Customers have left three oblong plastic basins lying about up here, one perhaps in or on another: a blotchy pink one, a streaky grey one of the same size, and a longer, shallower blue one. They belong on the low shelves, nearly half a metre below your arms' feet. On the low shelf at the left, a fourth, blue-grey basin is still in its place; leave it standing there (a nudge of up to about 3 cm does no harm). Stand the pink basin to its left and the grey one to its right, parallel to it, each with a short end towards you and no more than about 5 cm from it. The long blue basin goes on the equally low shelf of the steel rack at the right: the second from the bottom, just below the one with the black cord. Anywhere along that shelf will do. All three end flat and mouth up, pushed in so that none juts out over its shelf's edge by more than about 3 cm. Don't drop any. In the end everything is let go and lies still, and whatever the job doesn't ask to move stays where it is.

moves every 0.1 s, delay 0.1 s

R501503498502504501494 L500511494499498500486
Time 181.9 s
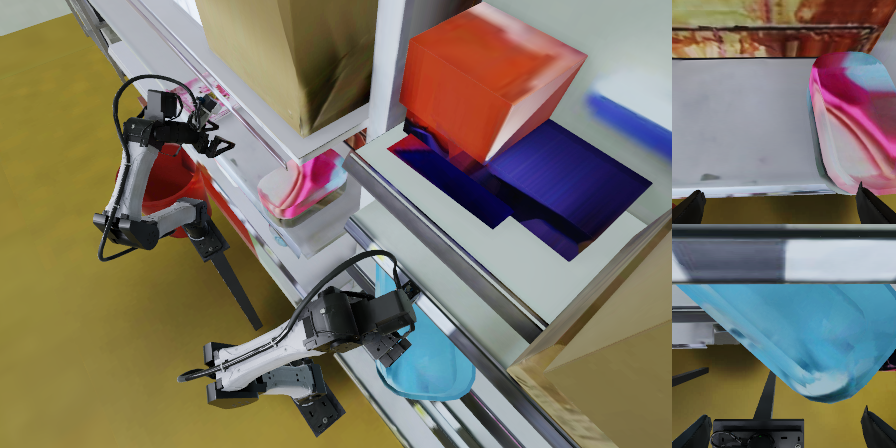C558 R526693306540587528562497421091 L419696448566557548560498420089

R501507495503508503494 L501521489499497500486
R503512492505515506487 L504529486497495499472
R504514490507519507490 L506532489495493498478
R505515489508522508484 L511535497490491500477
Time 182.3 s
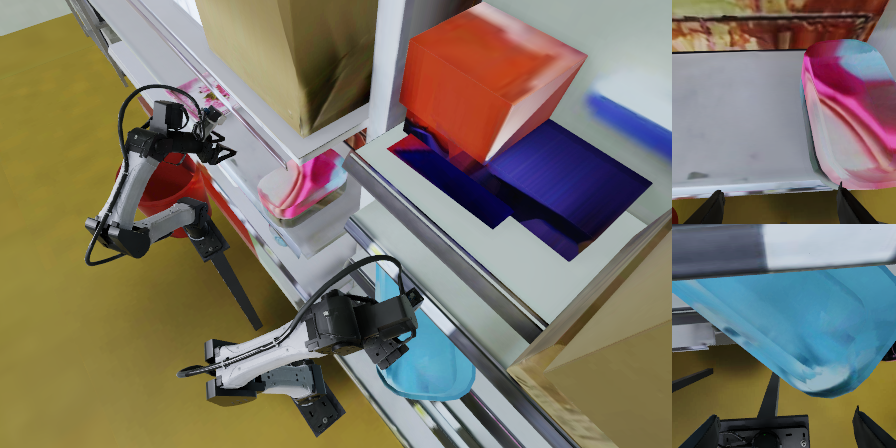C558 R527698303538589524549502413074 L423706442568558544557495418054

R505516489509523508489 L515535503487489501486
R504510494508516506495 L509522507490488501493
R503510494508517506489 L512520508491487501500
R504512492508519506489 L519518506492488501500
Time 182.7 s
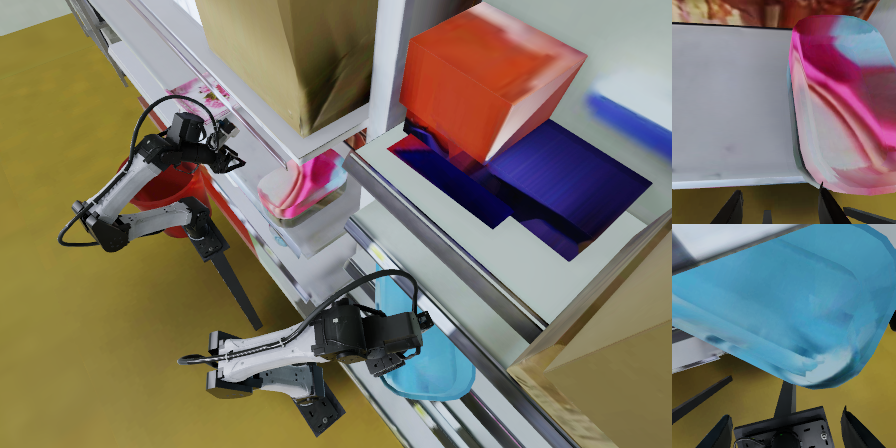C558 R528701299537590522534509406060 L428713442565563542561489421044

R505516490509522508484 L527521502491489501500
R505516489509522508489 L530522502491487501500
R504511494508517506494 L521515505494487500500
R504512493508518506500 L519512504495486500500
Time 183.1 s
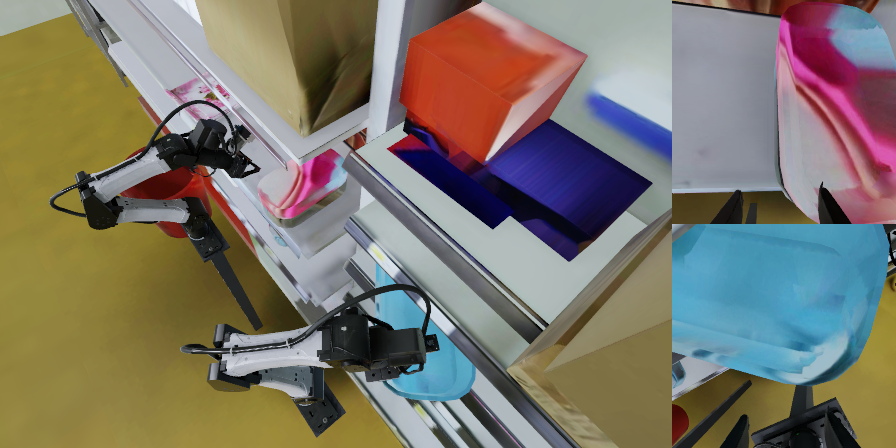C558 R529706295535592520512517402044 L440721440563568537563483424044

R505514491508520507500 L521509502496488499500
R505517488509523508500 L515504501497491498500
R505517488509524508500 L503498502498493497500
R505519488509524509500 L498494503500495497500
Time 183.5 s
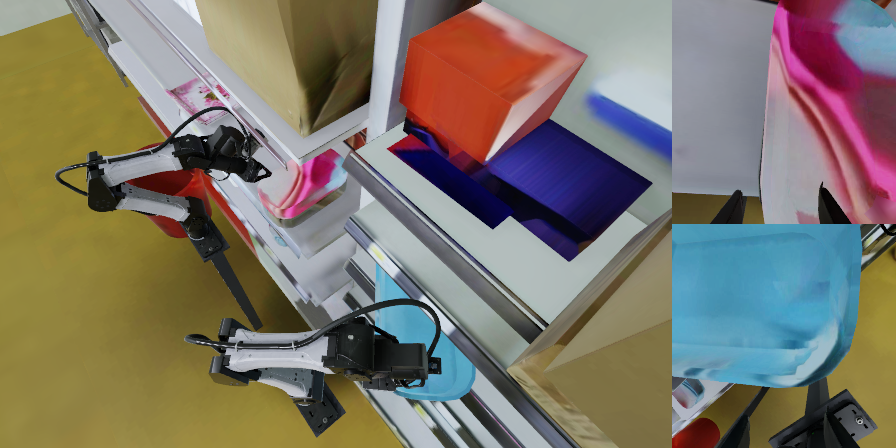C558 R530710291533593518489523403044 L445724440559571538569481430044

R505519488510525509500 L498492502501497497500
R505520487510525509500 L499493502501498498500
R505519487510525509500 L499494502501498498500
R504513493507517506500 L499494502501498498500
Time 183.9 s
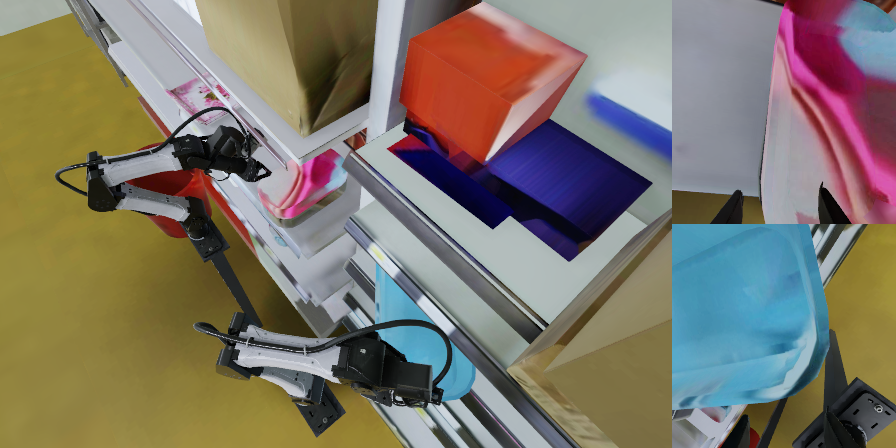C558 R531717285528594517460528413044 L445724440559571539569480431044

R504512494507516506500 L499494502502499498500
R504512494507515505500 L499493502502499498500
R503512493506516505500 L499494502
R503511494506514505500 L499494502
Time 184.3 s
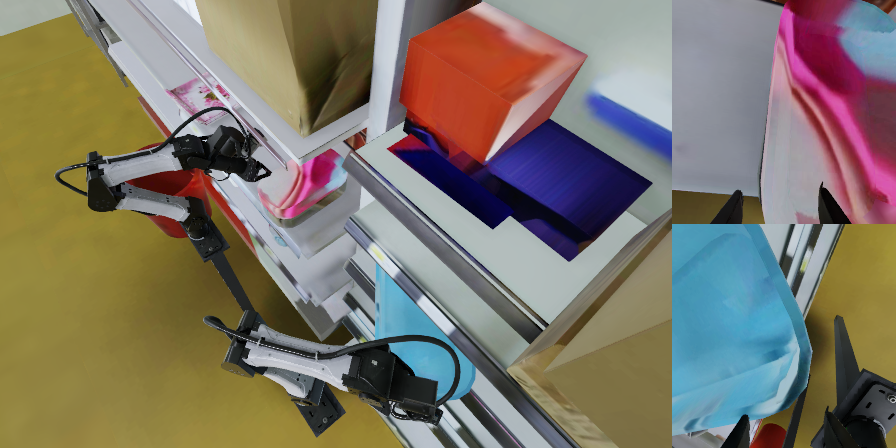C558 R531721283525595517446529421044 L445724440559571539569480431044

R503509495505512504500 L499494502
R503509495505511504500 L499494502
R502507497504508503500 L499494502
R502502499503505501500 L499495501
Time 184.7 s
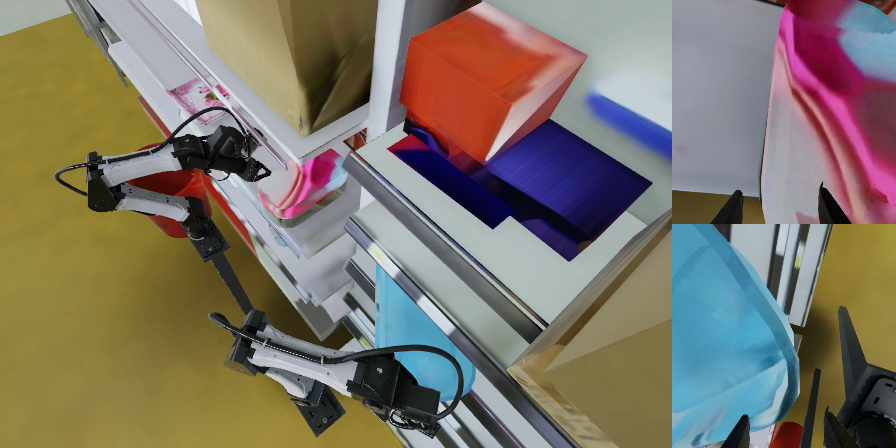C558 R532723281524596518438529427044 L444723440560570540570480431044

R501497501501502499500 L500496501
R501497501 L501497501
R501497501 L501498500
R501497501 L501498500
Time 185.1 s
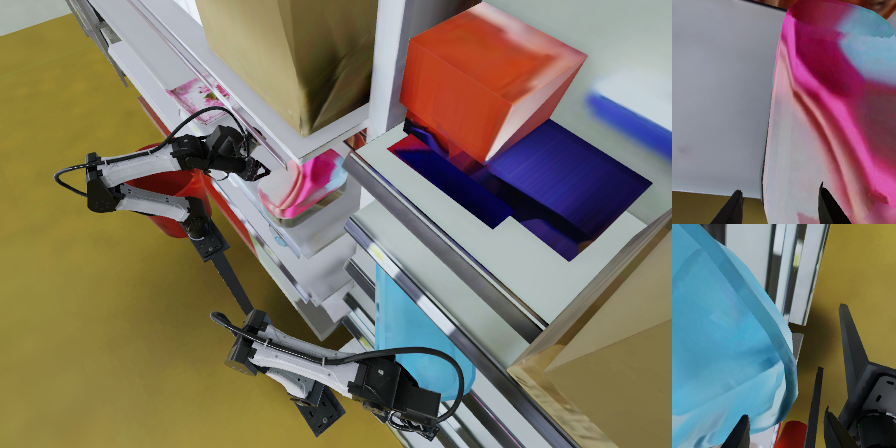C558 R532722281524596518437529428044 L444723440560569541570480431044

R501497501 L501498500
R501497501 L501498500
R501497501 L501498500
R502498501 L501498500
R502498501 L501498500
R501498501 L501498500
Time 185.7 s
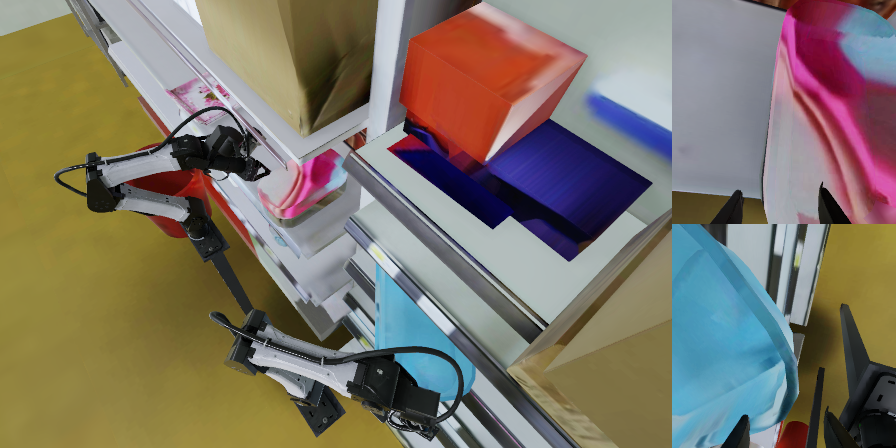C558 R532722281524595518437529429044 L444723440560569540570480431044

R501498500 L501498500
R501498500 L501498500
R501498500 L501498500
R501498500 L500498500
R501498500 L500498501
R501498500
R501498500
R500510504499500498500 L504510503499501500500
R499522507 L508522506498501501500
R496533509 L508535506497502503500
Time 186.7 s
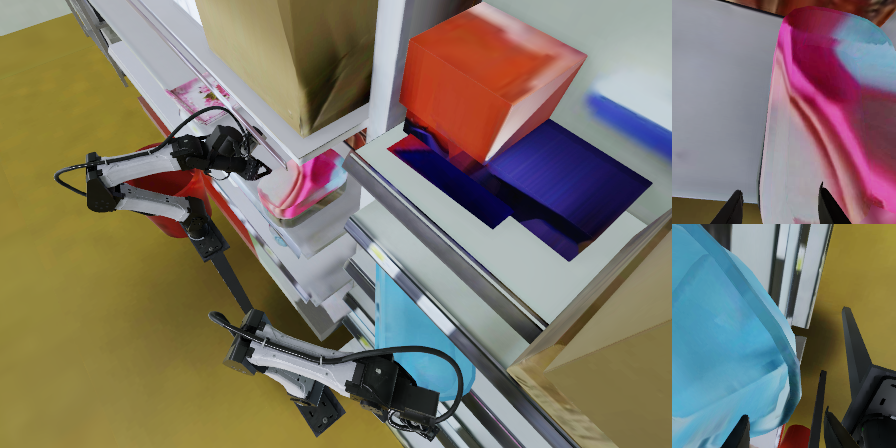C558 R532725282529594517438532428044 L447723442562566542569478431044

R495538508500501504500 L505543506497502505500
R498535506500502505500 L505540505497502505500
R498532504500502505500 L504536504497502505500
R499529502500501505500 L504530504498502504500
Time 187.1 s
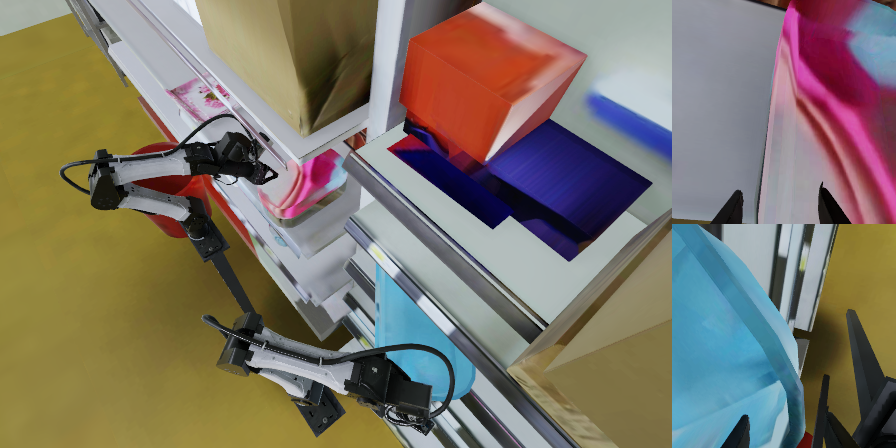C558 R533733284528594518437533429044 L450732444561567541570479432044

R498529502499501505500 L503530503498502504500
R498528502499500505500 L502528503498502504500
R497528502499500505500 L501527502498502505500
R496518500499500504500 L500516501498501503500
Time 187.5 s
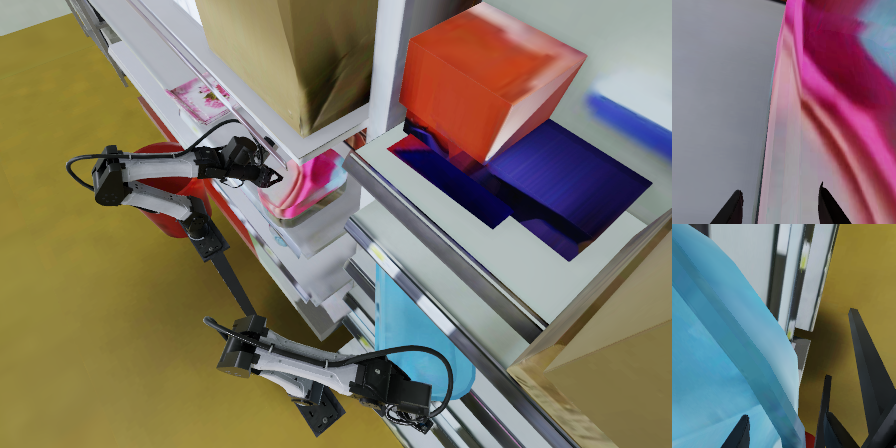C558 R534739285528594519437533430044 L452738446561568541570479431044

R496509500499500503500 L498506500499501502500
R496505499 L497504500
R496505499 L497504500
R496505499499500502460 L497504500499501501460
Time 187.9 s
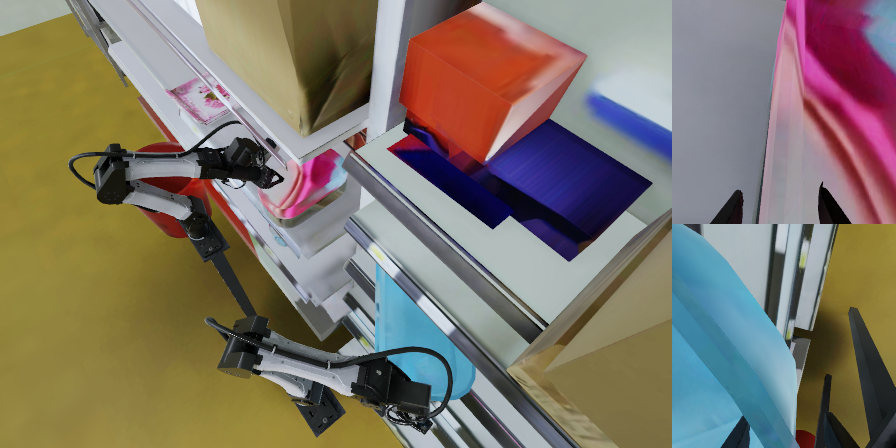C558 R534740285527594519437532430032 L452739446561568541570479431033

R497505499499500502460 L497504500499501501460
R496505499499500502480 L498504500499501501479
R496505499498499502489 L498504500499501501479
R496505499498499502489 L498504500499501501479
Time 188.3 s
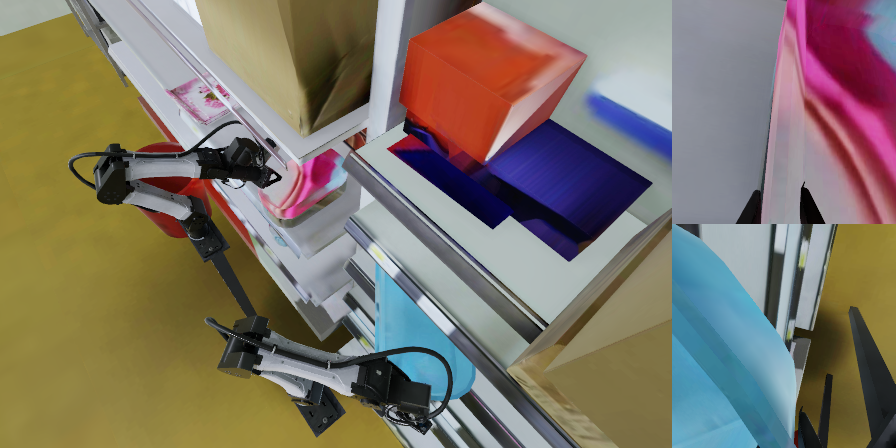C558 R533740285526595519435532431012 L452738446560568541570480431022

R496505499498499502489 L498504500
R497505499 L498504499
R496505499 L498504500
R497505499 L498504500
R497505499 L498504499
R496497498 L498496499
R495489498 L498489500500501500490
R497479496 L498480500
R499473495499498500490 L500473500
R502468495 L502464501
R505464497501498497490 L505457503501500497490
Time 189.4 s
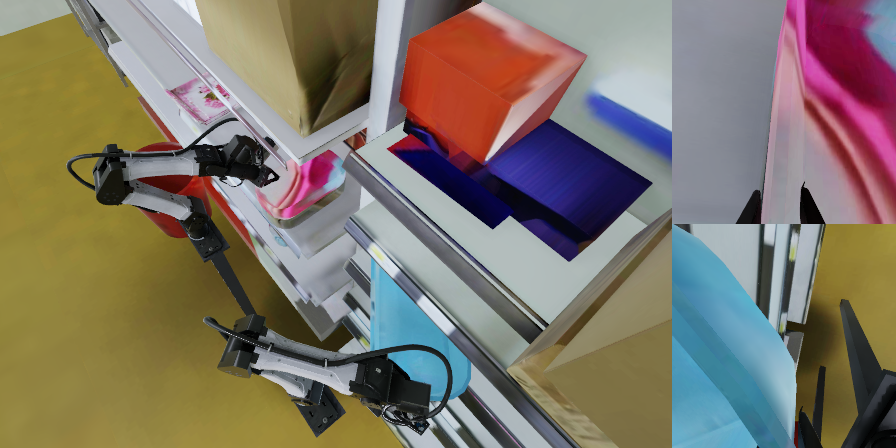C558 R530732283521596517434527430012 L449736445556573539571482431022

R507474500501498495490 L507464504502500495490
R507486502501498494490 L510473505503500493490
R505495504501499495490 L509483504502500493490
R504496504501499496490 L508484504502500494490
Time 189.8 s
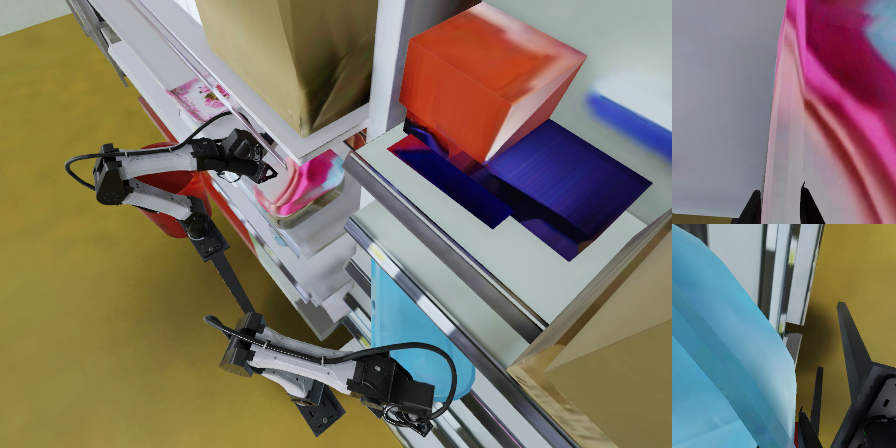C558 R530729283523596515435527429012 L450733445556573539570483431022

R504496504502499496490 L507485503501500494490
R504497504502499497490 L507485503501500495490
R504498505502499497490 L507485503501500495490
R504498505503499497490 L507485503501500495490
R504498505503499497490 L507485503501500494490
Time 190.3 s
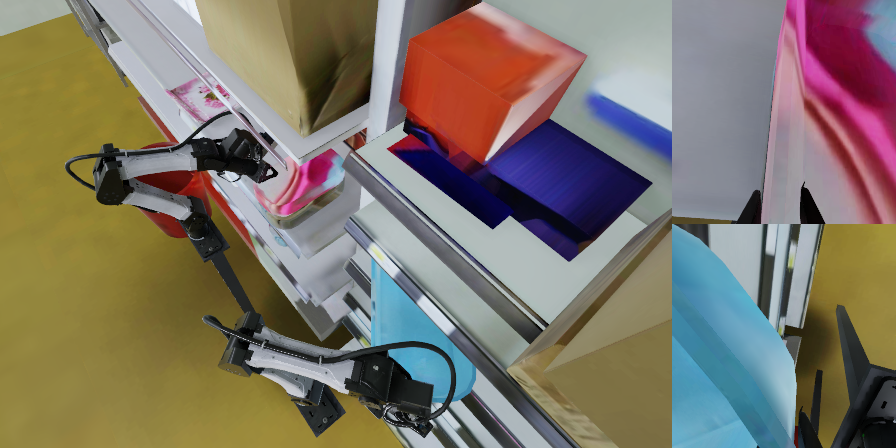C558 R530728282524596514435527429012 L450732445556573539570483431022

R504497505503499497490 L507485503501500494490
R504497506503499497490 L506486503501500495490
R504497506503499497490 L506486503501500495490
R504497505503499497490 L506486503501500495490
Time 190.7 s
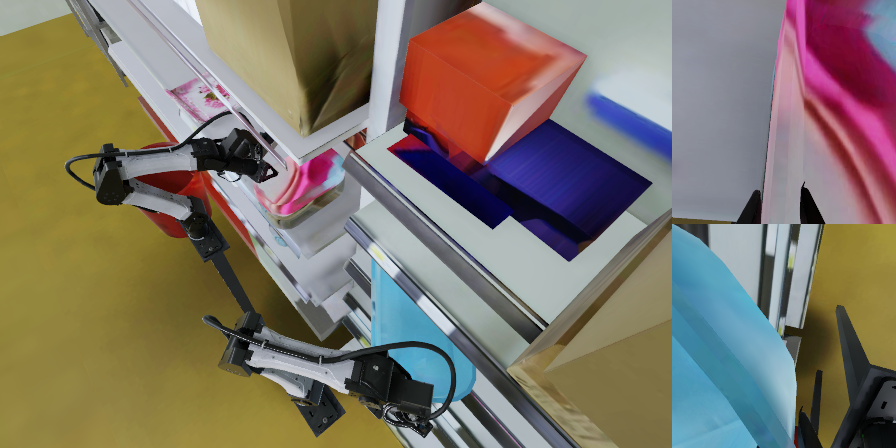C558 R530728282524596514435527429012 L450732445557572540570482431022

R504497505503499497490 L506486503501500495490
R504497505503499497490 L506486503501500495490
R504497506503499497490 L506486503501500495490
R504497506503499497490 L506487502501500495490
R503498505503499497490 L505489501501500496490
R503498505503499497490 L503493500
R503498506503499498490 L501495499
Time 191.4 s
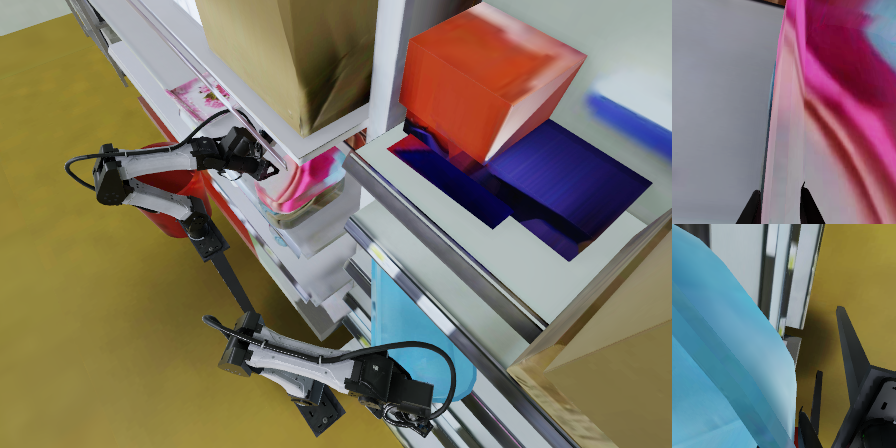C558 R531728282524596514435527429012 L451730446559570540570481431022

R503498506503499498490 L501495499
R503499506503499498490 L501495500
R503498506503499498490 L501495500
R503499506503499498490 L501495499
R503499506503499498490 L501495499
R503499506503499498490 L501495500
R503499506503499498490 L501495500
R503499506503499498490 L501495499
R501499506503499499490 L501495500
R500499505503499499490 L501495500
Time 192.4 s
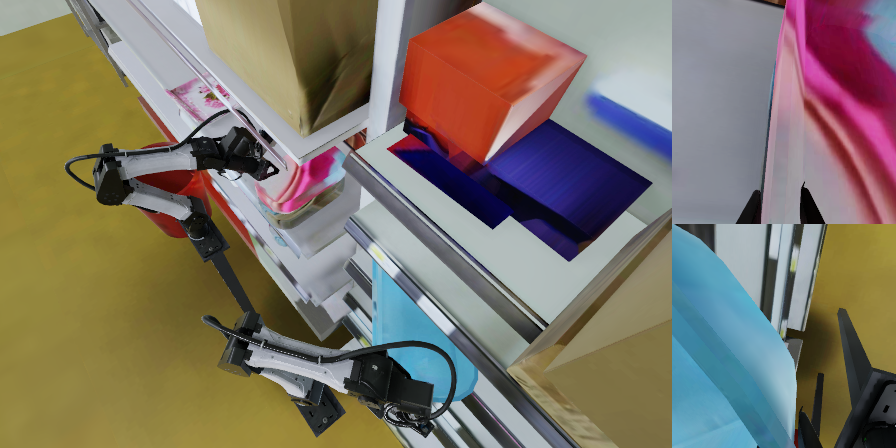C558 R531728282526595515436528429012 L451730446559570540570481431022

R500500504 L501495499
R500500503 L501495499
R500501502 L501495500
L501495500
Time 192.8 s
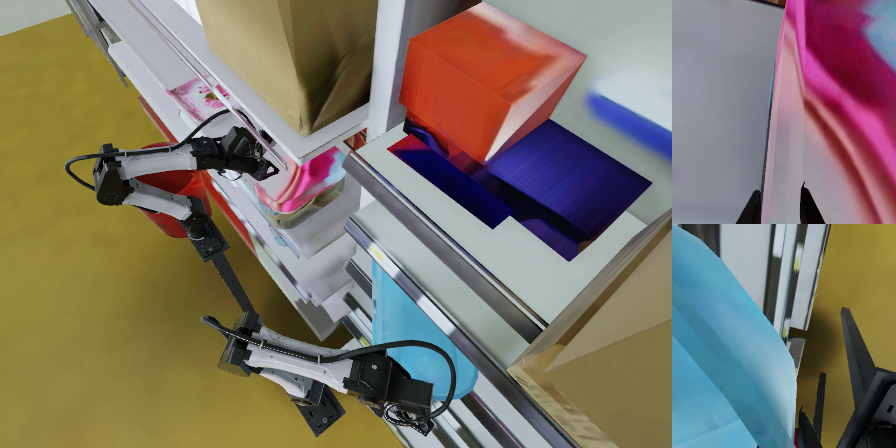C558 R532728283526595516436530429012 L451730446559570540570481431022

L501495499
L501495500
L501495500
L501495500
L501495499
L501495500
L501495500
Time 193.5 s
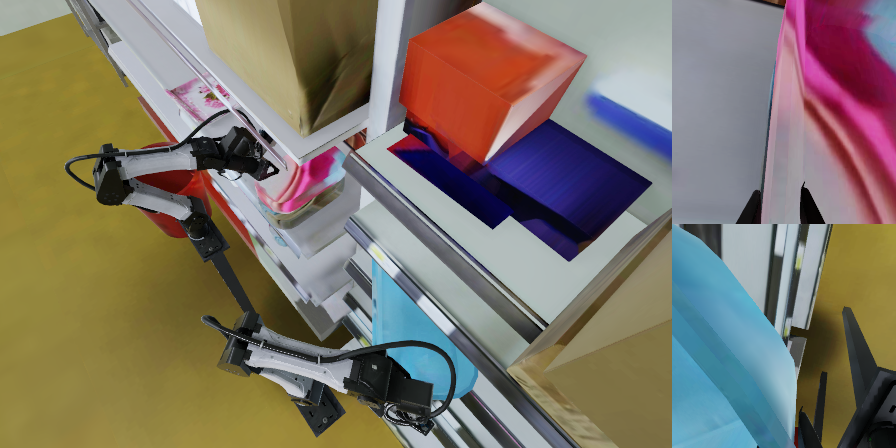C558 R531728283526595517436530429012 L451730446559570540570481431022

L501495499
L501495499
R497496490501502500490 L493491509499498496490
R493492481503503500490 L484486519498495493490
R490490473503504500490 L476487527498494494490
R492487469502502499490 L474492526498495496490
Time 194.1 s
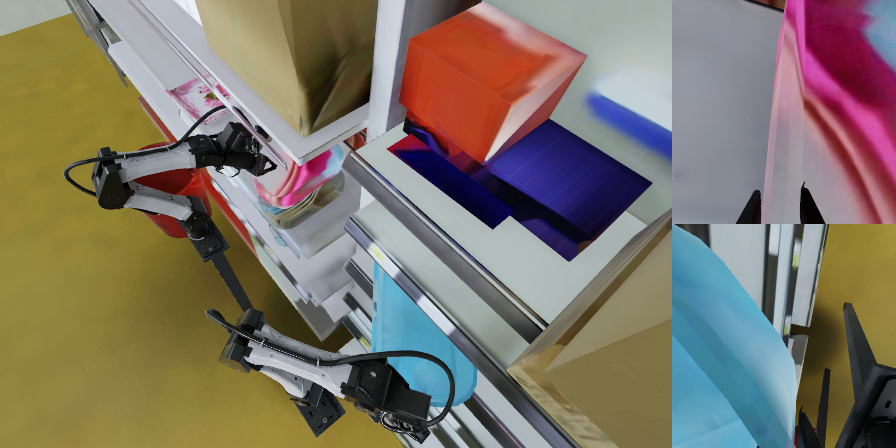C558 R528728279525595518431531434012 L446728453558568544574477437022

R496485468501501497490 L475498523497497498490
R495486466501500497490 L474498519497499499490
R492487465501500496490 L472496518498500500490
R491488464501500496490 L472494517500501500490
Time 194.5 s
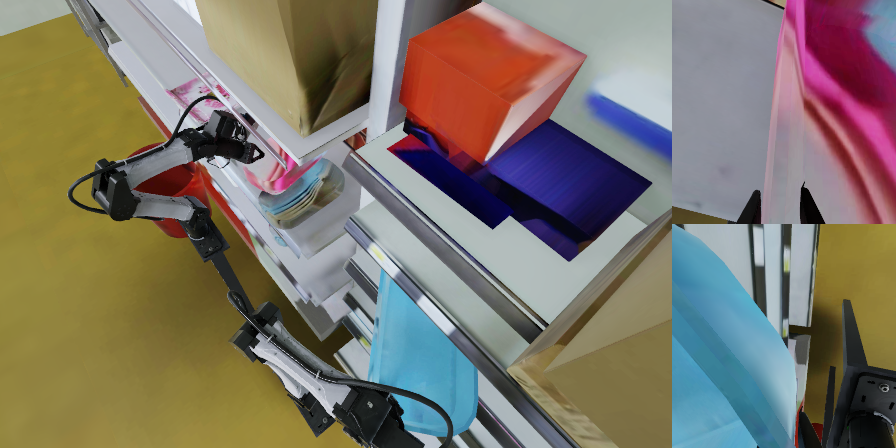C558 R525726267527595518426532441012 L434728463553570548581475447022

R495490476501498496490 L484493509501504499490
R494492475501497496490 L484494505501505499490
R491494471501498497490 L479496503499506499490
R489496462501500497490 L472495506500504499490
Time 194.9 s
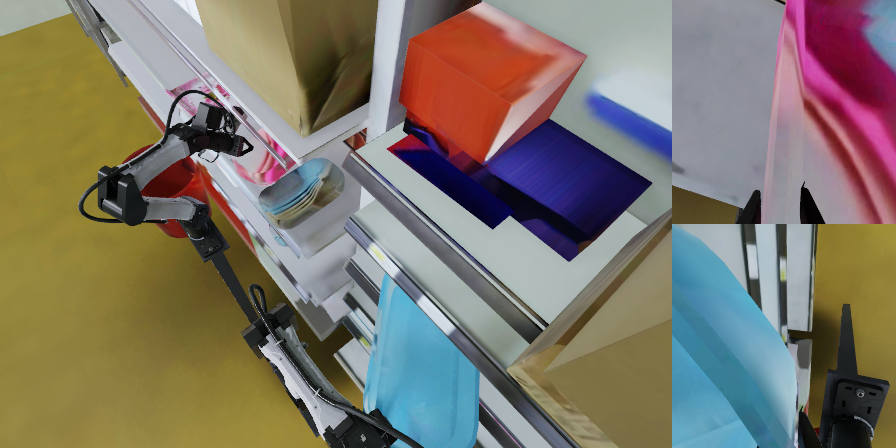C558 R521725255531593518425535444012 L423727469549571550584477451022

R492496472 L483494503501505499490
R491498473501498497490 L486494499501507498490
R488499470501499496490 L482495497499507497490
R486501462501501496490 L475495499499506497490
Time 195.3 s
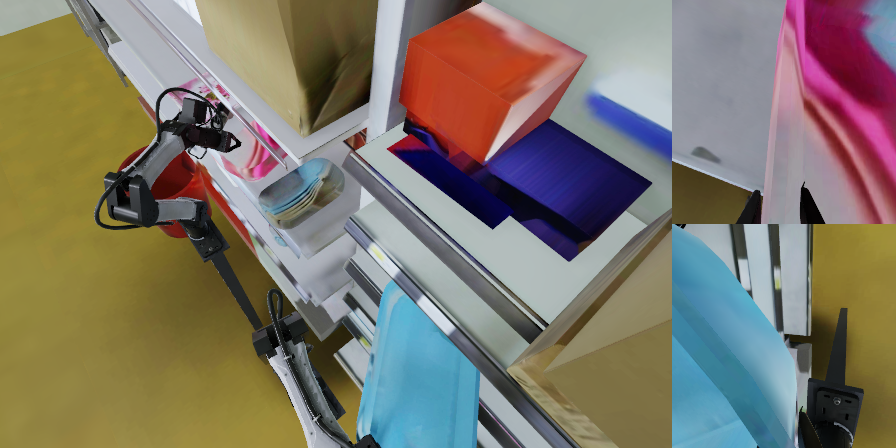C558 R518725246533593517424537446012 L414726471548571551585478452022

R490500473 L486495499500507497490
R490501473500499497490 L488494498501508496490
R488503468500499497490 L485494497500508495490
R484506461501501497490 L478493498500506495490
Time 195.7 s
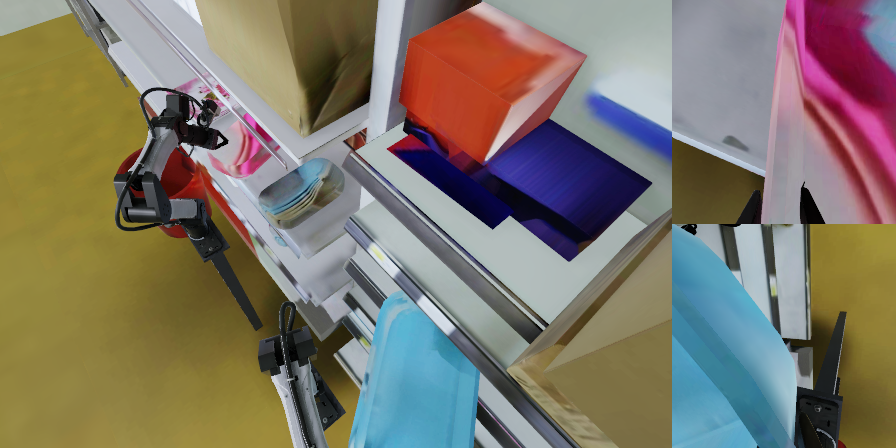C558 R513727236535592517423539449012 L403724472546572552586478455022

R489505472 L488493498501508495490
R489506472501500497490 L488493499502508494490
R487506469501500497490 L483494499501507493490
R483510463502502497490 L475494501501505493490
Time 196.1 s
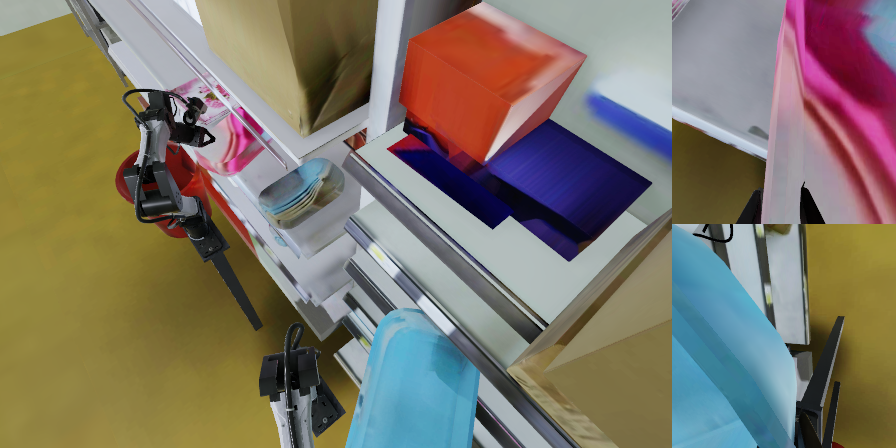C558 R508731224538591516423541451012 L391723473544573552588478457022

R488508472 L486494501502507493490
R488510473501501498490 L487494502503507493490
R488512471 L483495502503505492490
R484517465501502498490 L475496504503503492490
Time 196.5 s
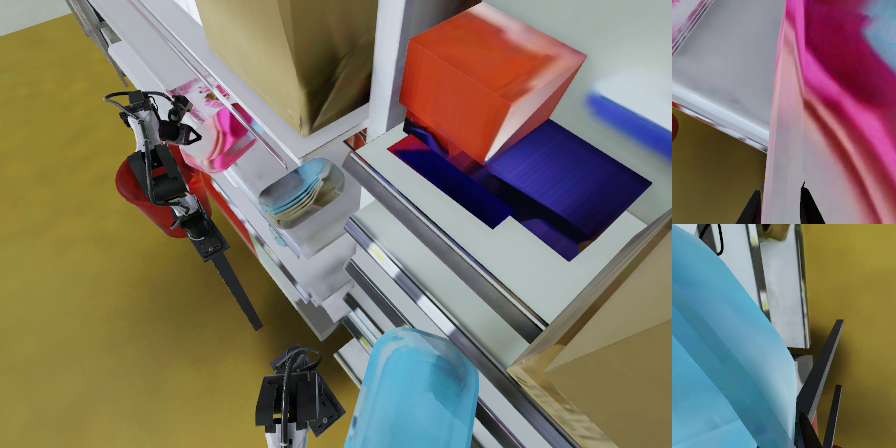C558 R503735215540590516422542453012 L379722474543573553588478459022

R487515474 L485497503503504492490
R489517476502502500490 L486499502502503492490
R490519474501502500490 L482500501501501492490
R488525469501503500490 L474502502501499493490
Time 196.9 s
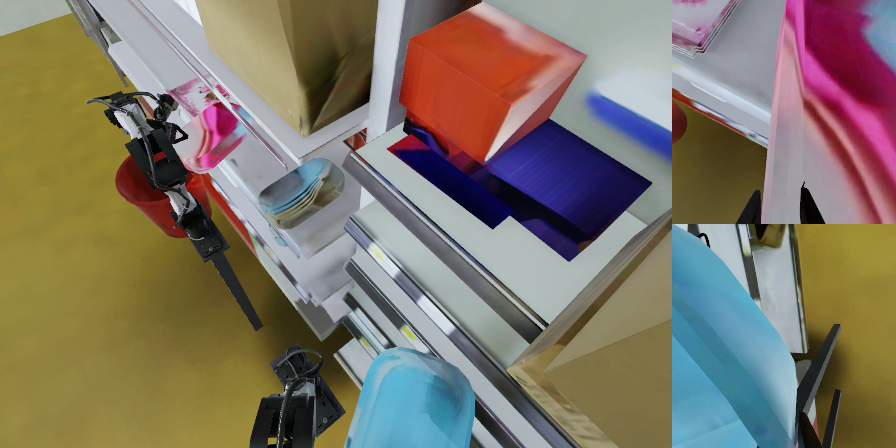C558 R501740207540590514422542455012 L370722475541574553589478461022

R489521477503503501490 L484502501501500493490
R493524483503503501490 L485504500501500493490
R496529483502502502490 L481506499501499493490
R496537482503503503490 L472508499501497493490
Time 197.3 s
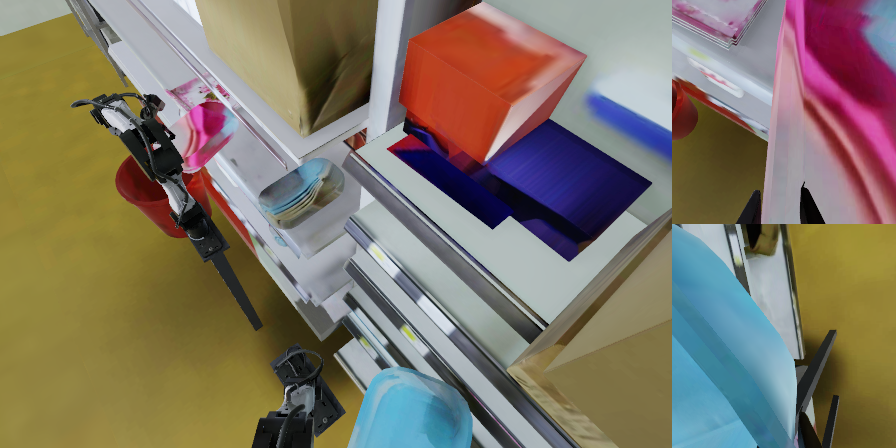C558 R499748199541591511421541455012 L358724475537575555591480465022

R496532490506503503490 L483507499501498493490
R497534493506503504490 L484509497501498493490
R498536491504502505490 L482511494501497493490
R498544489503503505490 L474514493501495493490
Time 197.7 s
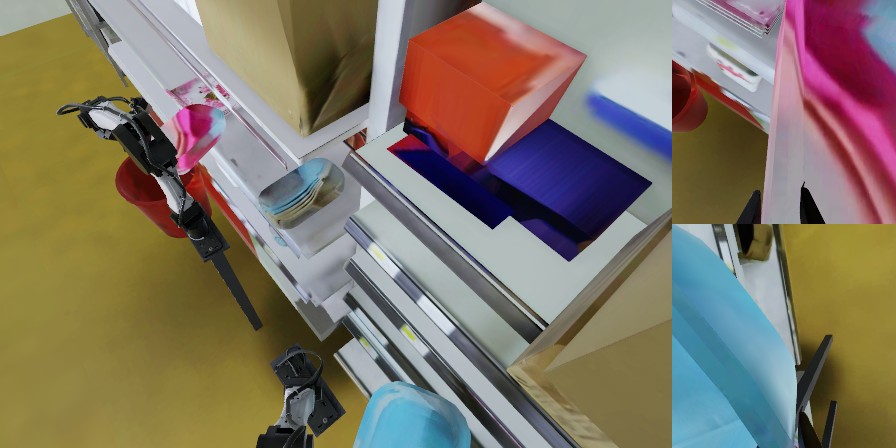C558 R498758192540591508419540456012 L347726474533575557594481470022

R498537498506502505490 L484512495502497493490
R500539504507501505490 L488516493502497493490
R502543503505499505490 L488520489502497492490
R503551501504499506490 L485527485501496491490
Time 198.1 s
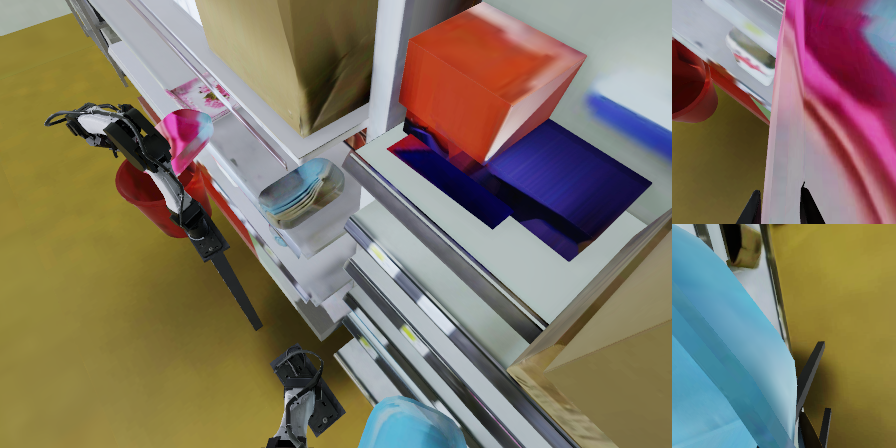C558 R499768188538592506418536456012 L337731471528576558596483477022

R501542508506499506490 L494524488501497490490
R499542512506498506490 L499528488502499490490
R498544509504497506490 L501533487502499490490
R499552509503496507490 L499541483502498489490
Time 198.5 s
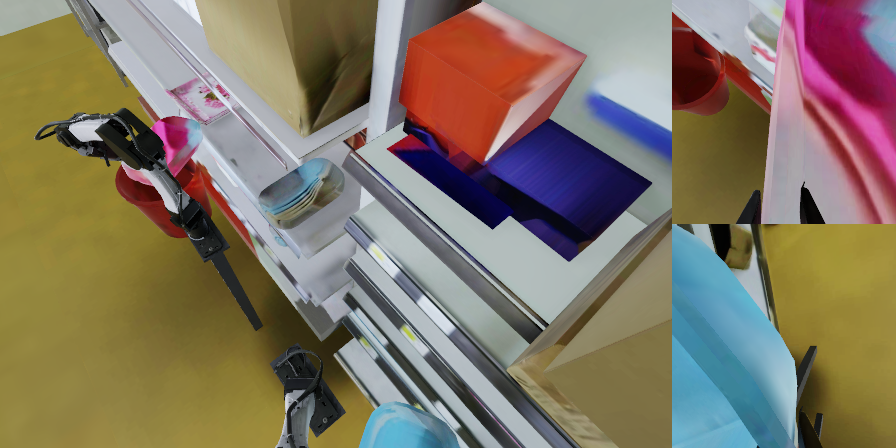C558 R500779186535594504418533453012 L328737466523577560597485481022

R498544514505496506490 L507534487502499488490
R498544517505495506490 L513536489502501489490
R497545515503494506490 L516540490503502489490
R497552515503493507490 L516548488502502489490
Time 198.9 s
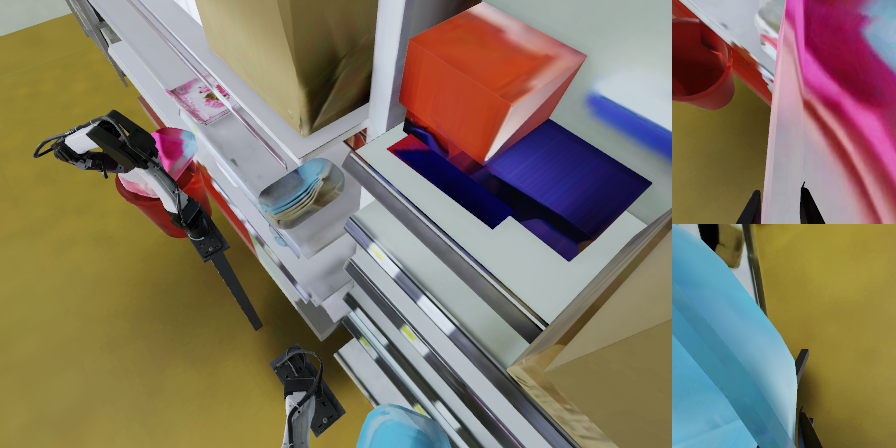C558 R500793185532595501419528448012 L322749462521577560598487483022

R496543520506494507490 L520539490502502488490
R498544522505493507490 L523538492502503488490
R499545519503492507490 L524540493503503489490
R499551520503491508490 L526548491503504488490
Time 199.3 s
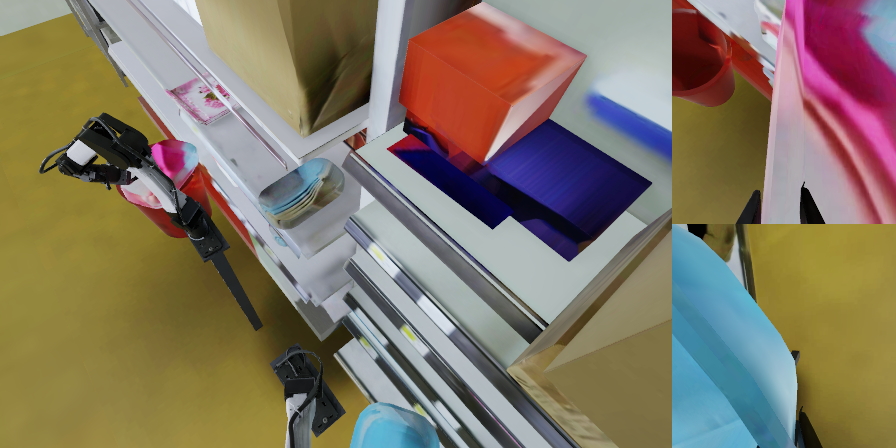C558 R501803186529596501421524443012 L321759459521578559597488481022

R497543524506493507490 L529539492503503487490
R499543527506493507490 L532538495503504487490
R502543526504493507490 L532540497504505488490
R504548527503492507490 L534547497504505487490
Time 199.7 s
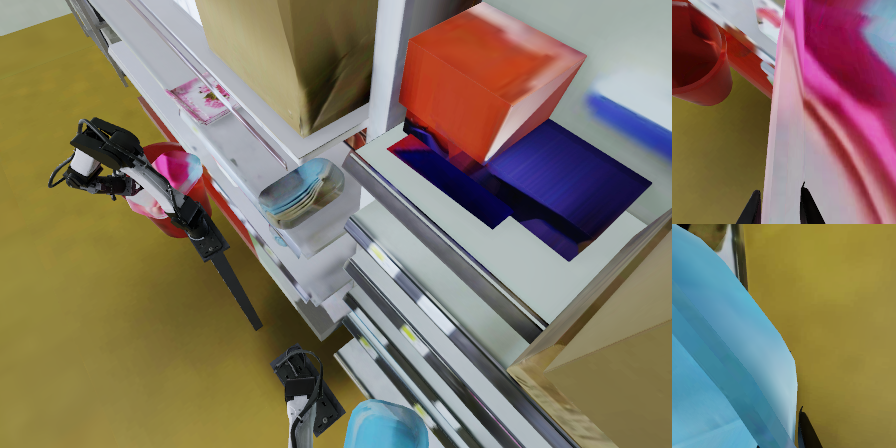C558 R503816189526597500425520437012 L321773457524578558596489476022

R501540530506494507490 L536536496503504486490
R504538534508494506490 L539534500504504486490
R509536534507495505490 L538536504505504488490
R515539536506494504490 L541544506505505487490
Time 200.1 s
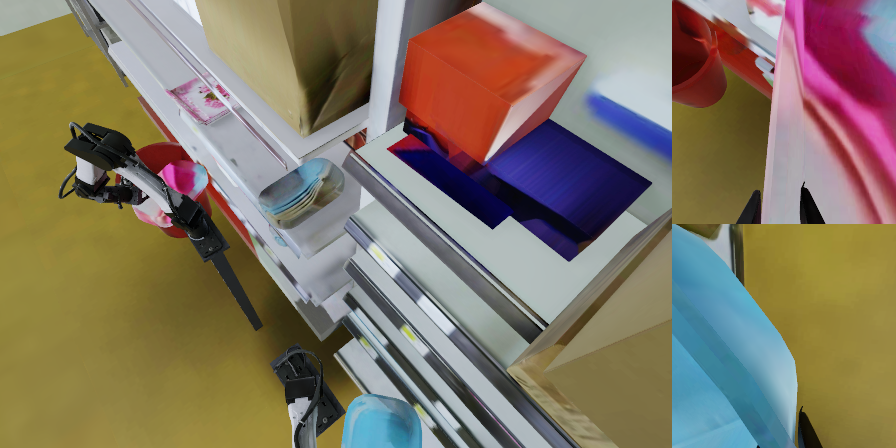C558 R508825194524597502429519432012 L321785457525578558596490472022

R509532536508496504490 L545533504504504484490
R510530539509497504490 L549530509504505484490
R512529538508498503490 L549530515505505485490
R519531541508497502490 L552536518505506485490
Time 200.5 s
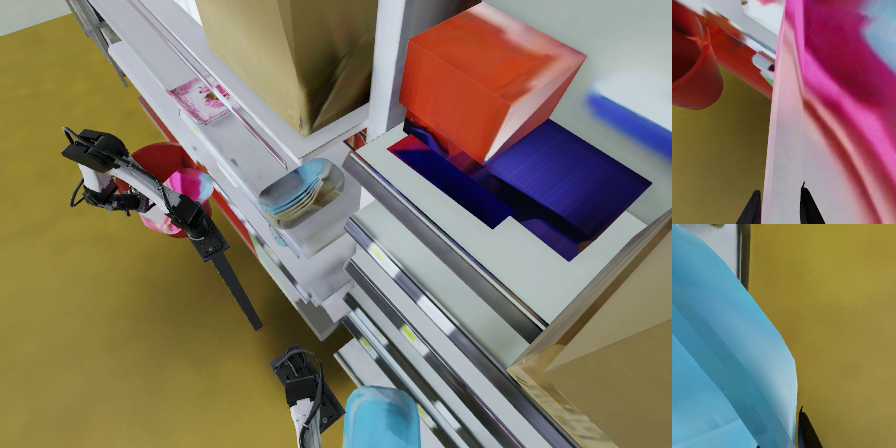C558 R514832200524597505433520428012 L324796460528577557594491466022

R513526540509498503490 L552526511504504482490
R513525543510499503490 L553525511503503482490
R515524541509499502490 L551526515503504484490
R520526543509498502490 L553532517503505484490
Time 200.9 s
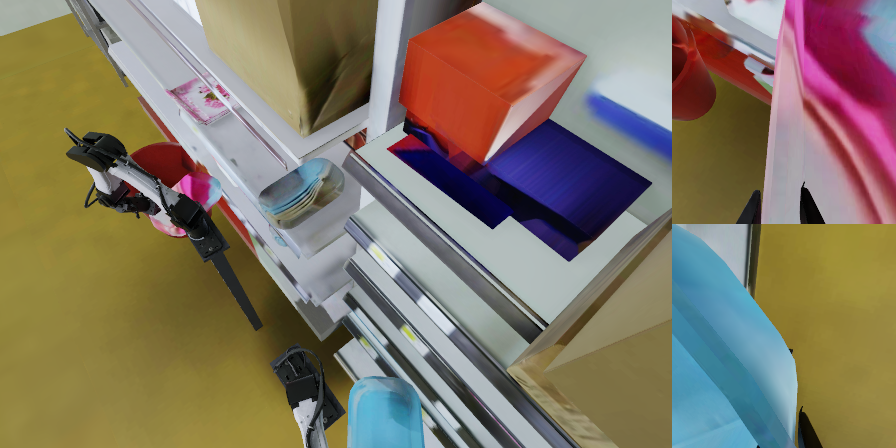C558 R521838208524597509437522426012 L329807465532576556591491460022

R514522541510499502490 L552523511502503483490
R513522542510499502490 L549521511502503484490
R516522540508500502490 L547522514502503485490
R520524543508499502490 L551529514501504484490
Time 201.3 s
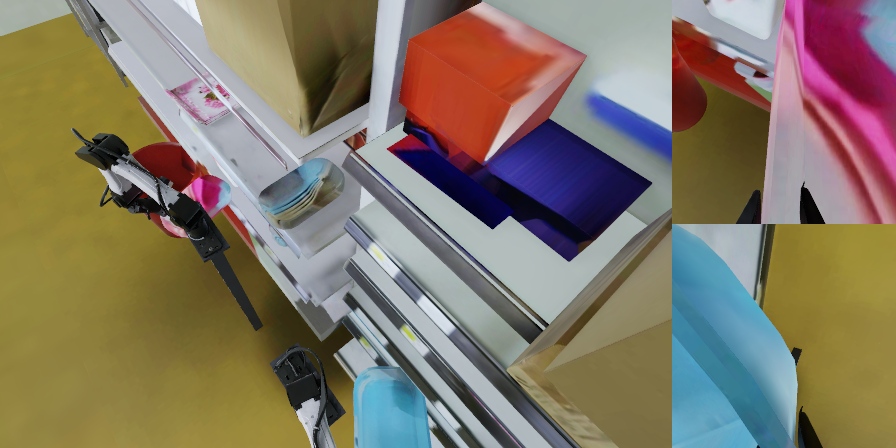C558 R528842214524596512439525424012 L334815470536575555589491456022

R513520540509499502490 L550521508500503483490
R512520541509500502490 L552520507500503482490
R515520538507500502490 L550522510500503484490
R519521541507500502490 L551528512500504485490
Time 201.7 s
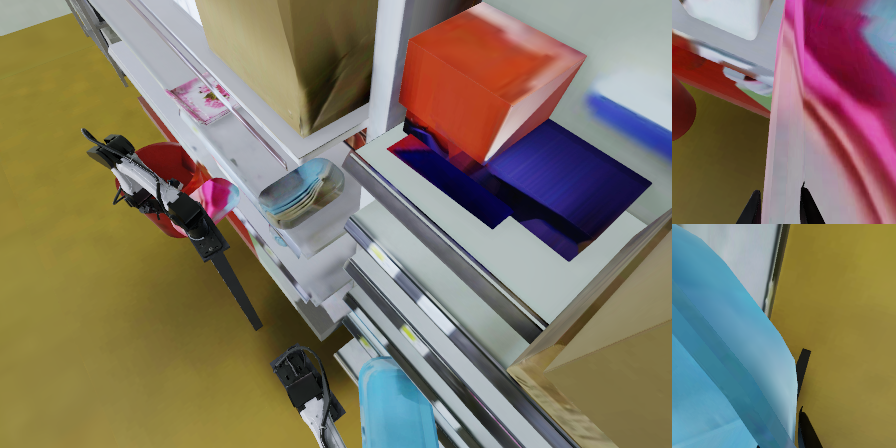C558 R536846223525596516442527423012 L340824475540575553586489450022

R513518538508500503490 L550519506499503483490
R512519537508500503490 L552519503498503482490
R514518532506500502490 L551520505499503483490
R516519531505500501490 L550522505498504484490
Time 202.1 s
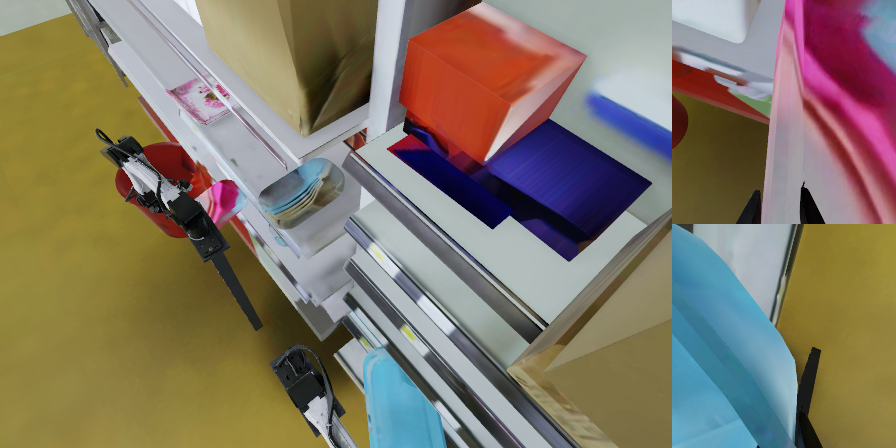C558 R542850233524595520445530422012 L346833481544574551583488446022

R513517531506500502490 L550518501497504484490
R508515528506501502490 L547514498497503484490
R505514524505501502490 L544511495498501484490
R504513521505501502490 L540509495498501485490
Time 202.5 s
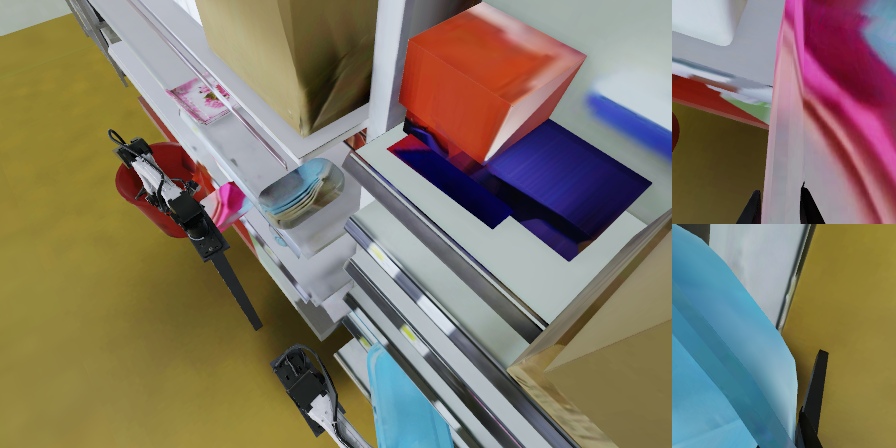C558 R548853240524594523447532421012 L351840486547574548580487442022

R503512519504501502490 L540507492497501484490
R501511517504501502490 L540505491497501484490
R500510516504501503490 L539504490497501485490
R498510515504501503490 L538503488497501485490
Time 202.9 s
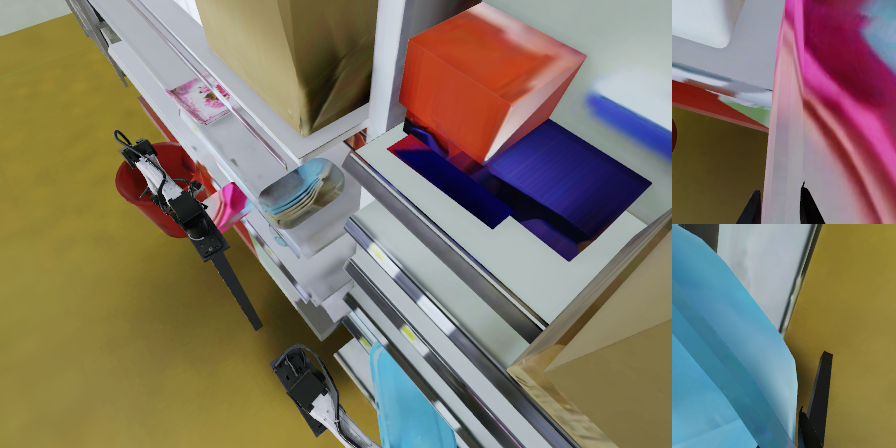C558 R551854243524594523448533421012 L353843488548574547579486441022

R494507511503501503490 L535499485497501486490
R489504508503501504490 L532495483497500486490
R489504507503501504490 L532495482497500486490
R489505507503501504490 L532495483497500486490
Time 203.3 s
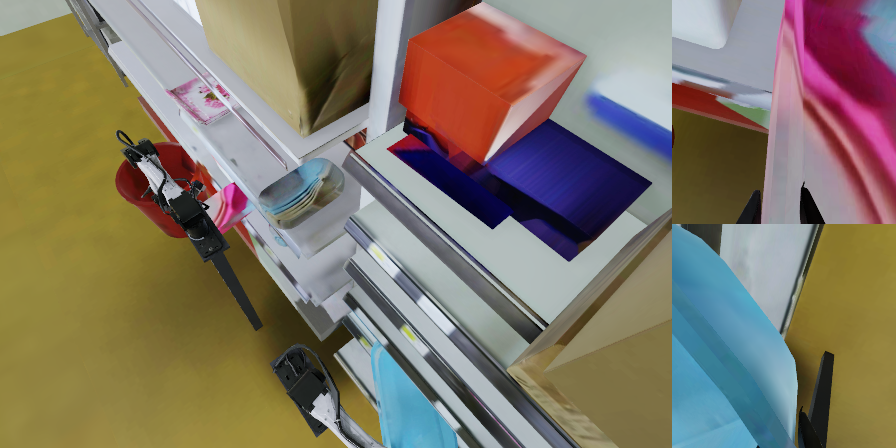C558 R551855243524594523448533421012 L354843488549574547579486441022

R490504507502501504490 L533495483497501486490
R491504507502501504490 L533495483497501486490
R490504507502501504490 L532495484497501487490
R490504506502501504490 L532495484497501487490
R490505507502501504490 L532495484497501487490
R490504506502501504490 L532495484497500487490
R490504507502501504490 L532495484497500486490
R490504507502501504490 L528495486498500487490
R490505507502501504490 L525495489498500489490
R489505507503501504490 L524495489498500489490
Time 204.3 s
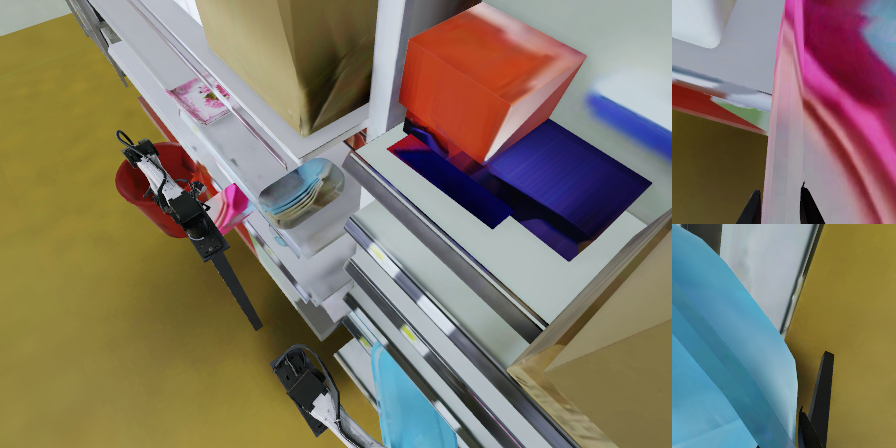C558 R551855243524594523448533421012 L355843487550573547579484441022

R489504507503501504490 L524496488498500489490
R490504506502501504490 L524496488498500489490
R491504506502501504490 L524496489498500490490
R491504506502501504490 L524496489498500490490
R490504506502501504490 L524496489498500489490
R490504506502501504490 L524496489498500489490
R490504506502501504490 L523496489498500490490
R490504506502501504490 L523496489499500490490
R490504506502501504490 L524496489498500490490
R491504506502501503490 L524496489498500490490
R492504504501501503490 L523496489498500490490
R493504504 L523496489498500490490
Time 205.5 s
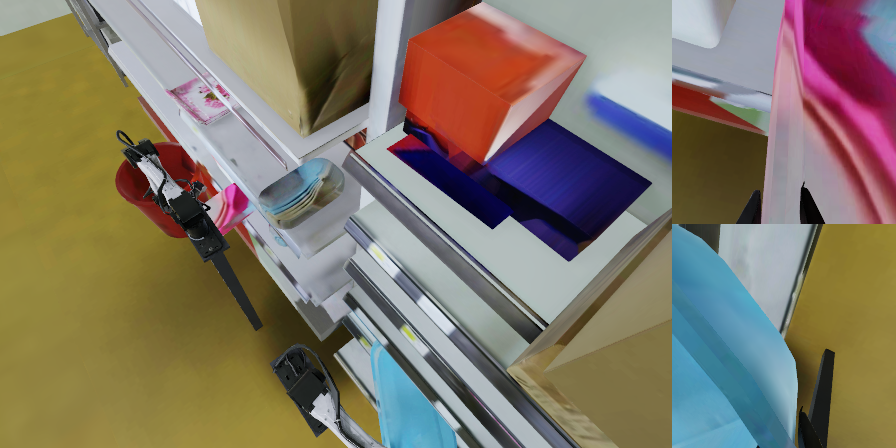C558 R551855243523594524447533422012 L355843487550573546579483441022

R493504504 L523496489499500490490
R494504505 L523496489499500490490
R494504505 L523496489498500490490
R494504504 L524496488498500489490
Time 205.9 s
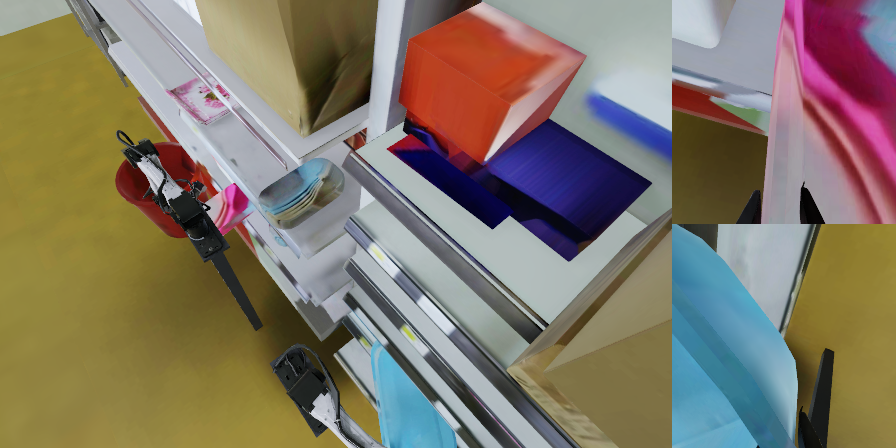C558 R550855243522595524446532422012 L355843487550573546579483441022

R494504505 L523496489499500490490
R494504505 L523496489499500490490
R494504505 L523496489498500490490
R494504504 L524496488498500489490
R494504505 L523496489499500490490
R495503504 L523496489499500490490
R496502503 L523496489498500490490
R497502502 L524496488498500490490
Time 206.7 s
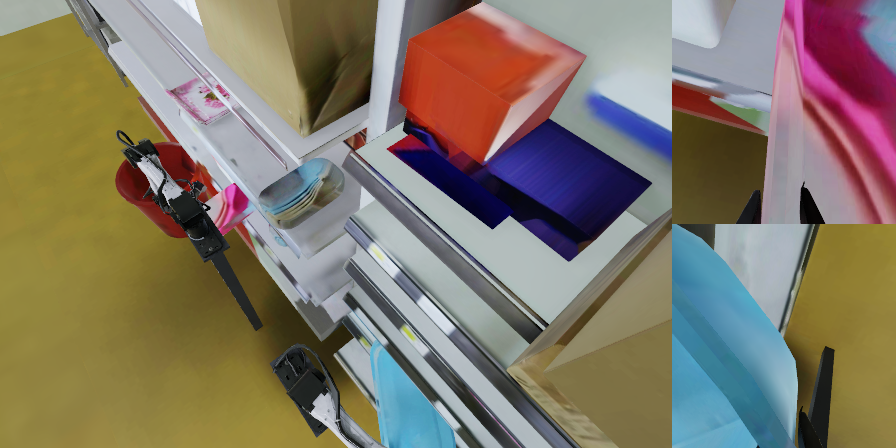C558 R550855244522595524446532422012 L355843487550573546579483441022

R497502503 L523496489499500490490
R497502502 L523496489499500490490
R497502502 L523496489498500490490
R497502502 L524496488498500489490
R500500500500500500490 L500500500500500500490
hold
L503500499
L510499496499501496490
L513498494499501495490
L513497495500501495490
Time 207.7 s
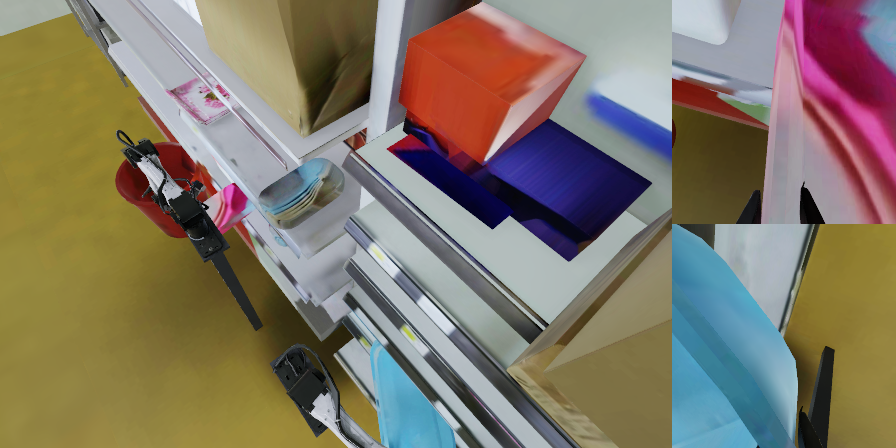C558 R550855244522595524446532422012 L353843488547575546580487441022

L514497495500501495490
L514497494499501494490
R508504510502499499490 L523503501500502493490
R516508521503498498490 L531509509501503492490
R524513531504497498490 L541516514500504490490
R530515536504497497490 L551521511497504487490
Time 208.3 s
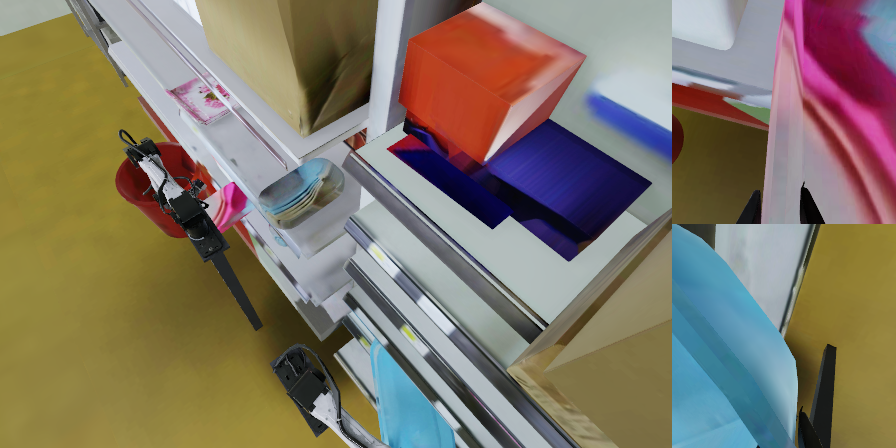C558 R551858251519594527448533421012 L355847495547575547578490438022

R530511527503499496490 L549518504496503486490
R531511524502500496490 L547517504496502486490
R532512525502500496490 L546517508497502486490
R529511522501499496490 L540514507497502487490
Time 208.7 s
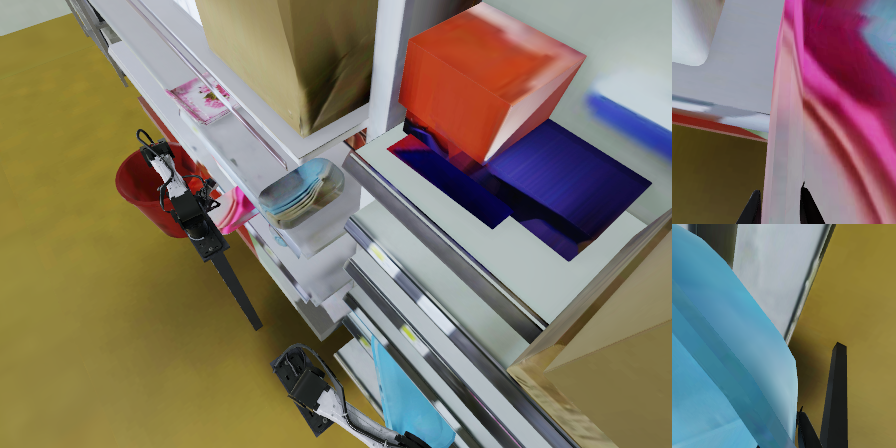C558 R557863259518594528449534421012 L364852500551574544575487435022

R527512525501499497490 L544514505496502487490
R528513526501499497490 L547516505496503487490
R526510520501500497490 L541514501496502488490
R527509521501499497490 L543515501495502488490
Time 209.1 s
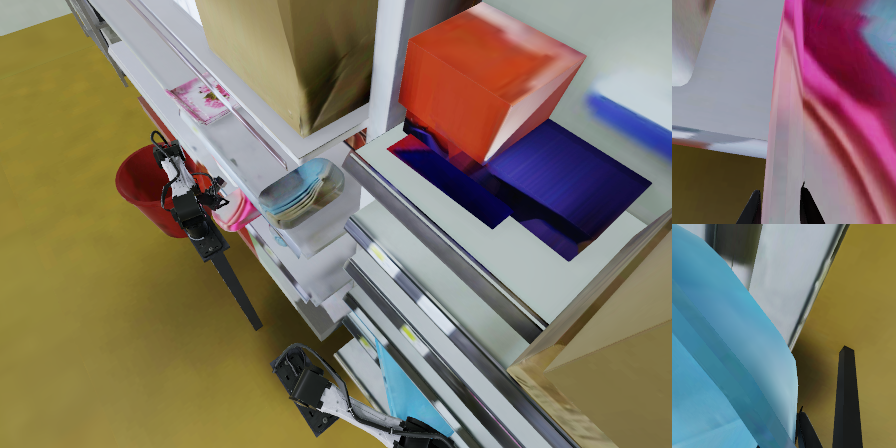C558 R563868269517594530452534419012 L374858506555572542572484432022

R527511522500500496490 L545516502495503487490
R524508517500500496490 L536512500495502489490
R517501510501500497490 L538511498495502489490
R513495500501500497490 L537512497495502489490
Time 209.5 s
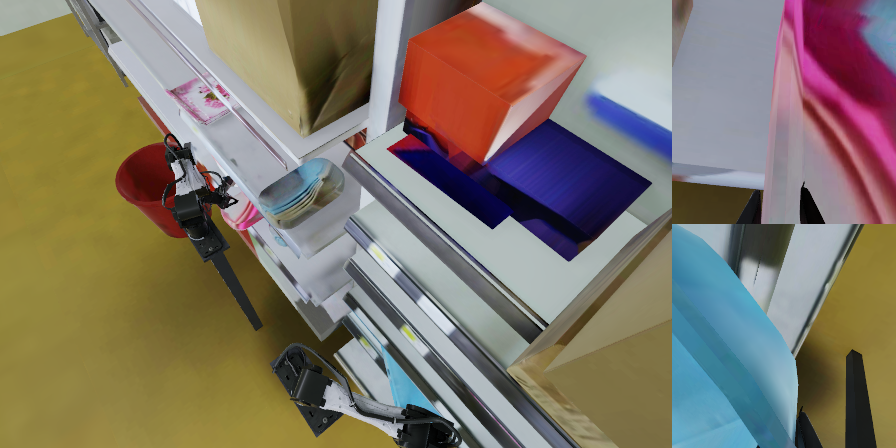C558 R566871274517594530453534419012 L381862511558571540570482431022

R515492496501500496490 L534513497495502489490
R515493496500500496490 L534511495495502490490
R516493496500500495490 L531509493495502490490
R516493496500500495490 L529507492495502491490
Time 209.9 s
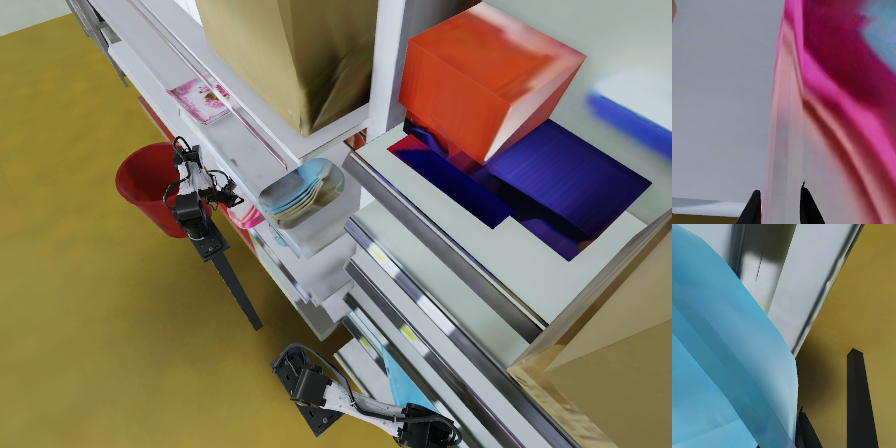C558 R566871274517594530452534419012 L387866514560570539569480430022

R515493497501500496490 L525506491495502491490
R515493496500500496490 L523506490495502491490
R515493496500500496490 L521506489495502492490
R515493496500500496490 L518502488496502492490
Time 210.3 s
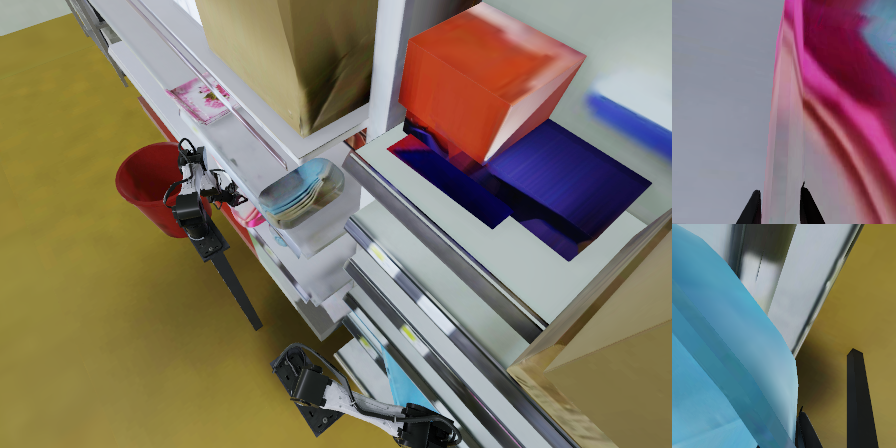C558 R566871274517594530452534419012 L389867517561569539568480430022

R515493496500500496490 L515499487497502492490
R515493496500500496490 L512498488497501493490
R515493496500500496490 L512498488497502493490
R514493497500500496490 L513498488497502493490
R514493497501500496490 L513498488497502493490
R513493497501500496490 L513498488497502493490
R514493497500500496490 L513498488497502493490
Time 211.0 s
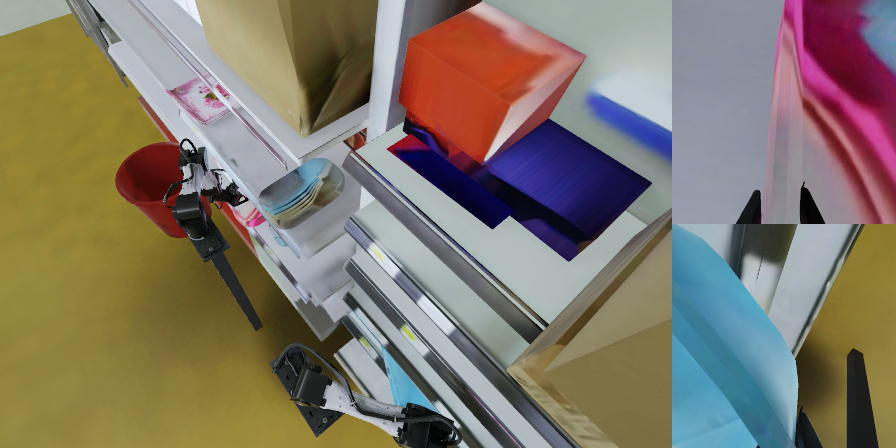C558 R566871274517594530453535419012 L390867517561569539568479430022

R513493497500500497490 L513498488497502493490
R513493497500500497490 L512499488497502493490
R513493497500500497490 L509500488497501495490
R513493497500500496490 L507501491498501497490
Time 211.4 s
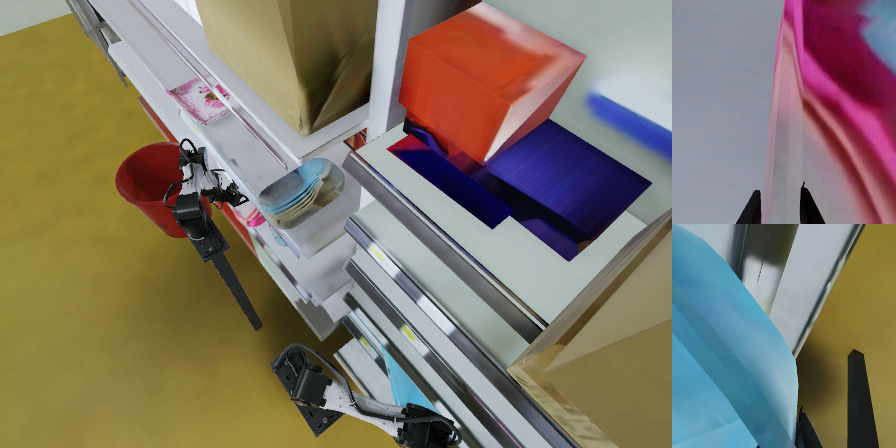C558 R566871274517594530453535419012 L392866516564567538567476429022

R512494497500500497490 L505501492
R511494498500500497490 L504501495
R511494498500500497490 L504501495
R510494498 L504500496
R510494498 L504501496
R510494498 L504501496
R510494498 L504500496
R510494498 L504500496
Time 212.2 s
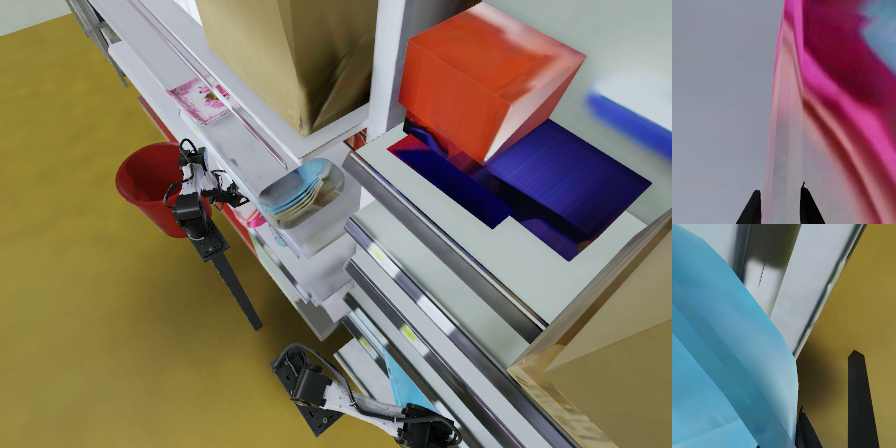C558 R567870274518594530453535419012 L392866515564567537566475429022

R508496498 L504501495
R505498499 L504501496
L504501496
L504501496
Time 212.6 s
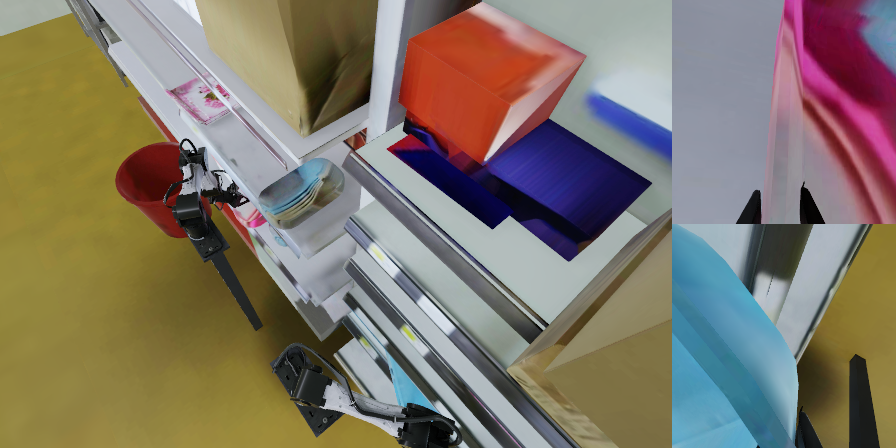C558 R569869274519593530453536419012 L392866515564567537566475429022

L504500496
R499506500 L504507494
R498512501 L504514493498500498490
R496516501 L504518493
R488523504501500503490 L503520493
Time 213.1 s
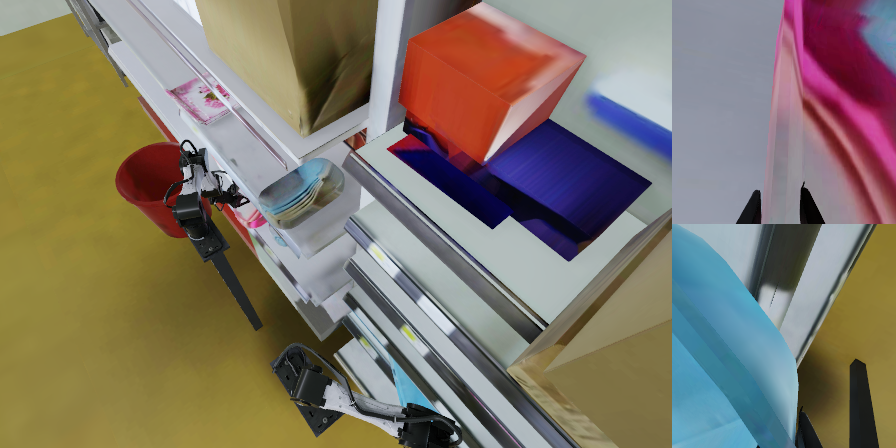C558 R574868272523593529455537419012 L392869514565567537566474430022

R479528507502500505490 L502516495
R473531509502501507490 L502513499
R475524508502501506490 L501506503
R479517507502501505490 L500500506501501500490
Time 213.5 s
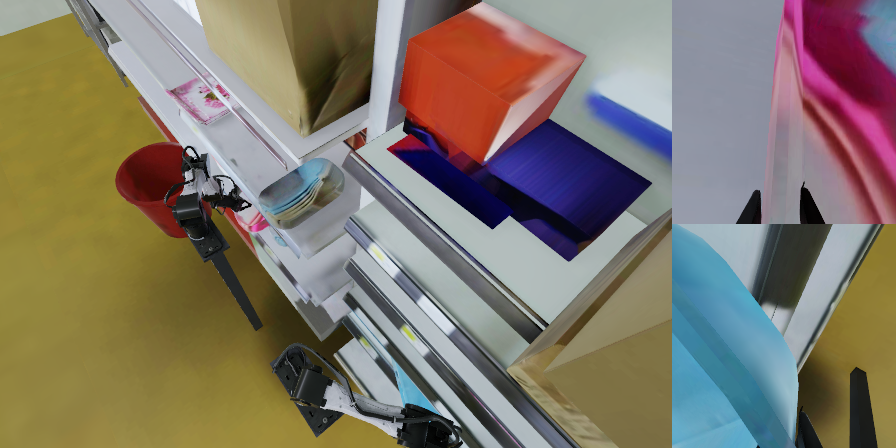C558 R574872272523593529455537419012 L393873513566566536566473430022

R481514506501500504533 L500501502501500501523
R481513506501500504533 L500502501501500501523
R480514504500500505522 L499502500501500501518
R479516500497500506500 L497506499500500504500
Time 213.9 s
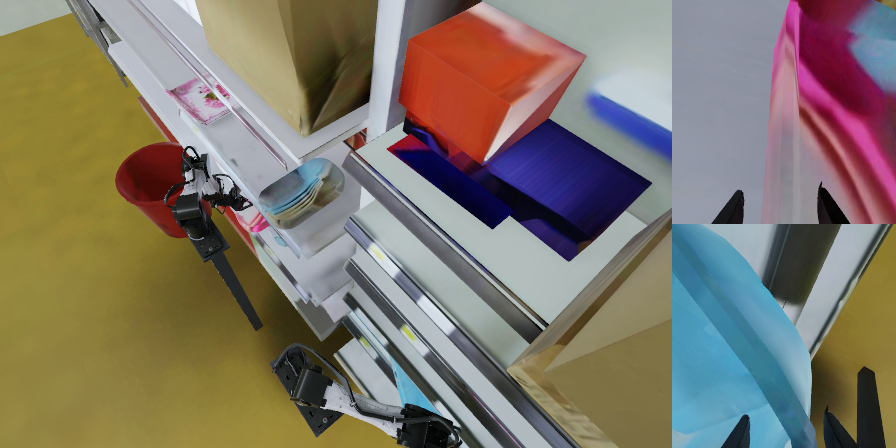C558 R575871274525591534456542421044 L394871514569563536564470429043

R478517498496501506500 L495508499500500505500
R478517497495501506500 L494509500499499506500
R477518497495501507500 L493509500499499507500
R477518497495500507500 L493510500499499507500
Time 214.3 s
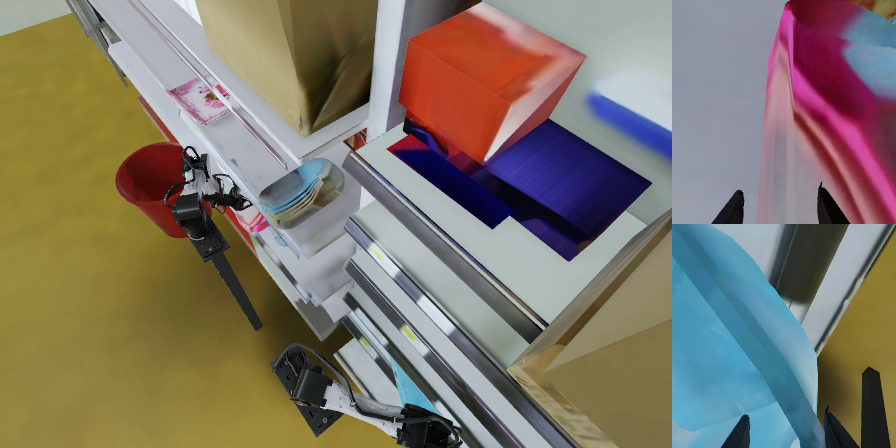C558 R575871274525590535456543421044 L395870514570562536564470429043

R477518496494500506500 L493510500499499507500
R477518496494500506500 L493510500500499507500
R477509494494500506500 L489501500501499507500
R477499491494500505500 L485493500501499507500
R477487489494500505500 L481484497501500507500
R483476485494500503500 L476474503503500507500
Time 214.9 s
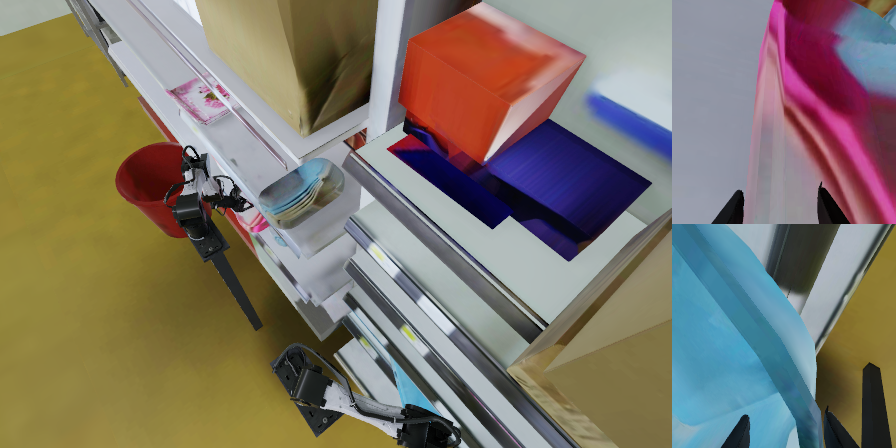C558 R572869275523590536454543422044 L396869510571562534563467430043

R479473490495497500494 L466469499504500510500
R468476496496495498494 L460470491503501512500
R452494506497494500489 L459481480504503514484
R442509513497493503491 L459491475506505516484
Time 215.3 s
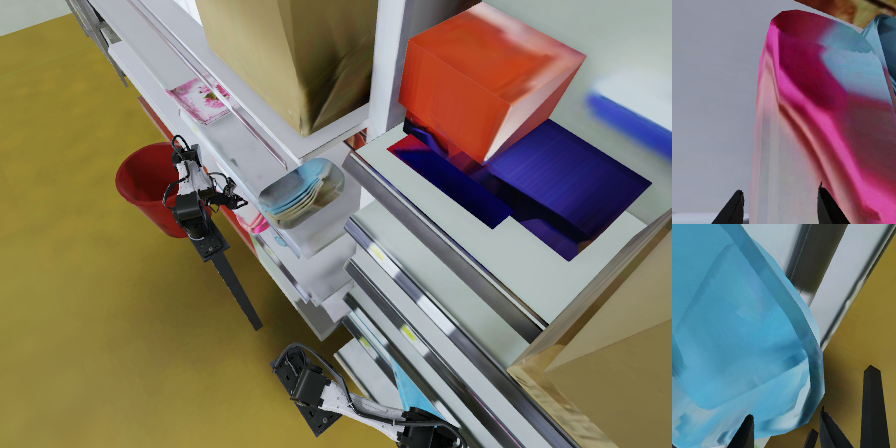C558 R570857273530588536459547422034 L388858507570562535564468430036

R438518517498493505500 L461499469506506518492
R440520520497492503488 L468509465504507518491
R442523523497492500488 L473516464503508518491
R438526527498491501494 L477519465502508517500
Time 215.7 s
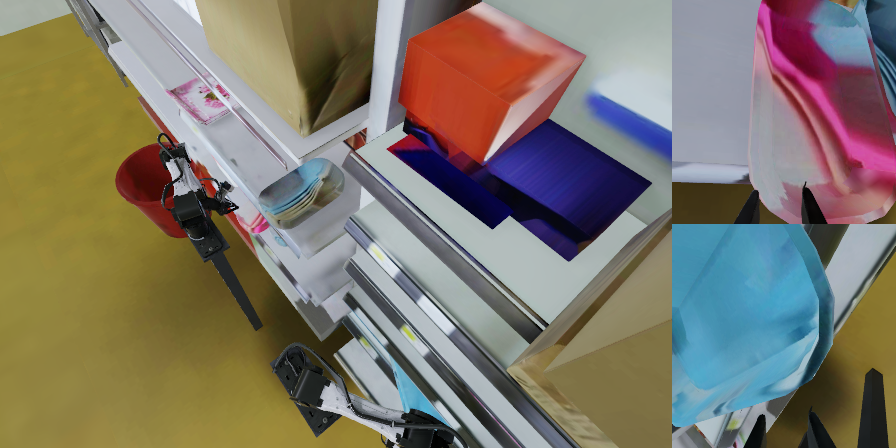C558 R562856278538584538470550419018 L381858495567565535563476426020

R440537532499492502490 L479527466504509518489
R451541531498493501491 L482533468504510519489
R462541529497493500500 L486538467503510519495
R468537524497495502492 L494539465500509516491
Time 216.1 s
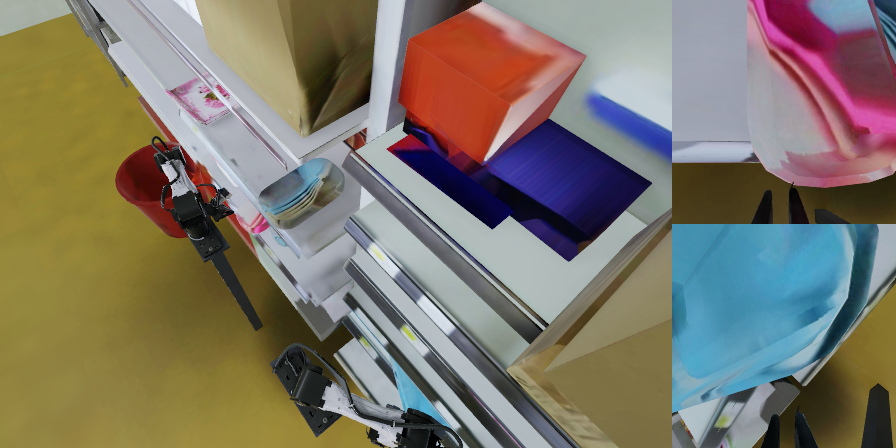C558 R554863286541581542479554418008 L378862490563568536559487421009

R475532517496497502492 L496535470499507514491
R476529513496499503500 L495531477498506513500
R474527511496500505500 L494527482498504512500
R471527509496500506500 L494525484498504512500
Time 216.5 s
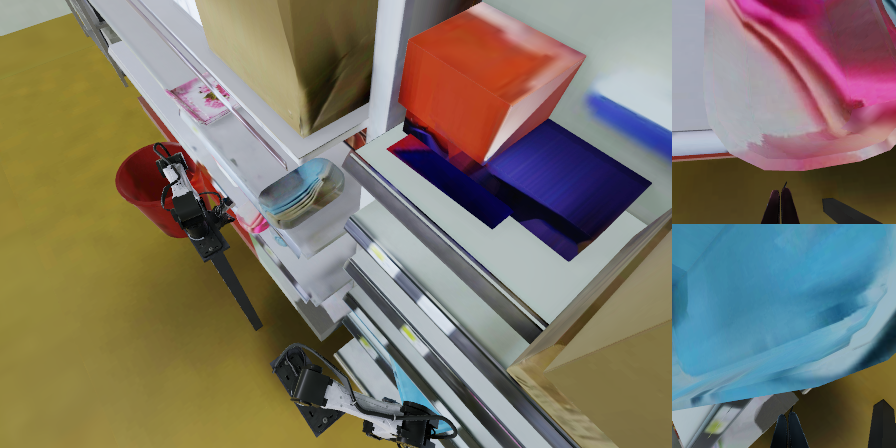C558 R555867290544578544485555418000 L380867485562571535556492418000

R472526507495500506500 L495524483497504511500
R472524506495500506500 L496522483497503510500
R472520502495501507500 L495517486497502509500
R472517498494502508500 L495511487496502507500
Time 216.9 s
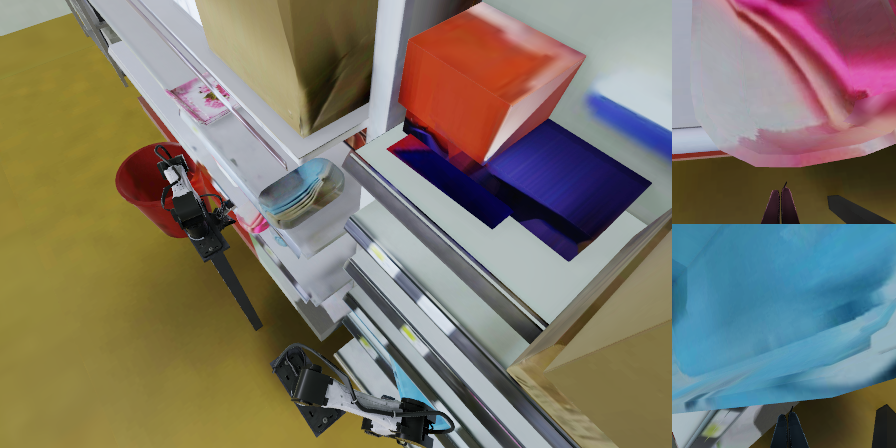C558 R555869292545577545487555418000 L380869485560571536555494417000

R472516497494502508500 L496510487495501506500
R473516497494502508500 L496510488496501506500
R475516496494502507500 L495510488496501506500
R475516496494502507500 L496510488496502506500
R475516496494502507500 L495510488496502506500
R475516497494502507500 L495510488496501506500
R475516497494502507500 L495510489496501507500
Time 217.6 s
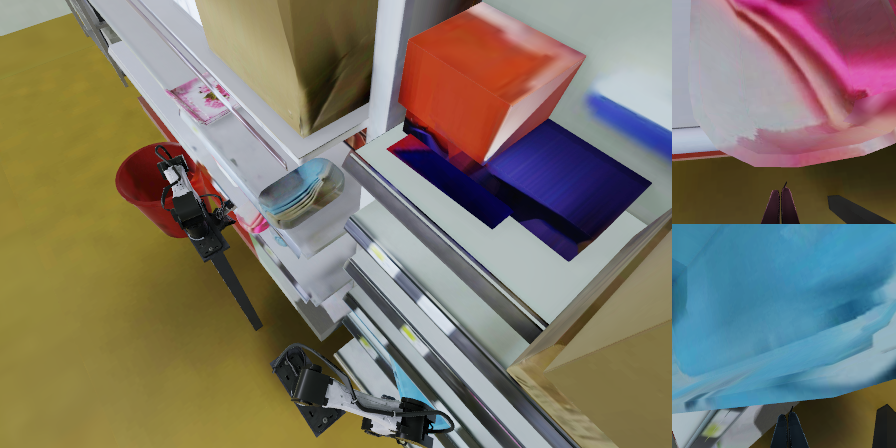C558 R555869292545577545487555418000 L380869484561571535555494417000

R475516496494502507500 L495510489496501507500
R475516496494502507500 L495510488496501506500
R475516496494502507500 L495510488496502507500
R475516497494502507500 L495510489496502507500
R475516497494502507500 L495510489496501507500
R475516497494502507500 L494510490497501507500
R475516497494502507500 L495510489496501506500
R500500500500500500500 L500500500500500500500
R500500500500500500500
R504497499 L499501499
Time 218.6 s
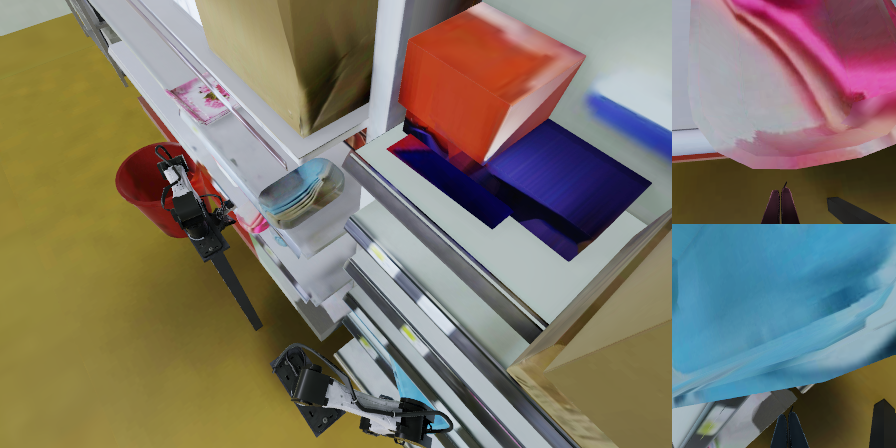C558 R553871292544578544486554417000 L381868485563568536555493417000

R504498499 L496505498499500504500
R504498499 L495506497498501505500
R504498499 L494507496498501506500
R504498499 L494507496498501506500
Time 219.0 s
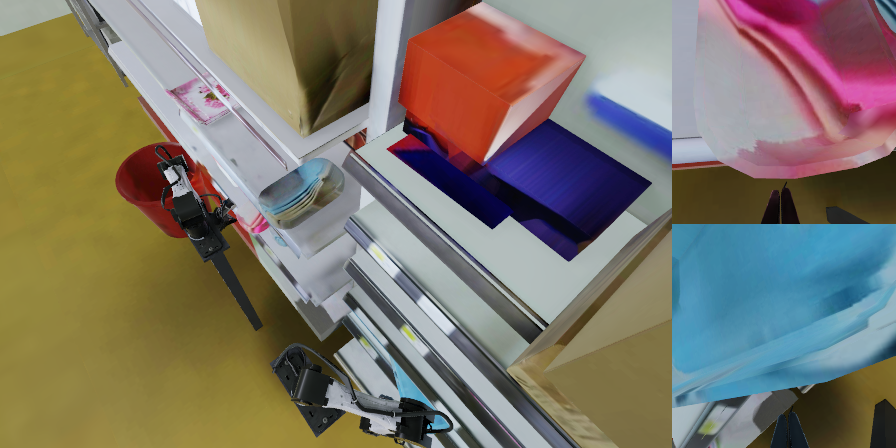C558 R553871292544578544486555417000 L381867485564567537556493417000

R504498499 L493508496498501506500
R511501496501497498500 L499517491500501506500
R518505493502495498500 L505526487503501505500
R523506491502493497500 L512528492501501506500
R525505488501492495500 L519527495496500506500
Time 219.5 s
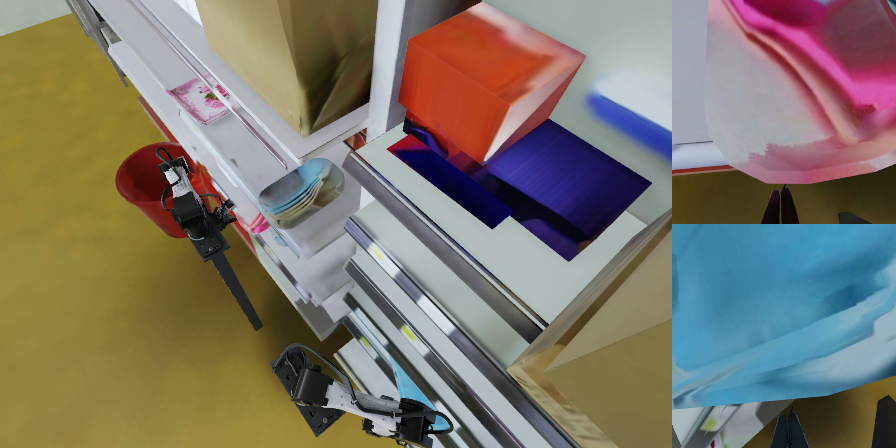C558 R557873291541578548487557419000 L383871486563565541555499417000

R526505494501491493500 L520520508496500506500
R531504499500489490500 L517516517496499507500
R535503501500490489500 L514515516496497506500
R532504501501490490500 L512516514496496506500
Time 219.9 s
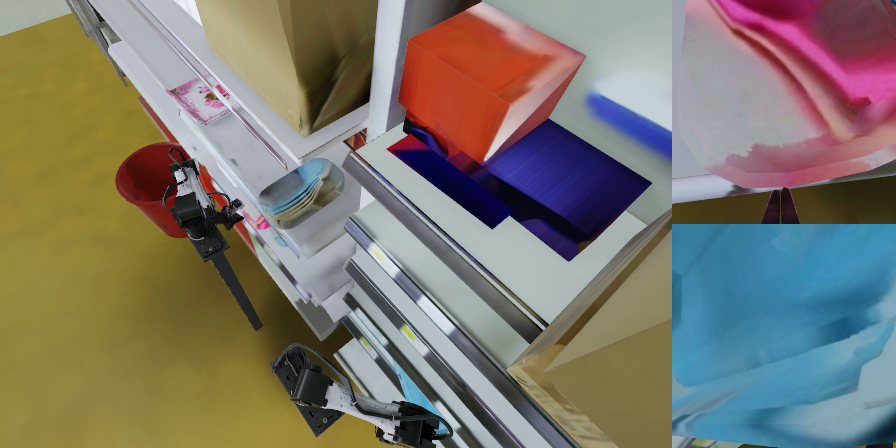C558 R570873288544574551499558418000 L391871494564564541553502415000

R528504504501490491500 L506514504495496505500
R527504505501490491500 L499512496494496505500
R525504505501491491500 L489506486495497505500
R524504505501492491500 L483500481496498505500
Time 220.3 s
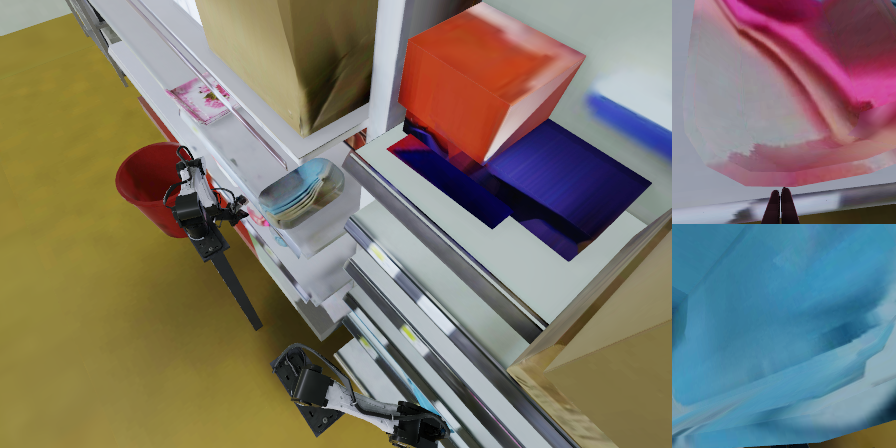C558 R580873288547570554509558419000 L394871495565564541554499416000

R521504505501492492500 L478494476497499505514
R519504505501492494500 L469487481501499506507
R517503505500493494500 L466484488504500508506
R516503505500493493500 L468486490505501509500
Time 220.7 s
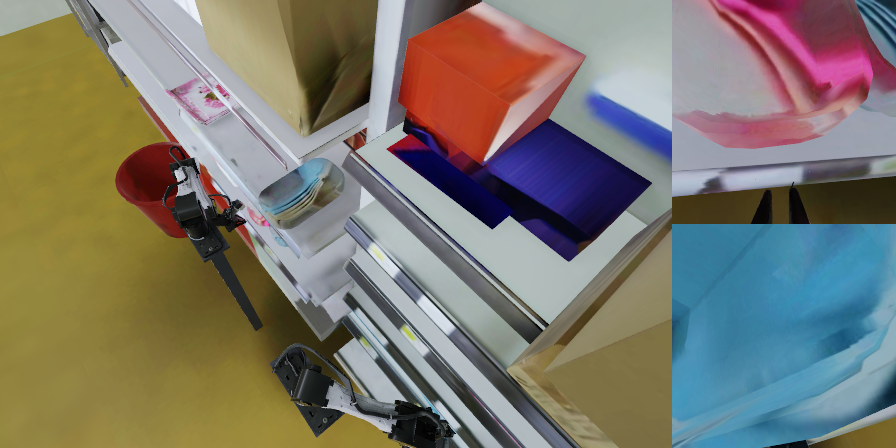C558 R588874287549566557517557420000 L390868485566564539557492418007

R511502503499496495500 L477496493504502510500
R507501501498498497500 L485506496502503511500
R495495495499498498500 L490509498500502510500
R487488490499498497500 L490508497499501509500
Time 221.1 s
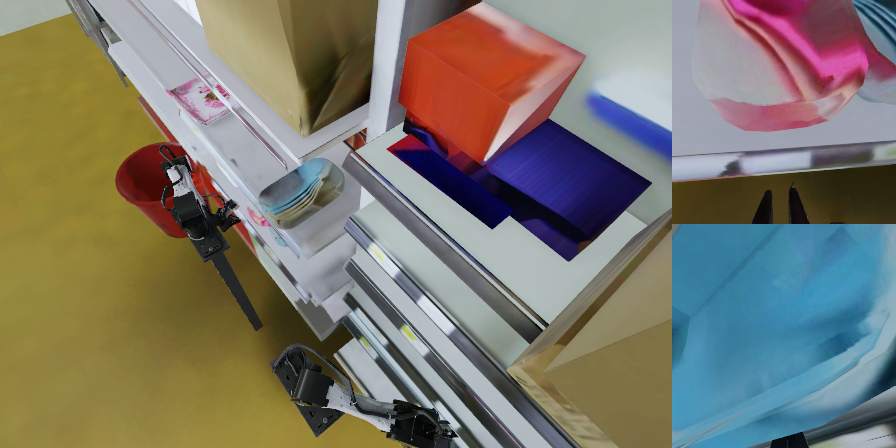C558 R590874287549565558521556420000 L386866485565563542556497417009

R477483485500498497540 L491509495498501508500
R480478478499498495540 L492509494498501508500
R487477477499498494523 L491508495498501508500
R490480482498498494540 L491508495498501508500
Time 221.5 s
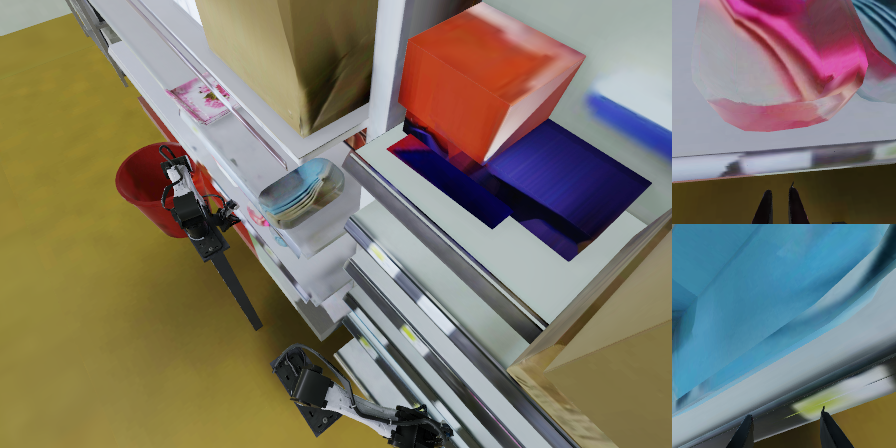C558 R580871283549565559519557420039 L386866485565563542556497417009

R492483487498497495540 L491509495498501508500
R493486490499497496524 L491508496498500508500
R496488490499498496506 L491508496498500508500
R497489490499499497500 L491508495498500508500
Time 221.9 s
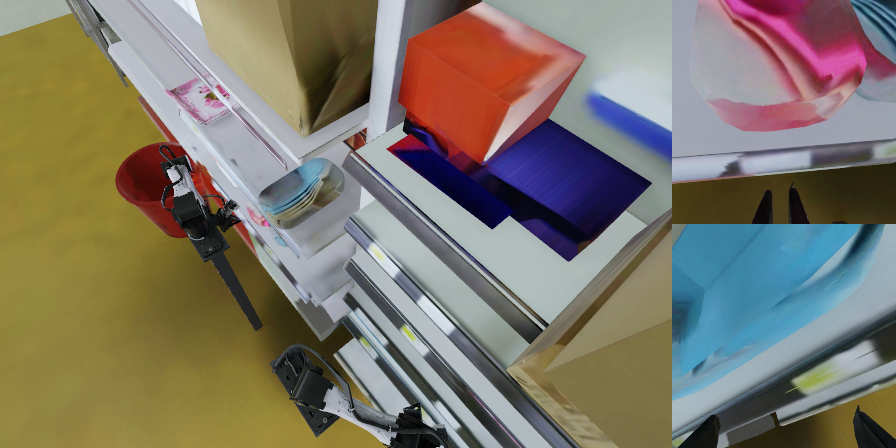C558 R575868281549564559521557421084 L386866485565563541555497417009

R498489491499499497500 L491509495497500508500
R501490492499499497500 L491509495497500508500
R504493493498499497500 L491508495497500508500
R505497494498499498500 L491509495497500508500
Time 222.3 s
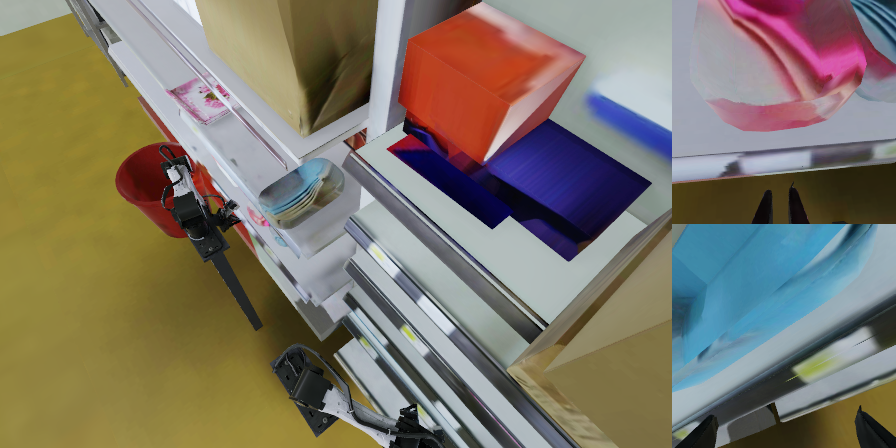C558 R573867280549564559521557421084 L386866485565563541555497417009

R505499495 L491509495497500508500
R505499495 L491508495497500508500
R505499495 L491508496498500508500
R505498495 L491508495498500508500
R505499495 L491509495497500508500
R505499495 L491509495497500508500
R505498495 L491508495497500508500
R505498495 L491509495497500508500
R505498495 L491509495497500508500
R505499495 L491508495498500508500
R505499495 L491508495498500508500
R505499495 L491509495497500508500
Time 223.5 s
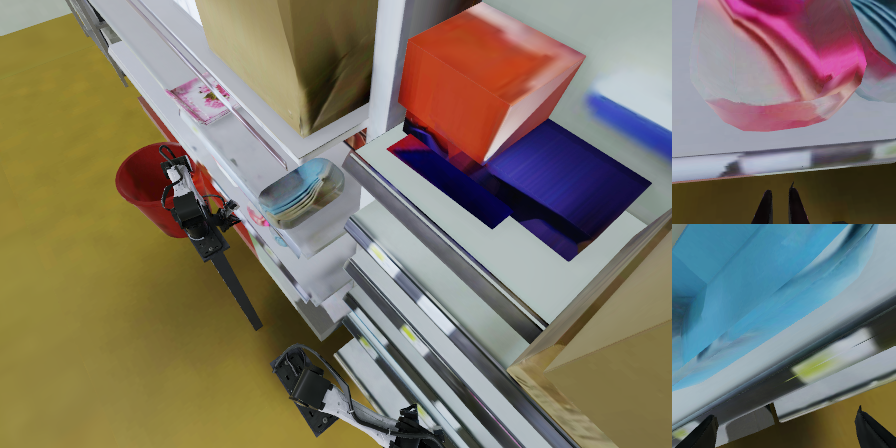C558 R574867280549564559522556420084 L386866485565563541555497417009

R503499496 L491509496497500508500
R503499496 L491509495497500508500
R503499496 L491509495497500508500
R503499496 L491508495497500508500
R503499496 L491508495498500508500
R503499496 L491508495498500508500
R503499496 L491509495497500508500
R503499496 L491509496497500508500
R503499496 L491508495497500508500
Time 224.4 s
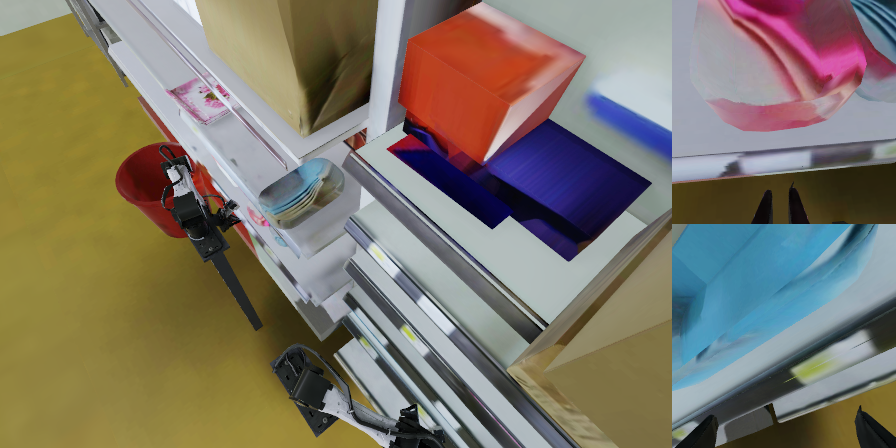C558 R574867280549564559522556420084 L386866485565563541555497417009

R502499497 L491508495497500508500
R502499499 L491509495497500508500
R502499499 L491508496498500508500
L491508495498500508500
L491509495497500508500
L491509495497500508500
L491508495497500508500
L491508495497500508500
L491508495497500508500
L491509496498500508500
L491509496498500508500
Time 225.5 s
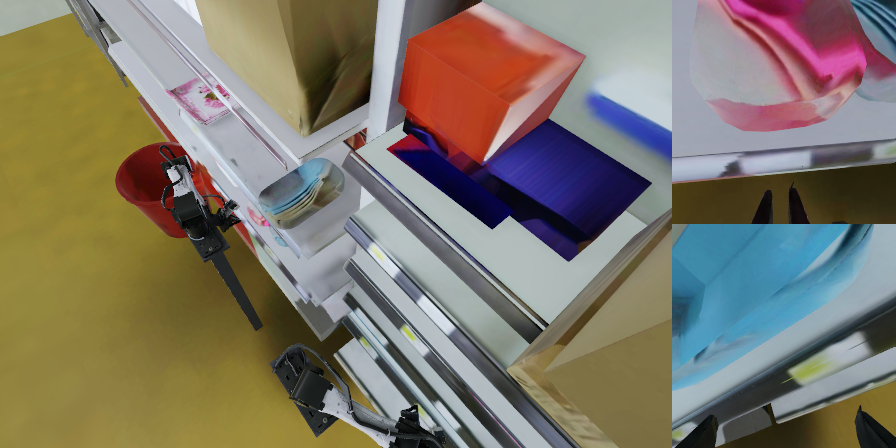C558 R574867279550564559523556420084 L386866485565564541555497417009

L491508496498500508500
L492508496498500507500
L488495493497501508500
L484482490496501509500
L479464490497502510506
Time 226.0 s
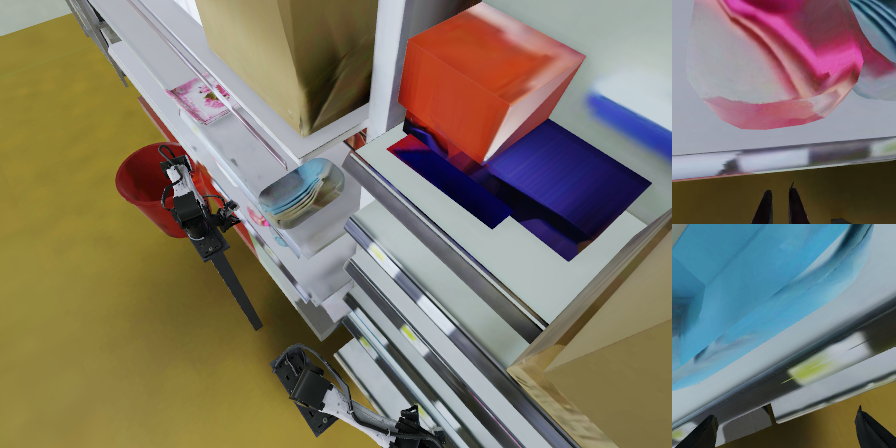C558 R574867279550564559523556420084 L386861481565565538555494417010

L473452493499502511506
L473445492500503512507
L475443488500504512505
L479444483499505512506
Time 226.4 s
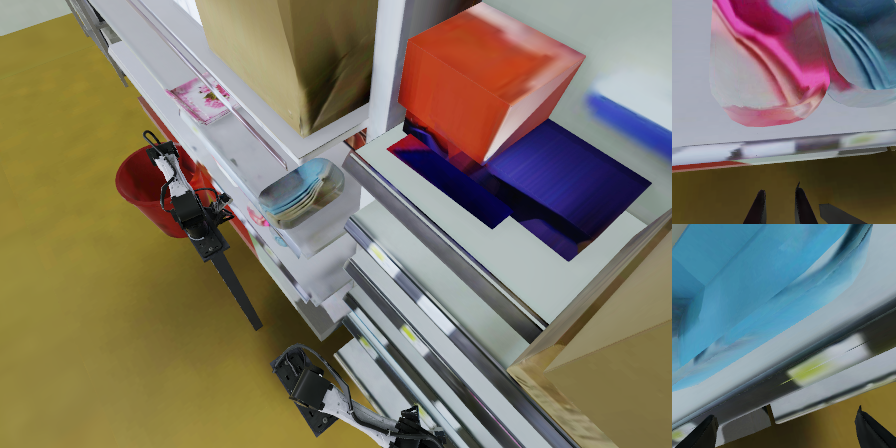C558 R574867279550564558523555420084 L382840478564567537554494416019

L481444482499506512500
L483444482499506513506
L484443483499506513500
L488443484498506513506
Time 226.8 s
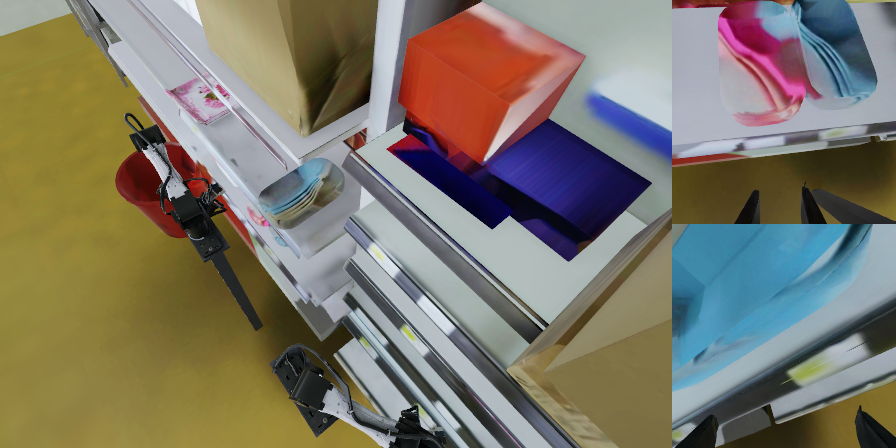C558 R574867279550564558523555420084 L380821473563570534552494415025

L492443484498506513500
L497445485497505514506
L500447487497505514500
L505450489496505514506
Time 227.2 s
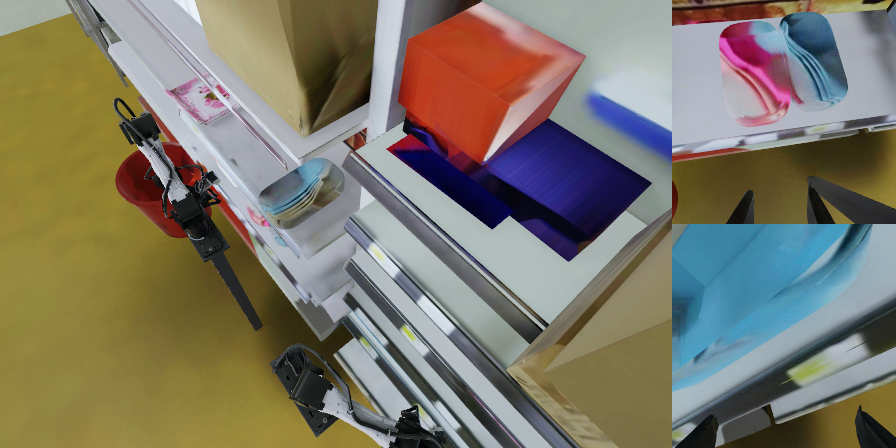C558 R574867279550564558523555420084 L381798469560574531549496413032

L510452489495505514500
L515455489495503514506
L517457488495502514500
L522459485495501514506
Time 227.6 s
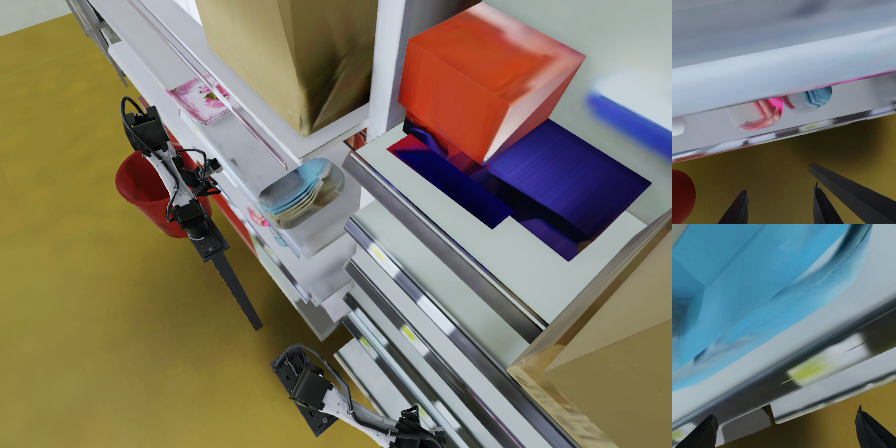C558 R574867279550564558523555420084 L389779467556579526543499410040

L525461484496500514500
L529462484497499514500
L530463485498497514500
L531466482498496513500
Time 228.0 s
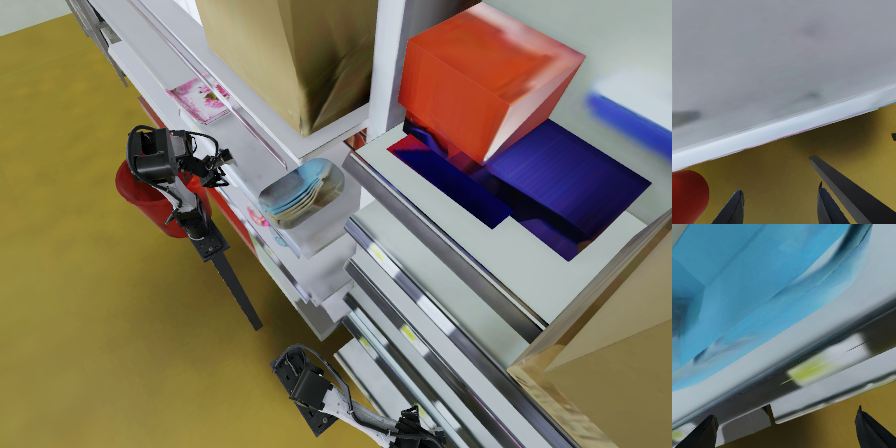C558 R574867279550564558523555420084 L406761460551583522534503406043

L531467483499494512500
L530467485500493512500
L529466488502492511500
L523471490503491510500
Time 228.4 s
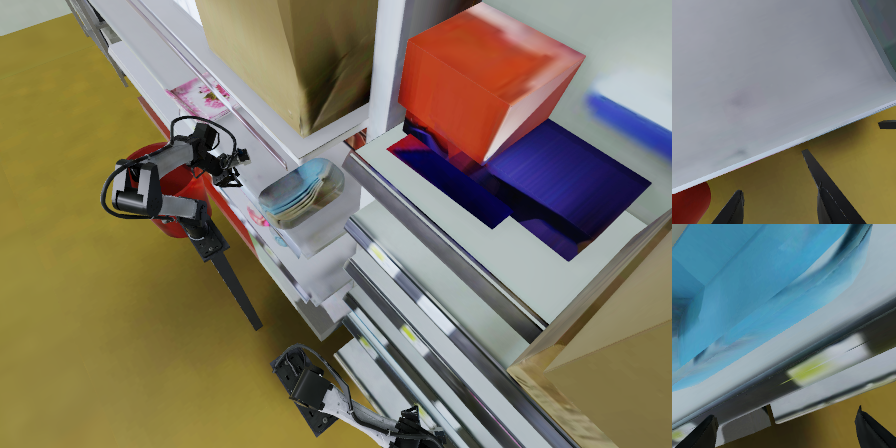C558 R574867279550564558523555420084 L421750450548586516527503404043

L519475493504490509500
L512480498504489509500
L514481497505490508500
L517482495506491508500
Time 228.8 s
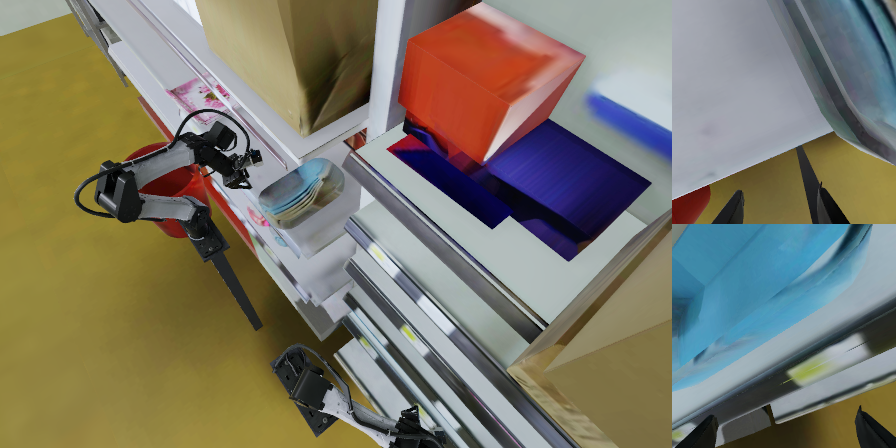C558 R574867279550564558523555420084 L429745444544588515527503404043

L514484498506491507500
L515485499508490506500
L519485497509491506500
L519485497509492505500
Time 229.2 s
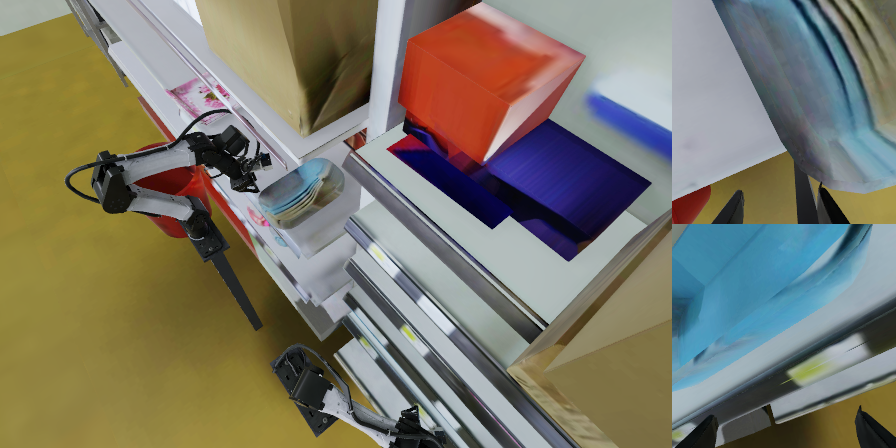C558 R574867279550564558523555420084 L437741436542590514524504403043

L519485497510491503500
L521486494511491502500
L521487493512492501500
L522488492513491499500
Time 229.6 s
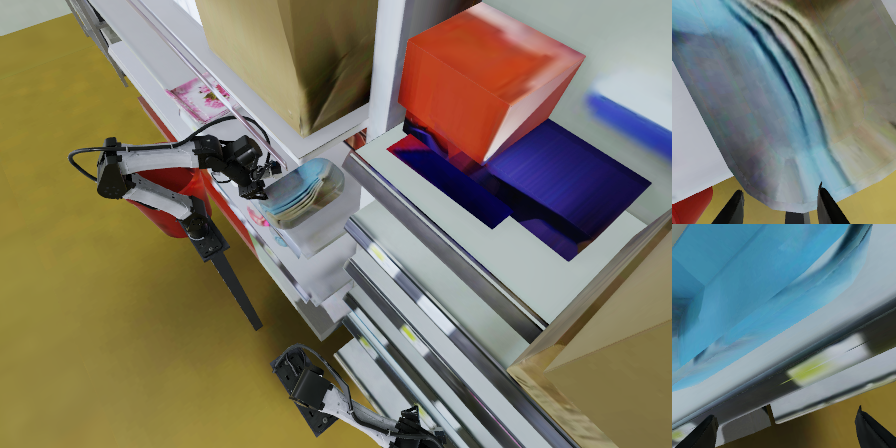C558 R574867279550564558523555420084 L445739427541590515522506403043

L524489491513491498500
L527488489513491497500
L528489487514491495500
L527489487514491494500
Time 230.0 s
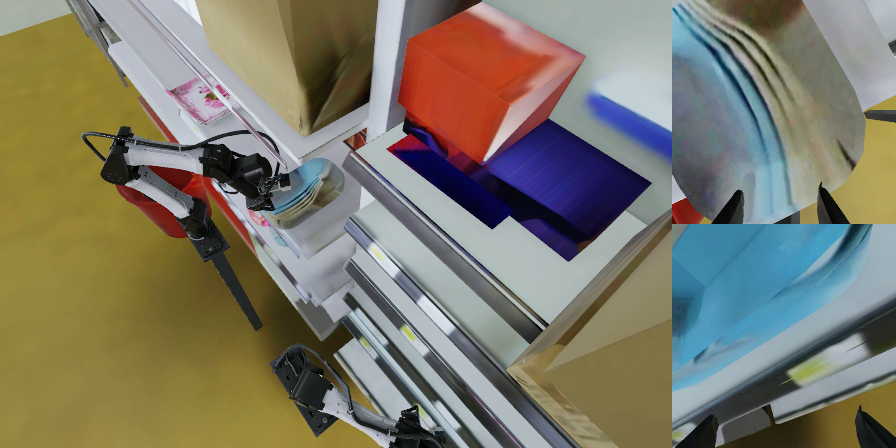C558 R574867279550564558523555420084 L452739416540590518520511403043

L524490490513491494500
L521489497512491494500
L519489500512492493500
L518488502512493493500
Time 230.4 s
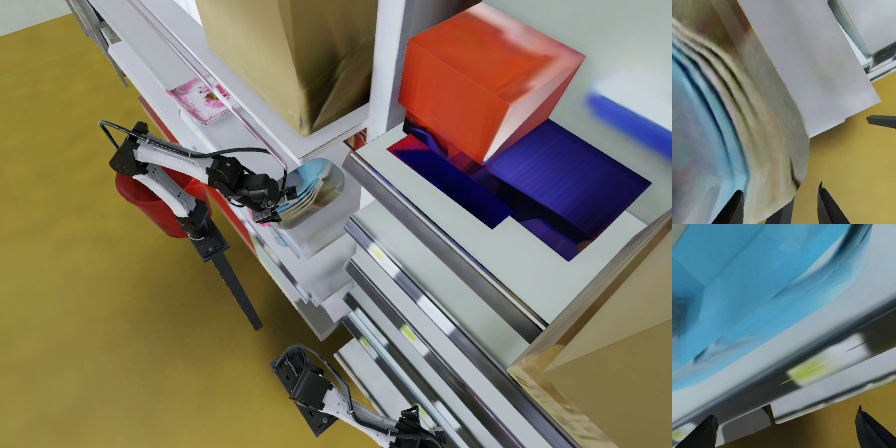C558 R574867279550564558523555420084 L456740408541588522521514403043

L517489502511494493500
L516488504511494494500
L515488505511494494500
L514488506510495494500
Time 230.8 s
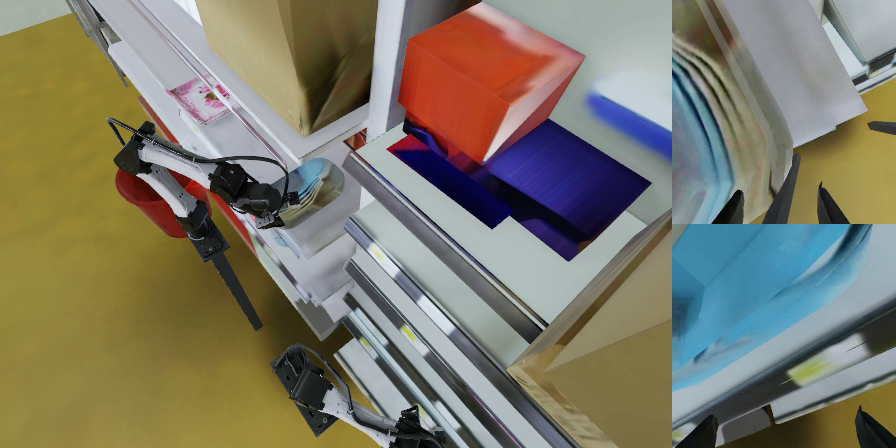C558 R574867279550564558523555420084 L459740404543587525522516404043

L512489508510495494500
L509490510509496495500
L506491512508497497500
L504492513508497497500
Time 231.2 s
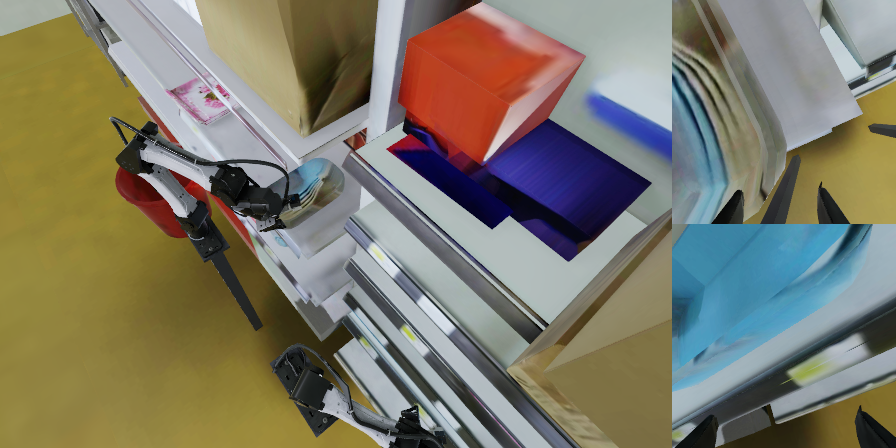C558 R574867279550564558523555420084 L459740403543587526523517404043

L505491512508497497500
L505491511508497497500
L505491511508497497500
L505491512508497497500
L505491512508497497500
L505491512508497497500
L505491512508497497500
L505491512508497497500
L505491511508497497500
L504493510507498497500
L503495508506498498500
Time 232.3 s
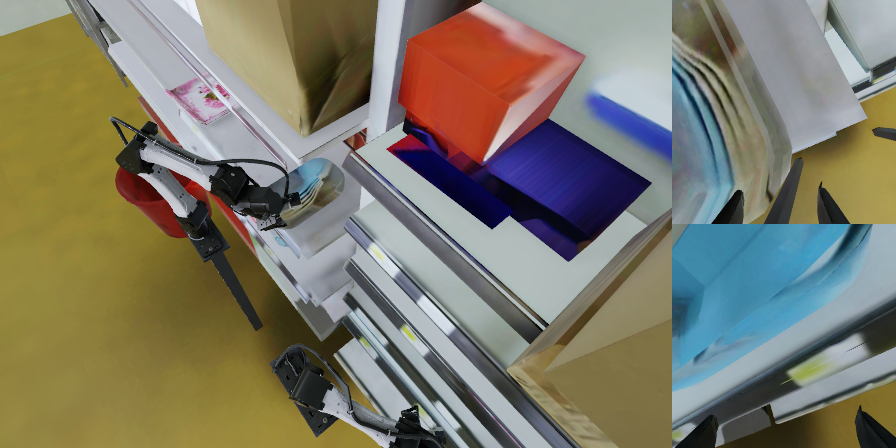C558 R574867279550564558523555420084 L460738405544585529525519405043

L502497507505499499500
L502497506504499499500
L502497505504499499500
L502497505504499499500
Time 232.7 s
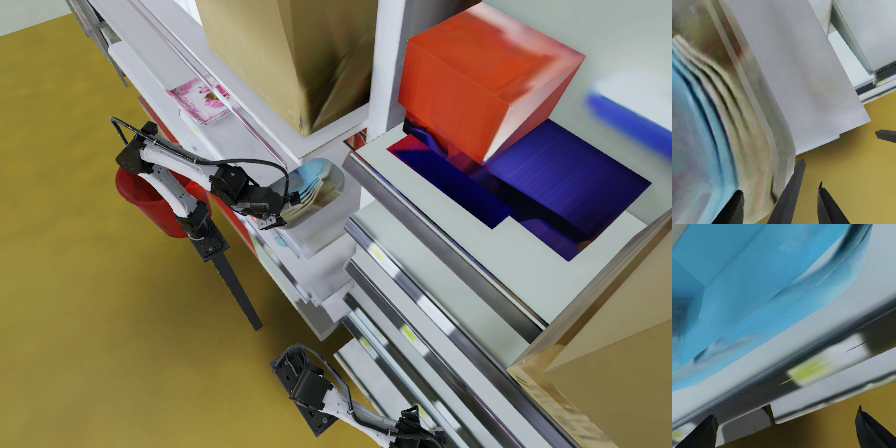C558 R574867279550564558523555420084 L460738405544585530525520405043

L502497505504499499500
L502498505504499499500
L502498505504499499500
L502498505503499499500
L502498505503499499500
L502498505503499499500
L502498504503499499500
L502498504503499499500
L502498504503500499500
L502498504503500499500
L502498503503500499500
L502498503503499499500
L502498503
L502498504
L502498504
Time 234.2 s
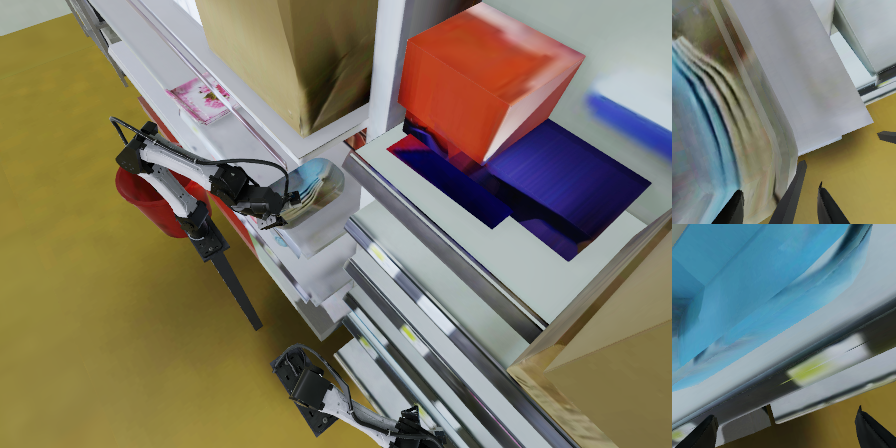C558 R574867279550564558523555420084 L460738406544584531526521406043

L502498503
L502498503
L504511507502500501500
L506523510
L505534514502501503500
L498544518502501507500
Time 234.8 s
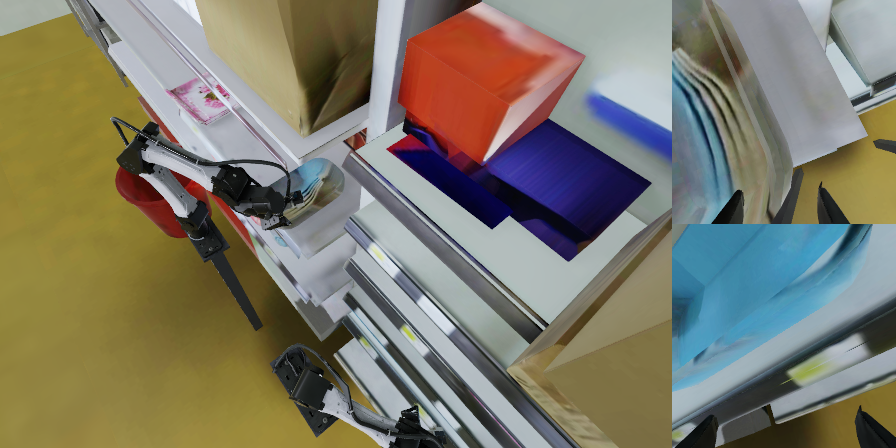C558 R574867279550564558523555420084 L464742407547583530527519406043

L498542515502501507500
L498537511502501506500
L498534509502501506500
L497531510502501505500
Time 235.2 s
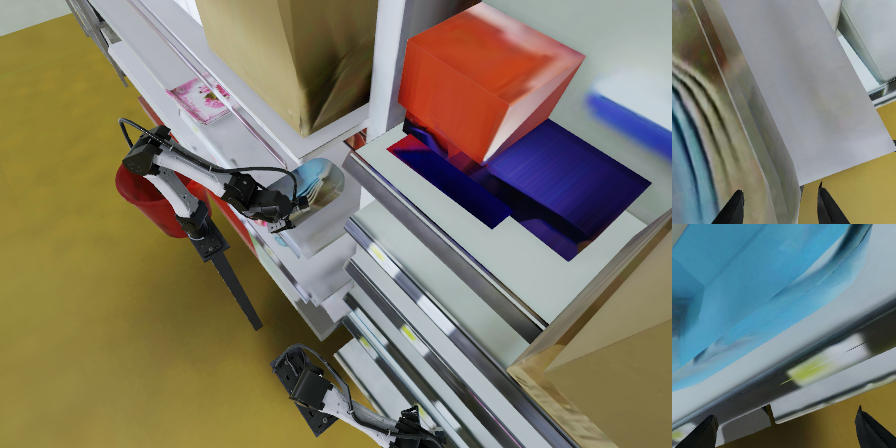C558 R574867279550564558523555420084 L466750409546583531526520406043

L496530510502501505500
L495528510501501505500
L495517508502500504500
L496506506502500502500
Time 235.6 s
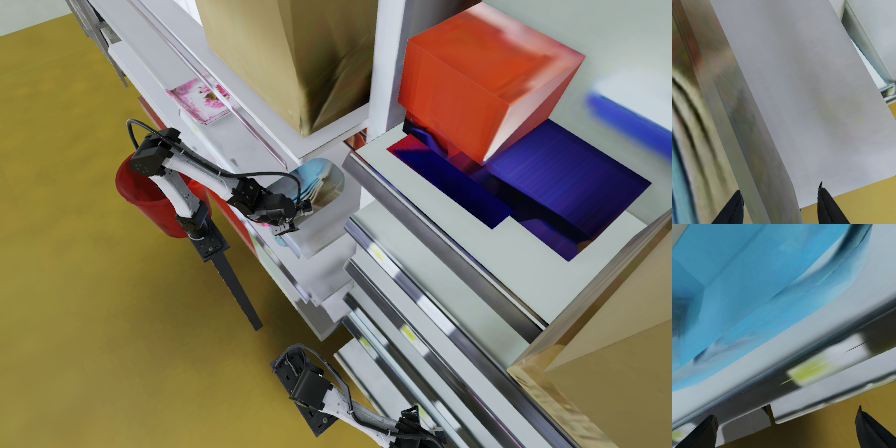C558 R574867279550564558523555420084 L467756411545584531526521406043

L496502505
L496503505
L496503505502500501460
L496503505502499501460
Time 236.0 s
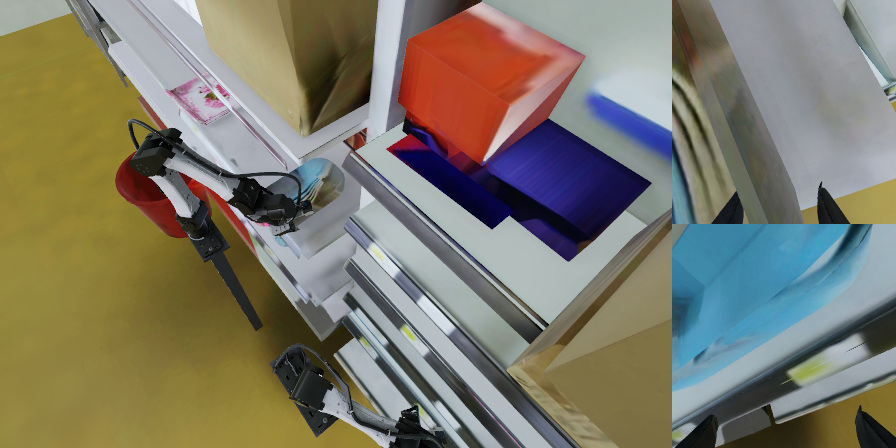C558 R574867279550564558523555420084 L467756412545583532527522406032

L496503503501500501468
L496503503501500501468
L496504503501500501468
L496496503
L497489502501500500490
L498479502
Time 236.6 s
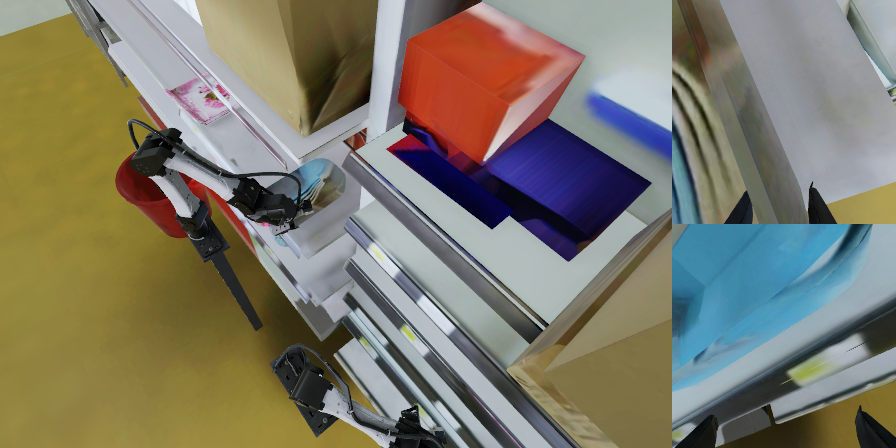C558 R574867279550564558523555420084 L466756412544584532526522406032

L501471501
L506462501500500495490
L509456502501500492490
L510465505502499492490
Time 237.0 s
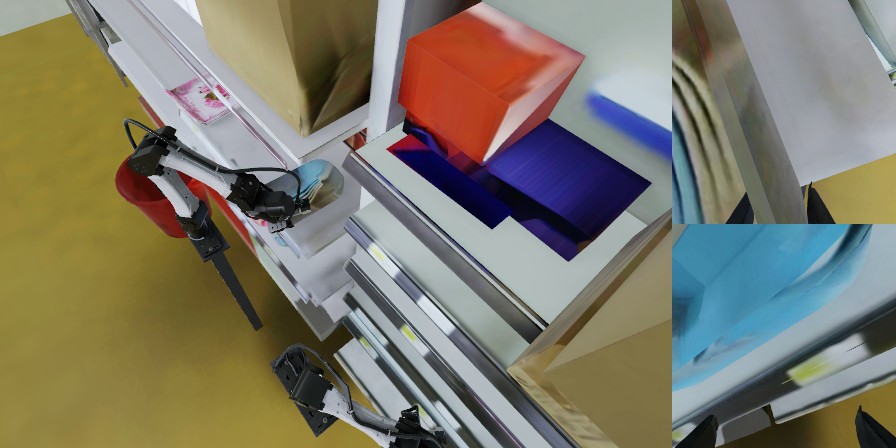C558 R574867279550564558523555420084 L464750410540587529524520405031

L510475507504499492490
L508486508505498494490
L506490509505498496490
L505493509505498496490
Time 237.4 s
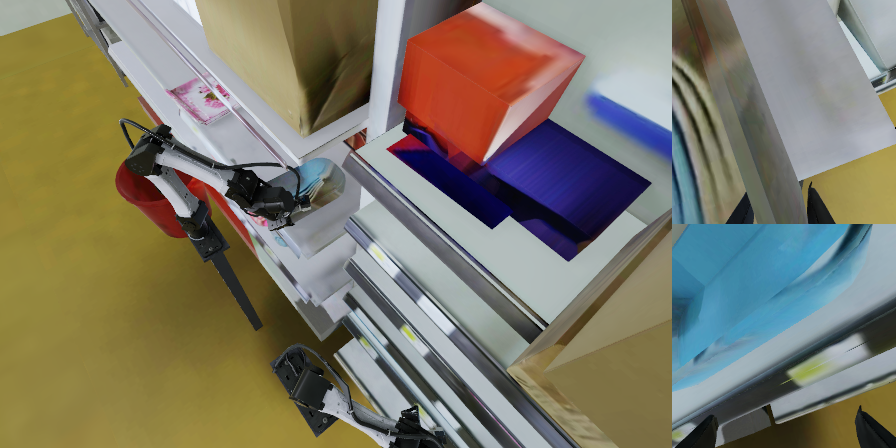C558 R574867279550564558523555420084 L465749410541587528524519405031

L505495509505498497490
L505495509506498497490
L504495510506498497490
L504495510506498497490
L504494510506498497490
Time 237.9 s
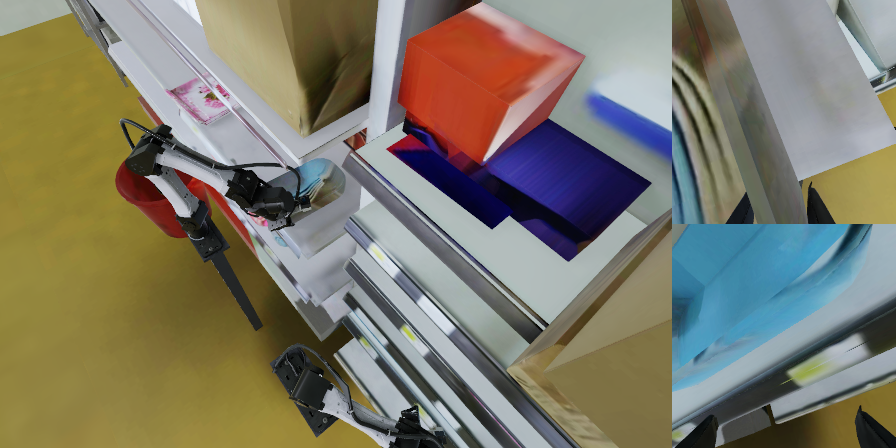C558 R574867279550564558523555420084 L465749410541587527523519405031

L504494510506498497490
L504494510506498497490
L504494510506498497490
L504494510506498497490
L504494510506498497490
L503495510506498497490
L502496509505498498490
L501497507504499499490
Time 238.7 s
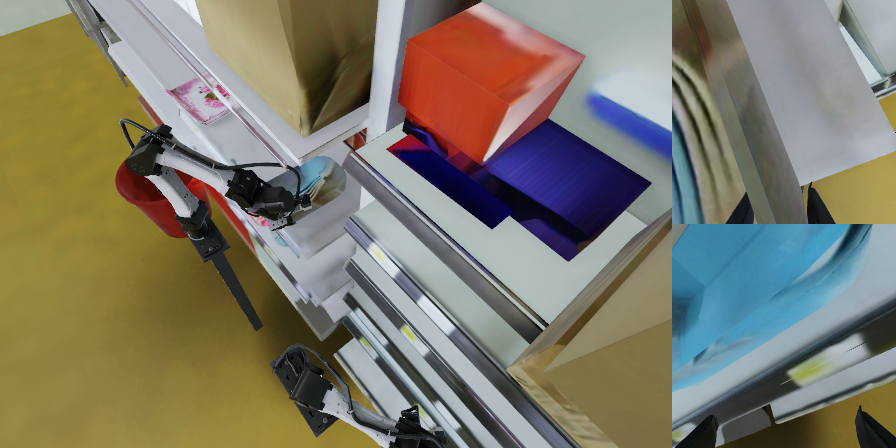C558 R574867279550564558523555420084 L466748411543585530525521405031

L500498505503499500490
L500498505
L500499505
L500499504
L500498504
L500498504
L500499504
L500499504
L500499504
L500499504
L500499504
L500499504
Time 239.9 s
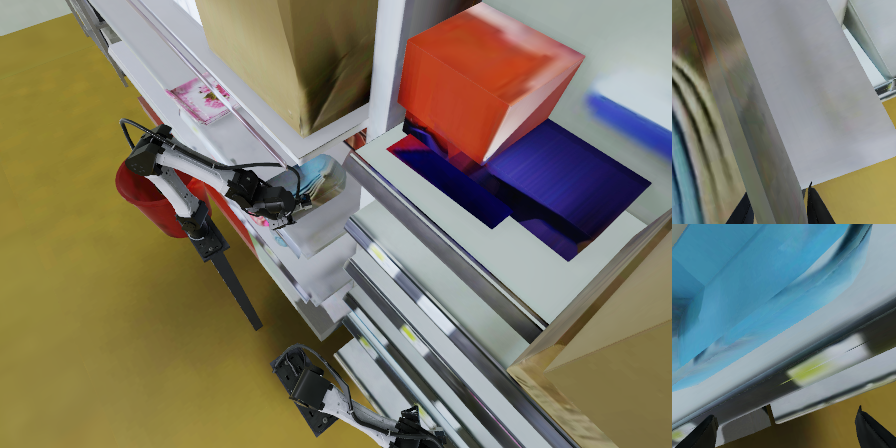C558 R574867279550564558523555420084 L466748411543585531526522406031

L500499503
L500499502
hold
hold
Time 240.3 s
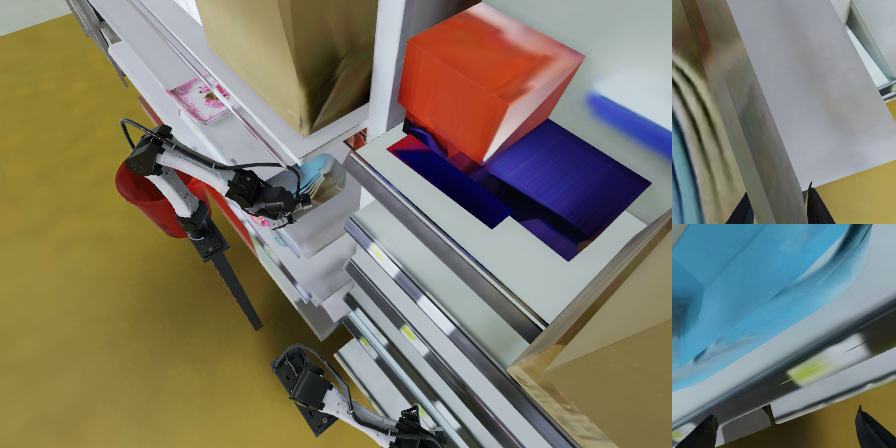C558 R574867279550564558523555420084 L466748412542585532526523406031

L499492489501503499490
L498485477502505499490
L497482465501507498490
L501478457499507496490
L500478456499507495490
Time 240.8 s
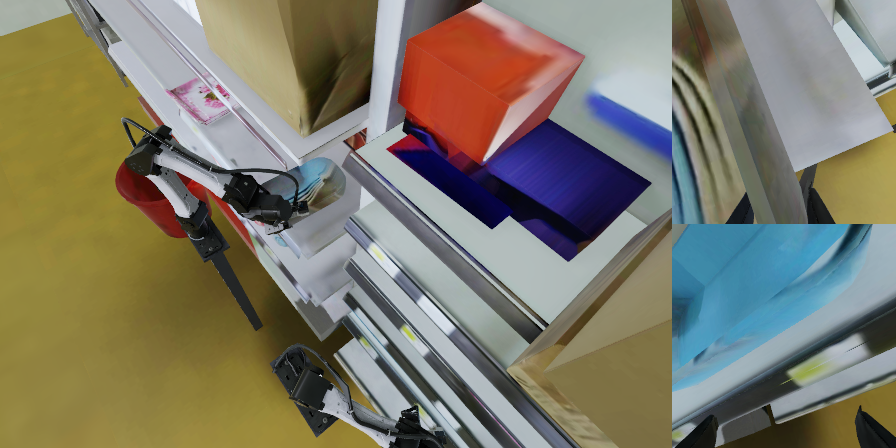C558 R574867279550564558523555420084 L464746403542585531517526405031

L496481457499506496490
L494484458499505497490
L493486458499505497490
L497489469499503497490
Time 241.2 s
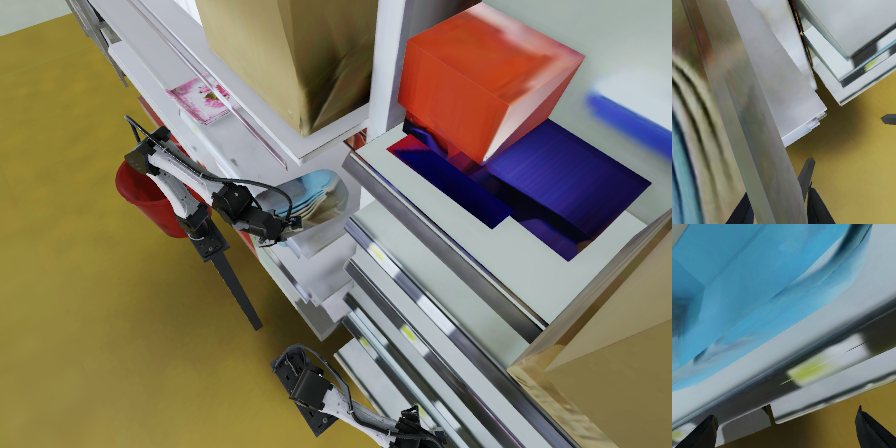C558 R574867279550564558523555420084 L461742389546585526506527404031

L495490469499503497490
L492490466499504497490
L489490460499505497490
L493491468498504497490
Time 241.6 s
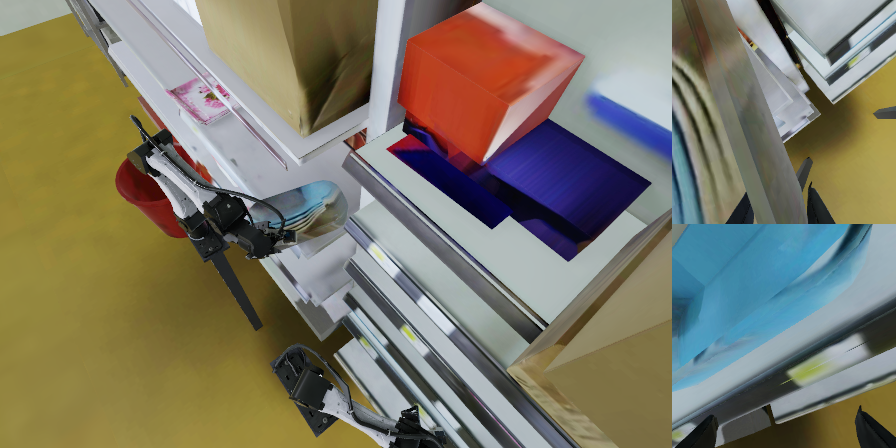C558 R574867279550564558523555420084 L458740377548585523499526404031

L493493469498504496490
L491494466498504496490
L489494460498506495490
L491494469498504496490
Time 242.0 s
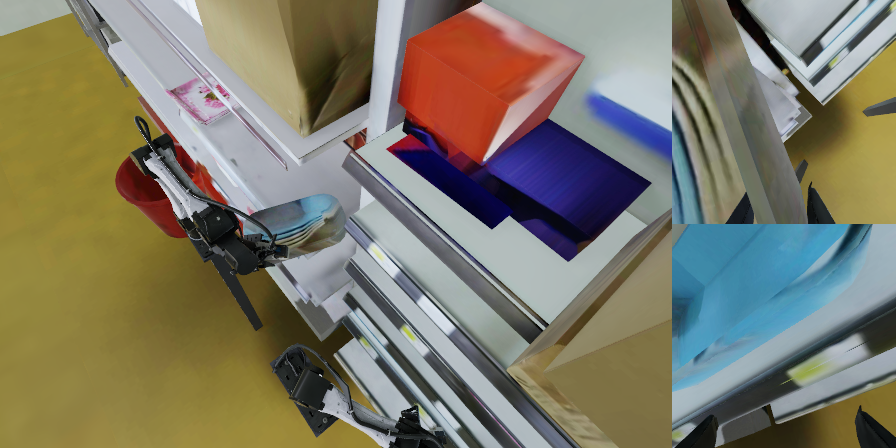C558 R574867279550564558523555420084 L454740364552584517491525404031

L491497470498504496490
L490500467498504496490
L487502461498506495490
L490500468498504496490
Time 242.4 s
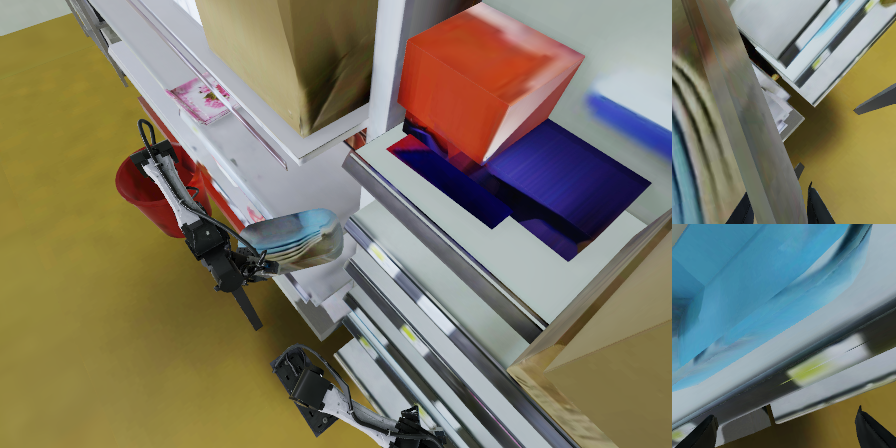C558 R574867279550564558523555420084 L450742355555583513485525404031

L490505472498504496490
L489512472499504497490
L486519470500505497490
L487517478501504499490
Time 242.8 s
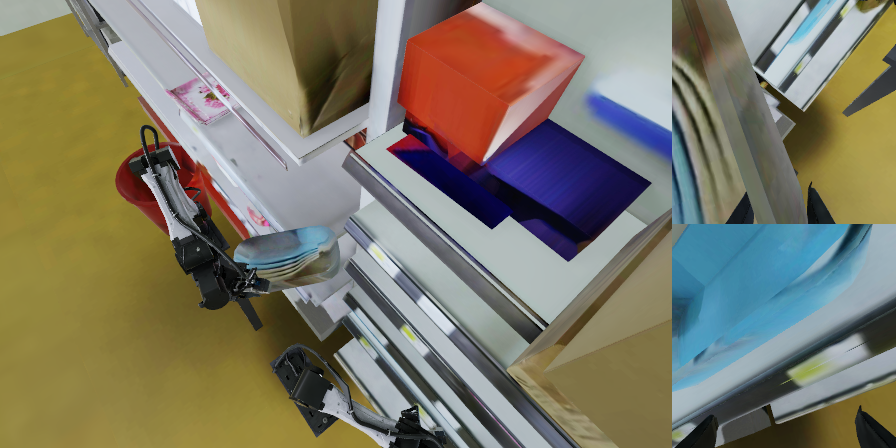C558 R574867279550564558523555420084 L446746345557582507479523405031

L488521482500504499490
L489526483499503499490
L487535483500504500490
L485532493503504502490
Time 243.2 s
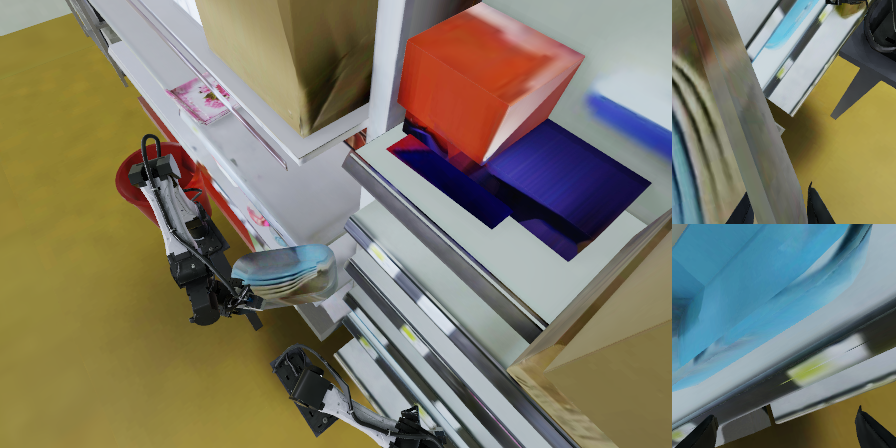C558 R574867279550564558523555420084 L443753335559581501474520406031

L487536498503502502490
L489539497501501502490
L488547497501502502490
L487539502503502503490
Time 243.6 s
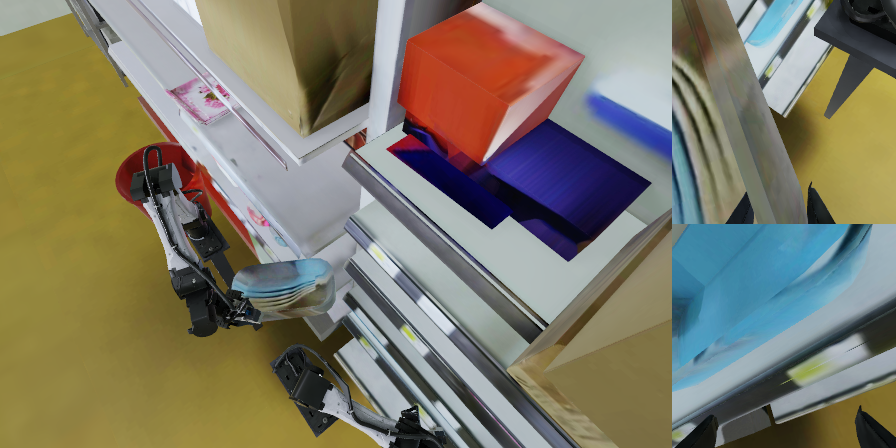C558 R574867279550564558523555420084 L442764332559581498472518406031

L488539506503501503490
L491540506501499503490
L491548508502499503490
L490540511503499503490
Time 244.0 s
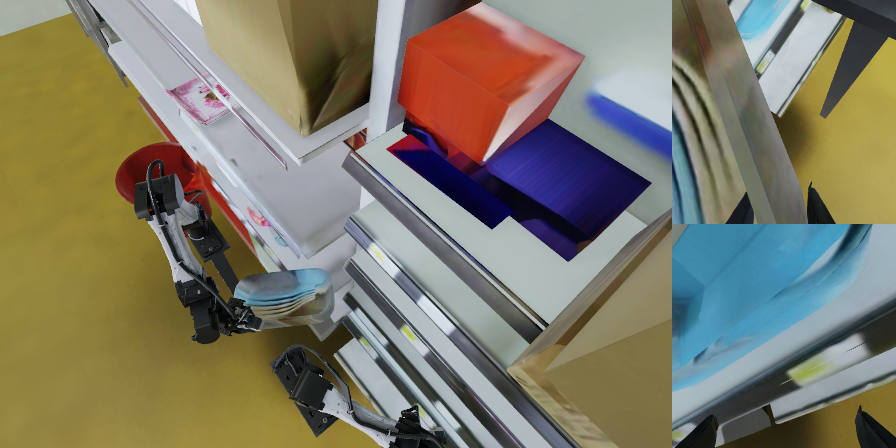C558 R574867279550564558523555420084 L442774331559581497472516405031

L490540515503499503490
L493540516502498503490
L494546520503497503490
L492539521505497503490
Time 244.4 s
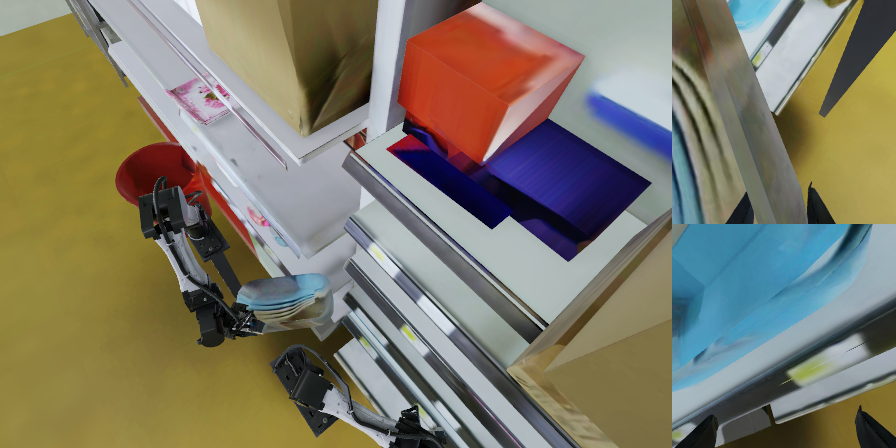C558 R574867279550564558523555420084 L441788333558581497474516405031

L493537525505496503490
L497537527503495502490
L499542531503494502490
L498535532505495503490
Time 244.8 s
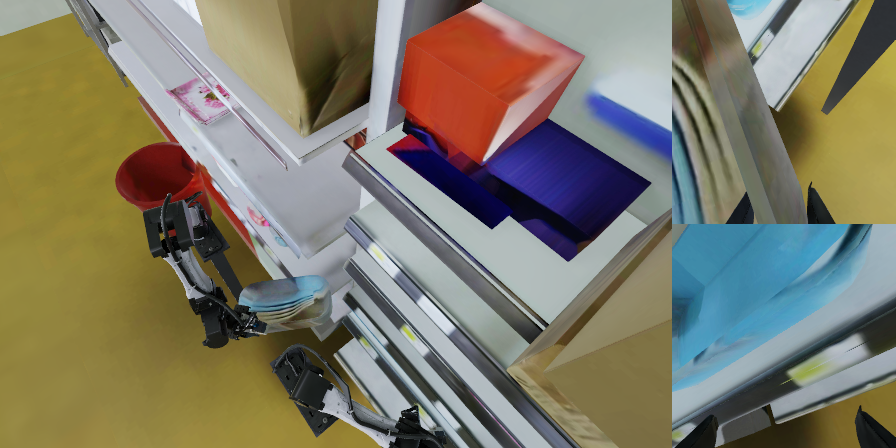C558 R574867279550564558523555420084 L441799337558581499477516404031

L498534535506494503490
L499533534504494503490
L500538537504493503490
L497531536505494503490
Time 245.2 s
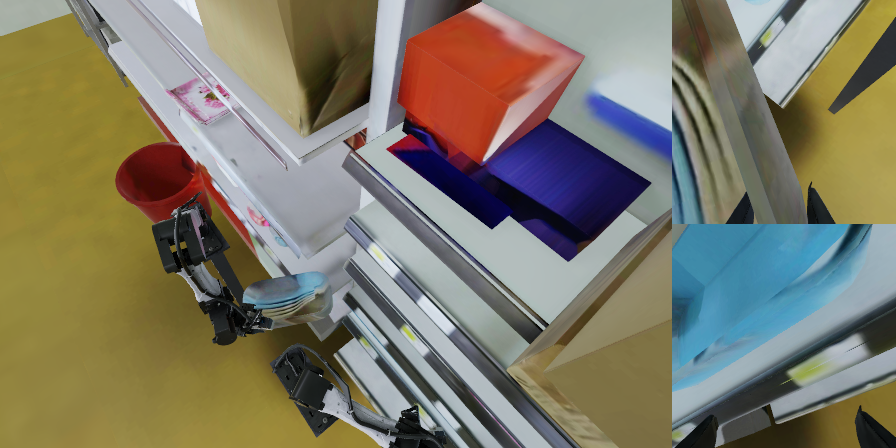C558 R574867279550564558523555420084 L442807343558582502482516403031

L497532536505494503490
L500533534503494503490
L502538537504493503490
L498531536505494504490
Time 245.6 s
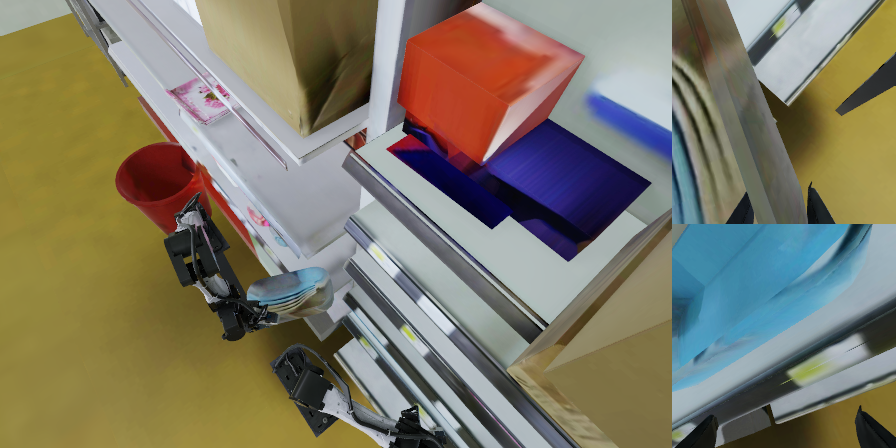C558 R574867279550564558523555420084 L445817350557582506488515402031

L497530535505495504490
L500530532503495503490
L501536537504494504490
L497529533505495504490
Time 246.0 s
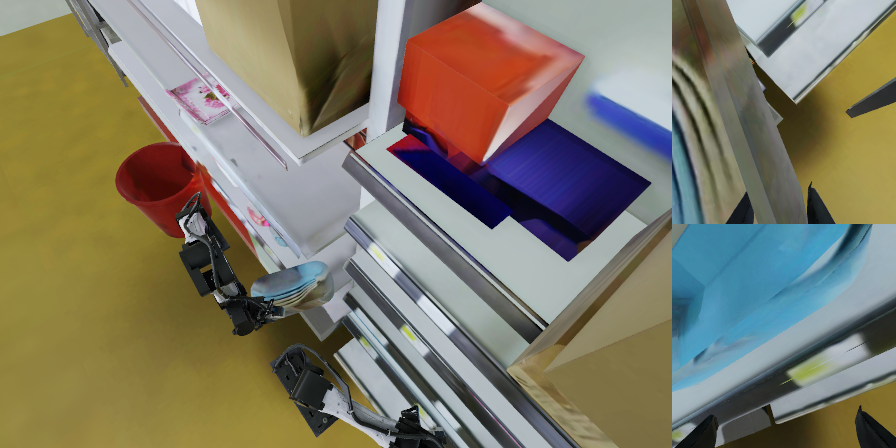C558 R574867279550564558523555420084 L446826358556582511495517402031

L498527530504496504490
L500526527502496503490
L500528529502496503490
L495526531504496505490
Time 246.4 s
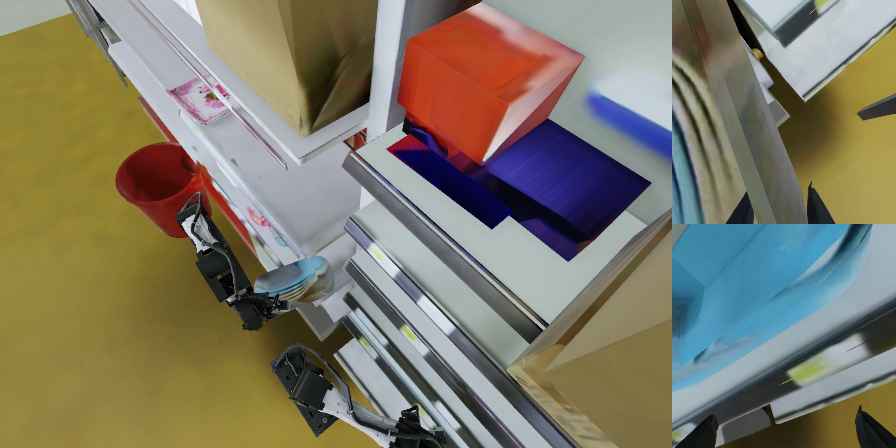C558 R574867279550564558523555420084 L449835365555582515502516401031

L493522528505497505490
L495517521503498504490
L496514517502499503490
L494512517502499503490
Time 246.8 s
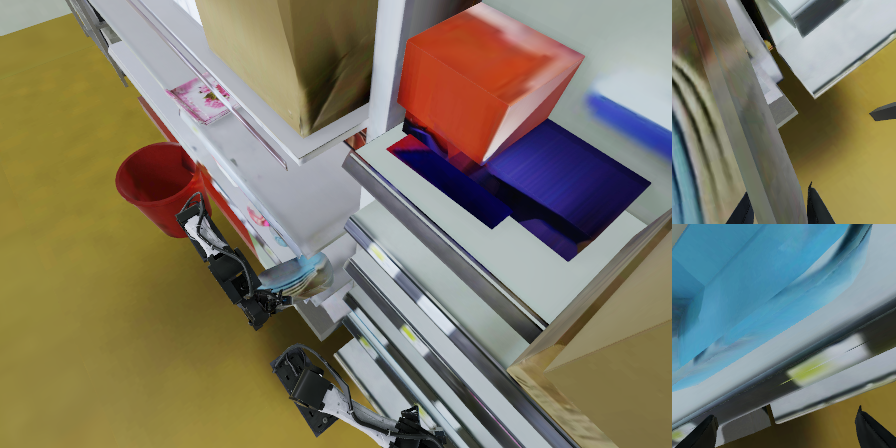C558 R574867279550564558523555420084 L449841371553583518506518402031

L493511517503500504490
L492511517503499504490
L493510515503500503490
L492505513503500503490
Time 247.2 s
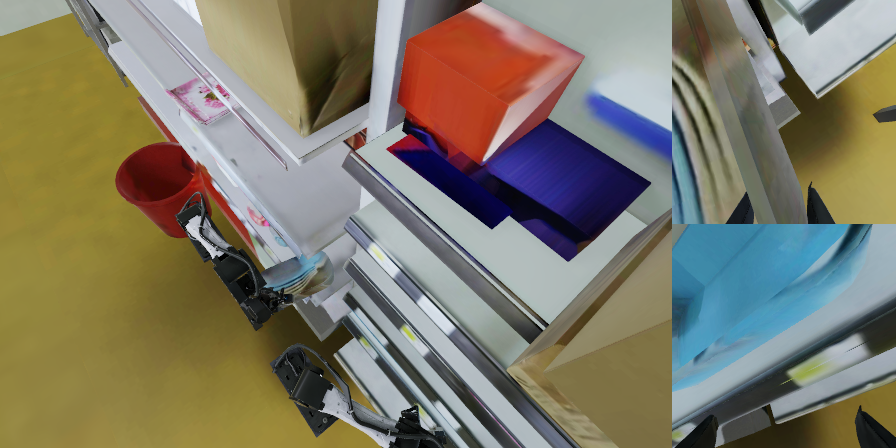C558 R574867279550564558523555420084 L449843373552583519507518402031

L490500512504500503490
L491499511504500503490
L491499511503500503490
L492498509503500502490
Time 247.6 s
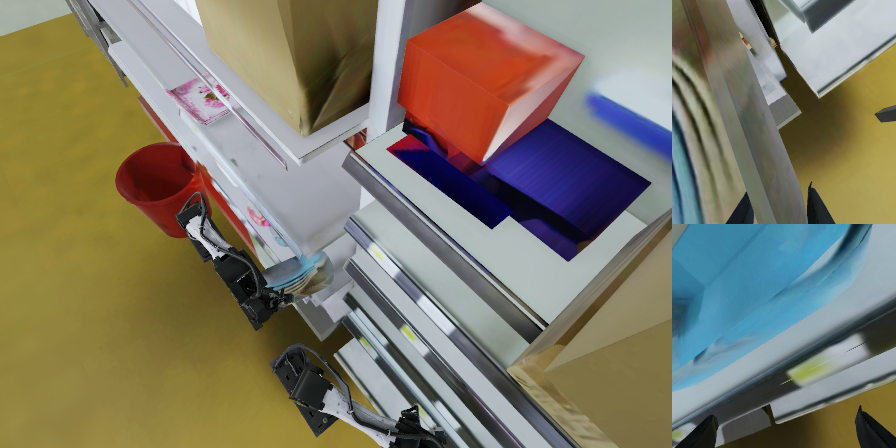C558 R574867279550564558523555420084 L449843374552583520507519402031

L492498509503500502490
L493498508503500502490
L493498508503500502490
L493498508503500502490
L493498509503500502490
L493498509503500502490
L495498506
L495498506
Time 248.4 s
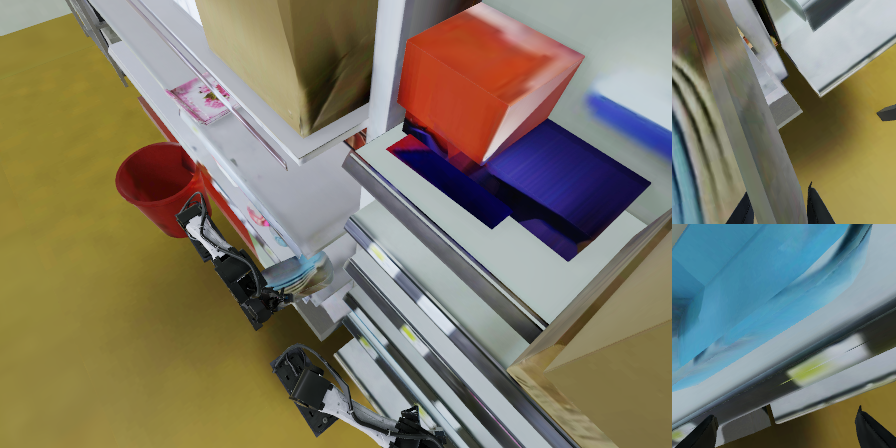C558 R574867279550564558523555420084 L449843374551583520507520402031

L495498506
L495498506
L495498506
L496498505
L497498503
L500498500
L501498500
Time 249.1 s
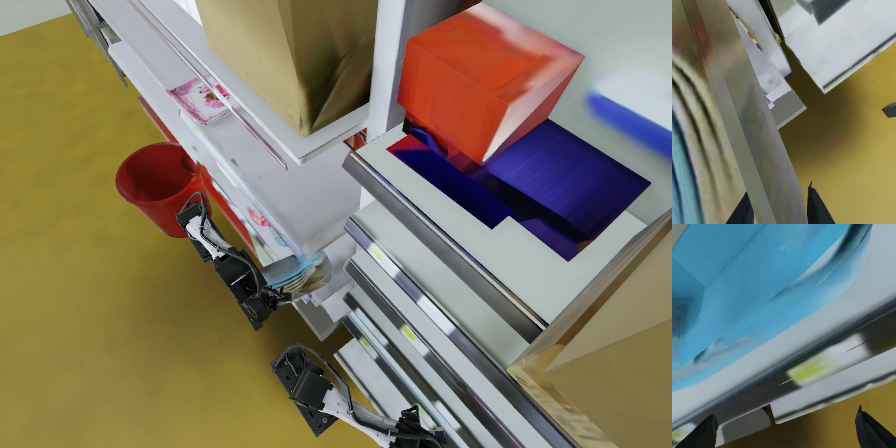C558 R574867279550564558523555420084 L447843376550584522506521402031

L501498499
L501498499
L501498500
L501498499
L501498499
L501498500
L501498499
L501498499
L504508508500498499490
L507518517500496499490
L508528528501494499490
L504534537503494501490
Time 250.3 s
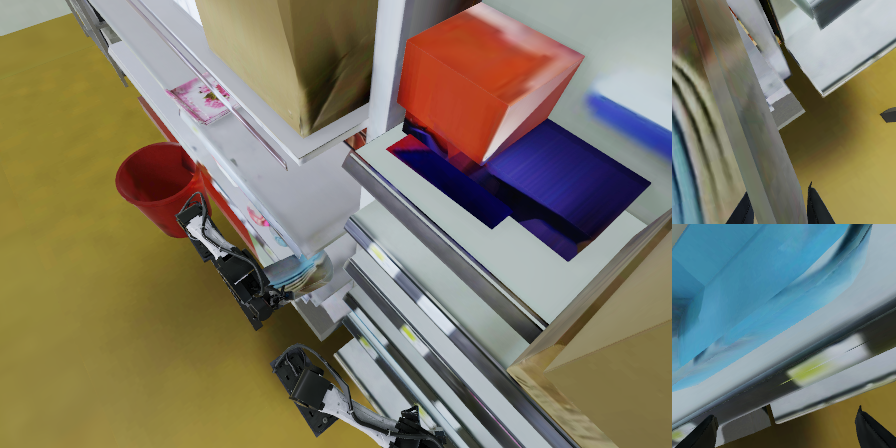C558 R574867279550564558523555420084 L450847379551583522511520403031

L501528530502496501490
L502526528502497501490
L505528527501496501490
L504522520
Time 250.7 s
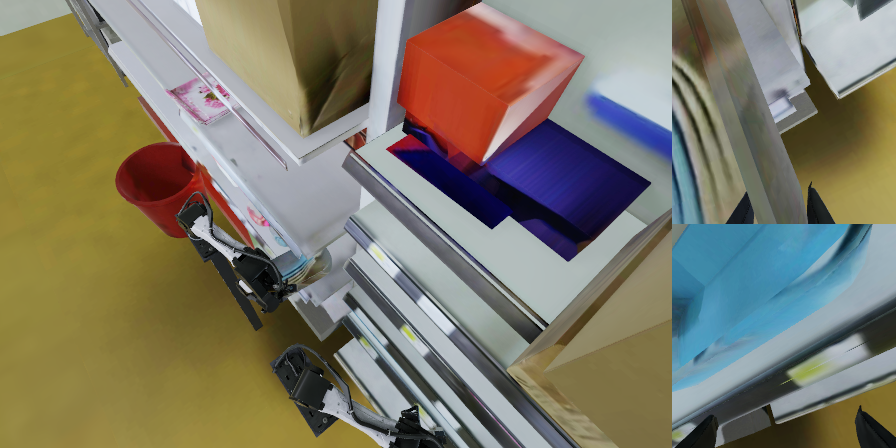C558 R574867279550564558523555420084 L451855389549583527518521404031

L500523522501498502490
L501525521500498501490
L501529526500497501490
L499528527501497501490
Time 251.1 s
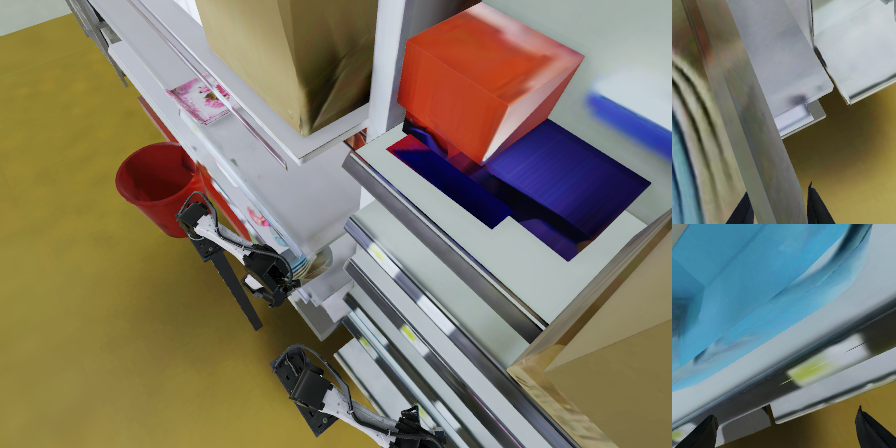C558 R574867279550564558523555420084 L453863398548582531524522406031

L497526521501498502490
L494524517502499503490
L494523510501500503490
L495522505
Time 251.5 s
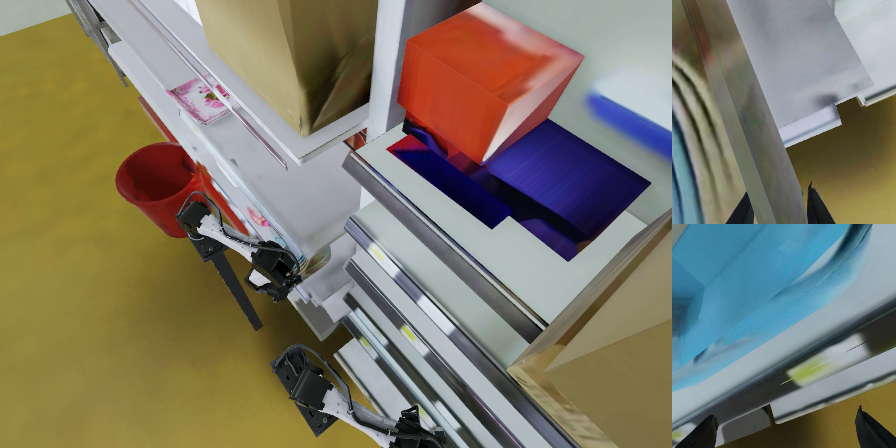C558 R574867279550564558523555420084 L452870403546582535526525407031

L496521502
L495520501
L497512500499501501490
L500504499499501500490
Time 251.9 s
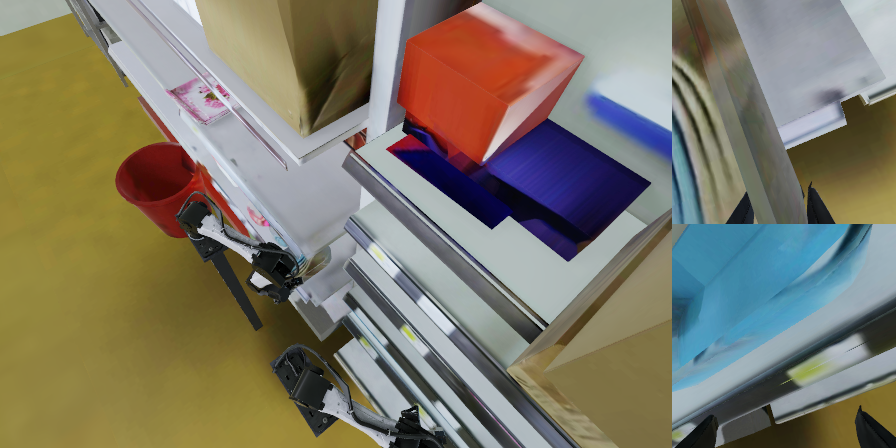C558 R574867279550564558523555420084 L452873403546582535526525407031

L500501499499500499514
L501501499499500499514
L503502498498500499512
L502504494496501500500
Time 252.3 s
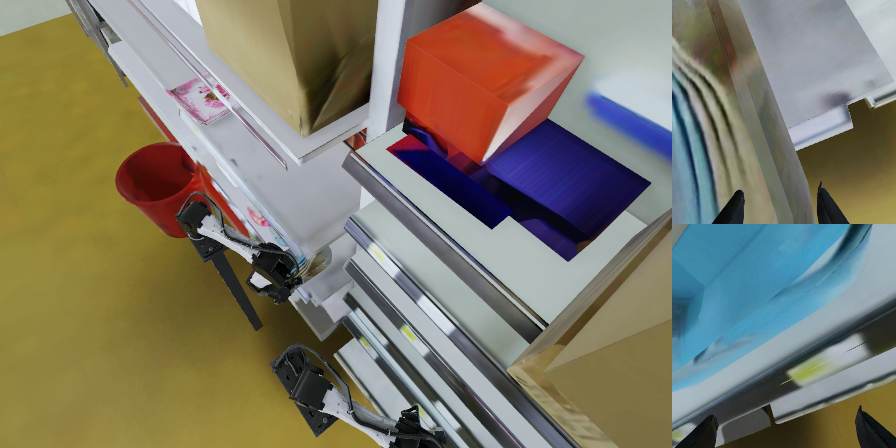C558 R574867279550564558523555420084 L453872405547580538527528408043

L501505492494501501500
L501506491494501501500
L500496489493501500500
L500487486493501499500
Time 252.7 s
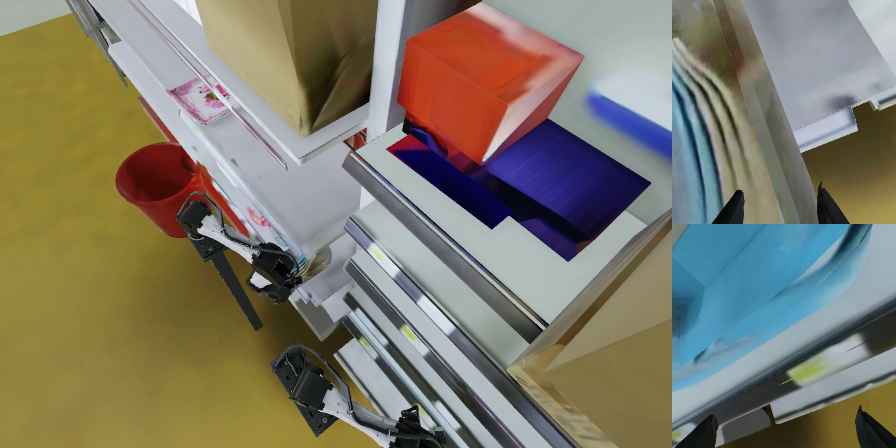C558 R574867279550564558523555420084 L452871406547579539527529408043

L496476484494501499500
L495470482494501499500
L484470480494499500493
L474474479494497501493
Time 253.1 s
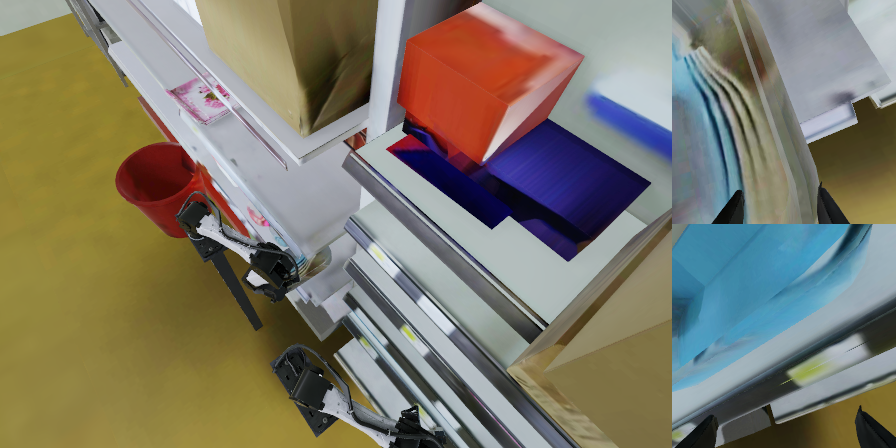C558 R574867279550564558523555420084 L448861404547578540525532409039

L464489481494495502482
L460502484494492502486
L466509488493491501493
L468517492492489500486
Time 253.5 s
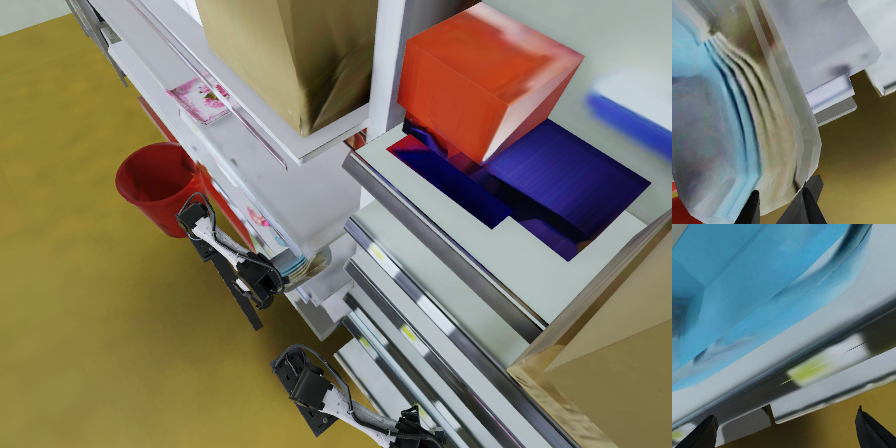C558 R574867279550564558523555420084 L438858400545578543525535410023

L467525497492488501486
L466530501493489503494
L471526501493490503500
L478525502494491503490
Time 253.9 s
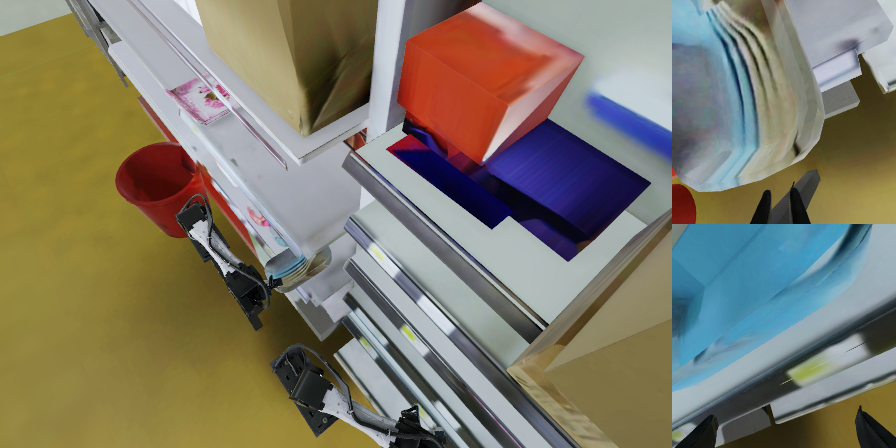C558 R575867279550564558523555420084 L431863400543578546532534412005

L482525502494492503490
L482525504495493504500
L481522505495494505500
L482520504495495505500
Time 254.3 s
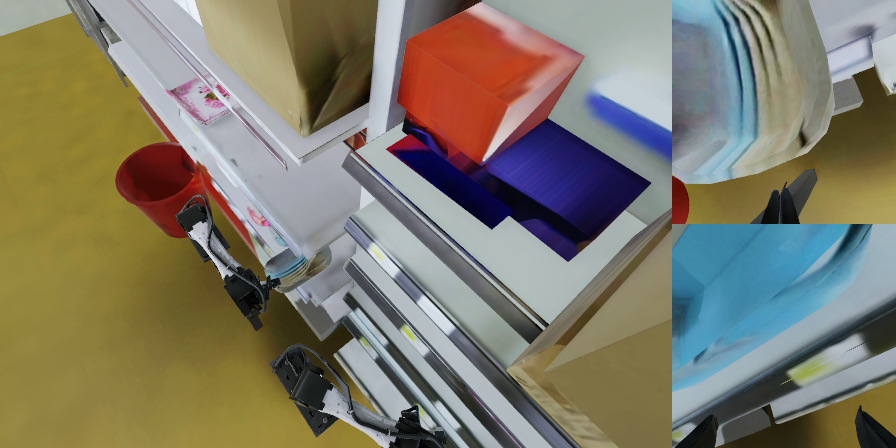C558 R575867279550564558523555420084 L430867401542578547536533413000

L483520503496496505500
L483519503496496505500
L486514500495497505500
L489509497494497505500
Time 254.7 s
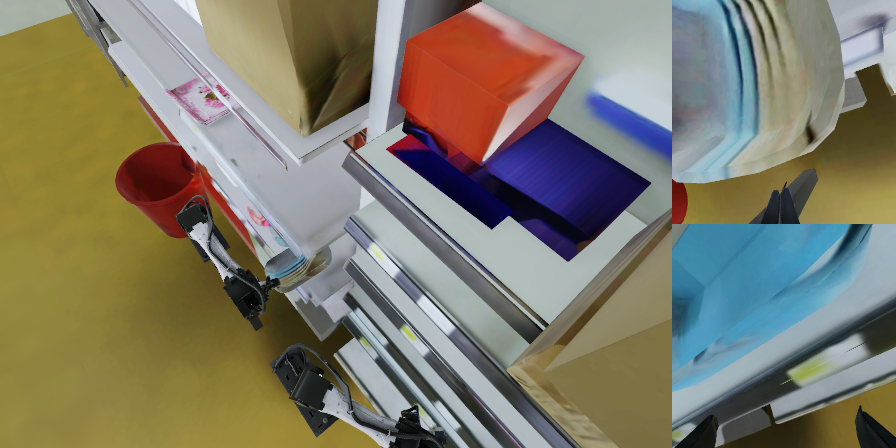C558 R575867279550564558523555420084 L429869402541577548537533414000

L489509497494497505500
L489509497494498505500
L489509497494498505500
L488508498495498505500
L488508498495498506500
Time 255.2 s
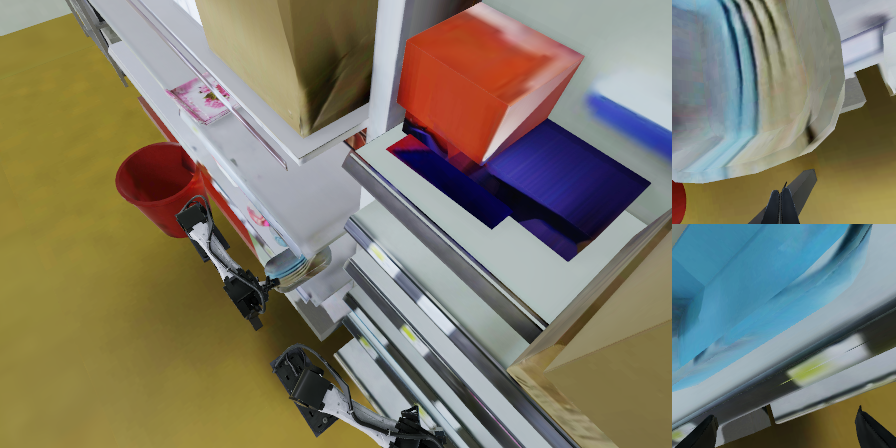C558 R575867279550564558523555420084 L429869402542577548538533413000

L488508498495498506500
L488509498495498505500
L488508498495498505500
L488508498495498505500
L488508498495497505500
L488508498495497505500
L489509498494497505500
L489509498495498505500
L483508505496498506500
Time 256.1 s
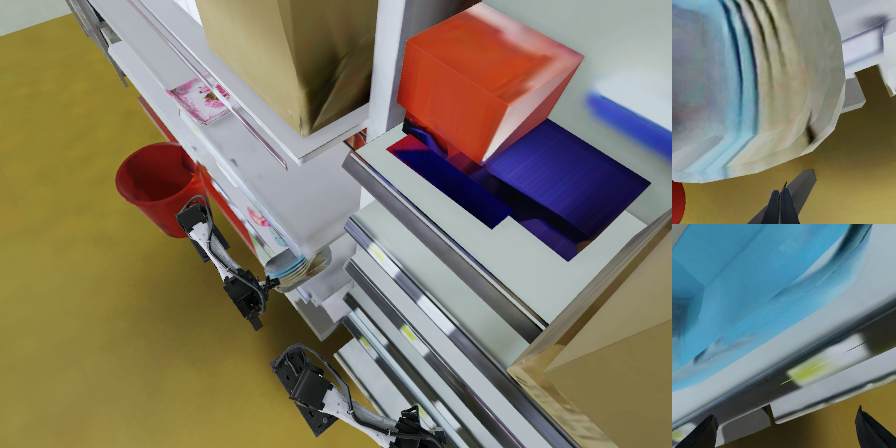C558 R575867279550564558523555420084 L429869402542577547538532413000

L477508512496498507500
L484508515497498506500
L492509517497498506500
L501510517498498505500
L504510516500499505500
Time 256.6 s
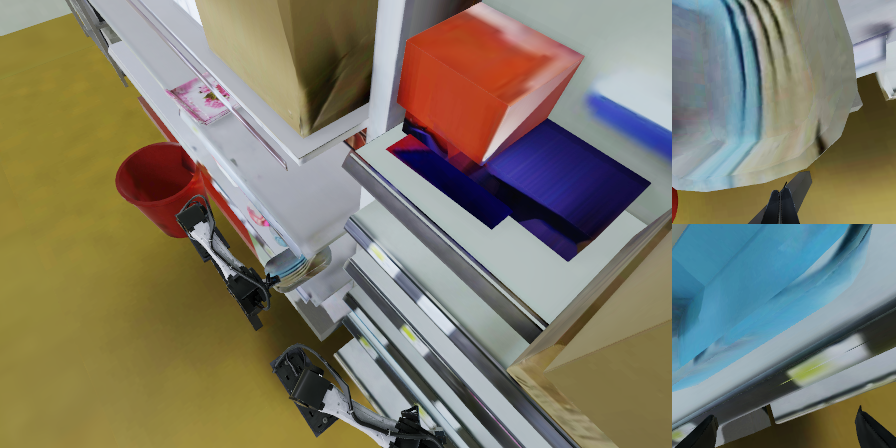C558 R575867279550564558523555420084 L432869405542578547542529414000

L503510520504499505500
L504510522507498503500
L509510522507497500500
L512509521508496499500
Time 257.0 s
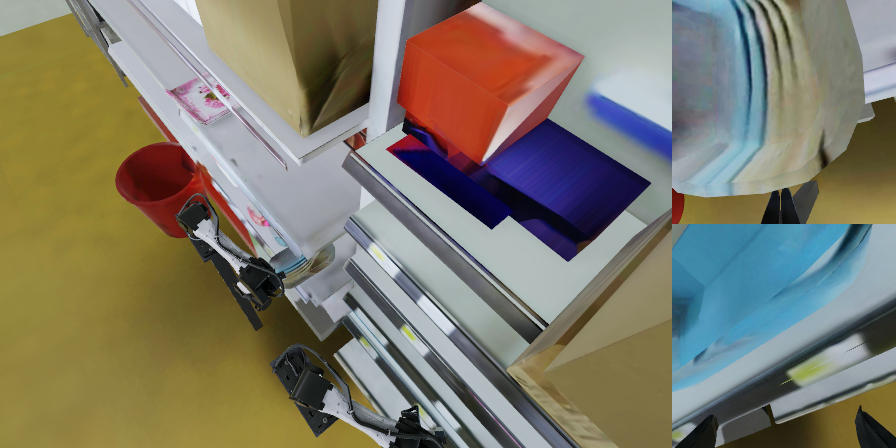C558 R575867279550564558523555420084 L436870410542574553544535417000

L513508521507495498500
L514508519507495497500
L512508520507495498500
L510508519506496498500
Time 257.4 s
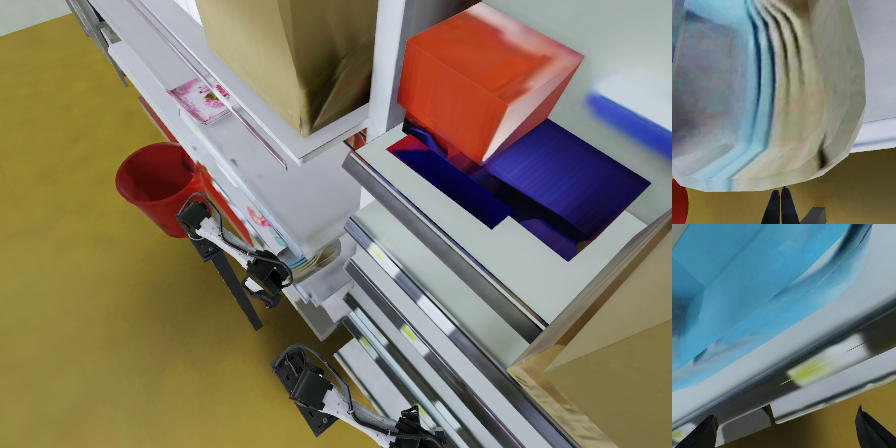C558 R575867279550564558523555420084 L444870416543565563552539424000

L510508519506496498500
L509509518506496498500
L510509516505496498500
L511509515504496497500
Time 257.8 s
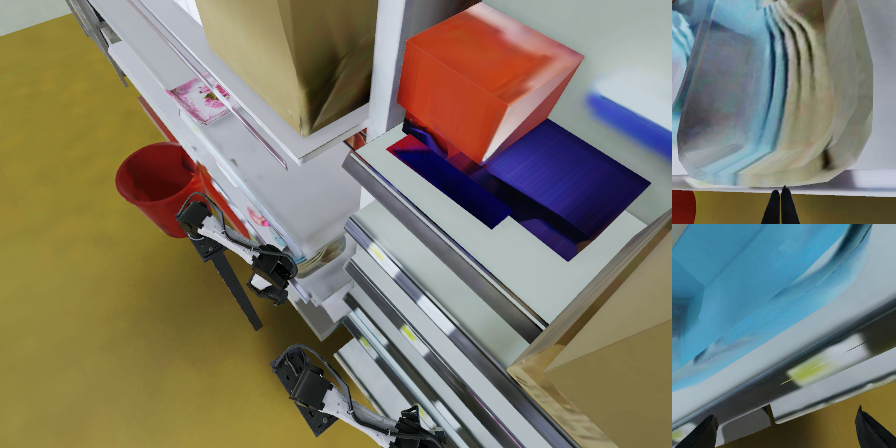C558 R575867279550564558523555420084 L449869422542556571557544431000

L506509508500498499500
L500509500497500501500
L489504491496501502500
L481499484496501502500
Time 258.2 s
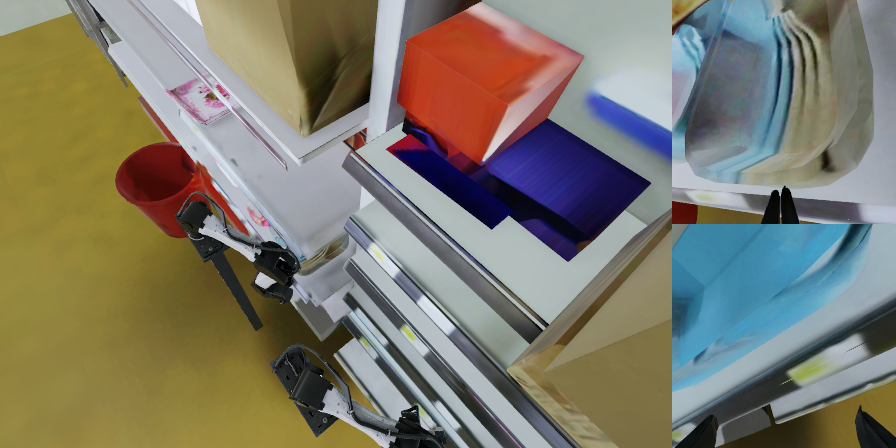C558 R575867279550564558523555420084 L449869424541552575558548434000

L477497476494500500520
L480496471491499497520
L493499475488497493514
L493501476487495492537
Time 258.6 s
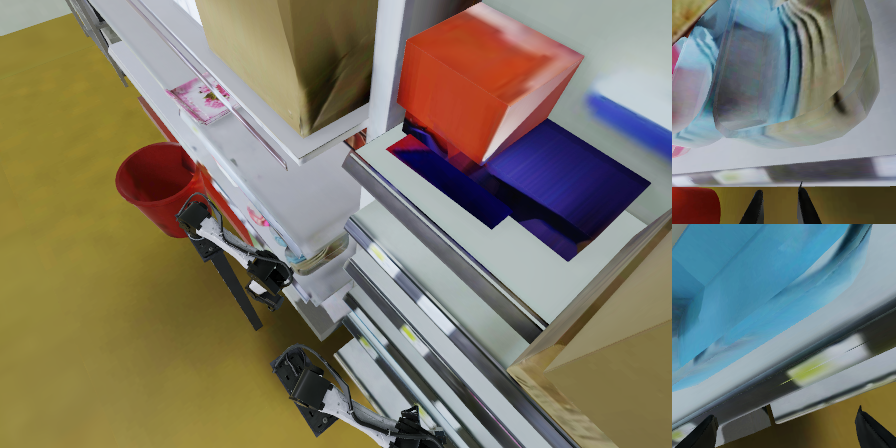C558 R575867279550564558523555420084 L443866418543552574554551433029

L488503478488495496537
L485505478488495497517
L487506479487495497529
L489507482487494497529
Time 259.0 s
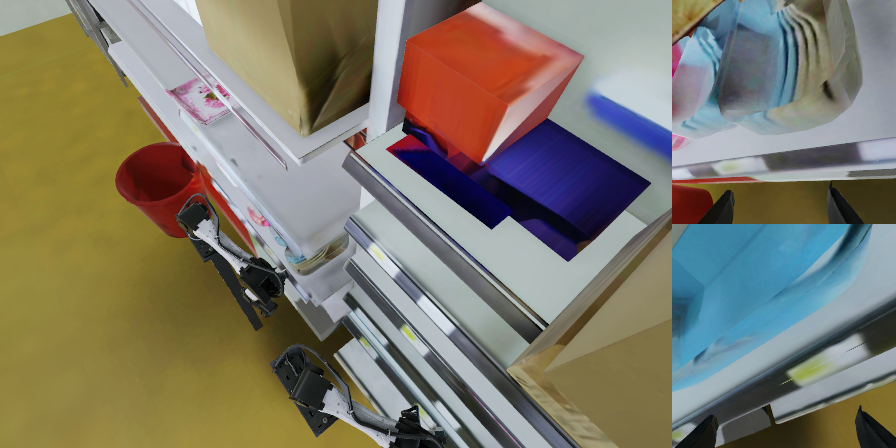C558 R575867279550564558523555420084 L440864415544552574555550433070

L489507484488494499514
L489508485489494500500
L489508486490495500500
L491509490491495500500
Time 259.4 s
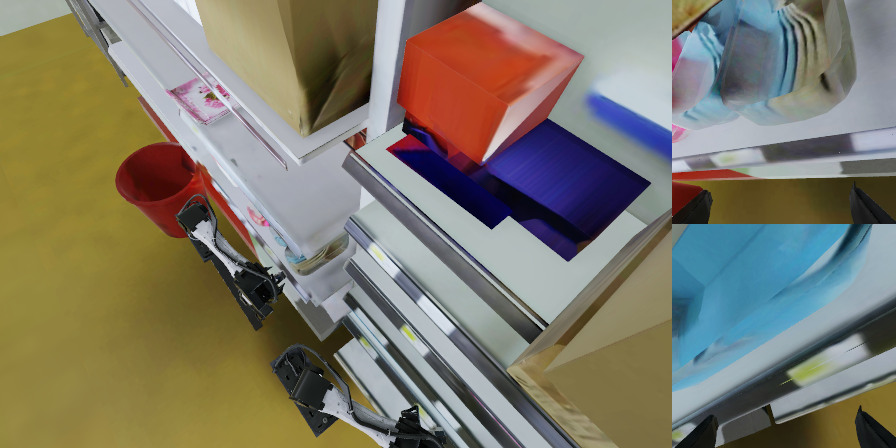C558 R575867279550564558523555420084 L437863413545552573556547432084

L493510495492495500500
L494510497493495501500
L494511496493496501500
L495511495493497502500
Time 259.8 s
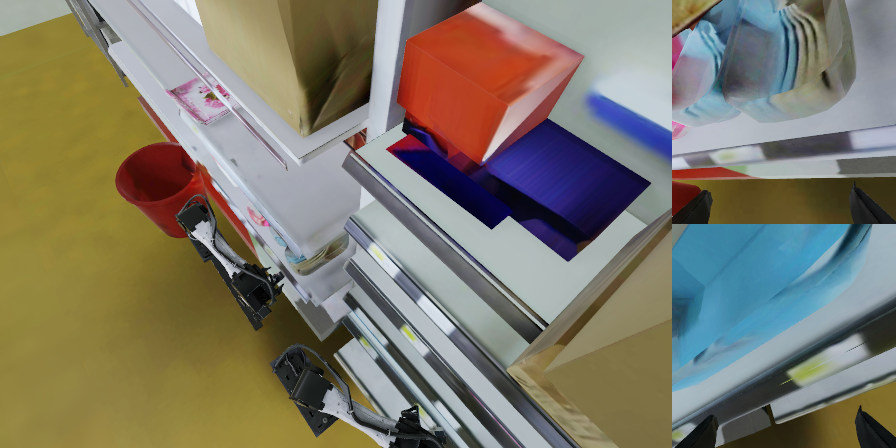C558 R575867279550564558523555420084 L437863412545552573558546432084

L495510495493497502500
L494510496493497502500
L494510496493497502500
L494510496494497503500
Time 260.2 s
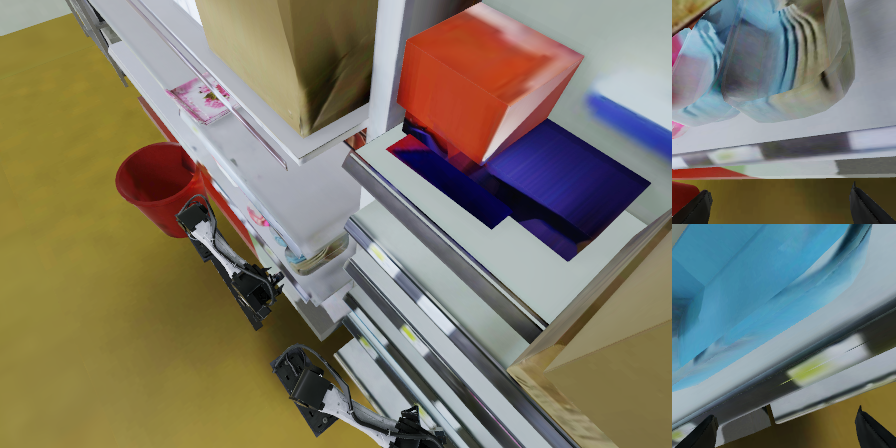C558 R575867279550564558523555420084 L437863412545552573558545432084

L493510497494497503500
L493510497494497503500
L493510496494497503500
L493510496494497503500
L493510497494497503500
L493510497494497503500
L493510497494497503500
L493510497494497503500
L493510497494497503500
L493510497494497503500
L494510497494497503500
L495508497495497502500
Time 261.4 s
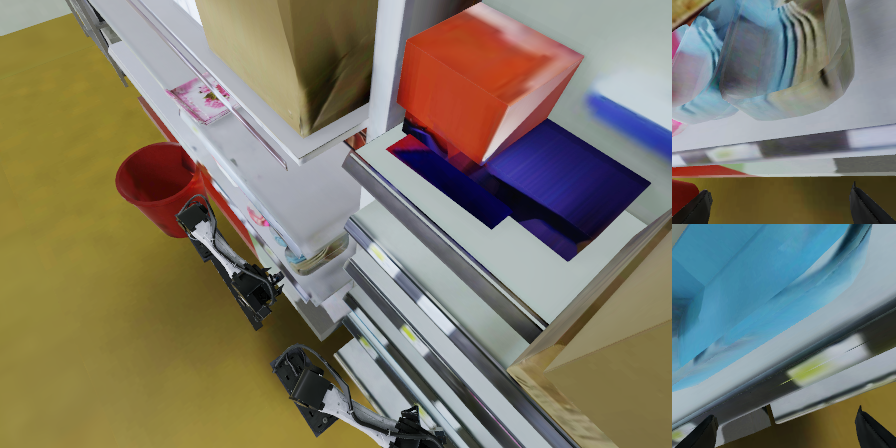C558 R575867279550564558523555420084 L437864412543554572558544432084

L496506498497498502500
L497505498497499501500
L498504499
L498504499
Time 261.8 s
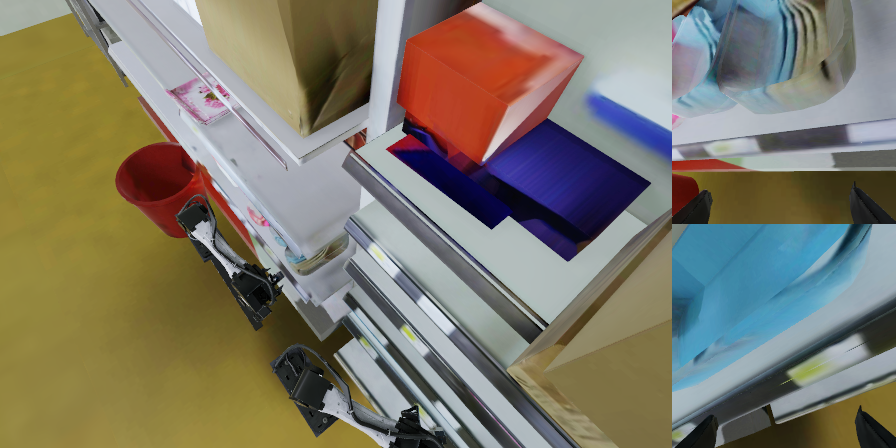C558 R575867279550564558523555420084 L436864412543555572559543432084

L497503500
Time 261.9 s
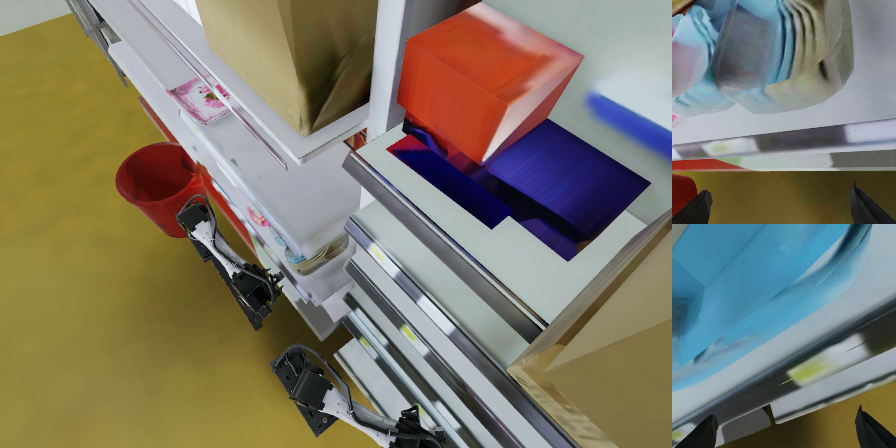C558 R575867279550564558523555420084 L436864411543555571559543432084

done
